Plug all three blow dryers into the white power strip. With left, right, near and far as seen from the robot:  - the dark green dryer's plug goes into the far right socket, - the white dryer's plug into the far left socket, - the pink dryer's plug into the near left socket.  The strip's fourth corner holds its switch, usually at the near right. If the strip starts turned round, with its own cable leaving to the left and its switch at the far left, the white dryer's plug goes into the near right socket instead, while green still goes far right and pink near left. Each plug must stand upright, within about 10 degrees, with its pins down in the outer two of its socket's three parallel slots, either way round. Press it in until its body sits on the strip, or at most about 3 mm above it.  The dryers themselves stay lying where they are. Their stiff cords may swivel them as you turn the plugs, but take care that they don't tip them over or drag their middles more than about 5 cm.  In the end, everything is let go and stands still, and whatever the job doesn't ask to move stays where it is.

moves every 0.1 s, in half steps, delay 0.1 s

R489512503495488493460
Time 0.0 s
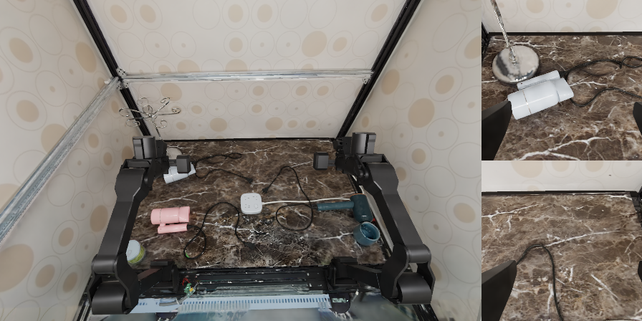C550 R582646370493563578600502507087 L433640372503559581600500497086

R479522505488478484460
R464538508483460472474
R452548508479448468495
R446554511478442465509
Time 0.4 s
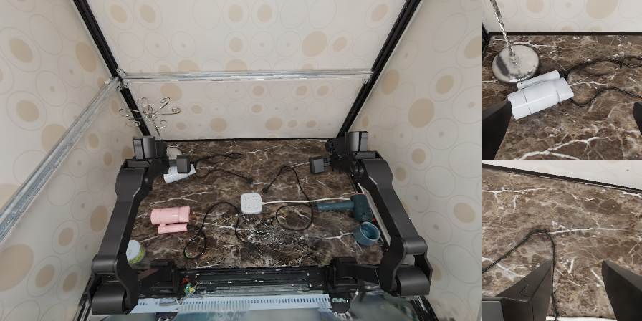C550 R578651371488571570596491527041 L433640372503559581600500497086

R446554511479440468500
R447556510481436469500
R447554510482434470500
R446556511483434472500
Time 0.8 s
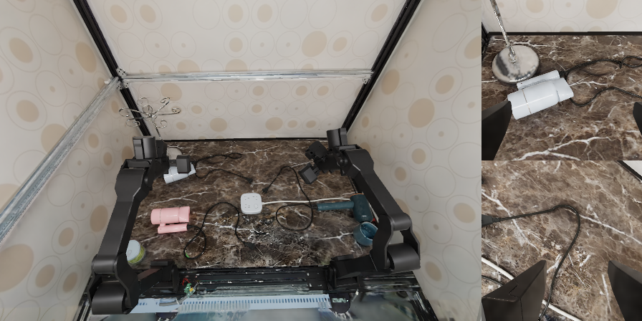C550 R569664372478585548567478571044 L433640372503559581600500497086

R446556511482434474500
R444556510482432479500
R444556510486432481500
R444558510485430485500
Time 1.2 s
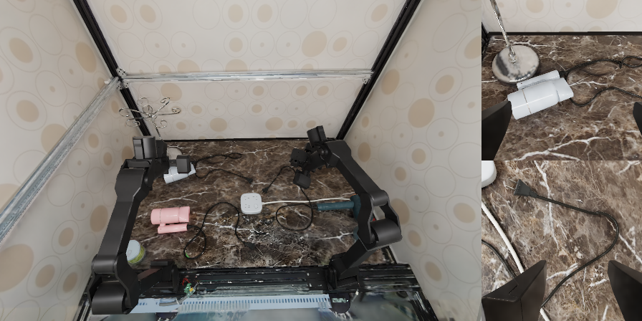C550 R561673374475593527530481593044 L433640372503559581600500497086

R446558511485430485500
R444558510485428490500
R445558509486428492500
R442558509486428497500
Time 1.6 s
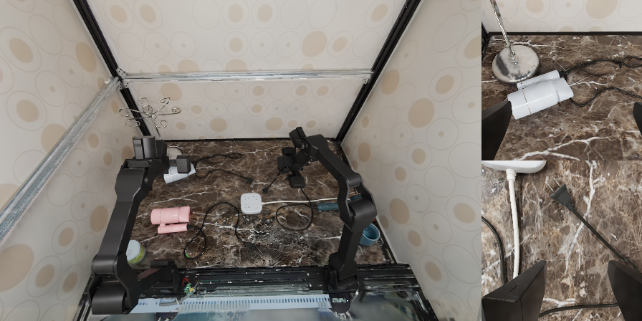C550 R551685378475597504480491598044 L433640372503559581600500497086

R444558510487428499500
R447556510487434502500
R451552510488440505500
R462538507491456504500
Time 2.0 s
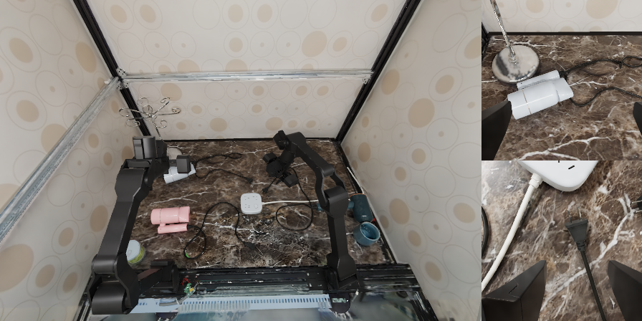C550 R541697381477596483437499578044 L433640372503559581600500497086

R473526503494468503500
R487512502498484504500
R495504502501494503500
hold
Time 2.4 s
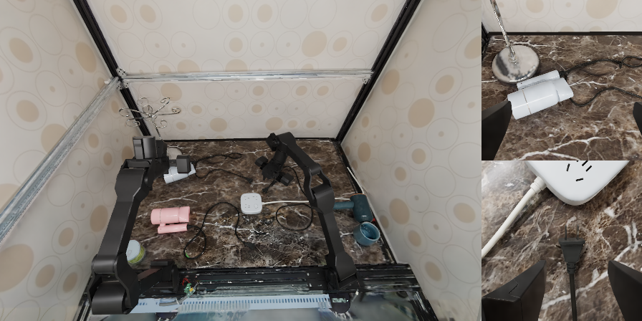C550 R536702383479594474423501564044 L433640372503559581600500497086

hold
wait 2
R494514499495504497500
R489528496489510496500
R490552497489508496500
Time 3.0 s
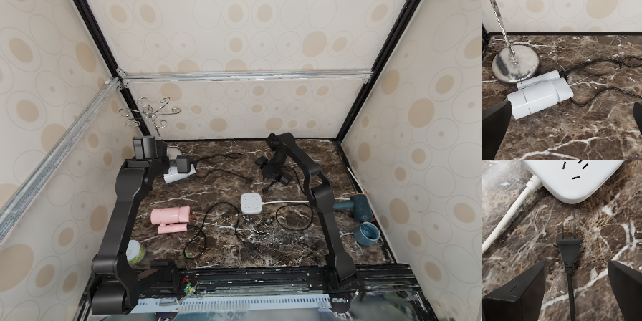C550 R536703383479594473425502566044 L433640372503559581600500497086

R497566496490504497500
R501556498
R500542500
R499520502
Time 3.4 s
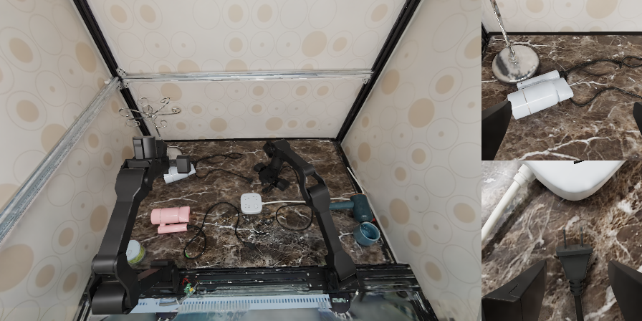C550 R535715382480593469427507568044 L433640372503559581600500497086

R500506500
hold
hold
hold
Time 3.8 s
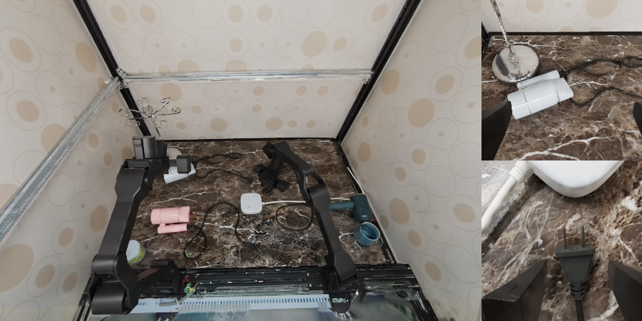C550 R535716382480593469427507568044 L433640372503559581600500497086

R500504500
R499508502
R500510500
R500510500
R501510498
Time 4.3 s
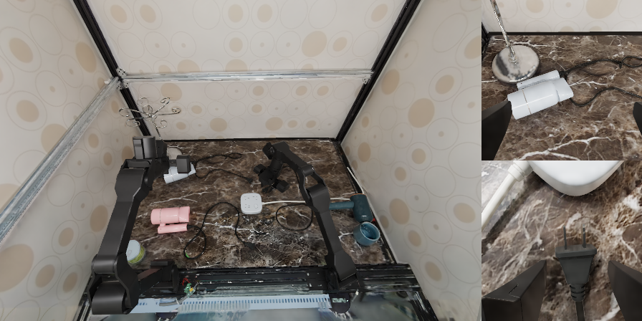C550 R535717382480593468427507568044 L433640372503559581600500497086

R500508500
R500508500
R500510500
R500500500
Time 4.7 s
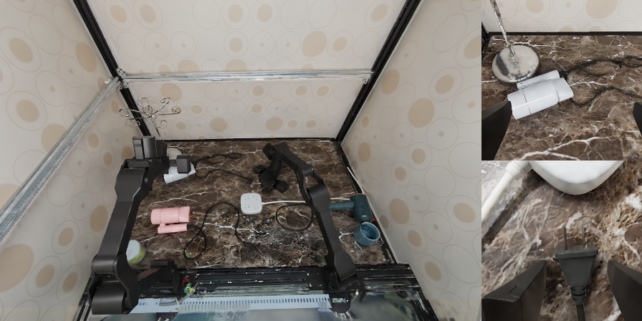C550 R535718382480593469427507568044 L433640372503559581600500497086

R500500500
R501500498
hold
hold
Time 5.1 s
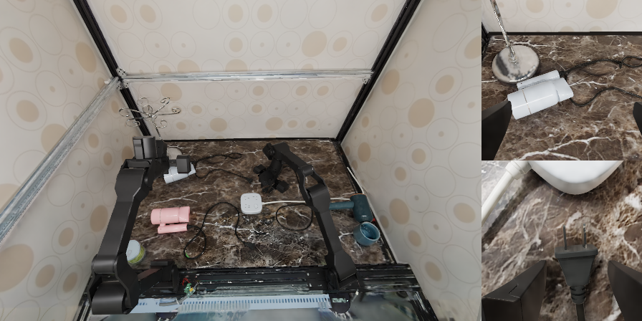C550 R535718382480593469427507568044 L433640372503559581600500497086

hold
R502498501500500500495
R503494499500500500495
R502494501500500500492
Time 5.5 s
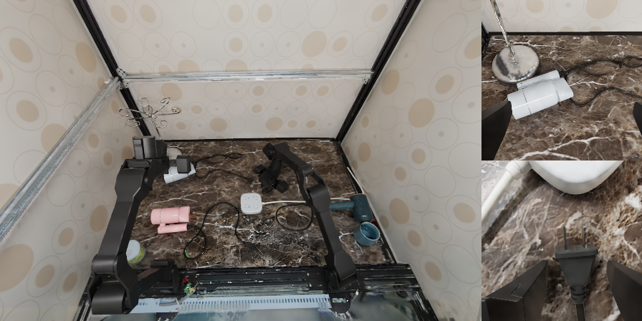C550 R535718382480593469427507568039 L433640372503559581600500497086

R500496500500500500492
R500496500500500500495
R500500500500500500492
R500498500502500501492
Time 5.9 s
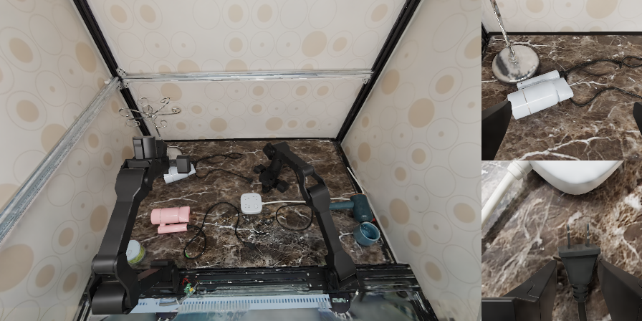C550 R535717382480593469427507568023 L433640372503559581600500497086

R500498500502500501492
R500500500500500500492
R499500502500500500495
R499498502500500500492
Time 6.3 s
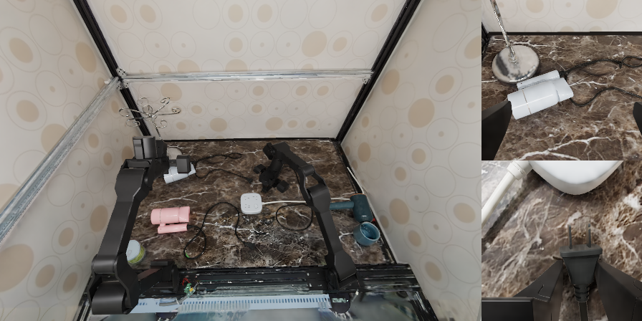C550 R535717382480593469427507568020 L433640372503559581600500497086

R500500500500500500495
R500500500500500500495
R500500500500500500506
hold
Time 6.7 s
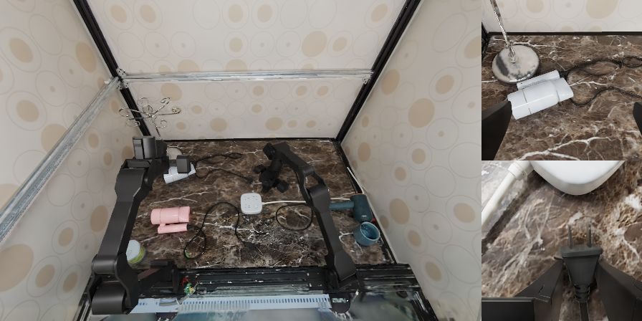C550 R535717382480593469427507568020 L433640372503559581600500497086

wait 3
R502500508501512498500
R502498517502524496500
R504496530504540493500
R506496540507552492500
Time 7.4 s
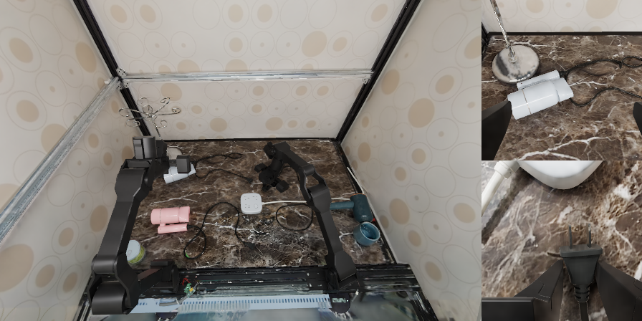C550 R536717383478594472435508575020 L433640372503559581600500497086

R507498545506560494500
R507498545506562497500
R507498545506562497500
R507500545505560498500
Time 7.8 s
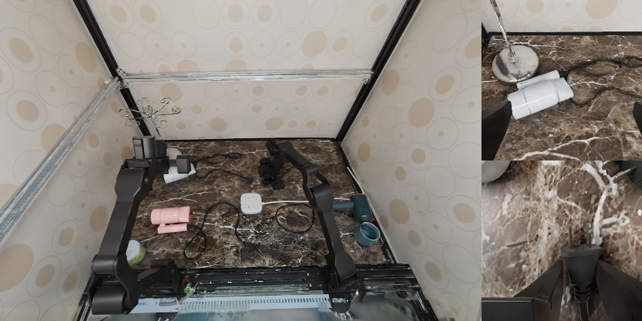C550 R536716391474596486470506595020 L433640372503559581600500497086

R507500545505560503500
R505500544506562506500
R507498545507562508500
R507500545506562510500
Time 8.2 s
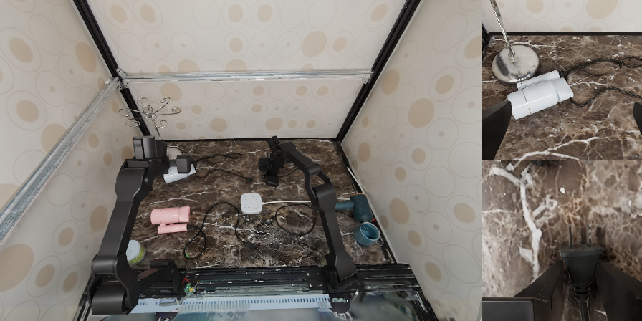C550 R537716398471596503513501599020 L433640372503559581600500497086

R507502545504560514500
R507500545505558516500
R508502543507558520500
R506502542510556524500
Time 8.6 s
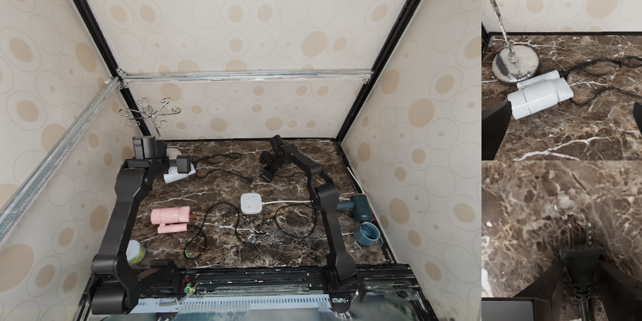C550 R537717406467592520552500585020 L433640372503559581600500497086

R505506532519544531500
R504506523529532539500
R501508510540514540500
R502506501545504538500
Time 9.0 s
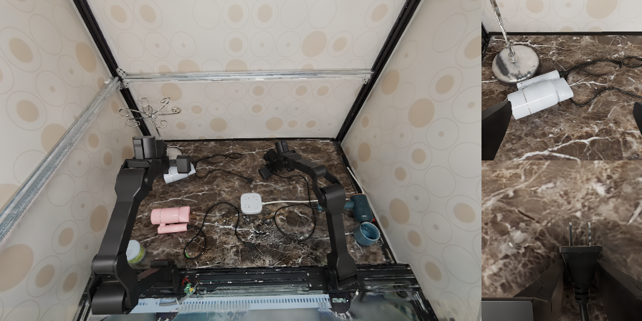C550 R536718413457578545574502567020 L433640372503559581600500497086

R500508496543500533500
R499506497540500531500
R499506497530500524500
R500506496521498516500
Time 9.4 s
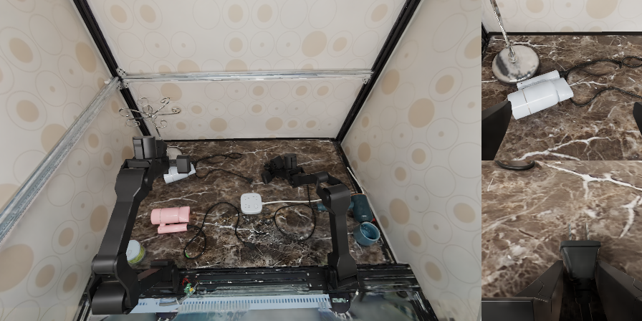C550 R535719415443549566575499566020 L433640372503559581600500497086

R501504498511498508500
R499508497
R499506497
R499506497
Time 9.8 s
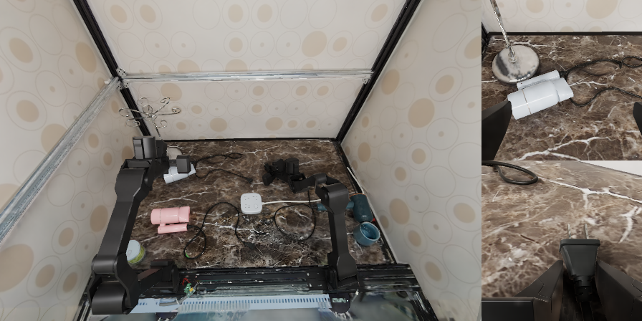C550 R535719415439540569574498567020 L433640372503559581600500497086

R501506498
R499506497
R501504498
R501504498
R501504498
R501504498498500499490
hold
R500502500498500499482
R500502500500502500483
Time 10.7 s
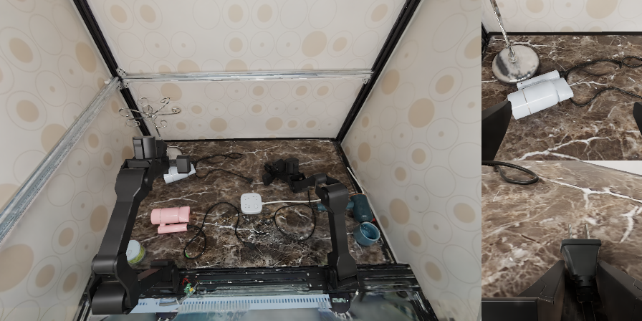C550 R535719415439541568574498567018 L433640372503559581600500497086

R500502500500500500483
R501504498500500500483
R498484492496500495490
R495468484490500492490
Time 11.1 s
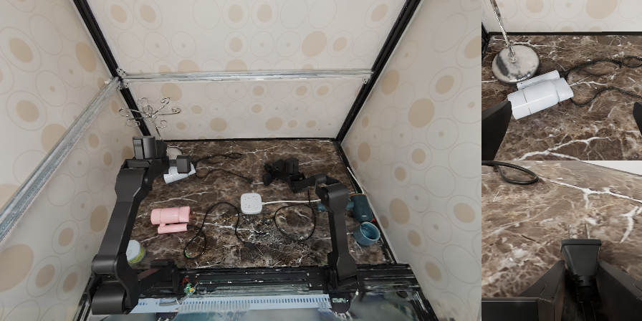C550 R535719414440541568574498567018 L433640372503559581600500497086

R483446465483498481490
R474428452478496470490
R463430434471490457490
R459442425466486449490
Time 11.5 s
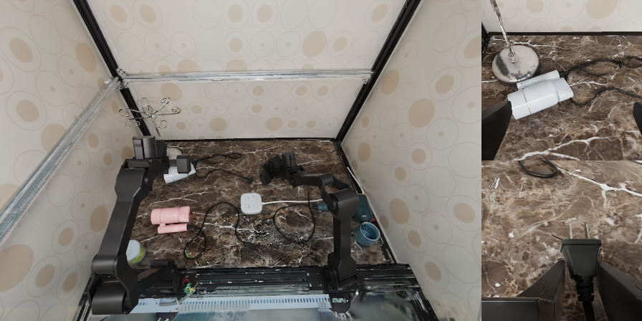C550 R532709406447560559572497569011 L433640372503559581600500497086

R457458420466480445500
R457468420468474441500
R458474418473468442500
R462476420474466443500
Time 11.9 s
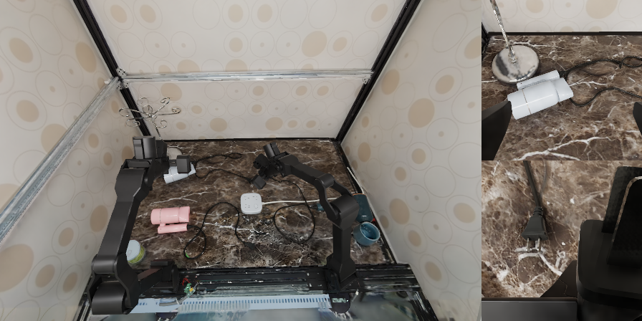C550 R525701389469589534557489581000 L433640372503559581600500497086

R464484416477462446500
R468488416480460446500
R473492417481458446500
R477494417481456446500
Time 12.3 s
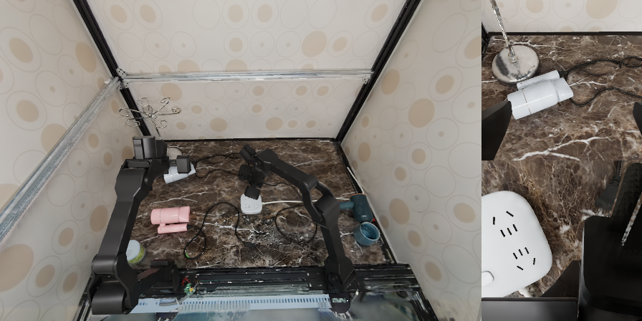C550 R519697372499599513528487595000 L433640372503559581600500497086

R491502429483460452500
R504506443486464456500
R518510467489478466500
R528512483492488477500
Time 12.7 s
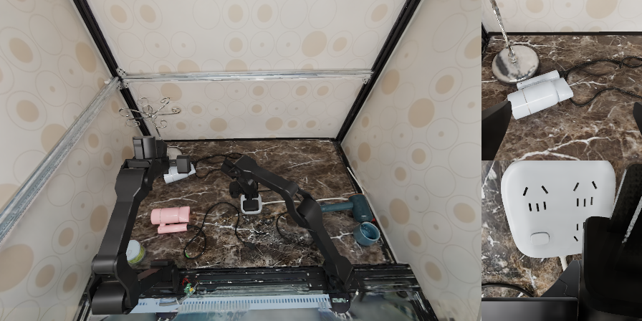C550 R519697359529595505498495600000 L433640372503559581600500497086

R518508496497496489500
R506502501
R499494502
R499496502
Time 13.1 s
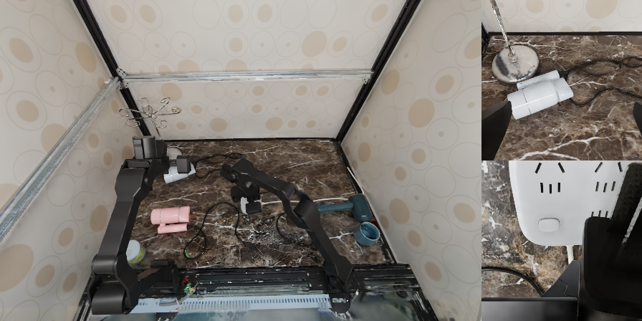C550 R521698358536593504495498600000 L433640372503559581600500497086

R497496501
hold
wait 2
R509500512
R521500525
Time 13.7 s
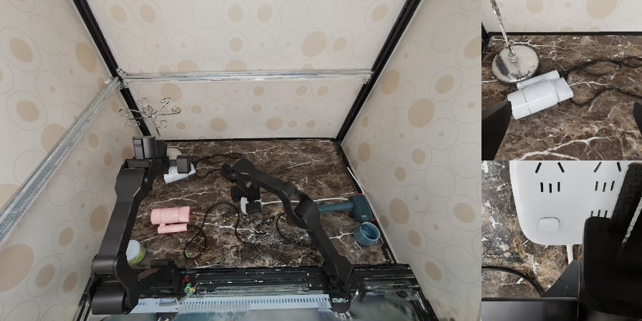C550 R522698358536593504495498600000 L433640372503559581600500497086

R534502542499502502500
R542504553
R547508560497502501500
R547508560
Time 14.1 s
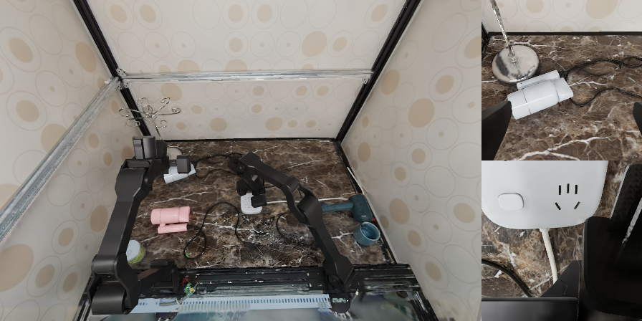C550 R528698367535594503496498600000 L433640372503559581600500497086

R551510560
R551512557
R551516557
R551520557
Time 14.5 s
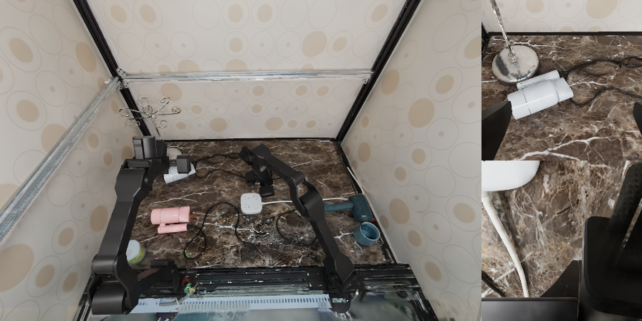C550 R540701380535594502496499600000 L433640372503559581600500497086

R552528551
R552534547500496500500
R543542537
R532548529
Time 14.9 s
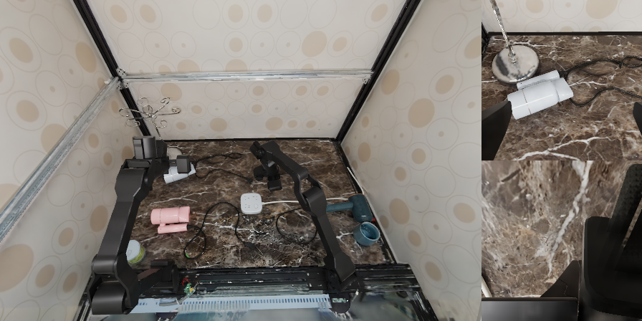C550 R550707389534594502494500600000 L433640372503559581600500497086

R516542516
R508532507
R504518502
R502508501
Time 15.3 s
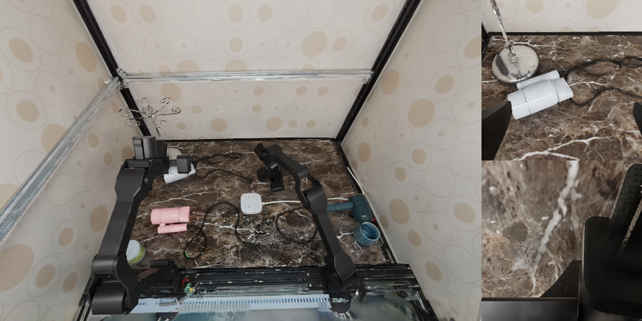C550 R552713391534594502495500600000 L433640372503559581600500497086

hold
hold
R500502500498498499514
R501504498498498499509
R500504500500500500513
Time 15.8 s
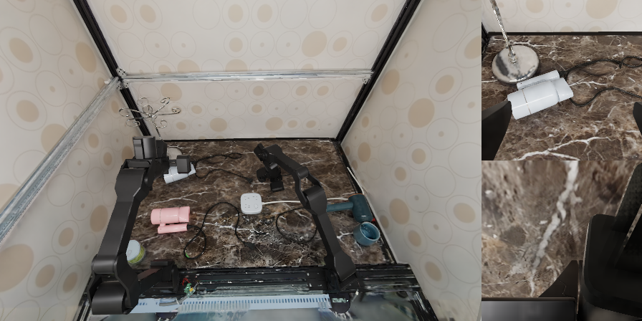C550 R552714391534594502494500600007 L433640372503559581600500497086

hold
R500500500500500500506
R500500500
hold
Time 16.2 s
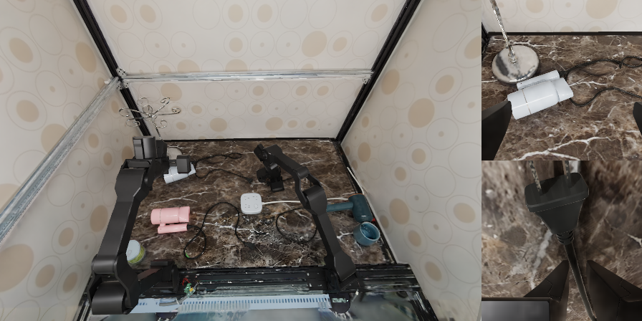C550 R552714391535594502494500600013 L433640372503559581600500497086

hold
hold
R500500500500500500531
R500500500500500500531
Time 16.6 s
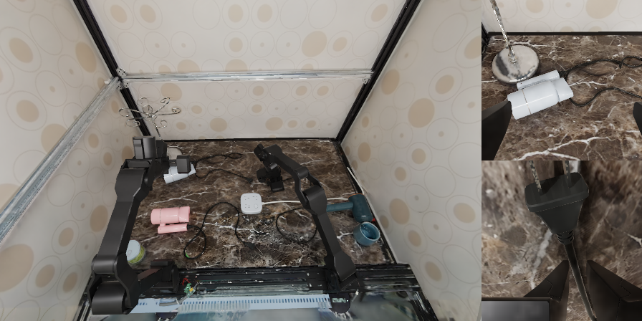C550 R552714391535594502494500600020 L433640372503559581600500497086

R501502498500500500517
hold
hold
hold
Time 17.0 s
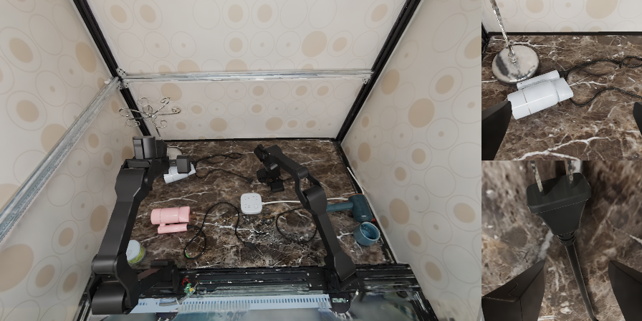C550 R552715391535594502494500600044 L433640372503559581600500497086

hold
R496484500496498507500
R492470498495496513500
R481462494487492532500
R470462488479486546500
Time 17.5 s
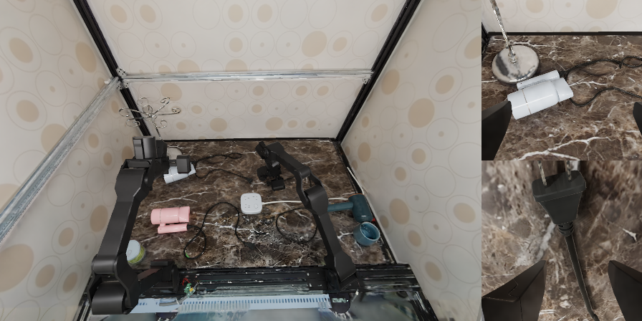C550 R551711391528596500492502600044 L433640372503559581600500497086

R463472489478482556500
R463482489481480560500
R465496490487482557500
R468498492491484550500
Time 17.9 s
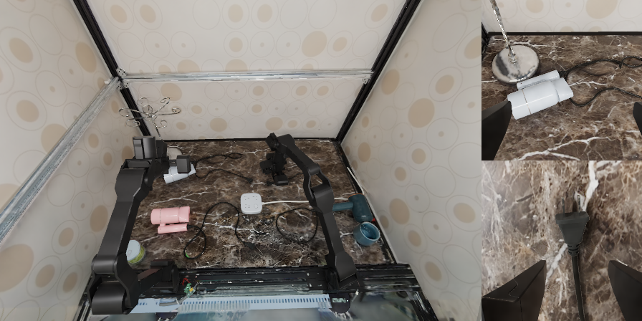C550 R545707390491599487479511597044 L433640372503559581600500497086

R476502494494488536500
R482500495499490527500
R493502496499494513500
hold
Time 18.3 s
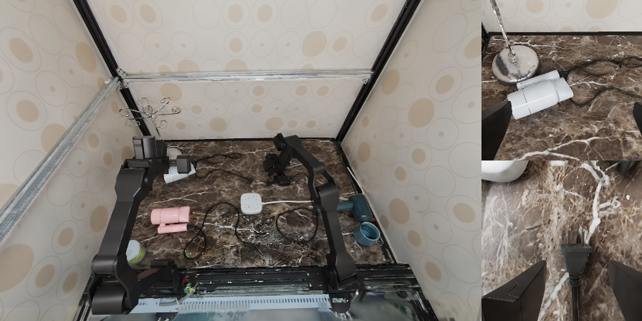C550 R541708389469594483470507595044 L433640372503559581600500497086

hold
hold
hold
hold
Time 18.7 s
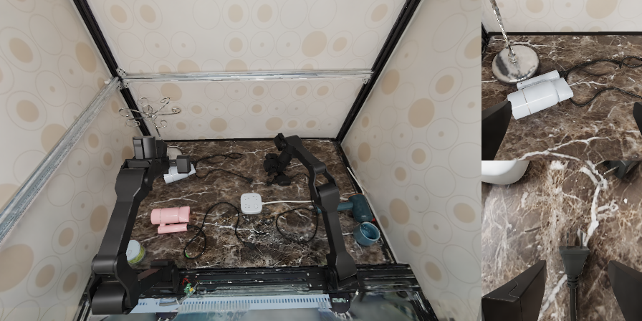C550 R541708389468593483469507595044 L433640372503559581600500497086

R490508497500502500500
R484516496500504500500
R488530498
R496538500
R500536500
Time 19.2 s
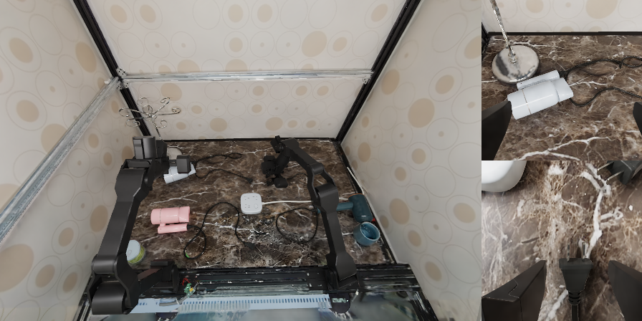C550 R538712388468593483471507595044 L433640372503559581600500497086

R501528498
R500512500
hold
hold
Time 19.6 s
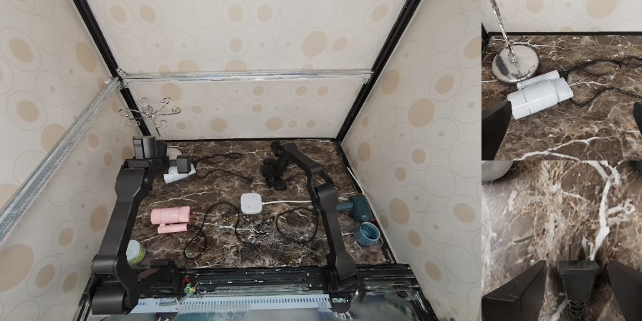C550 R538717388468593483471507595044 L433640372503559581600500497086

hold
R502498501500500500495
R504500500500502500495
R503500499500500500492
R501498498500500500492
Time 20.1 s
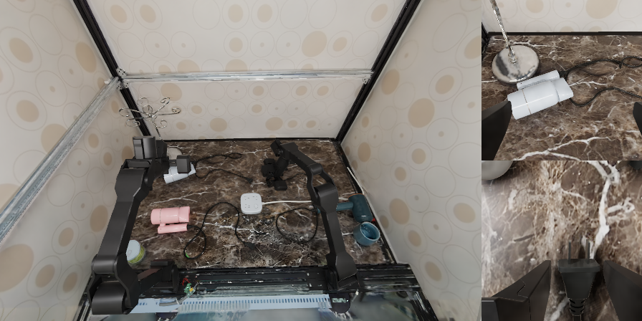C550 R539717388468593483471507595035 L433640372503559581600500497086

R499498502500500500492
R500500500500500500492
R500498500500500500495
R501500498498500499492
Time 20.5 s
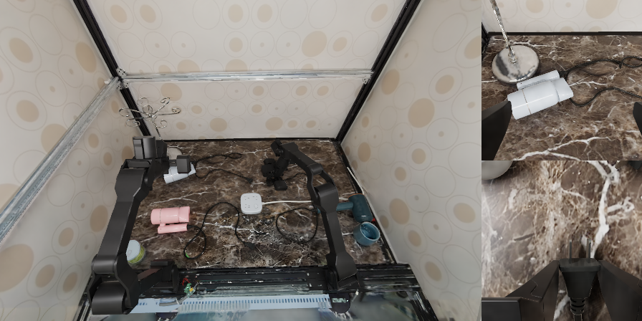C550 R539716388468593483471507595026 L433640372503559581600500497086

R500500500500500500495
R499500502500500500495
R500502500500500500506
hold
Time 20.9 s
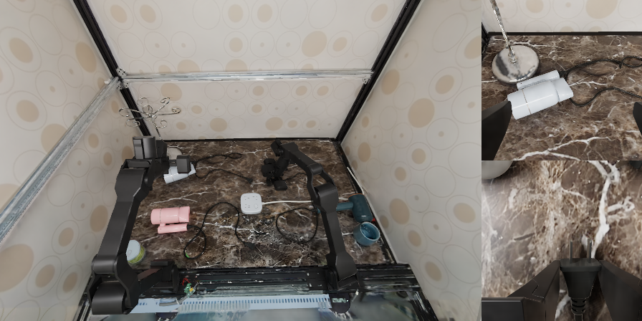C550 R539716388468593483471507595025 L433640372503559581600500497086

hold
hold
hold
R500498509500510500500
R500498516501520498500
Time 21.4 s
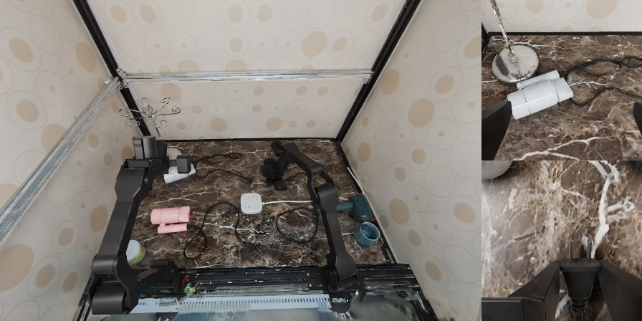C550 R539716388468593484472507596025 L433640372503559581600500497086

R500496530502536496500
R502496538504546497500
R503494545505552498500
R503498545504554500500
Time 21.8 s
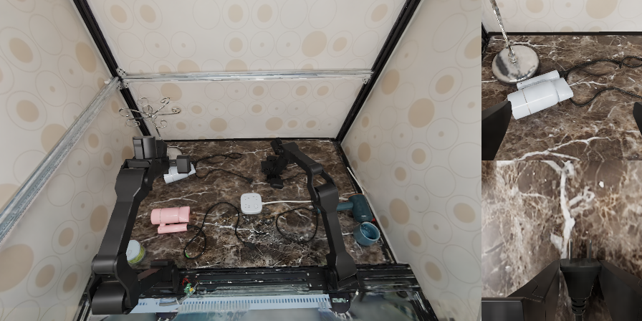C550 R538716393467594493497506600025 L433640372503559581600500497086

R502498542504554502500
R502498542504554505500
R502498542505552507500
R502498542505552507500
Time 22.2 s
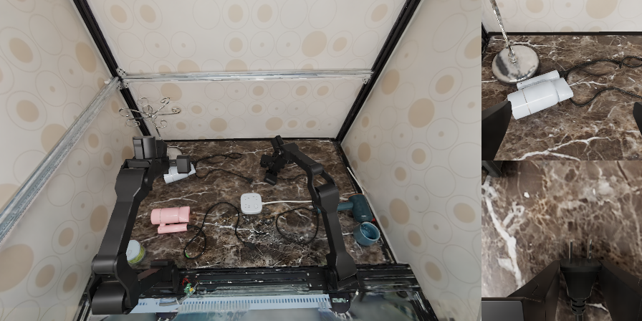C550 R538716401467594509533503594025 L433640372503559581600500497086

R502498542507552513500
R502498542507552516500
R502502538514546521500
R502502533518542526500
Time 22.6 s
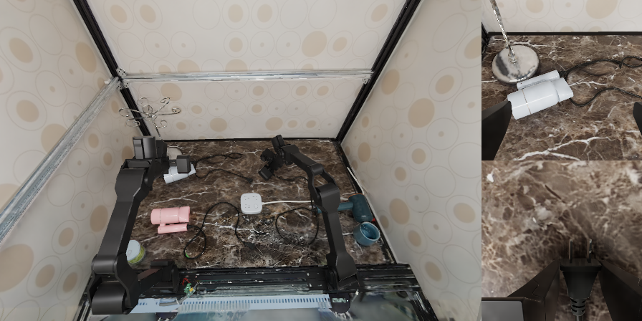C550 R536716409465590527564502577025 L433640372503559581600500497086

R501504519528526532500
R500502509536512534507
R500504500542502532500
R501502498542500532500
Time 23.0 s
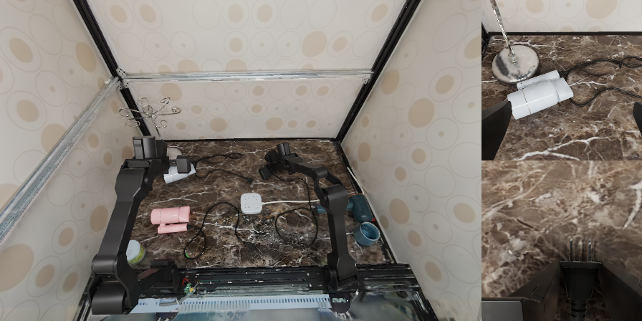C550 R536717414454573551575502566025 L433640372503559581600500497086

R501502498538500530500
R499502497536500526500
R501502498526500519500
R501502498519500515500
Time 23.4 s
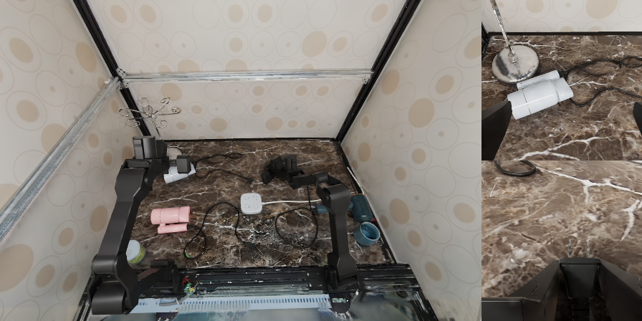C550 R535718414442547567575499566026 L433640372503559581600500497086

R502498501510500508500
hold
hold
hold
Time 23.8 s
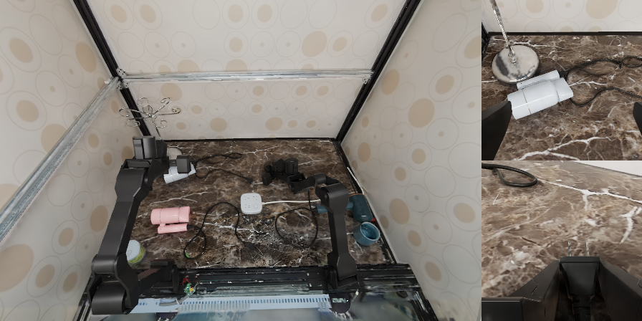C550 R535718415440540569575499566026 L433640372503559581600500497086

hold
R501500498500500500490
hold
R500502500500500500476
R500500500500500500477
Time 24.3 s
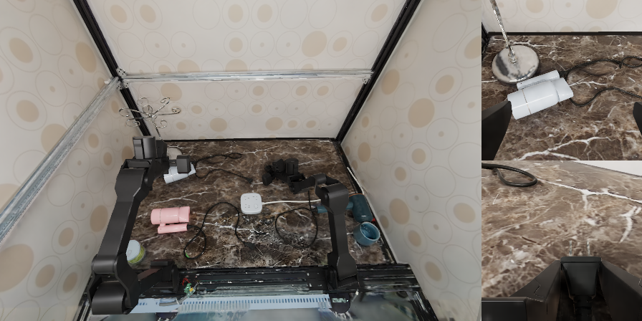C550 R535718414440540570576499566023 L433640372503559581600500497086

R500500500500500500478
R500502500500500500478
hold
R498488495497500496490
R495474488497500494490
R487456474489496487490
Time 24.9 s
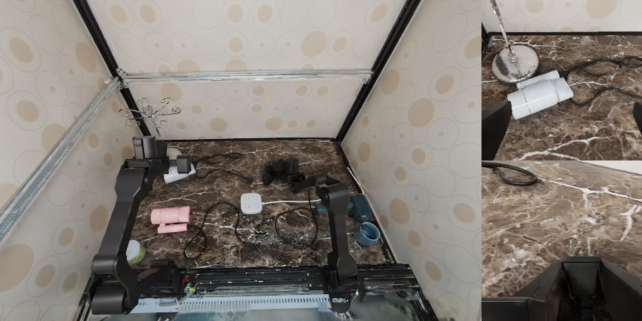C550 R535718414441542569575499566023 L433640372503559581600500497086

R482444467486494481490
R475448454480490473490
R467456448479486468490
R466466445478484465490
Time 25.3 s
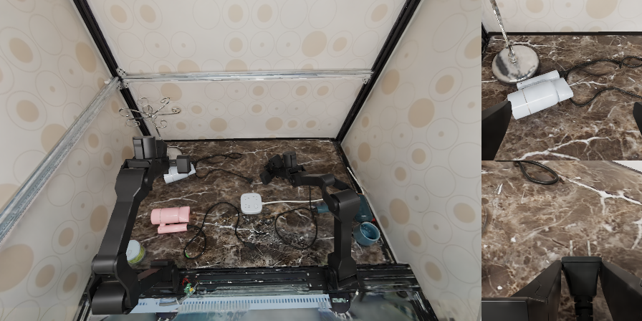C550 R531707404446561558570495571023 L433640372503559581600500497086

R465478444478482465490
R468486446478480465490
R468488446480478466490
R468488446482476467490
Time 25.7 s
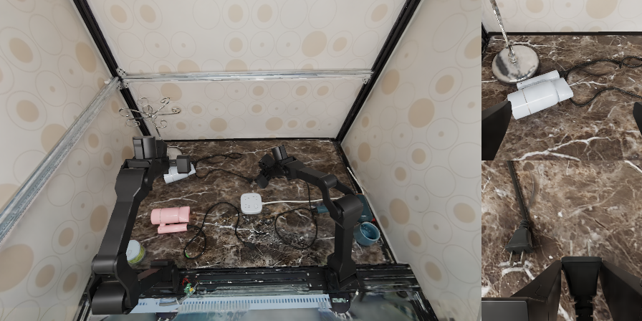C550 R526703393457581540558491581023 L433640372503559581600500497086

R470492447482476467490
R473492446482474467490
R473492444483472468490
R474494443483470468490
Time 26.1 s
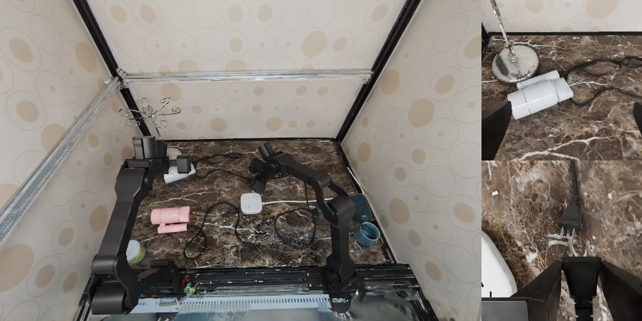C550 R521701382471593521540492591023 L433640372503559581600500497086

R474496443483470468490
R477496442485470469490
R479496443484470471490
R485500444484468471490
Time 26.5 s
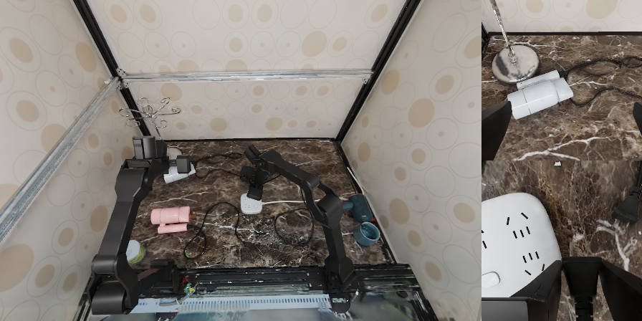C550 R518700372487599507521496598023 L433640372503559581600500497086

R489502446484468471490
R501506453486472472490
R512510461487476474490
R519512478492486482490
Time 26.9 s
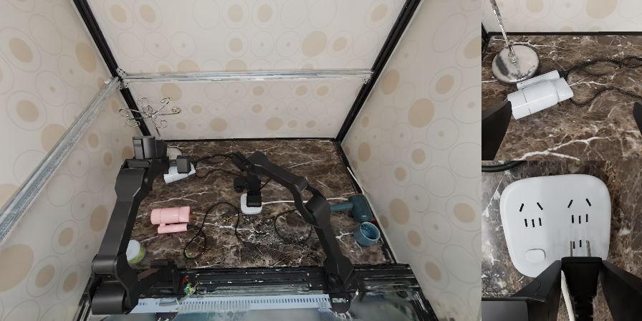C550 R518700361509599494499506600023 L433640372503559581600500497086

R521510491495494488490
R513506498
R505500498
hold
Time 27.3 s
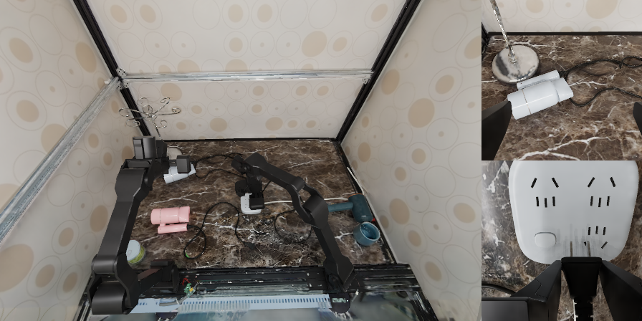C550 R522702360514599491496509600023 L433640372503559581600500497086

hold
hold
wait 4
R499504511504500489490
R498506517509498475490
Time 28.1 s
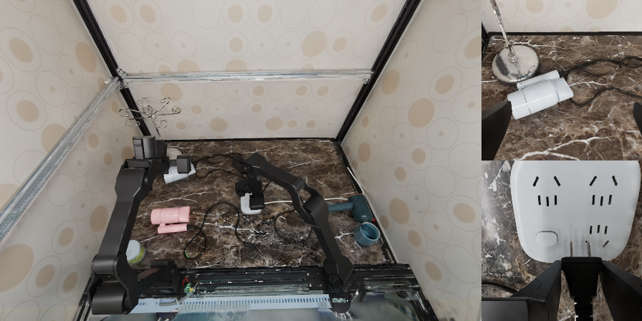C550 R521701360515599492496508600023 L433640372503559581600500497086

R498508517510498474490
R497510514510500478490
R499508511505500487490
R501506507502500492490
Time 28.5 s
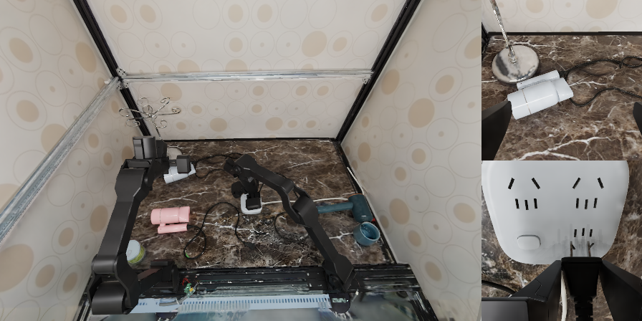C550 R520703363530595498496503600023 L433640372503559581600500497086

hold
hold
hold
hold
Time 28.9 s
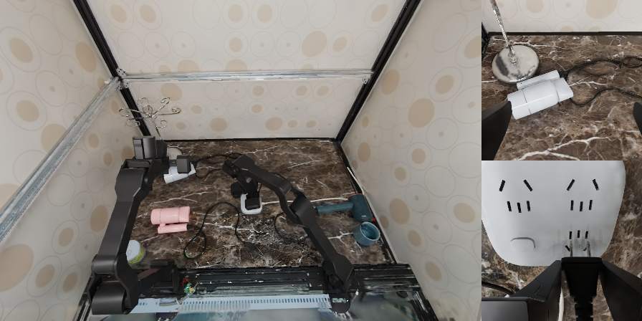C550 R520703364532595499496502600023 L433640372503559581600500497086

R500504500
R500508500
R500510500
R497508501
R498508499
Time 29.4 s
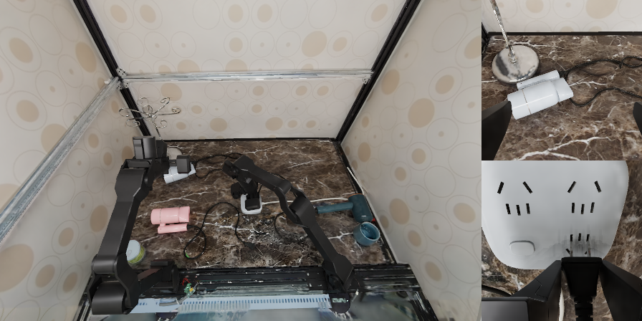C550 R521704364532595499496503600023 L433640372503559581600500497086

R498506499
R498506499
R499506502
R499506502
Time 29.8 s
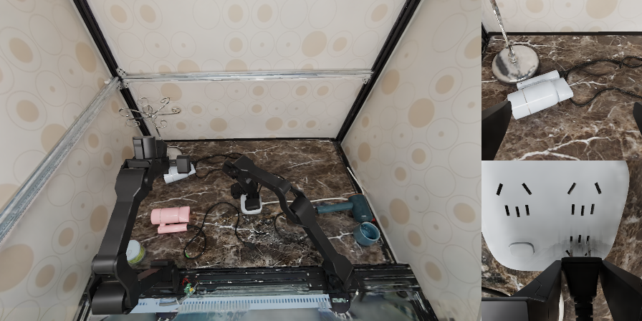C550 R520705364532595499495502600023 L433640372503559581600500497086

R498506499
R499506493
R499508497
R500508500
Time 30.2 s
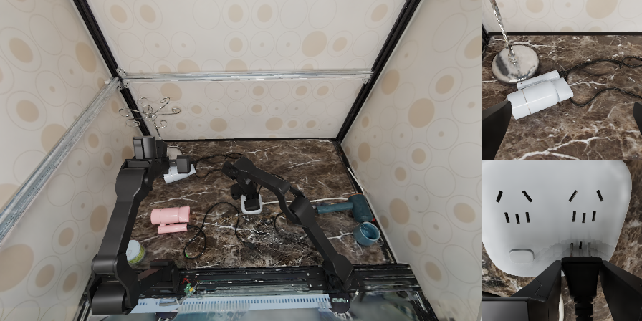C550 R520706364533595499495503600023 L433640372503559581600500497086

R497508501
R497506501
R500504500
R500504500
hold
hold
R498504499
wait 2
R500502500498500499508
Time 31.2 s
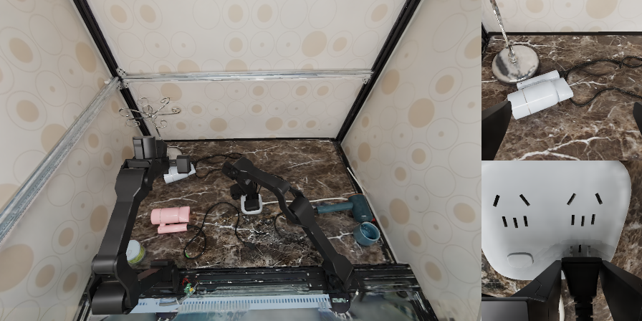C550 R520707364533595499495502600023 L433640372503559581600500497086

hold
R500506500496500500500
R498510499493500501500
R498508499496500500508
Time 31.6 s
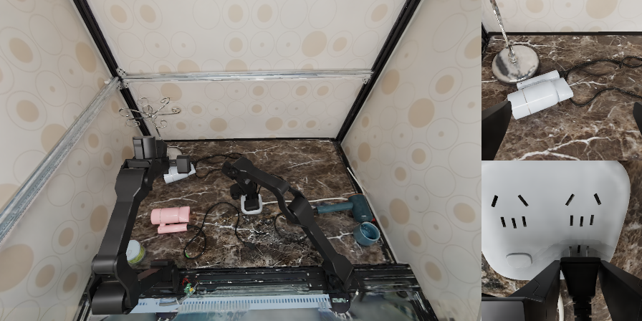C550 R520707364533594498496504600025 L433640372503559581600500497086

R500510500
R500514500496500500500
R501512498
R499512497
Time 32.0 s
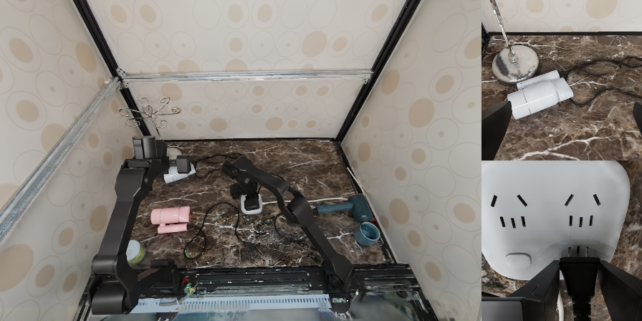C550 R520707364533594497495505600025 L433640372503559581600500497086

R499516497
R499516497
R500516496
R500516496
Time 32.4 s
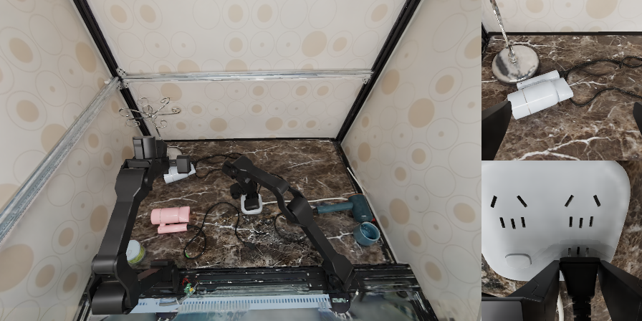C550 R520707365533594497495505600025 L433640372503559581600500497086

R500516496
R501514498
R502514496
R499512497
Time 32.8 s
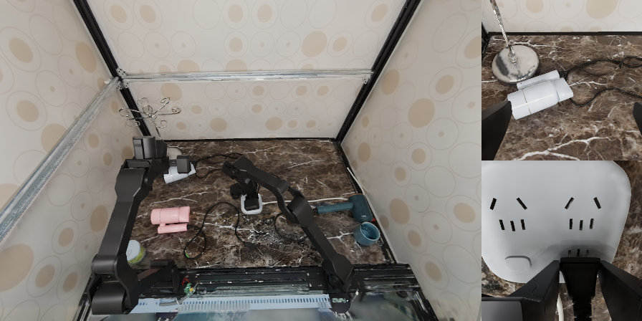C550 R520707365532595497495505600025 L433640372503559581600500497086

R502514496
R501512498
R502512496
R502512496
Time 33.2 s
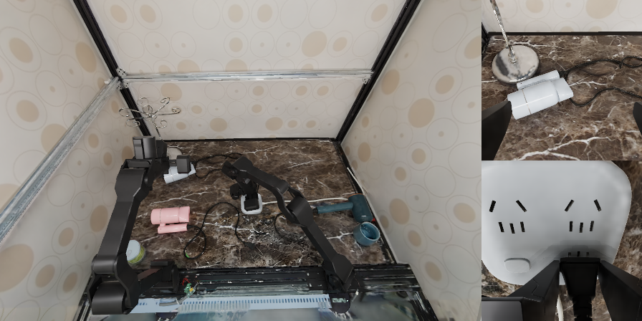C550 R520708365532595497495505600025 L433640372503559581600500497086

R500512496
R501510498
R501510498
R502510496
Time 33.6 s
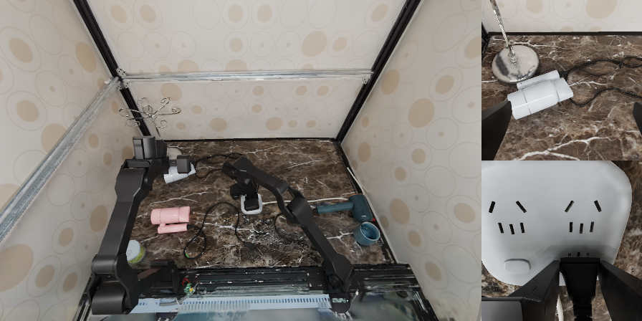C550 R520708365532595497495505600025 L433640372503559581600500497086

R502510496
R502512496
R502512496
R501498498
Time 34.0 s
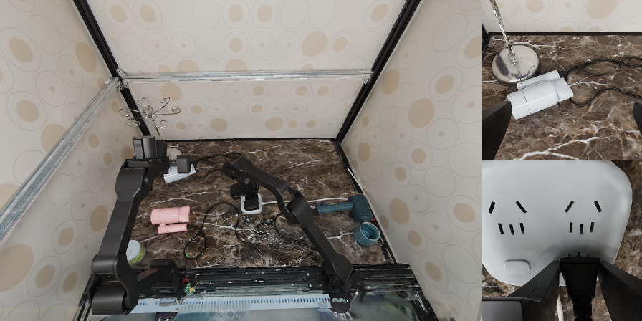C550 R520708365532595497495505600025 L433640372503559581600500497086

R500484500
R500488500498500499514
R498494499498500499509
hold
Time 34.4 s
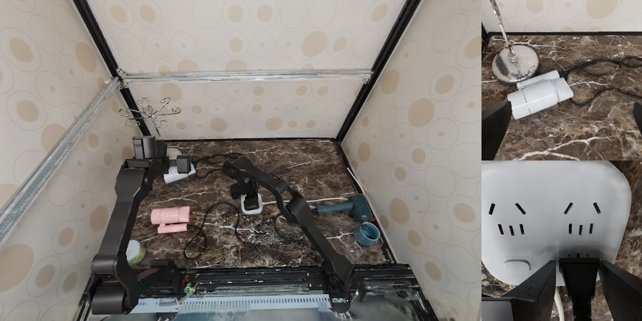C550 R519708364532594495496507600034 L433640372503559581600500497086

hold
hold
hold
hold
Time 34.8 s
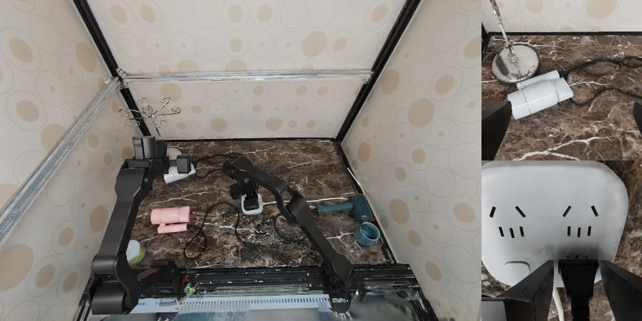C550 R519708364532595495495507600033 L433640372503559581600500497086

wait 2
R500494500
R498486499
R498484499
R501486498502500501500
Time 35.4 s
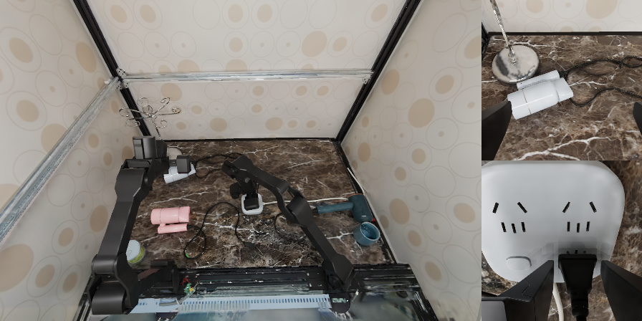C550 R519706364532595496495506600033 L433640372503559581600500497086

R500492500
hold
hold
hold
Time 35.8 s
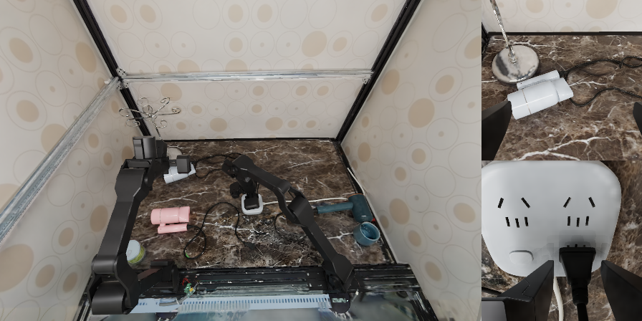C550 R519705364531595497495505600033 L433640372503559581600500497086

hold
R502502501500500504500
R504504502500500509500
R503504499499500506495
R500502500499500502495
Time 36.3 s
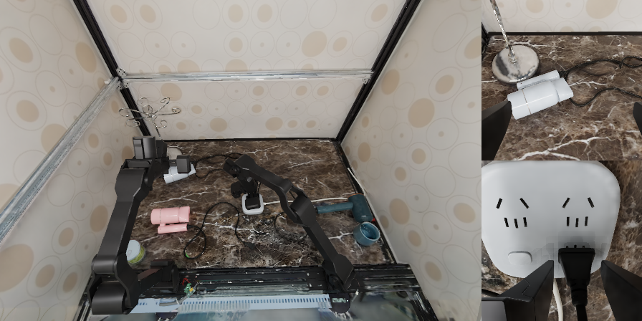C550 R520705365527596497495505600031 L433640372503559581600500497086

R500500500500500500492
R500500500500500500492
R501500498500500500495
R500500500500500500492
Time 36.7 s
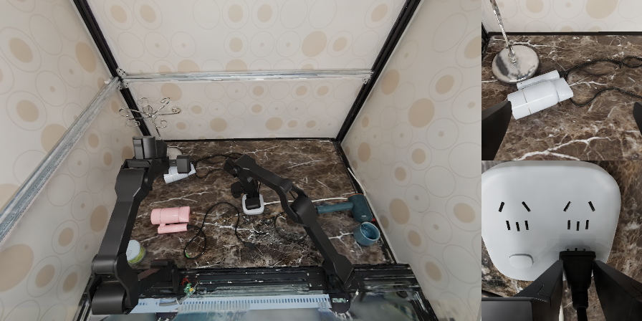C550 R520705364528596496494505600021 L433640372503559581600500497086

R500500500500500500495
R500500500500500500495
R500500500500500500492
R500500500500500500495
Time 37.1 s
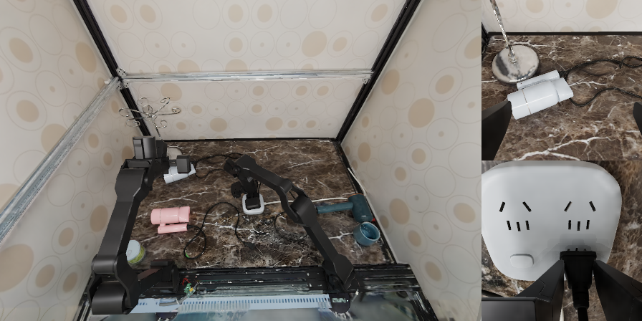C550 R520705364528596496494505600019 L433640372503559581600500497086

R500500500500500500495
R500500500500500500495
R500502500500500500507
R497506501
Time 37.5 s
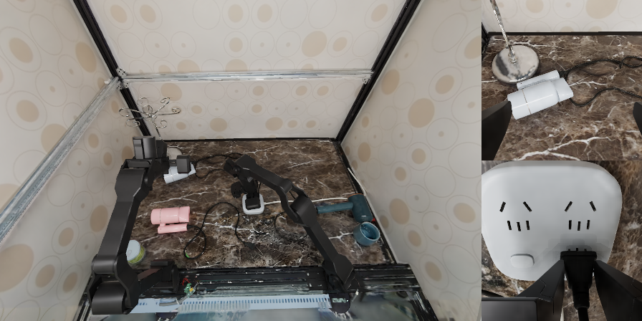C550 R520705364528596496494505600019 L433640372503559581600500497086

R498508499501500498500
R500510500500500496500
R498512499
R498510499
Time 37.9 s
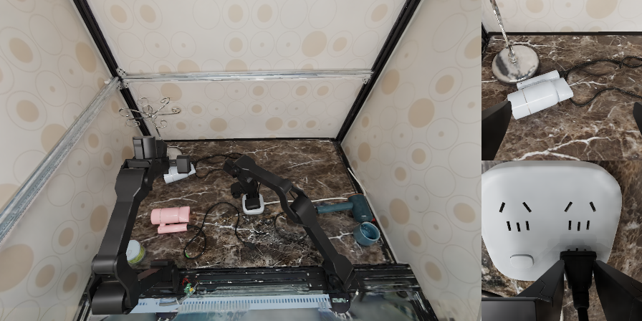C550 R520705364530595497494505600019 L433640372503559581600500497086

R498512499498502495500
R496514498499502493500
R498514499
R498514499
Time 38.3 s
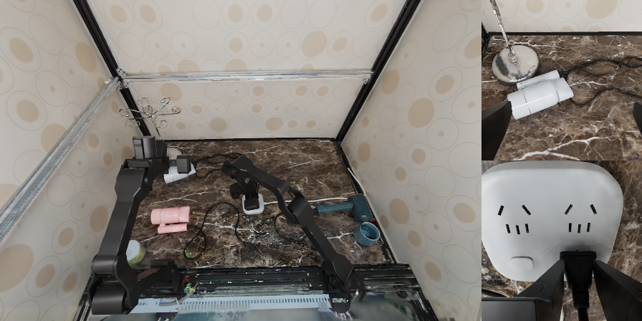C550 R519706364533594498495504600019 L433640372503559581600500497086

R499516497497500496500
R497516496
R499516497
R499514497
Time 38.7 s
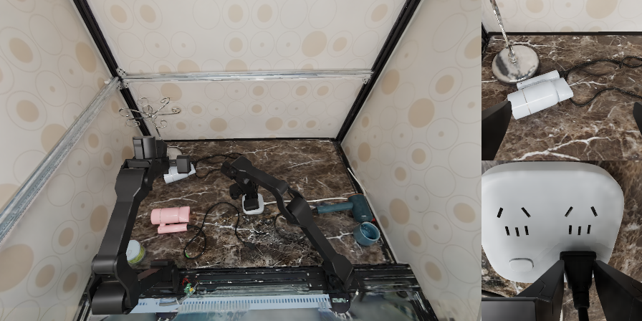C550 R519706364534594499495503600019 L433640372503559581600500497086

R502514496
R499514497
R501516498
R499514497
R499514497
R499514497
R500514496
R501514498
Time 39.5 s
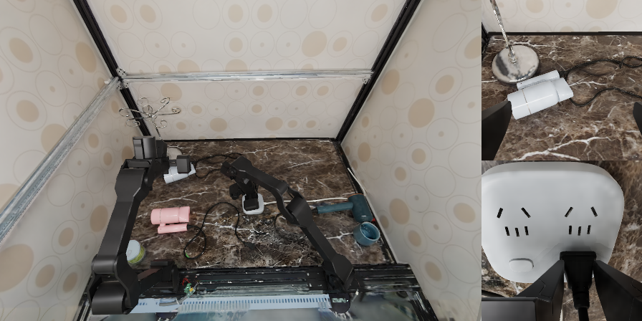C550 R519706364534594499495503600019 L433640372503559581600500497086

R499514497
R499514497
R499500497 L500500500500500500460
R502486501 L500500500500500500460
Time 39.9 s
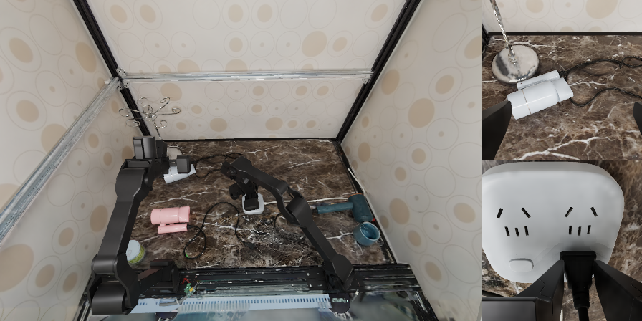C550 R519706364534594499495504600019 L433640372503559581600500497079

R501492503496500498514 L500500500500500500473
R498498499496500498513 L500500500500500500495
R498500499497500496508 L500500500500500500511
hold
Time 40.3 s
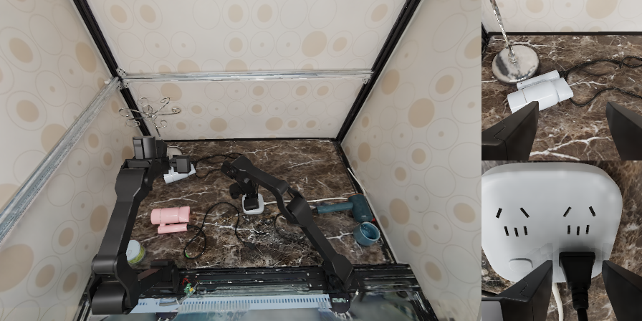C550 R519706364533594498495504600029 L433640372503559581600500497044

hold
hold
hold
hold
R482492499497502510500
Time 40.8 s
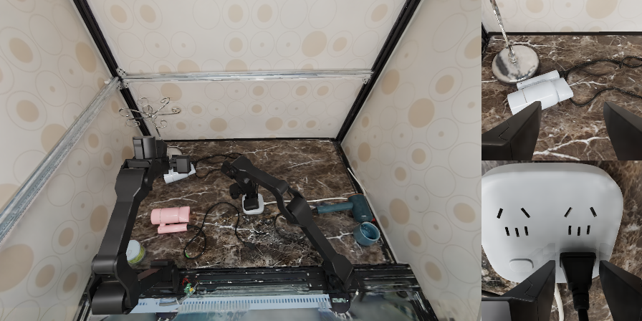C550 R519706364533594498495504600031 L433640372503559581600500497044

R469486499499504522500
R449464502505506544500
R440448501511506559500
R448426503524500561500
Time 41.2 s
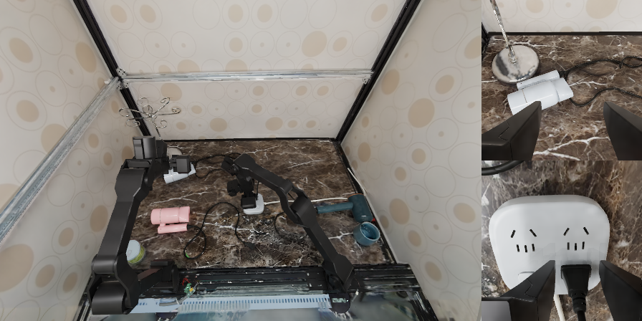C550 R512702364513599499497502600031 L433640372503559581600500497044

R461414501533498557500
R478406506536498547500
R487402507535500540500
R492402510534500534500 L517514486495510504500
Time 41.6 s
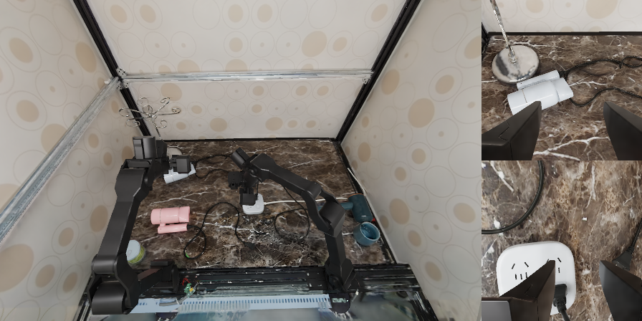C550 R505687365476595520500480598031 L433640372503559581600500497044

R498402508530502532500 L535530474491520509500
R516408509525508530500 L559552455486536513500
R534414509521514528500 L575564443482548515500
R558430507513524526500 L583572436480556519500
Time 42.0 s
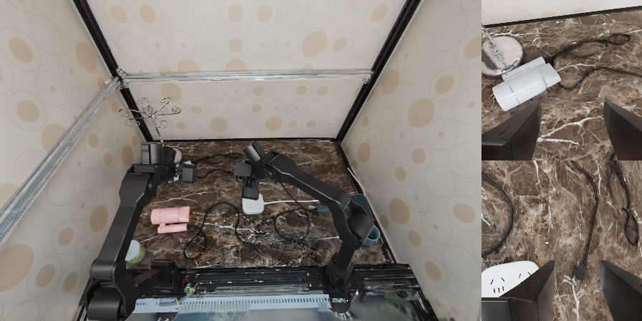C550 R507667368457580541512460591031 L444649364515566574597506475044

R574444506505532523500 L584570434483558518500
R586458506499536522500 L587572434483562518500
R591464504497538521500 L586572435486564517500
R592470503496540523500 L584572434488564518500
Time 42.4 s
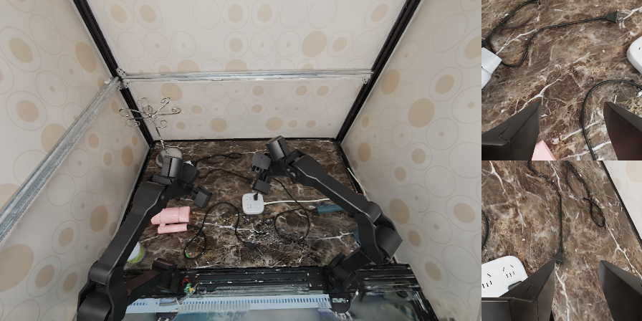C550 R520658368455573551535462585031 L459661353531576557580512441044

R592476503495540522500 L583572432487566516500
R597478503495542522500 L582572433487566516500
R595478502495542522500 L584572434488568514500
R597482503495544522500 L584572434490568515500
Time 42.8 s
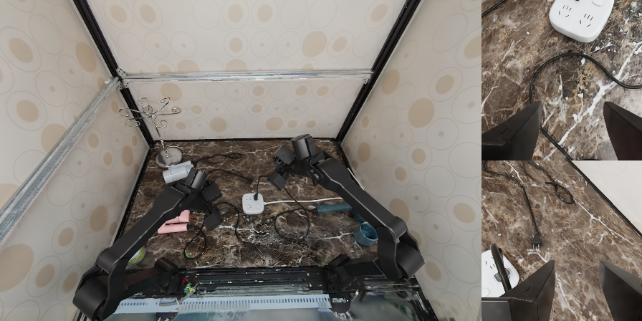C550 R540652369462568563567473569031 L478677339544585529538512408044

R595482502495546522500 L582570433491568513500
R596484500495546522500 L582572433491568513500
R598486501495546525500 L582572433491568513500
R592488503496544523500 L577566439492560511500
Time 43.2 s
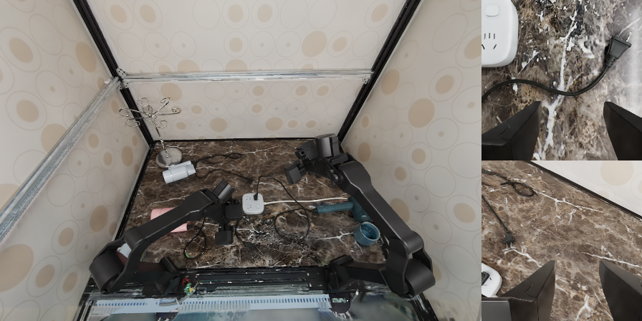C550 R555649369472565570586485548031 L493690327544590505497507400044

R588488502497542521500 L570560443491554509500
R568492501498534517500 L553544458494540506500
R556494499499528513500 L537532470495528504500
R528496499499516506500 L518516487499514502500
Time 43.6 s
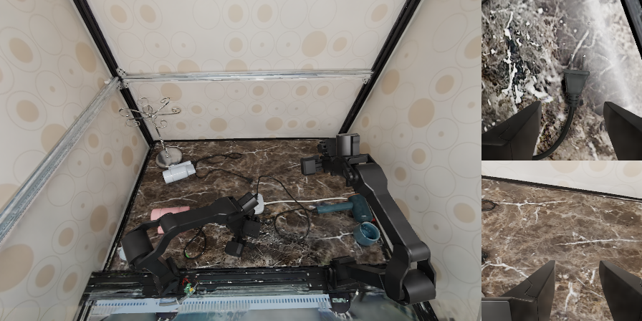C550 R570647370483564575597498523031 L505701317537592486463501407044

R509498500499506502500 L507506495
hold
hold
hold
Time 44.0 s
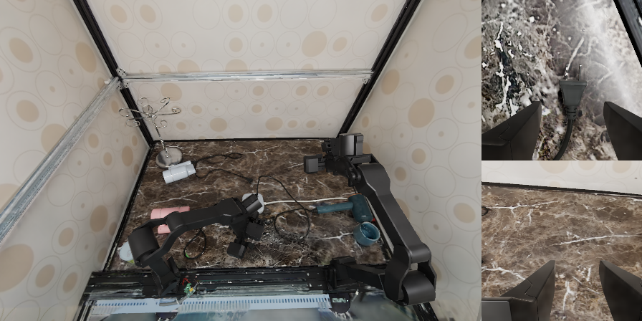C550 R572647370486563576598500518031 L507702316536592484460500408044

L503510495500508500500
L505520491500514500500
L504534493500512500500
L502544496
L501540498
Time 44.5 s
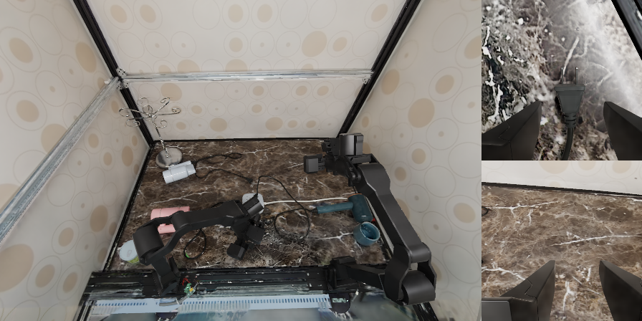C550 R572647370486563576598500518031 L508707315535592482453500412044

L498530499
L500514500
L500504500
hold
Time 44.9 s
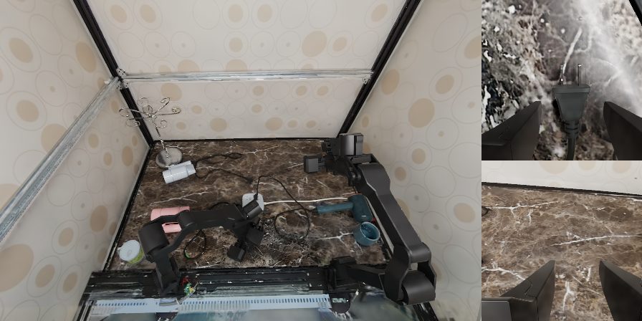C550 R572647370486563576598500518031 L508712315535592482453500412044

hold
L501504498
L500508500
L498508499
L498508499
L501508498
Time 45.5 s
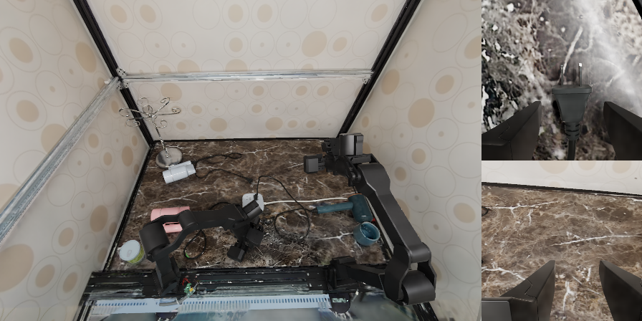C550 R572647370486563576598500518031 L508713315535592482453500412044

L501510498
L500510500
L500510500
L500508500
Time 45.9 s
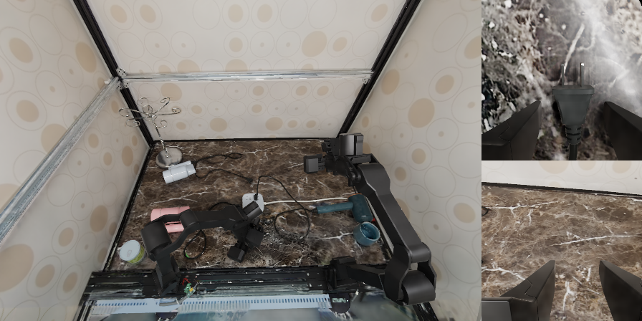C550 R572647370486563576598500518031 L508714315535592482453500411044

L500500500
L500500500
L500502500
L498498499
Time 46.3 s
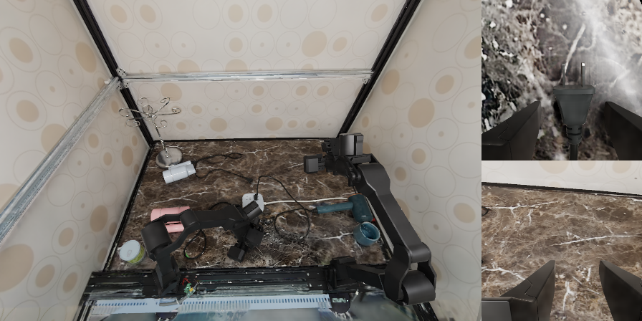C550 R572647370486563576598500518031 L508714315535592482454500411044

L497496501
hold
hold
hold
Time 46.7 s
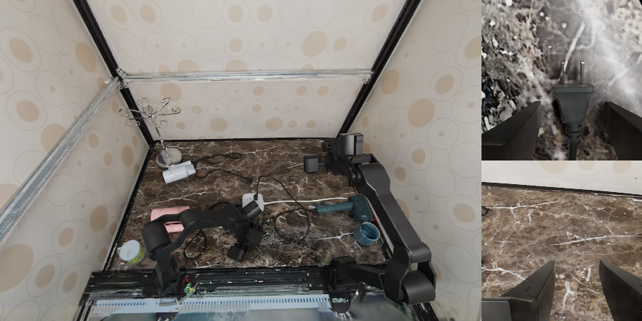C550 R572647370486563576598500518031 L507714315535592482454500411044

hold
L503496499501500498495
L504494500501500498495
L503496499500500500492
L503498499500500500492
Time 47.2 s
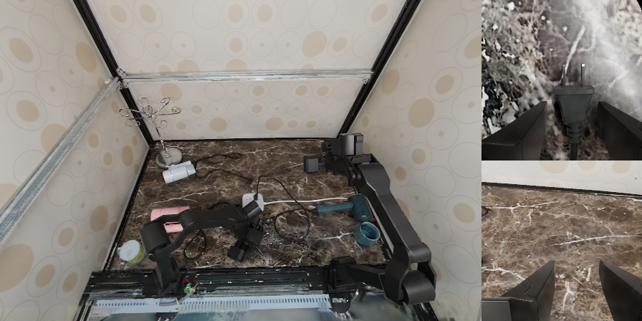C550 R572647370486563576598500518031 L508714315535592482453501412037

L500500500500500500492
L500502500500498500492
L500500500500498500492
L498500499499500502492
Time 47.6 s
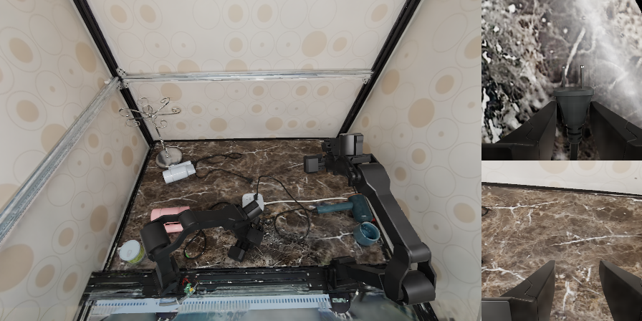C550 R572647370486563576598500518031 L508713315536592482454501411022

L497500501500500500492
L500500500500500500495
L500500500500500500492
L502500501500500500495
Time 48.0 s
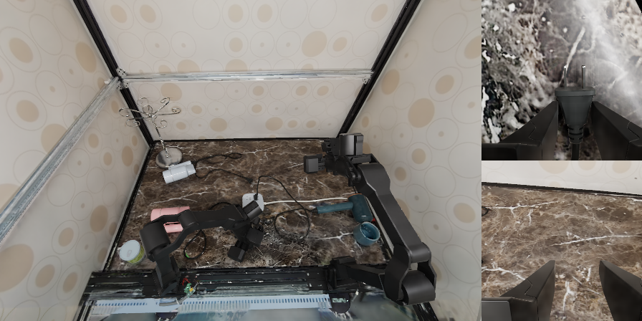C550 R572647370486563576598500518031 L508713315535592482454500411020

L500500500500500500495
L500500500500500500506
hold
hold
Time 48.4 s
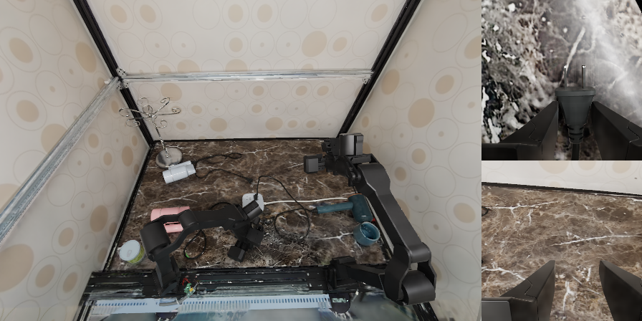C550 R572647370486563576598500518031 L508713315535592482454500411020

hold
L502498508500488500500
L505496516501478498500
L506496531502460496500
L507496541503448495500
L509496546500440491500
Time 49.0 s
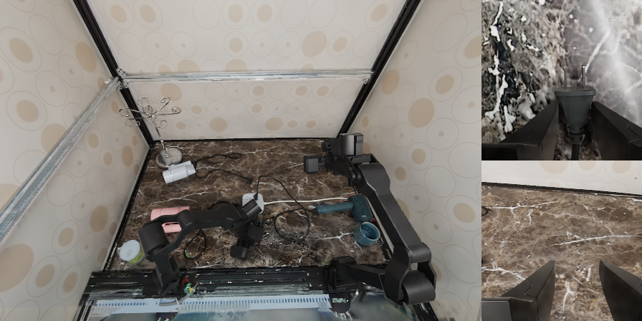C550 R572647370486563576598500518031 L509713319540591490471502404020

L509498546500440488500
L509502546500442484500
L509502546500442479500
L506504535503456465500
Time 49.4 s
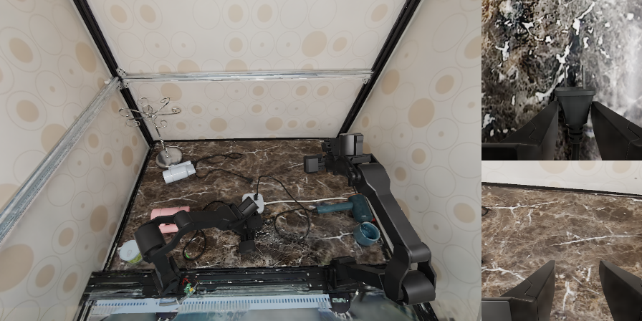C550 R572647370486563576598500518031 L511713329549586511518502402020

L504506523508470452500
L501506507512488445500
L501502503516498442500
L498502499515500447500
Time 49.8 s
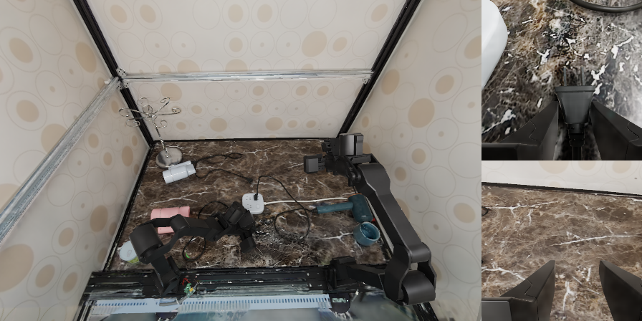C550 R572647370486563576598500518031 L511714332571566524531500405020

L498500499516500450500
L498502499511500463500
L498502499509500475500
L499502497504500489500
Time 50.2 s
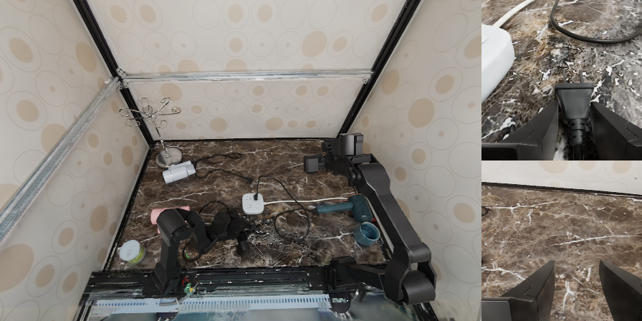C550 R572647370486563576598500518031 L510713332588538529531501405020

L498504499
hold
hold
hold
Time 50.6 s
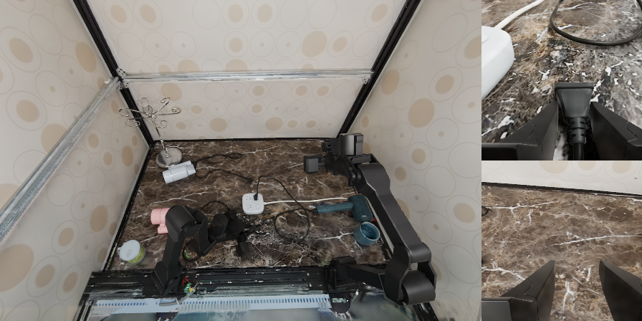C550 R572647370486563576598500518031 L510714332589534529531501405020

L498504499
hold
L498502499500500500490
hold
L498504499
L498504499499500502483
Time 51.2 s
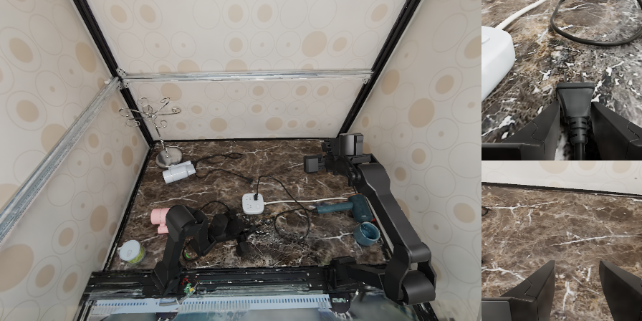C550 R572647370486563576598500518031 L510714332589534530531501405018

L498502499499500502483
L498502499499500502483
L499486502488496500490
L497470505479490500490
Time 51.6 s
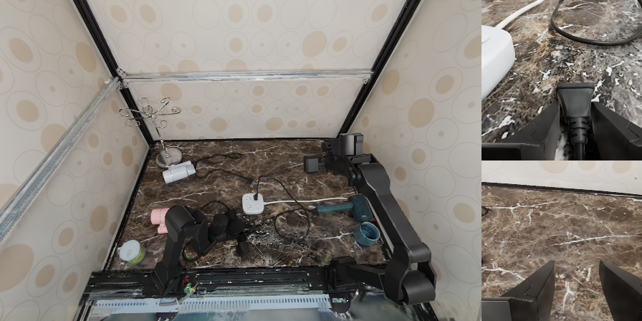C550 R572647370486563576598500518031 L510713332589535529531500405018

L496450511462482498490
L495442518454476497490
L492448518447472496490
L492454518447470496490
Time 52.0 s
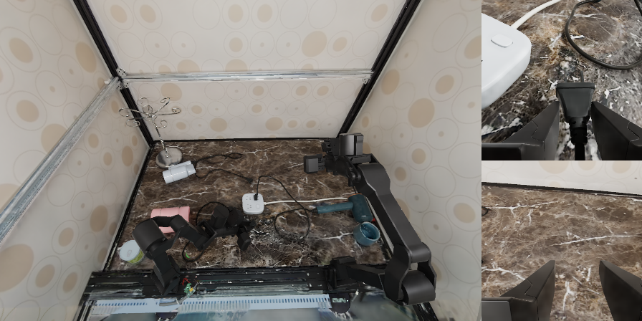C550 R572647370486563576598500518031 L508704335584545530546471416018

L490464518447470496490
L490468518445468497490
L490472518447466496490
L490474518449466497490
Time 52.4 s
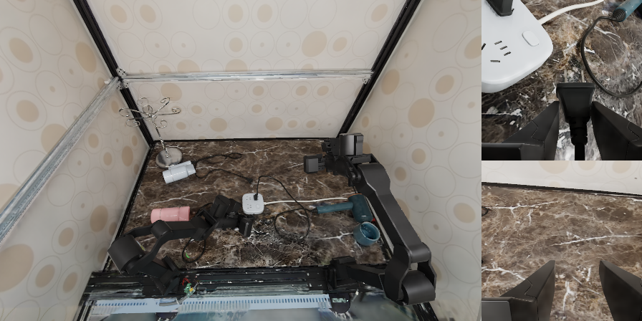C550 R572647370486563576598500518031 L506699339579554530560446441018

L489478519449464497490
L489478519449462497490
L490480518449462497490
L490482518451462498490
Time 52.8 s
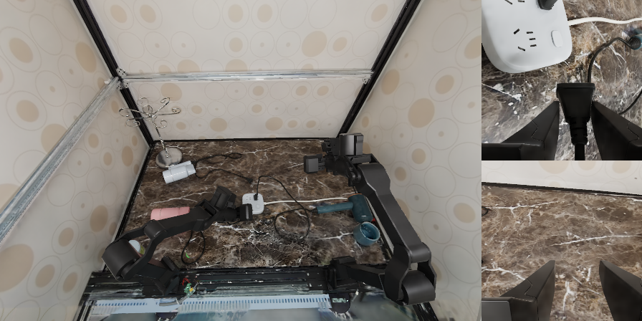C550 R572647370486563576598500518031 L504696342572563529569430481018

L491484520451460498490
L492486518453460499490
L492488518453460499490
L493488521453460499490
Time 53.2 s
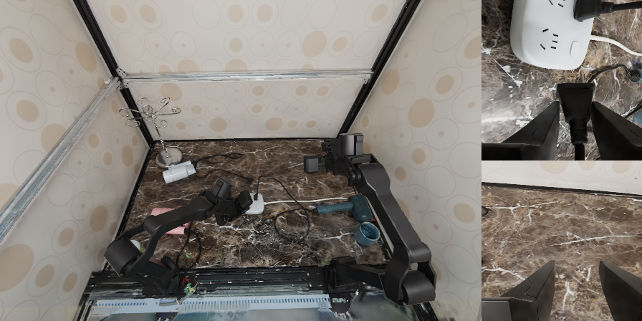C550 R572647370486563576598500518031 L501694346564573524567432529018

L493490521454458500490
L496490520455456498490
L497492521456456501490
L495496525456456501490
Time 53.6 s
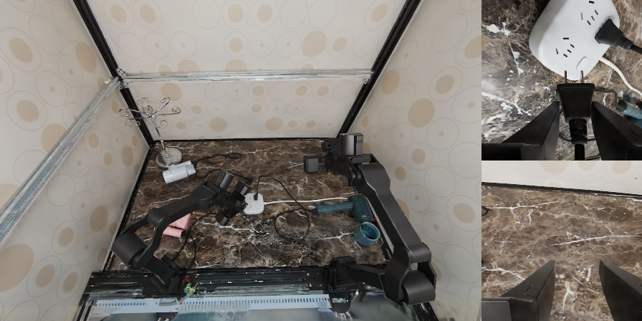C550 R572647370486563576598500518031 L500693350557580518552448567018

L496496523456456501490
L499496522456456501490
L505498521457456504490
L509502521457454504490
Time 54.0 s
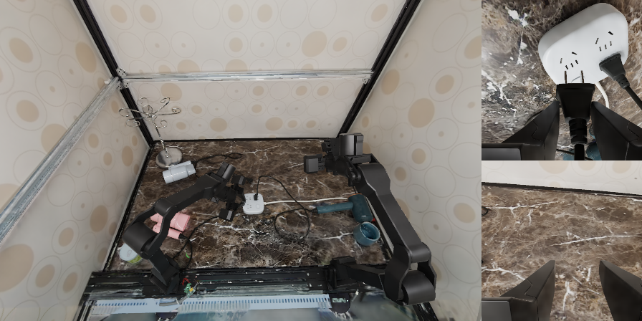C550 R572647370486563576598500518031 L499693354551585509528474592018

L514504519460460506490
L521506516463464505490
L526508510473474503490
L527510506480482503490
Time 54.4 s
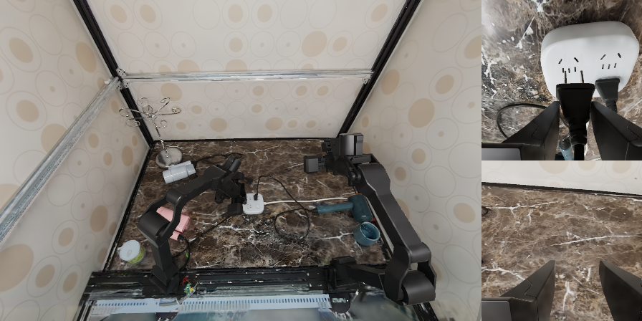C550 R572647370486563576598500518031 L502695357547588500505497600018

L517504502490494501490
L508500502
L501496503
L501496503
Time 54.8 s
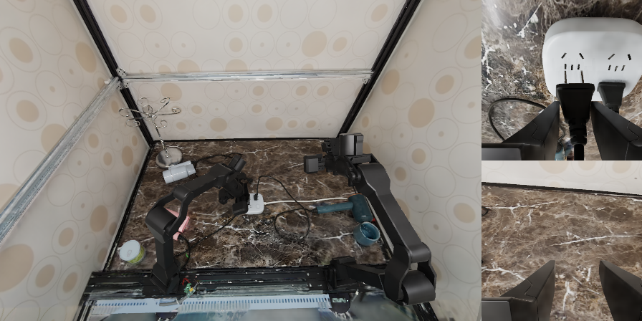C550 R572647370486563576598500518031 L505697357546589496500504600018

L502496501
L502496501
hold
hold
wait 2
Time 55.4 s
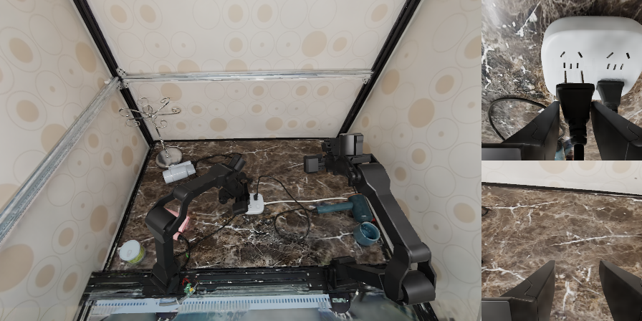C550 R572647370486563576598500518031 L505696357546589497500504600018

L508504498505498496490
L517510498508494493490
L518516496508494493490
L513518498506496497490
L507514499
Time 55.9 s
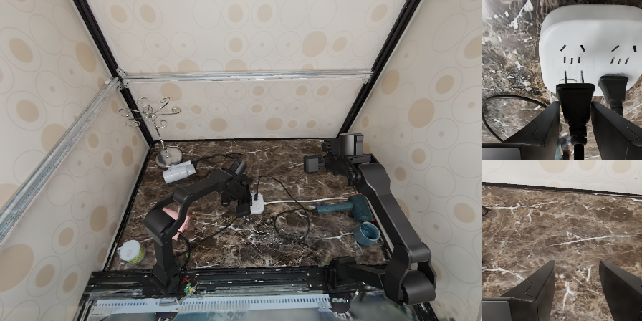C550 R572647370486563576598500518031 L508699356550587503498498600018

L504510500503498499490
L502506501
hold
hold
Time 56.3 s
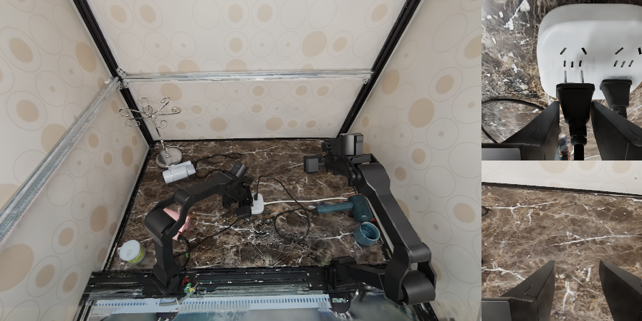C550 R572647370486563576598500518031 L509700356550587504497497600018

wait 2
L500504500
L499508502
L500510500
L498508499
L498508499
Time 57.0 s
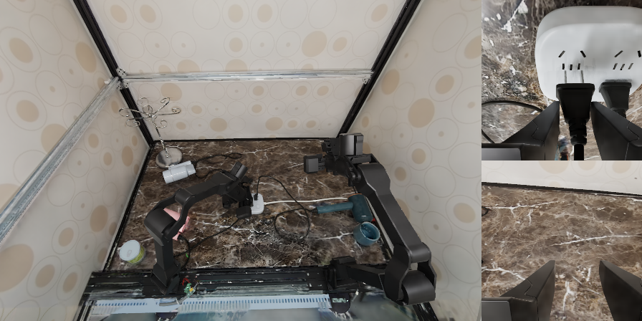C550 R572647370486563576598500518031 L509701356550586504497497600018

L500508500
L498510499
L500506496
L500506496
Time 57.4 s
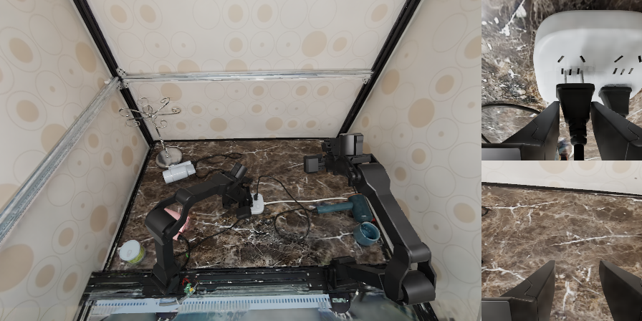C550 R572647370486563576598500518031 L508702357550586505497497600018

L498506499
L499506502
L499508502
L498512499
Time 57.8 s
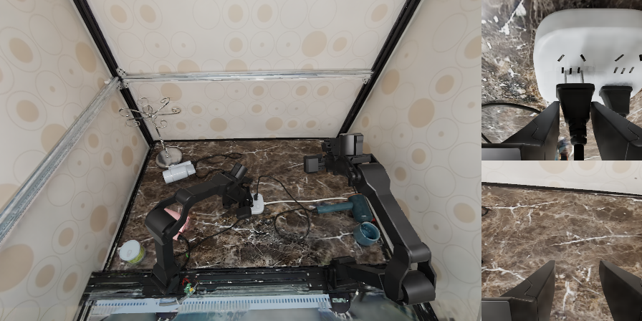C550 R572647370486563576598500518031 L509702357551586505497497600018

L497514496
L500500500500500500490
L500500500
L498504499
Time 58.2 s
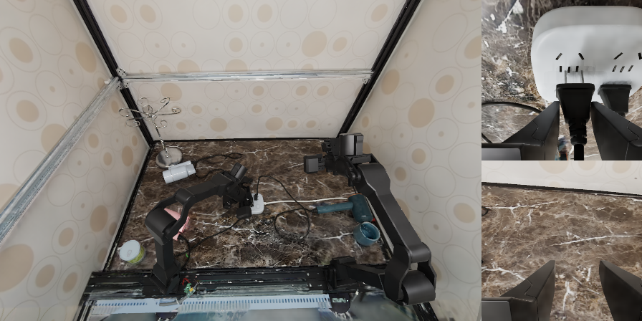C550 R572647370486563576598500518031 L509702357551586505497496600018

L498504499
L498504499
L497504496
L496504495
L497502494
L496500495
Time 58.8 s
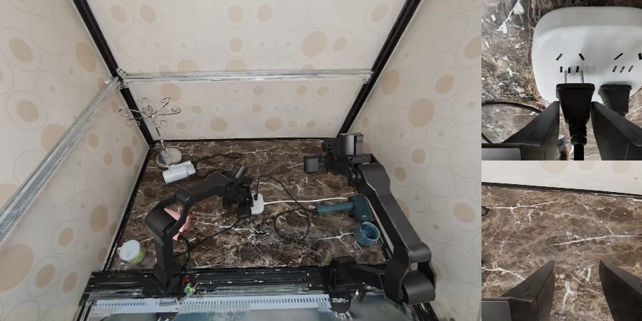C550 R572647370486563576598500518031 L509702357551586505497496600018

L497500496
hold
hold
hold
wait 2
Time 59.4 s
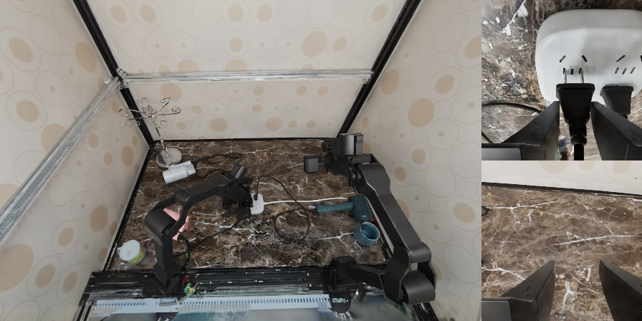C550 R572647370486563576598500518031 L508702356551586505497496600018

hold
hold
hold
hold
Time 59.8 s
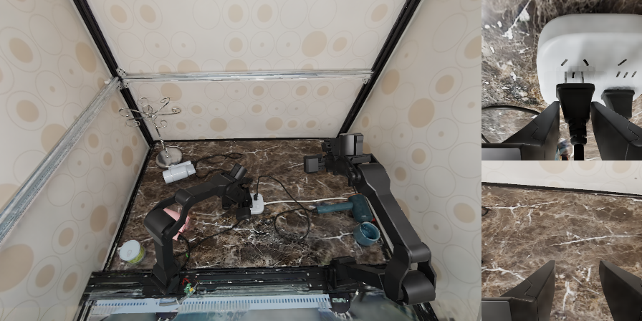C550 R572647370486563576598500518031 L508703356550586505497497600018

L500502500
L500506500
L500508500
L499510502
L500506500
hold
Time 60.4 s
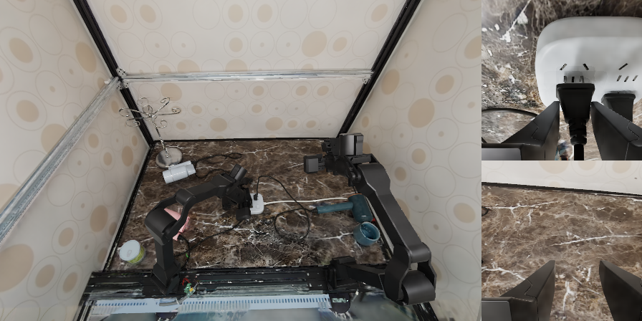C550 R572647370486563576598500518031 L508704356551586505497496600018

hold
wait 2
L500504500500500500507
L500506500
L498510499
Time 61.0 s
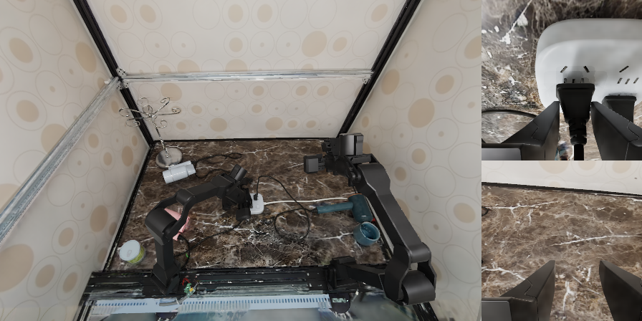C550 R572647370486563576598500518031 L508705356551586505497496600018

L498510499
L498508499
L500508500
L500510500
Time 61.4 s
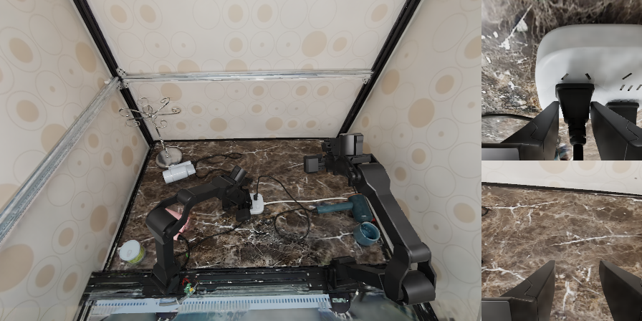C550 R572647370486563576598500518031 L508706356551586505497496600019

L498508499
L497512496
L497514496
L496512498
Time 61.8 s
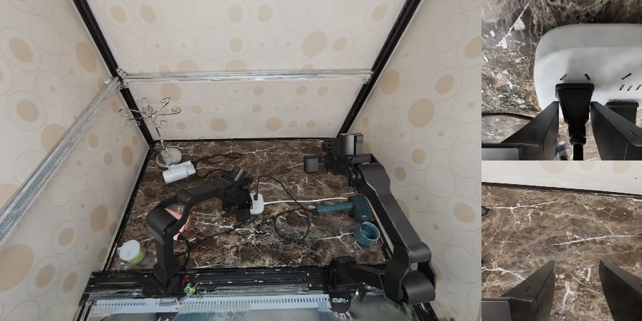C550 R572647370486563576598500518031 L508706356552585505497496600019

L496512498
L497514496
L496514495
L496514495
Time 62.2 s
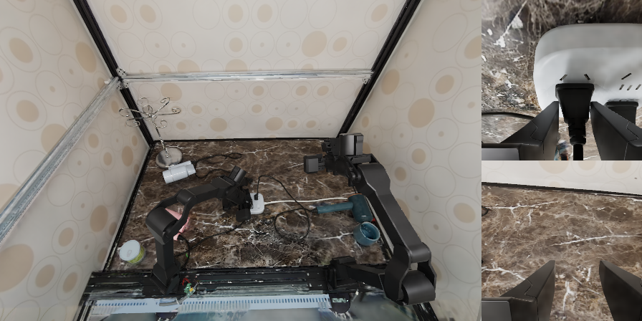C550 R572647370486563576598500518031 L509706356553585506497495600019

L496512495
L494514494
L494514494
L494514494
L496514495
L494514494
L494514494
L493510496498500504504
L493504496
L490502497
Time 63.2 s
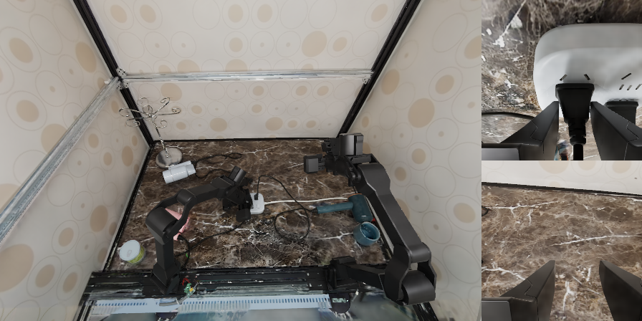C550 R572647370486563576598500518031 L509706356553584506497495600019

L489502499
L489502499
L489504499
L489504499
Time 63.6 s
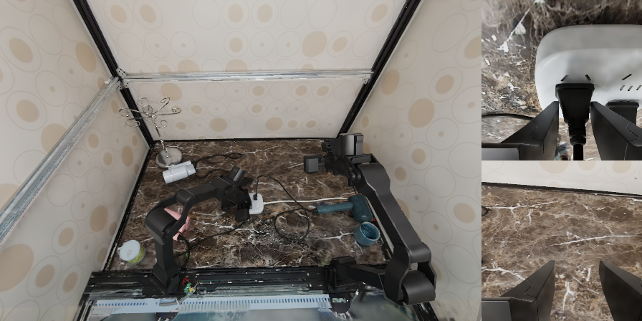C550 R572647370486563576598500518031 L507706356552585505497496600019

L491504500
L494504499
L496504498
L497506501
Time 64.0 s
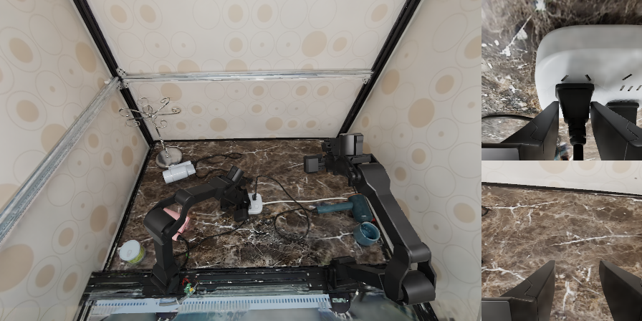C550 R572647370486563576598500518031 L506706356552585505497496600019

L496506498
L496504498
L496504498
hold
L498504499
L497504501
L498504499
hold
L498498499
L498494499
L500494500499500502515
L501498503500500500515
L502498501500500500510
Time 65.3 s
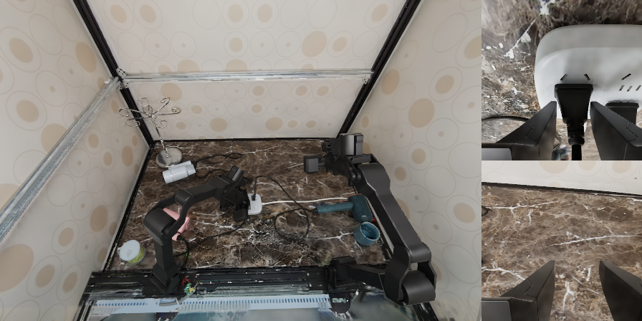C550 R572647370486563576598500518031 L505706356550586504497497600029

hold
L504496502
L504496502
L501496503
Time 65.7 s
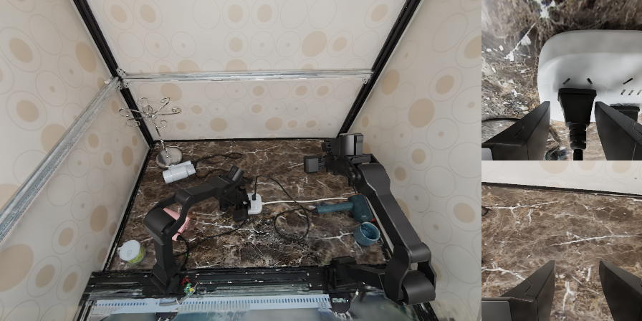C550 R572647370486563576598500518031 L505706356550587504497497600031

L477494504503498499500
L455492507504498502500
L437492541510488503500
L430490573516480504500
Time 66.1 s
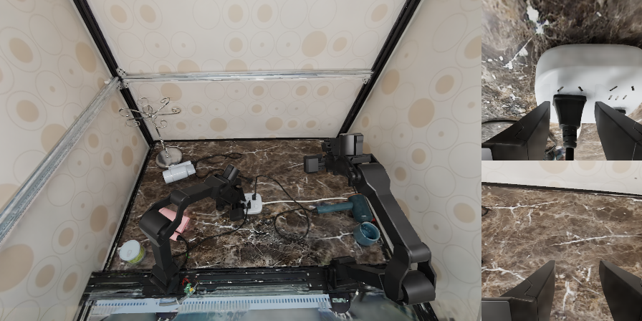C550 R572647370486563576598500518031 L500705358550587507495495600031

L451490598527488506500
L474490609534502509500
L496490582540532515500
L503488557539550521500
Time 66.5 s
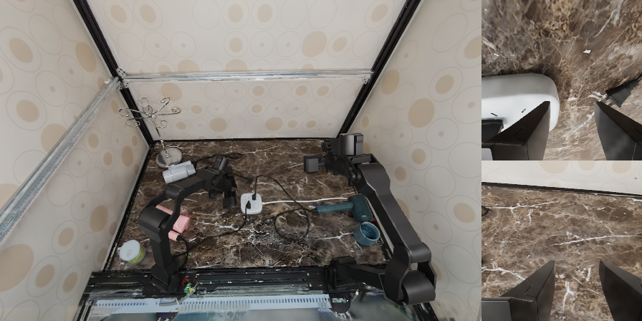C550 R572647370486563576598500518031 L491703376545586525493475597031

L509490534537562525513
L508488527535562524513
L509490521533562523506
L510488519533564523500
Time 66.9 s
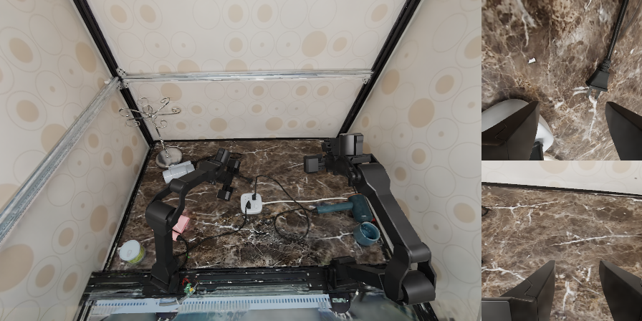C550 R572647370486563576598500518031 L493700384543586529536455581045

L512488516531564522500
L510488515530564521500
L509490512530566521500
L510488510530568521500
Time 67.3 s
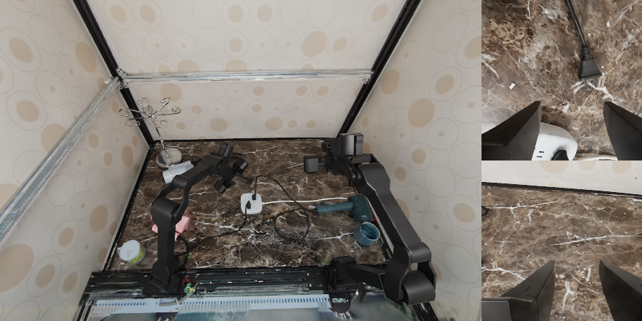C550 R572647370486563576598500518031 L495698388543586528573449546044

L511490508528568520500
L513490509529566518500
L511492508529566518500
L511494508527568517500
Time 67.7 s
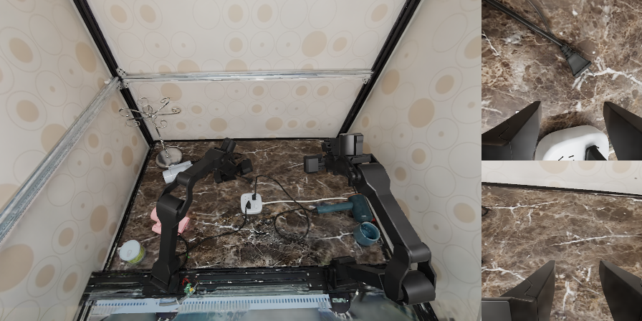C550 R572647370486563576598500518031 L499695391544587524590457491044

L511496508527568517500
L513498509528568515500
L512498511528568515500
L511502508526568514500
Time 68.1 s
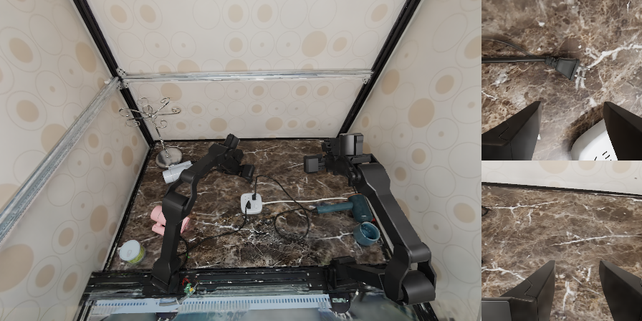C550 R572647370486563576598500518031 L501694392544587520581471448044

L511506508527568513500
L511508508527570513500
L511510508526570512500
L511512508526570512500
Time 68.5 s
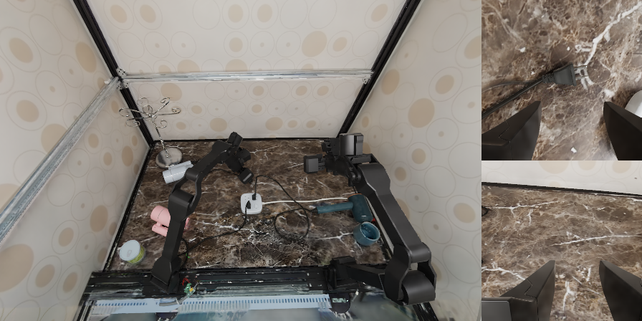C550 R572647370486563576598500518031 L504695394545588514548490413044

L513514509526570510500
L513520509526570510500
L511522508525566509500
L510524508521562507500
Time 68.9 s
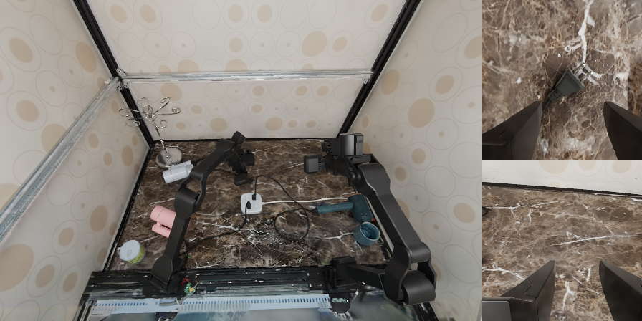C550 R572647370486563576598500518031 L506698395544589508501508400044

L508522507518548505500
L506518506513536505500
L504510502505516503500
L502502501502506501500
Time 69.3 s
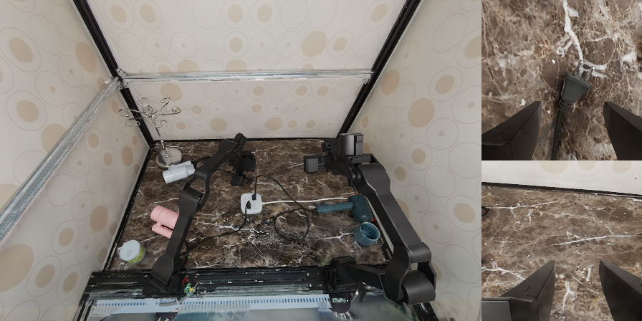C550 R572647370486563576598500518031 L508702395543590504471518406044

hold
hold
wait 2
L503502499504510497500
L504504500506520497500
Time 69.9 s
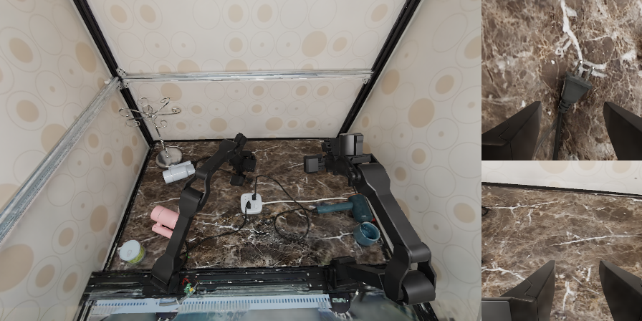C550 R572647370486563576598500518031 L508703395543590504468519407044

L511510501510536494500
L515512501514548492500
L511530501509534496500
L504542500503514499500
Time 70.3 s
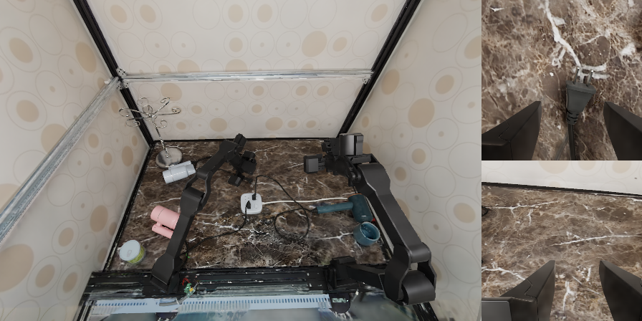C550 R572647370486563576598500518031 L510706395547588498446528421044

L501540498
L500530500
L500514500
L500504500
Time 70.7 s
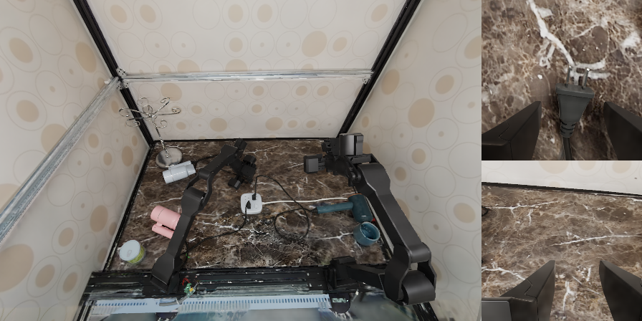C550 R572647370486563576598500518031 L510712395547588498446527420044

hold
hold
hold
hold
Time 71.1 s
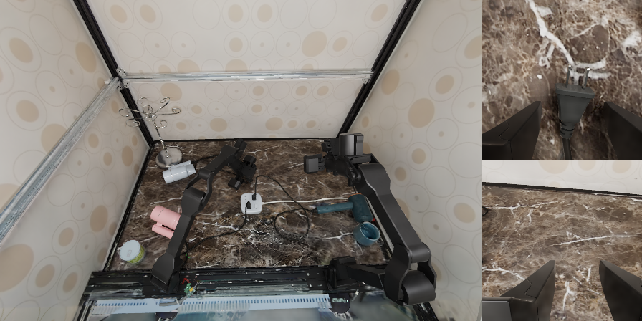C550 R572647370486563576598500518031 L510712395547588498446527420044

L500504500497500501495
L502506501498500499495
L504506502500502500495
L502506501500500500492
L499502502500500500492
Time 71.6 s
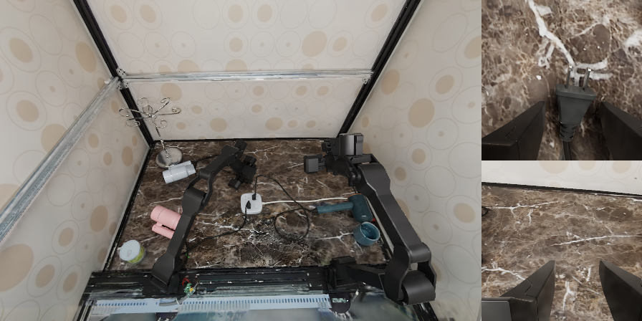C550 R572647370486563576598500518031 L510713396547588497445526420027

L500502500500500500492
L501500498500500500495
L500500500500500500492
L500500500500500500492
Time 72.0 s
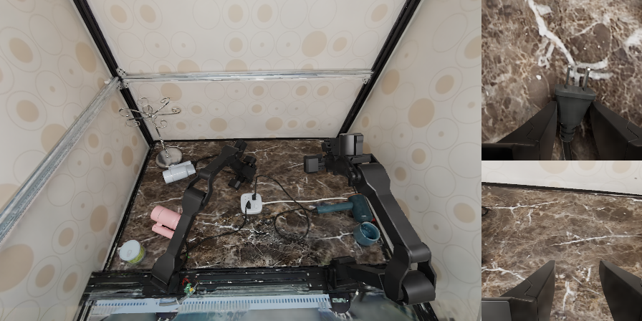C550 R572647370486563576598500518031 L510713396547588497445527420022

L499500502500500500495
L500500500500500500492
L500500500500500500495
L500500500500500500495
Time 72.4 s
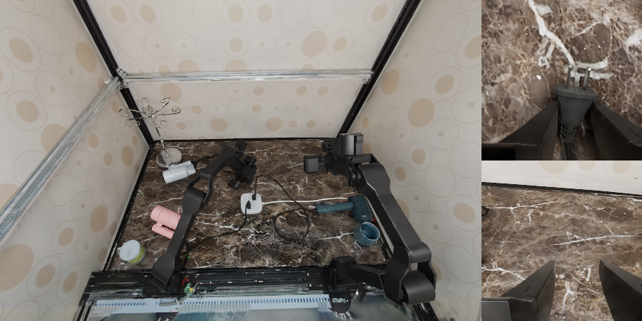C550 R572647370486563576598500518031 L510713396547588497445527421021

L500500500500500500506
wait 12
L496498507497488501500
L495496513495476502500
L491496525490456501500
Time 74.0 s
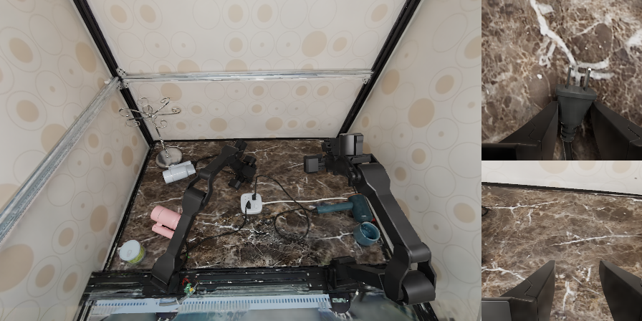C550 R572647370486563576598500518031 L510713396547588498449525418021

L489496533488444500500
L488496534488438498500
L488498534489436496500
L487500536489436494500
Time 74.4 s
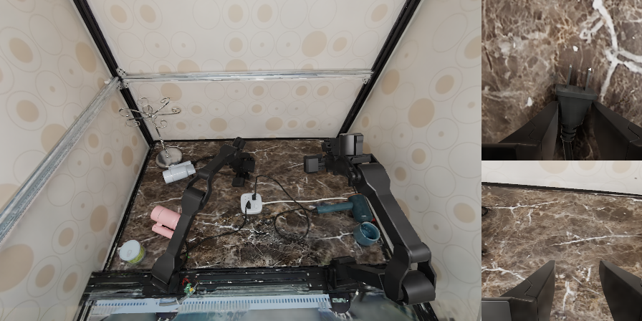C550 R572647370486563576598500518031 L508713403545589511489517402021

L485500535489436494500
L485498535489436492500
L485500535490436490500
L486500533492436486500
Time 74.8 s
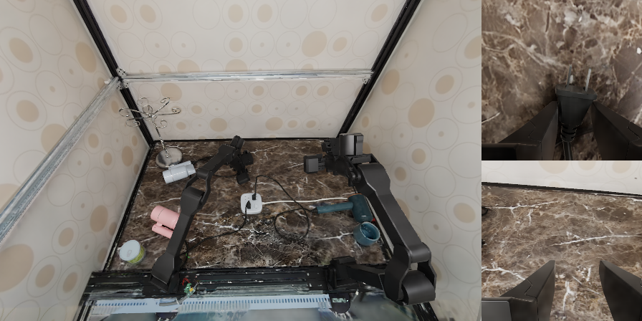C550 R572647370486563576598500518031 L505713411542588524534510406021

L486502533494436483500
L489506528502446471500
L490506526512456461500
L493510512529478456500
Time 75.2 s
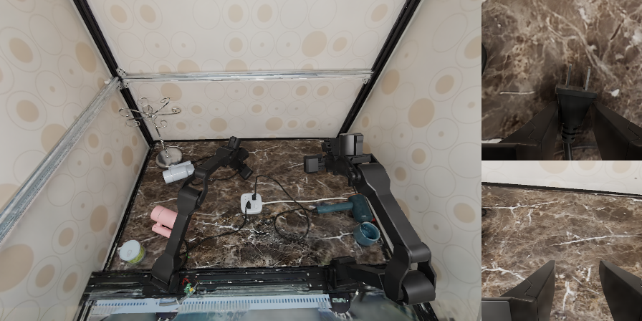C550 R572647370486563576598500518031 L502713417543581539565502424021

L496506503538492455500
L497510496539500458500
L499508497538500459500
L499506497528500470500
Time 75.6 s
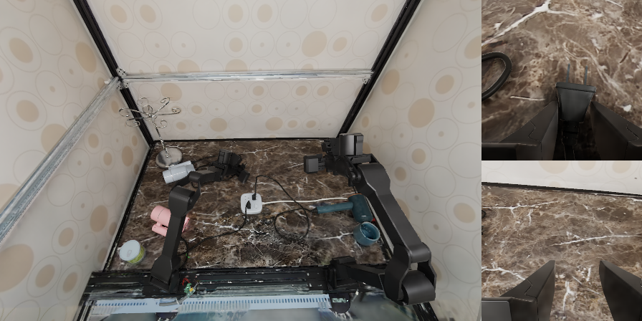C550 R572647370486563576598500518031 L501713417561552560570500429021

L499504497520500479500
L498502499508500489500
L498504499
hold
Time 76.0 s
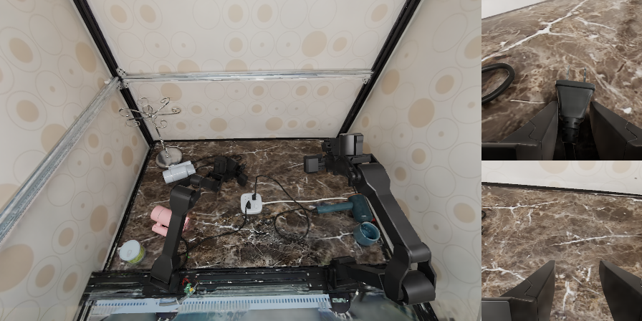C550 R572647370486563576598500518031 L501714417567535566570500429021

L498504499
L498504499
L498504499
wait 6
L500500500502500501490
hold
L501502498499500502482
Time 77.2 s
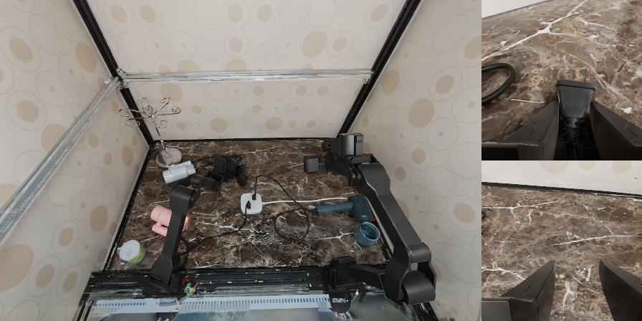C550 R572647370486563576598500518031 L501714417567535566570500429019

L501502498499500502483
L500500500500500500483
L501500498500502500483
L501484494491498495490
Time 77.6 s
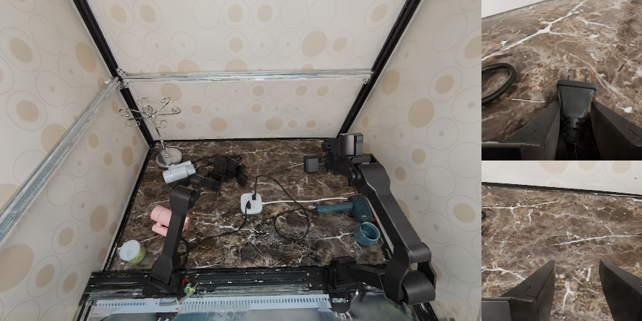C550 R572647370486563576598500518031 L501714417566535566570500429018

L501468489482494492490
L500454479467488486490
L500442475458484481490
L499444472452480478490
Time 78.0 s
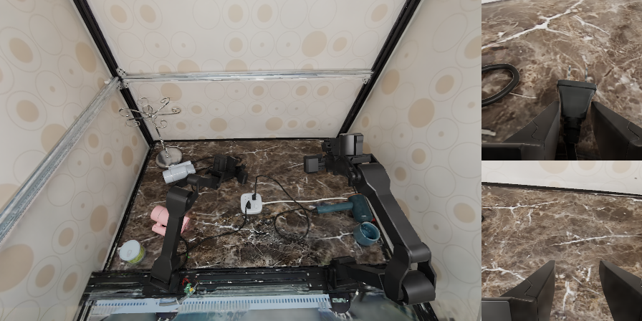C550 R572647370486563576598500518031 L500709414565543563574484434018

L498454471452480478490
L498462470452478478490
L498464471452476480490
L497470473452474483490
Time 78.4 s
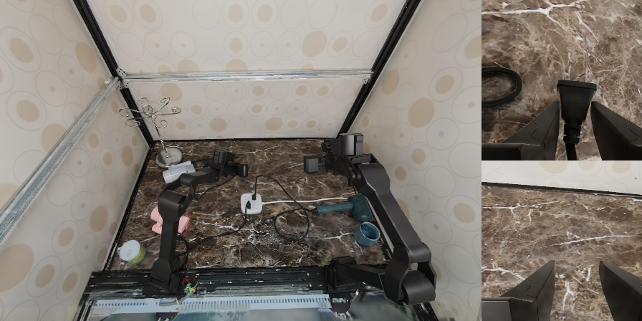C550 R572647370486563576598500518031 L499702408563554556578454457018

L497472473452472483490
L498476471454472484490
L498478471453472486490
L498478471455470487490
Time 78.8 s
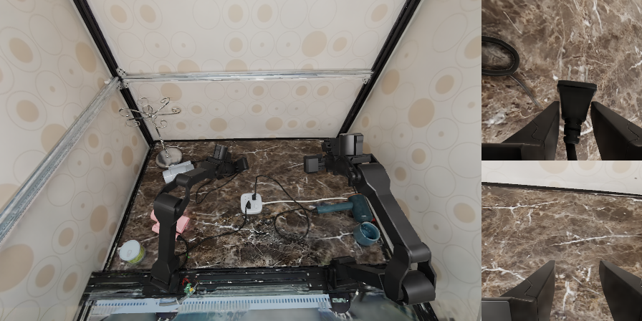C550 R572647370486563576598500518031 L498698402558567546577436496018

L497478469453468486490
L499480468454468488490
L499480468455468491490
L500482466455466491490
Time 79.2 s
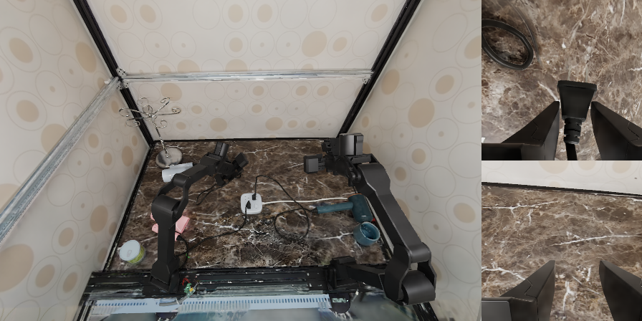C550 R572647370486563576598500518031 L497696395554576535568436534018

L500484466456466492490
L503486465455466494490
L504484463456466497490
L504488459455464498490
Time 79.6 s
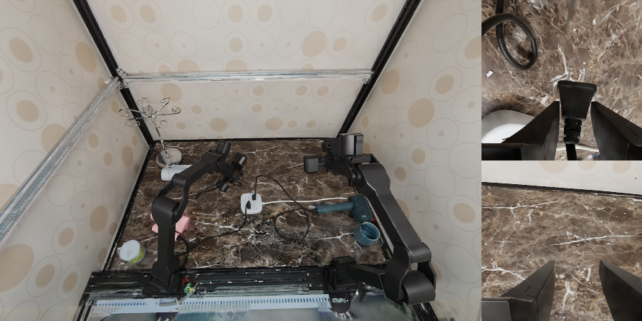C550 R572647370486563576598500518031 L497695388550584522554450568018

L504490459455464498490
L506492460456464501490
L510494457457464504490
L513496459458464506490
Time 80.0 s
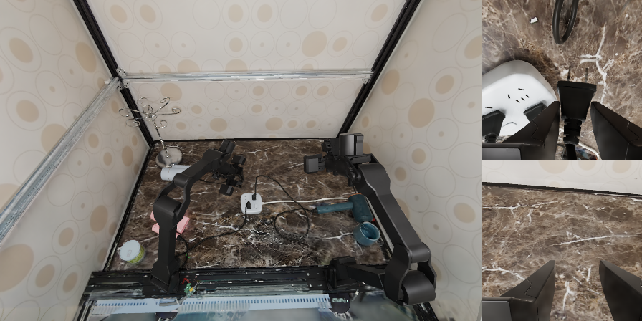C550 R572647370486563576598500518031 L498695380545589508536473589018

L517498461457462508490
L522502469460466510490
L529506472465470510490
L529506484476478507490
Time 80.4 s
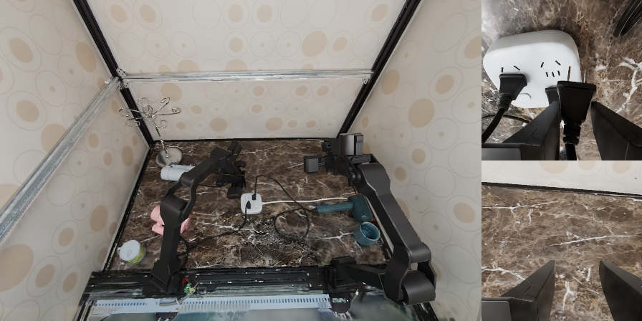C550 R572647370486563576598500518031 L501696372539592492513503599018

L529506493483486506490
L519502499492492502490
L506496501
L501496503
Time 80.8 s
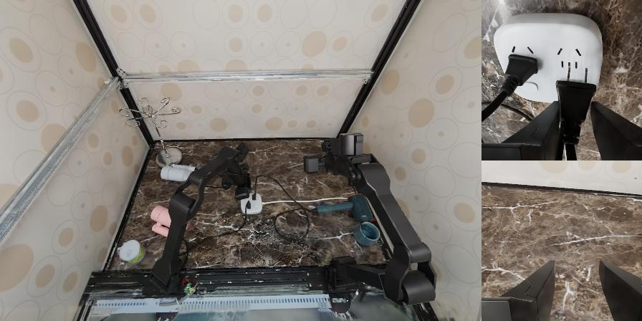C550 R572647370486563576598500518031 L506698370536592485504515599018

L503492504
L503492504
L501494503
L502494501
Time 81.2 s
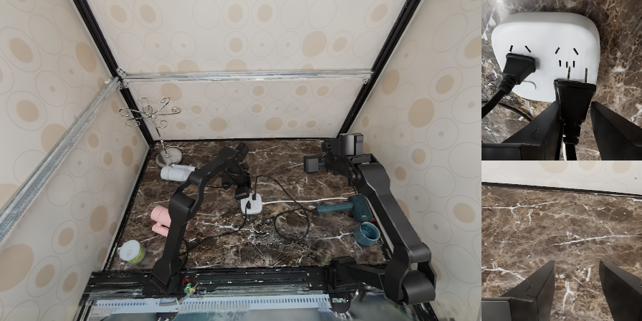C550 R572647370486563576598500518031 L506698370536592485504514599018

hold
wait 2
L506504494
L512510486
L512516486497500501490
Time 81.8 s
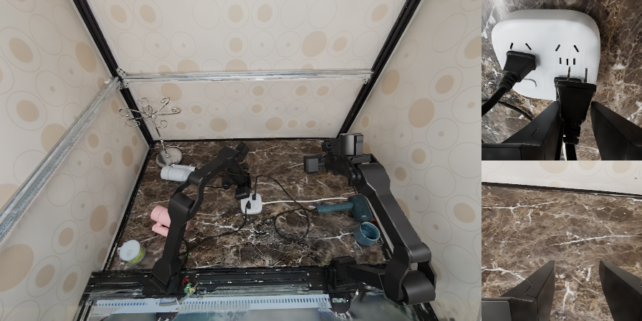C550 R572647370486563576598500518031 L507698369537592486504514599018

L510516490
L506512494
L504512493
L501506498
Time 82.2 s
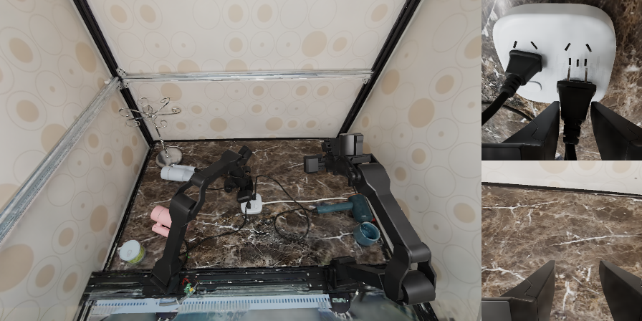C550 R572647370486563576598500518031 L508700368536592485504515599018

hold
hold
hold
L500502500501494498490
L499502502505490496490
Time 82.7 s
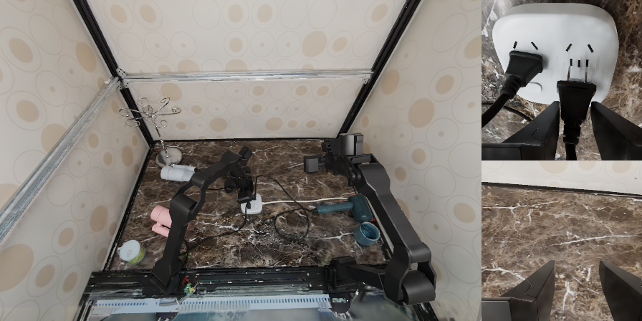C550 R572647370486563576598500518031 L509701367537592485504514599018

L498502499505490496490
L497502501504490497490
L498502499501494498490
L500500500501496498490
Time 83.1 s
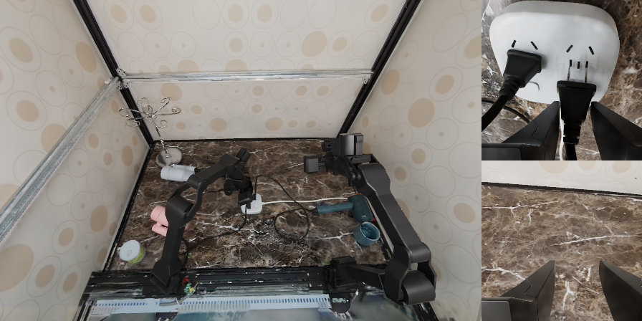C550 R572647370486563576598500518031 L508701367540591490497512599018

hold
hold
hold
hold
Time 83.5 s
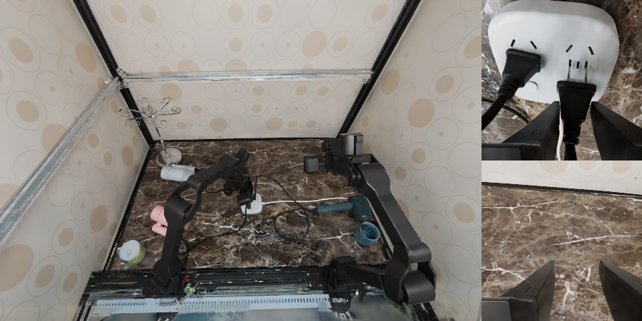C550 R572647370486563576598500518031 L508701367541591491496511599018

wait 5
L498504499
L496508500
L497504501
L500504500
L499506502
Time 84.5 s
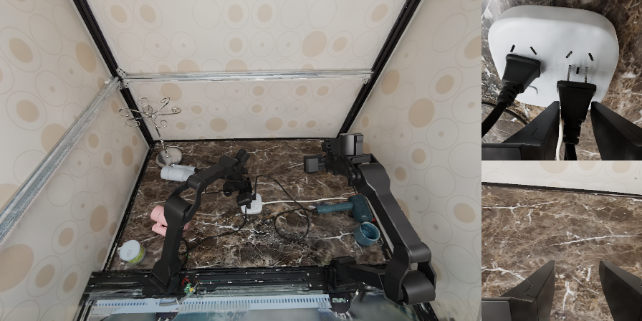C550 R572647370486563576598500518031 L508702367540591491496512599018

hold
L499504502
L501504498
L500504496
L498506499
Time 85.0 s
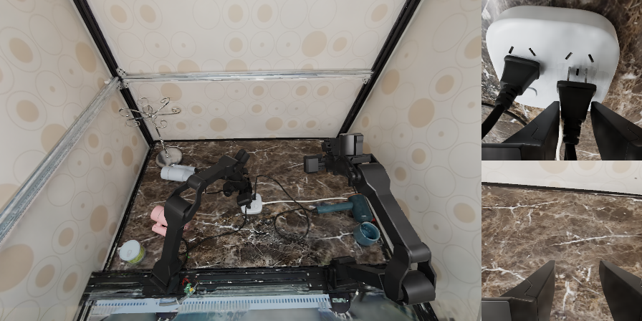C550 R572647370486563576598500518031 L508703367541591491496511599018

L498510499
L498508499
L499506502
hold
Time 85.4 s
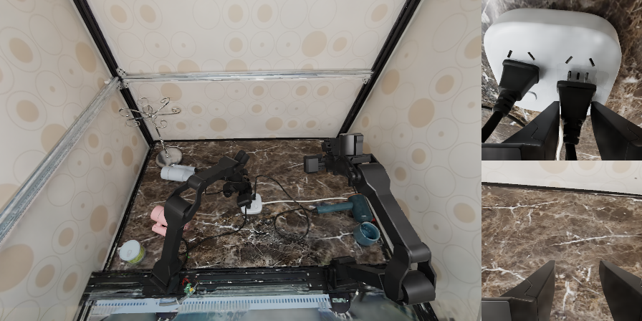C550 R572647370486563576598500518031 L507704367541591491496512599018

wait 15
L500504500500500500507
L499508497
L498508499
L496510498
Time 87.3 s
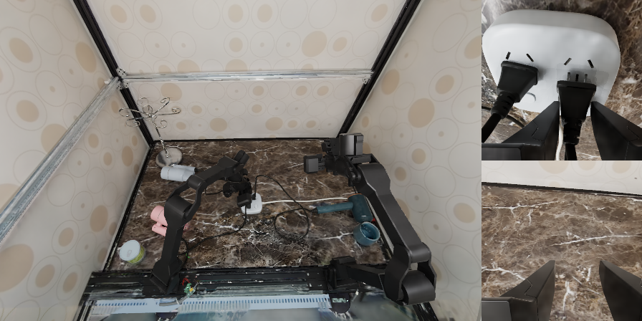C550 R572647370486563576598500518031 L507704367541591491496511599019

L496512498500500500507
L495514497
L496514495
L493516496
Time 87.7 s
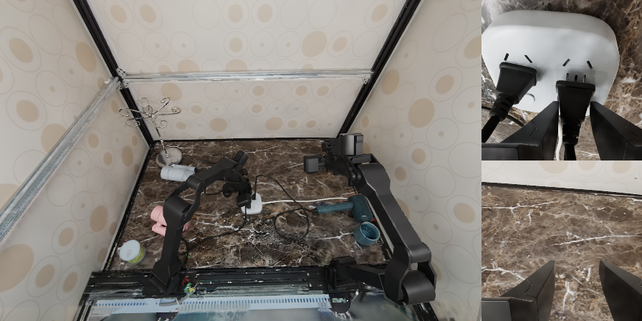C550 R572647370486563576598500518031 L507704368543590492496511599020

L491518495
L491516495
L491518495
L488520493495500504500
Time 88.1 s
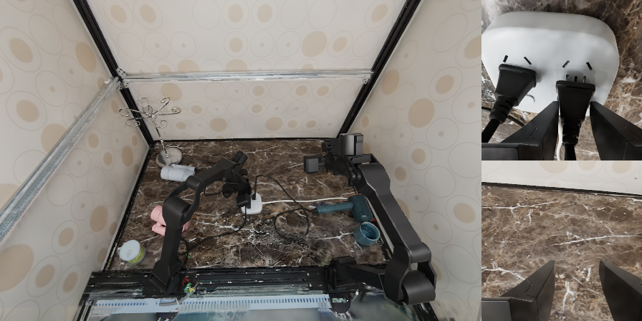C550 R572647370486563576598500518031 L507704367544590493497510599020

L488522493
L489520494
L488522493
L487522495
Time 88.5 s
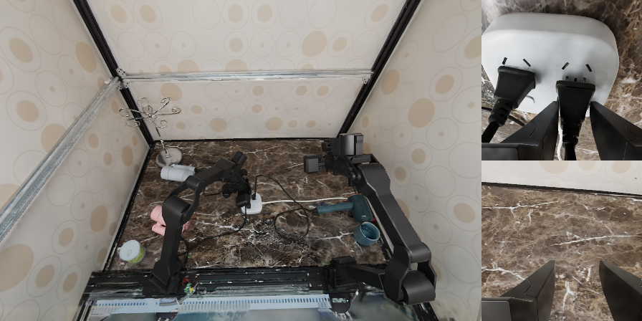C550 R572647370486563576598500518031 L507705368545589492497510599020

L489520496497498505500
L489518496497498505500
L489518496497498505500
L491518495497500505500
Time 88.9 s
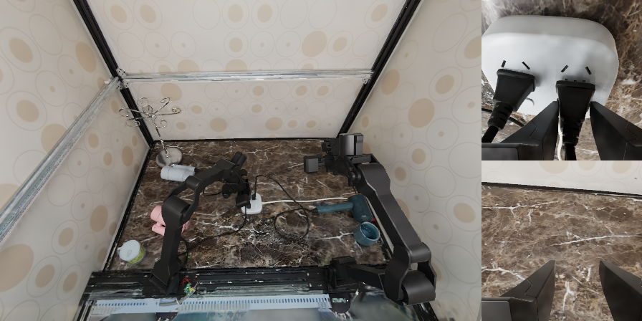C550 R572647370486563576598500518031 L507705368545589493498509600020

L491516495497500505500
L491518495497500505500
L491518495497498505500
L491516495497498505500
L489516494496498507500
L491516495497500505500
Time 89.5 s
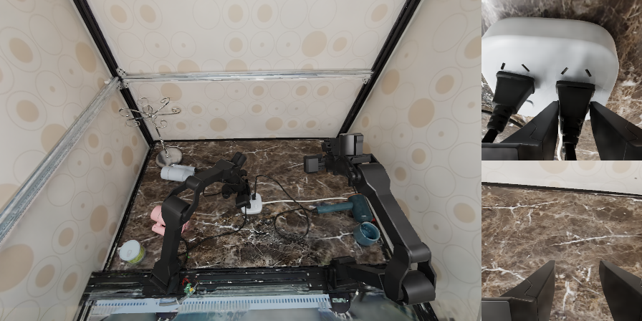C550 R572647370486563576598500518031 L507706368545589493498509600020

L490516497
L489516494495500504500
L489516494494498506500
L491516495497498505500
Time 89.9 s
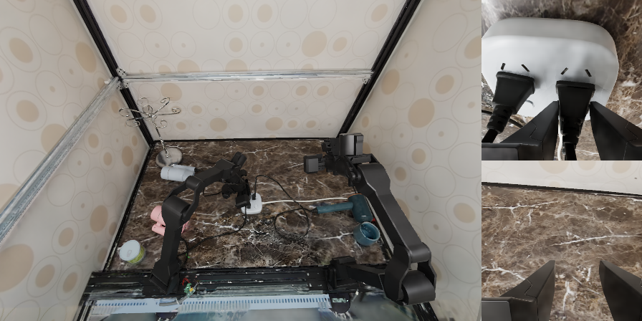C550 R572647370486563576598500518031 L507706368545589493498509600020

L491516495
L491516495497500505500
L491516495497500505500
L491516495495498504500
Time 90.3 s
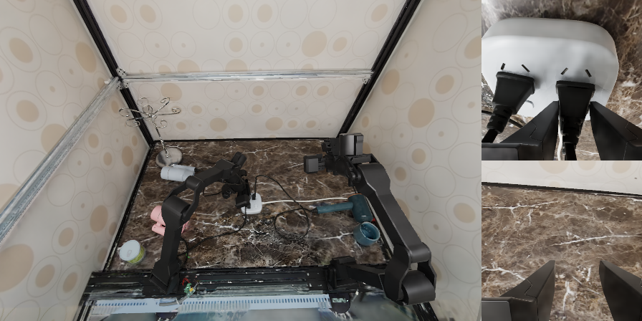C550 R572647370486563576598500518031 L507706368545589493498509600020

L489518494495498504500
L491516495497500505500
L491516495497500505500
L491516495497500505500
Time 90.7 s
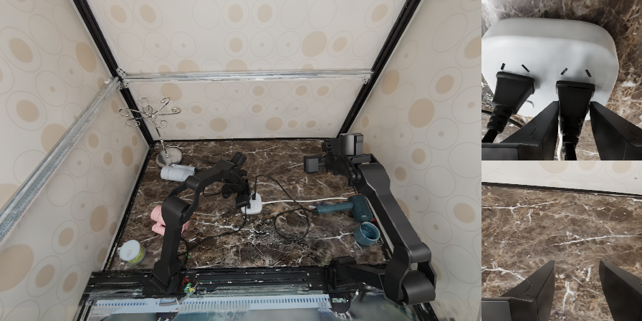C550 R572647370486563576598500518031 L507706368545589493498509600020

L491516495497498505500
L491516495497498505500
L489514494495498504500
L489518496497500505500
L489518496497500505500
L487518495497498505500
L488518493497498505500
L487518495494498506500
L489516496494500506500
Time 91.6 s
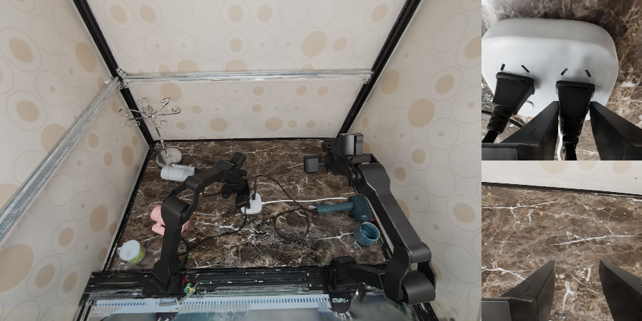C550 R572647370486563576598500518031 L506706368545589493497509600020

L489518496497500505500
L489518494497500505500
L489518494497498505500
L491518495497498505500
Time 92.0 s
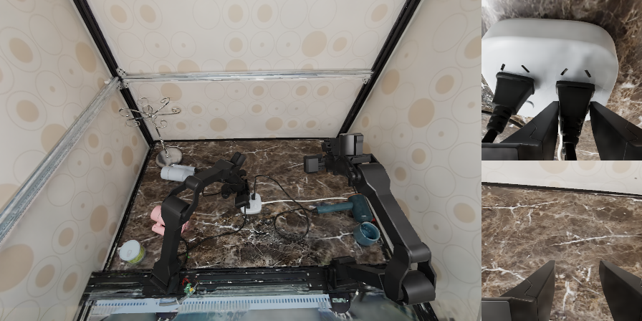C550 R572647370486563576598500518031 L506706368545589493498509600020

L489518494496498507500
L489516494497500505500
L490516497497500505500
L489518496494500506500
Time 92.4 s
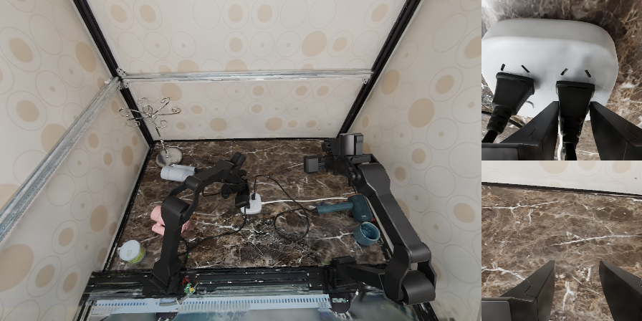C550 R572647370486563576598500518031 L506706368545589493498509600020

L491518495495498504500
L491518495497498505500
L489518494497498505500
L491518495497500505500
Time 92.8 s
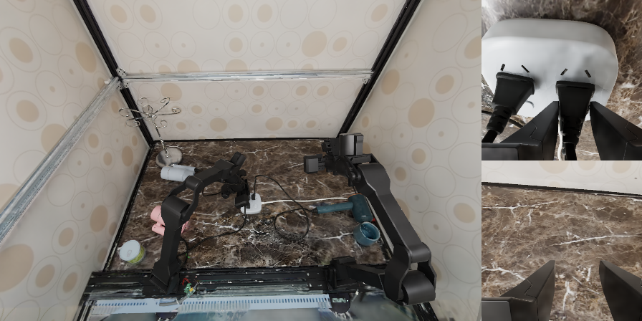C550 R572647370486563576598500518031 L506706368545589493498509600020

L489518494497500505500
L495502497497500505500
L498488499496498507500
L497494501497498505514
L498500499498500504514
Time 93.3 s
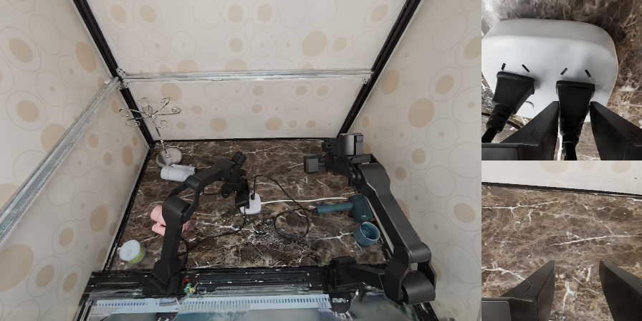C550 R572647370486563576598500518031 L505705367541591492497511599022

L498502499499500502508
hold
hold
hold
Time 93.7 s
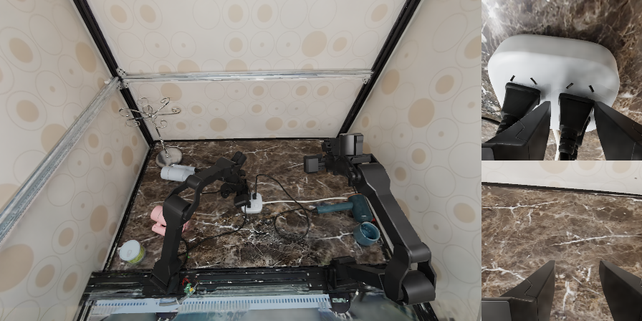C550 R572647370486563576598500518031 L504706367540591491496511599031

hold
L483500502
L464500503502500501500
L442508523507494504500
L431514542513490505500
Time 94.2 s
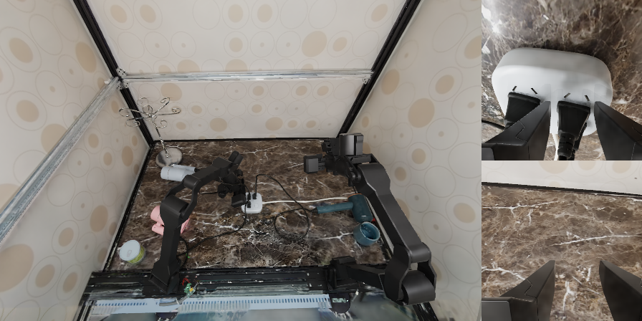C550 R572647370486563576598500518031 L499706369540592493495510599031

L447520571520484504500
L468520587523480504500
L486512595530488503500
L492504598537496504500
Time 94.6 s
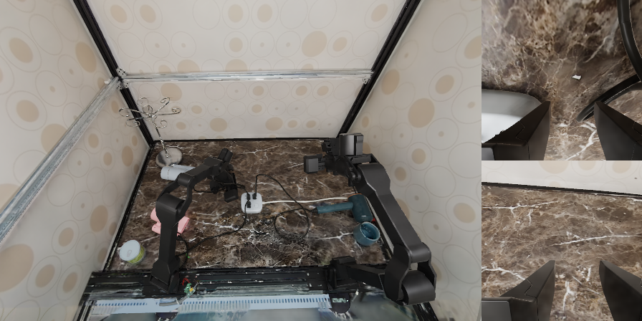C550 R572647370486563576598500518031 L491709382537592509485496599031

L497492601543506505500
L500488600545510506500
L502480599547516510500
L502474599551516512500
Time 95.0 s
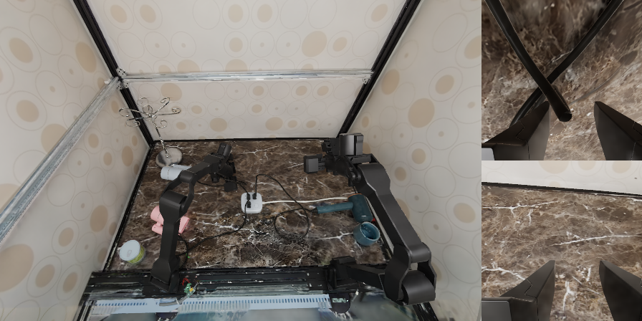C550 R572647370486563576598500518031 L490708401535587534490467594031

L503462595554522518500
L502452588556524522500
L502436576558528527500
L500428566558528532500
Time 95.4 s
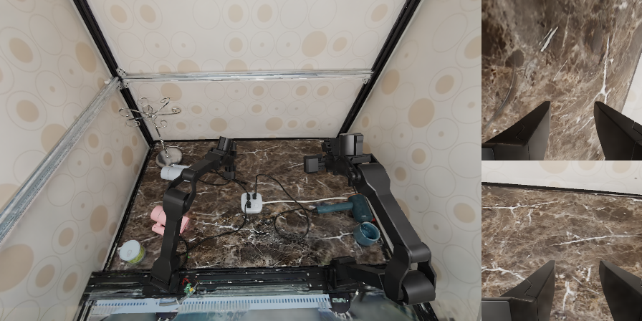C550 R572647370486563576598500518031 L491699421532572562514432572031

L500422555556530535500
L499416547554530539500
L499414536550526539500
L499416527548522538500
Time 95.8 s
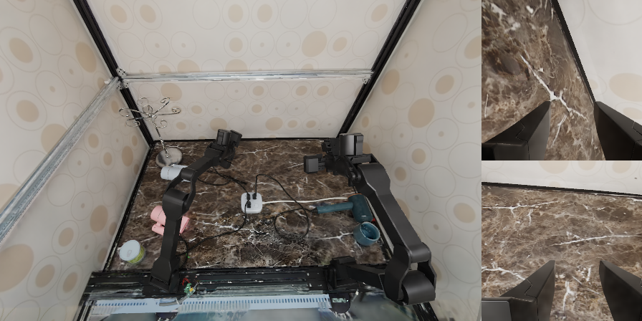C550 R572647370486563576598500518031 L491682431531553579546419537031

L499436518536516531500
L499452513526510523500
L499474506512504511500
L499494502
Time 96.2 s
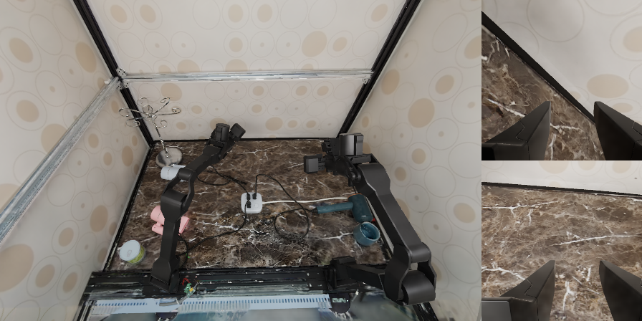C550 R572647370486563576598500518031 L491673434530543585561422517031

hold
hold
hold
R494508481
R492512461502498501500
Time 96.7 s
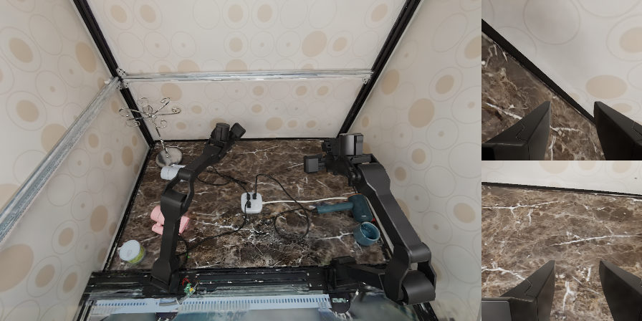C550 R572647369486563576598500519031 L491672434530542586561423517031

R477526435503494499500
R467532418503492499500
R453542410503486499500
R446544411504482500500
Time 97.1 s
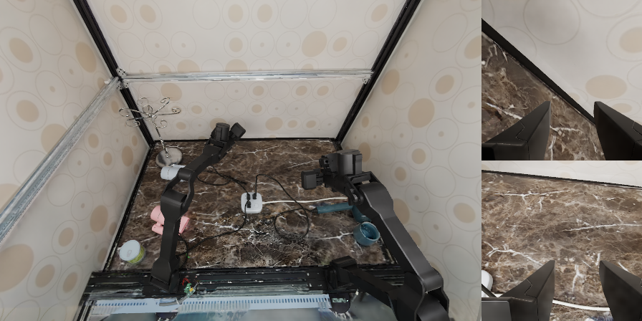C550 R567652355482562576597499524031 L491672434530542586561423517031

R436550417504474502500
R430550423504470502500
R426556432504466502500
R420556438504464500500
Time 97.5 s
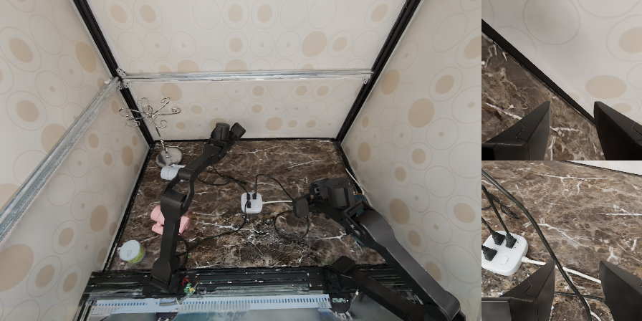C550 R554662339467560573591499541031 L491672434530542586561423517031

R423552449504468502500
R428544456504470502500
R446534473501480503500
R460526481502486501500
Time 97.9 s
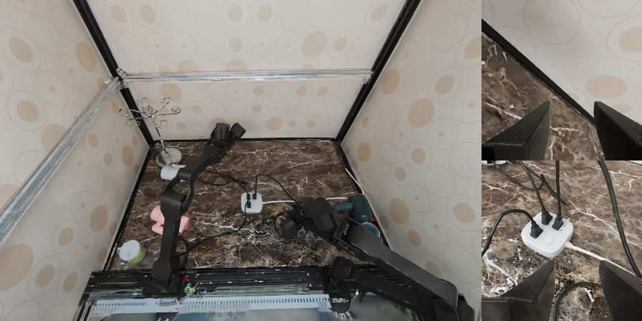C550 R539672328450558565579499562031 L491672434530542586561423517031

R480512491502494501500
R495504497
hold
hold
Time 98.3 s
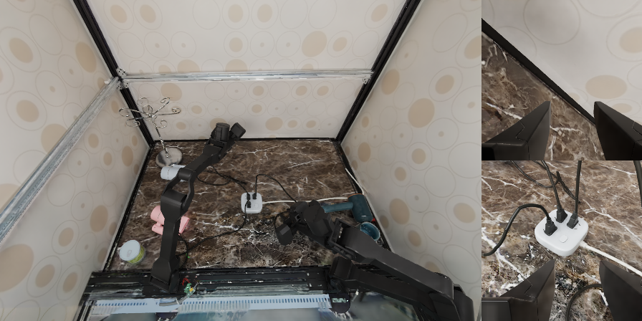C550 R537674327449557564578499563031 L491672434530542586561423517031

hold
hold
hold
hold
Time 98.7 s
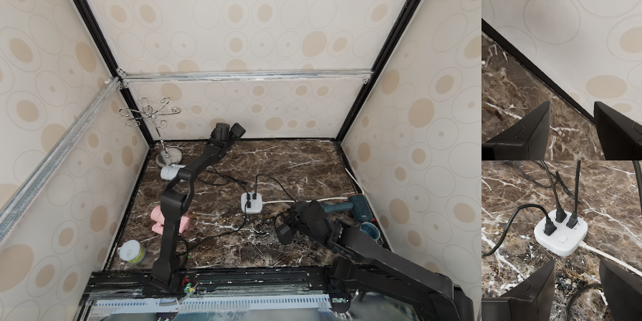C550 R537674327449557564578499563031 L491672434530542586561423517031

hold
hold
hold
hold
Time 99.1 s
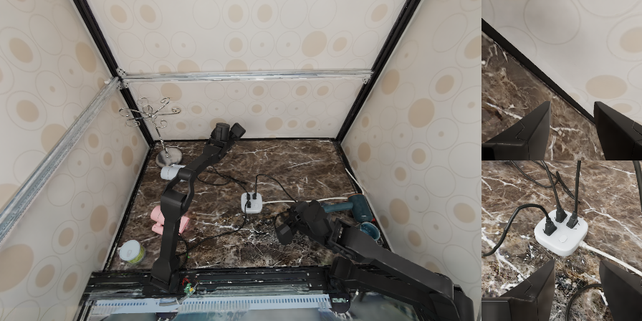C550 R537674327449557564577499563031 L491672434530542586561423517031

hold
hold
hold
hold
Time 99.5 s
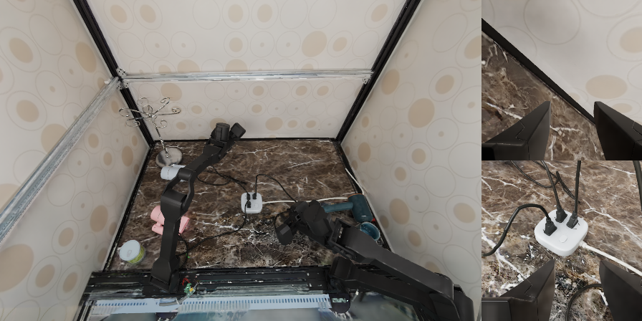C550 R537674327449557564577499563031 L491672434530542586561423517031

done
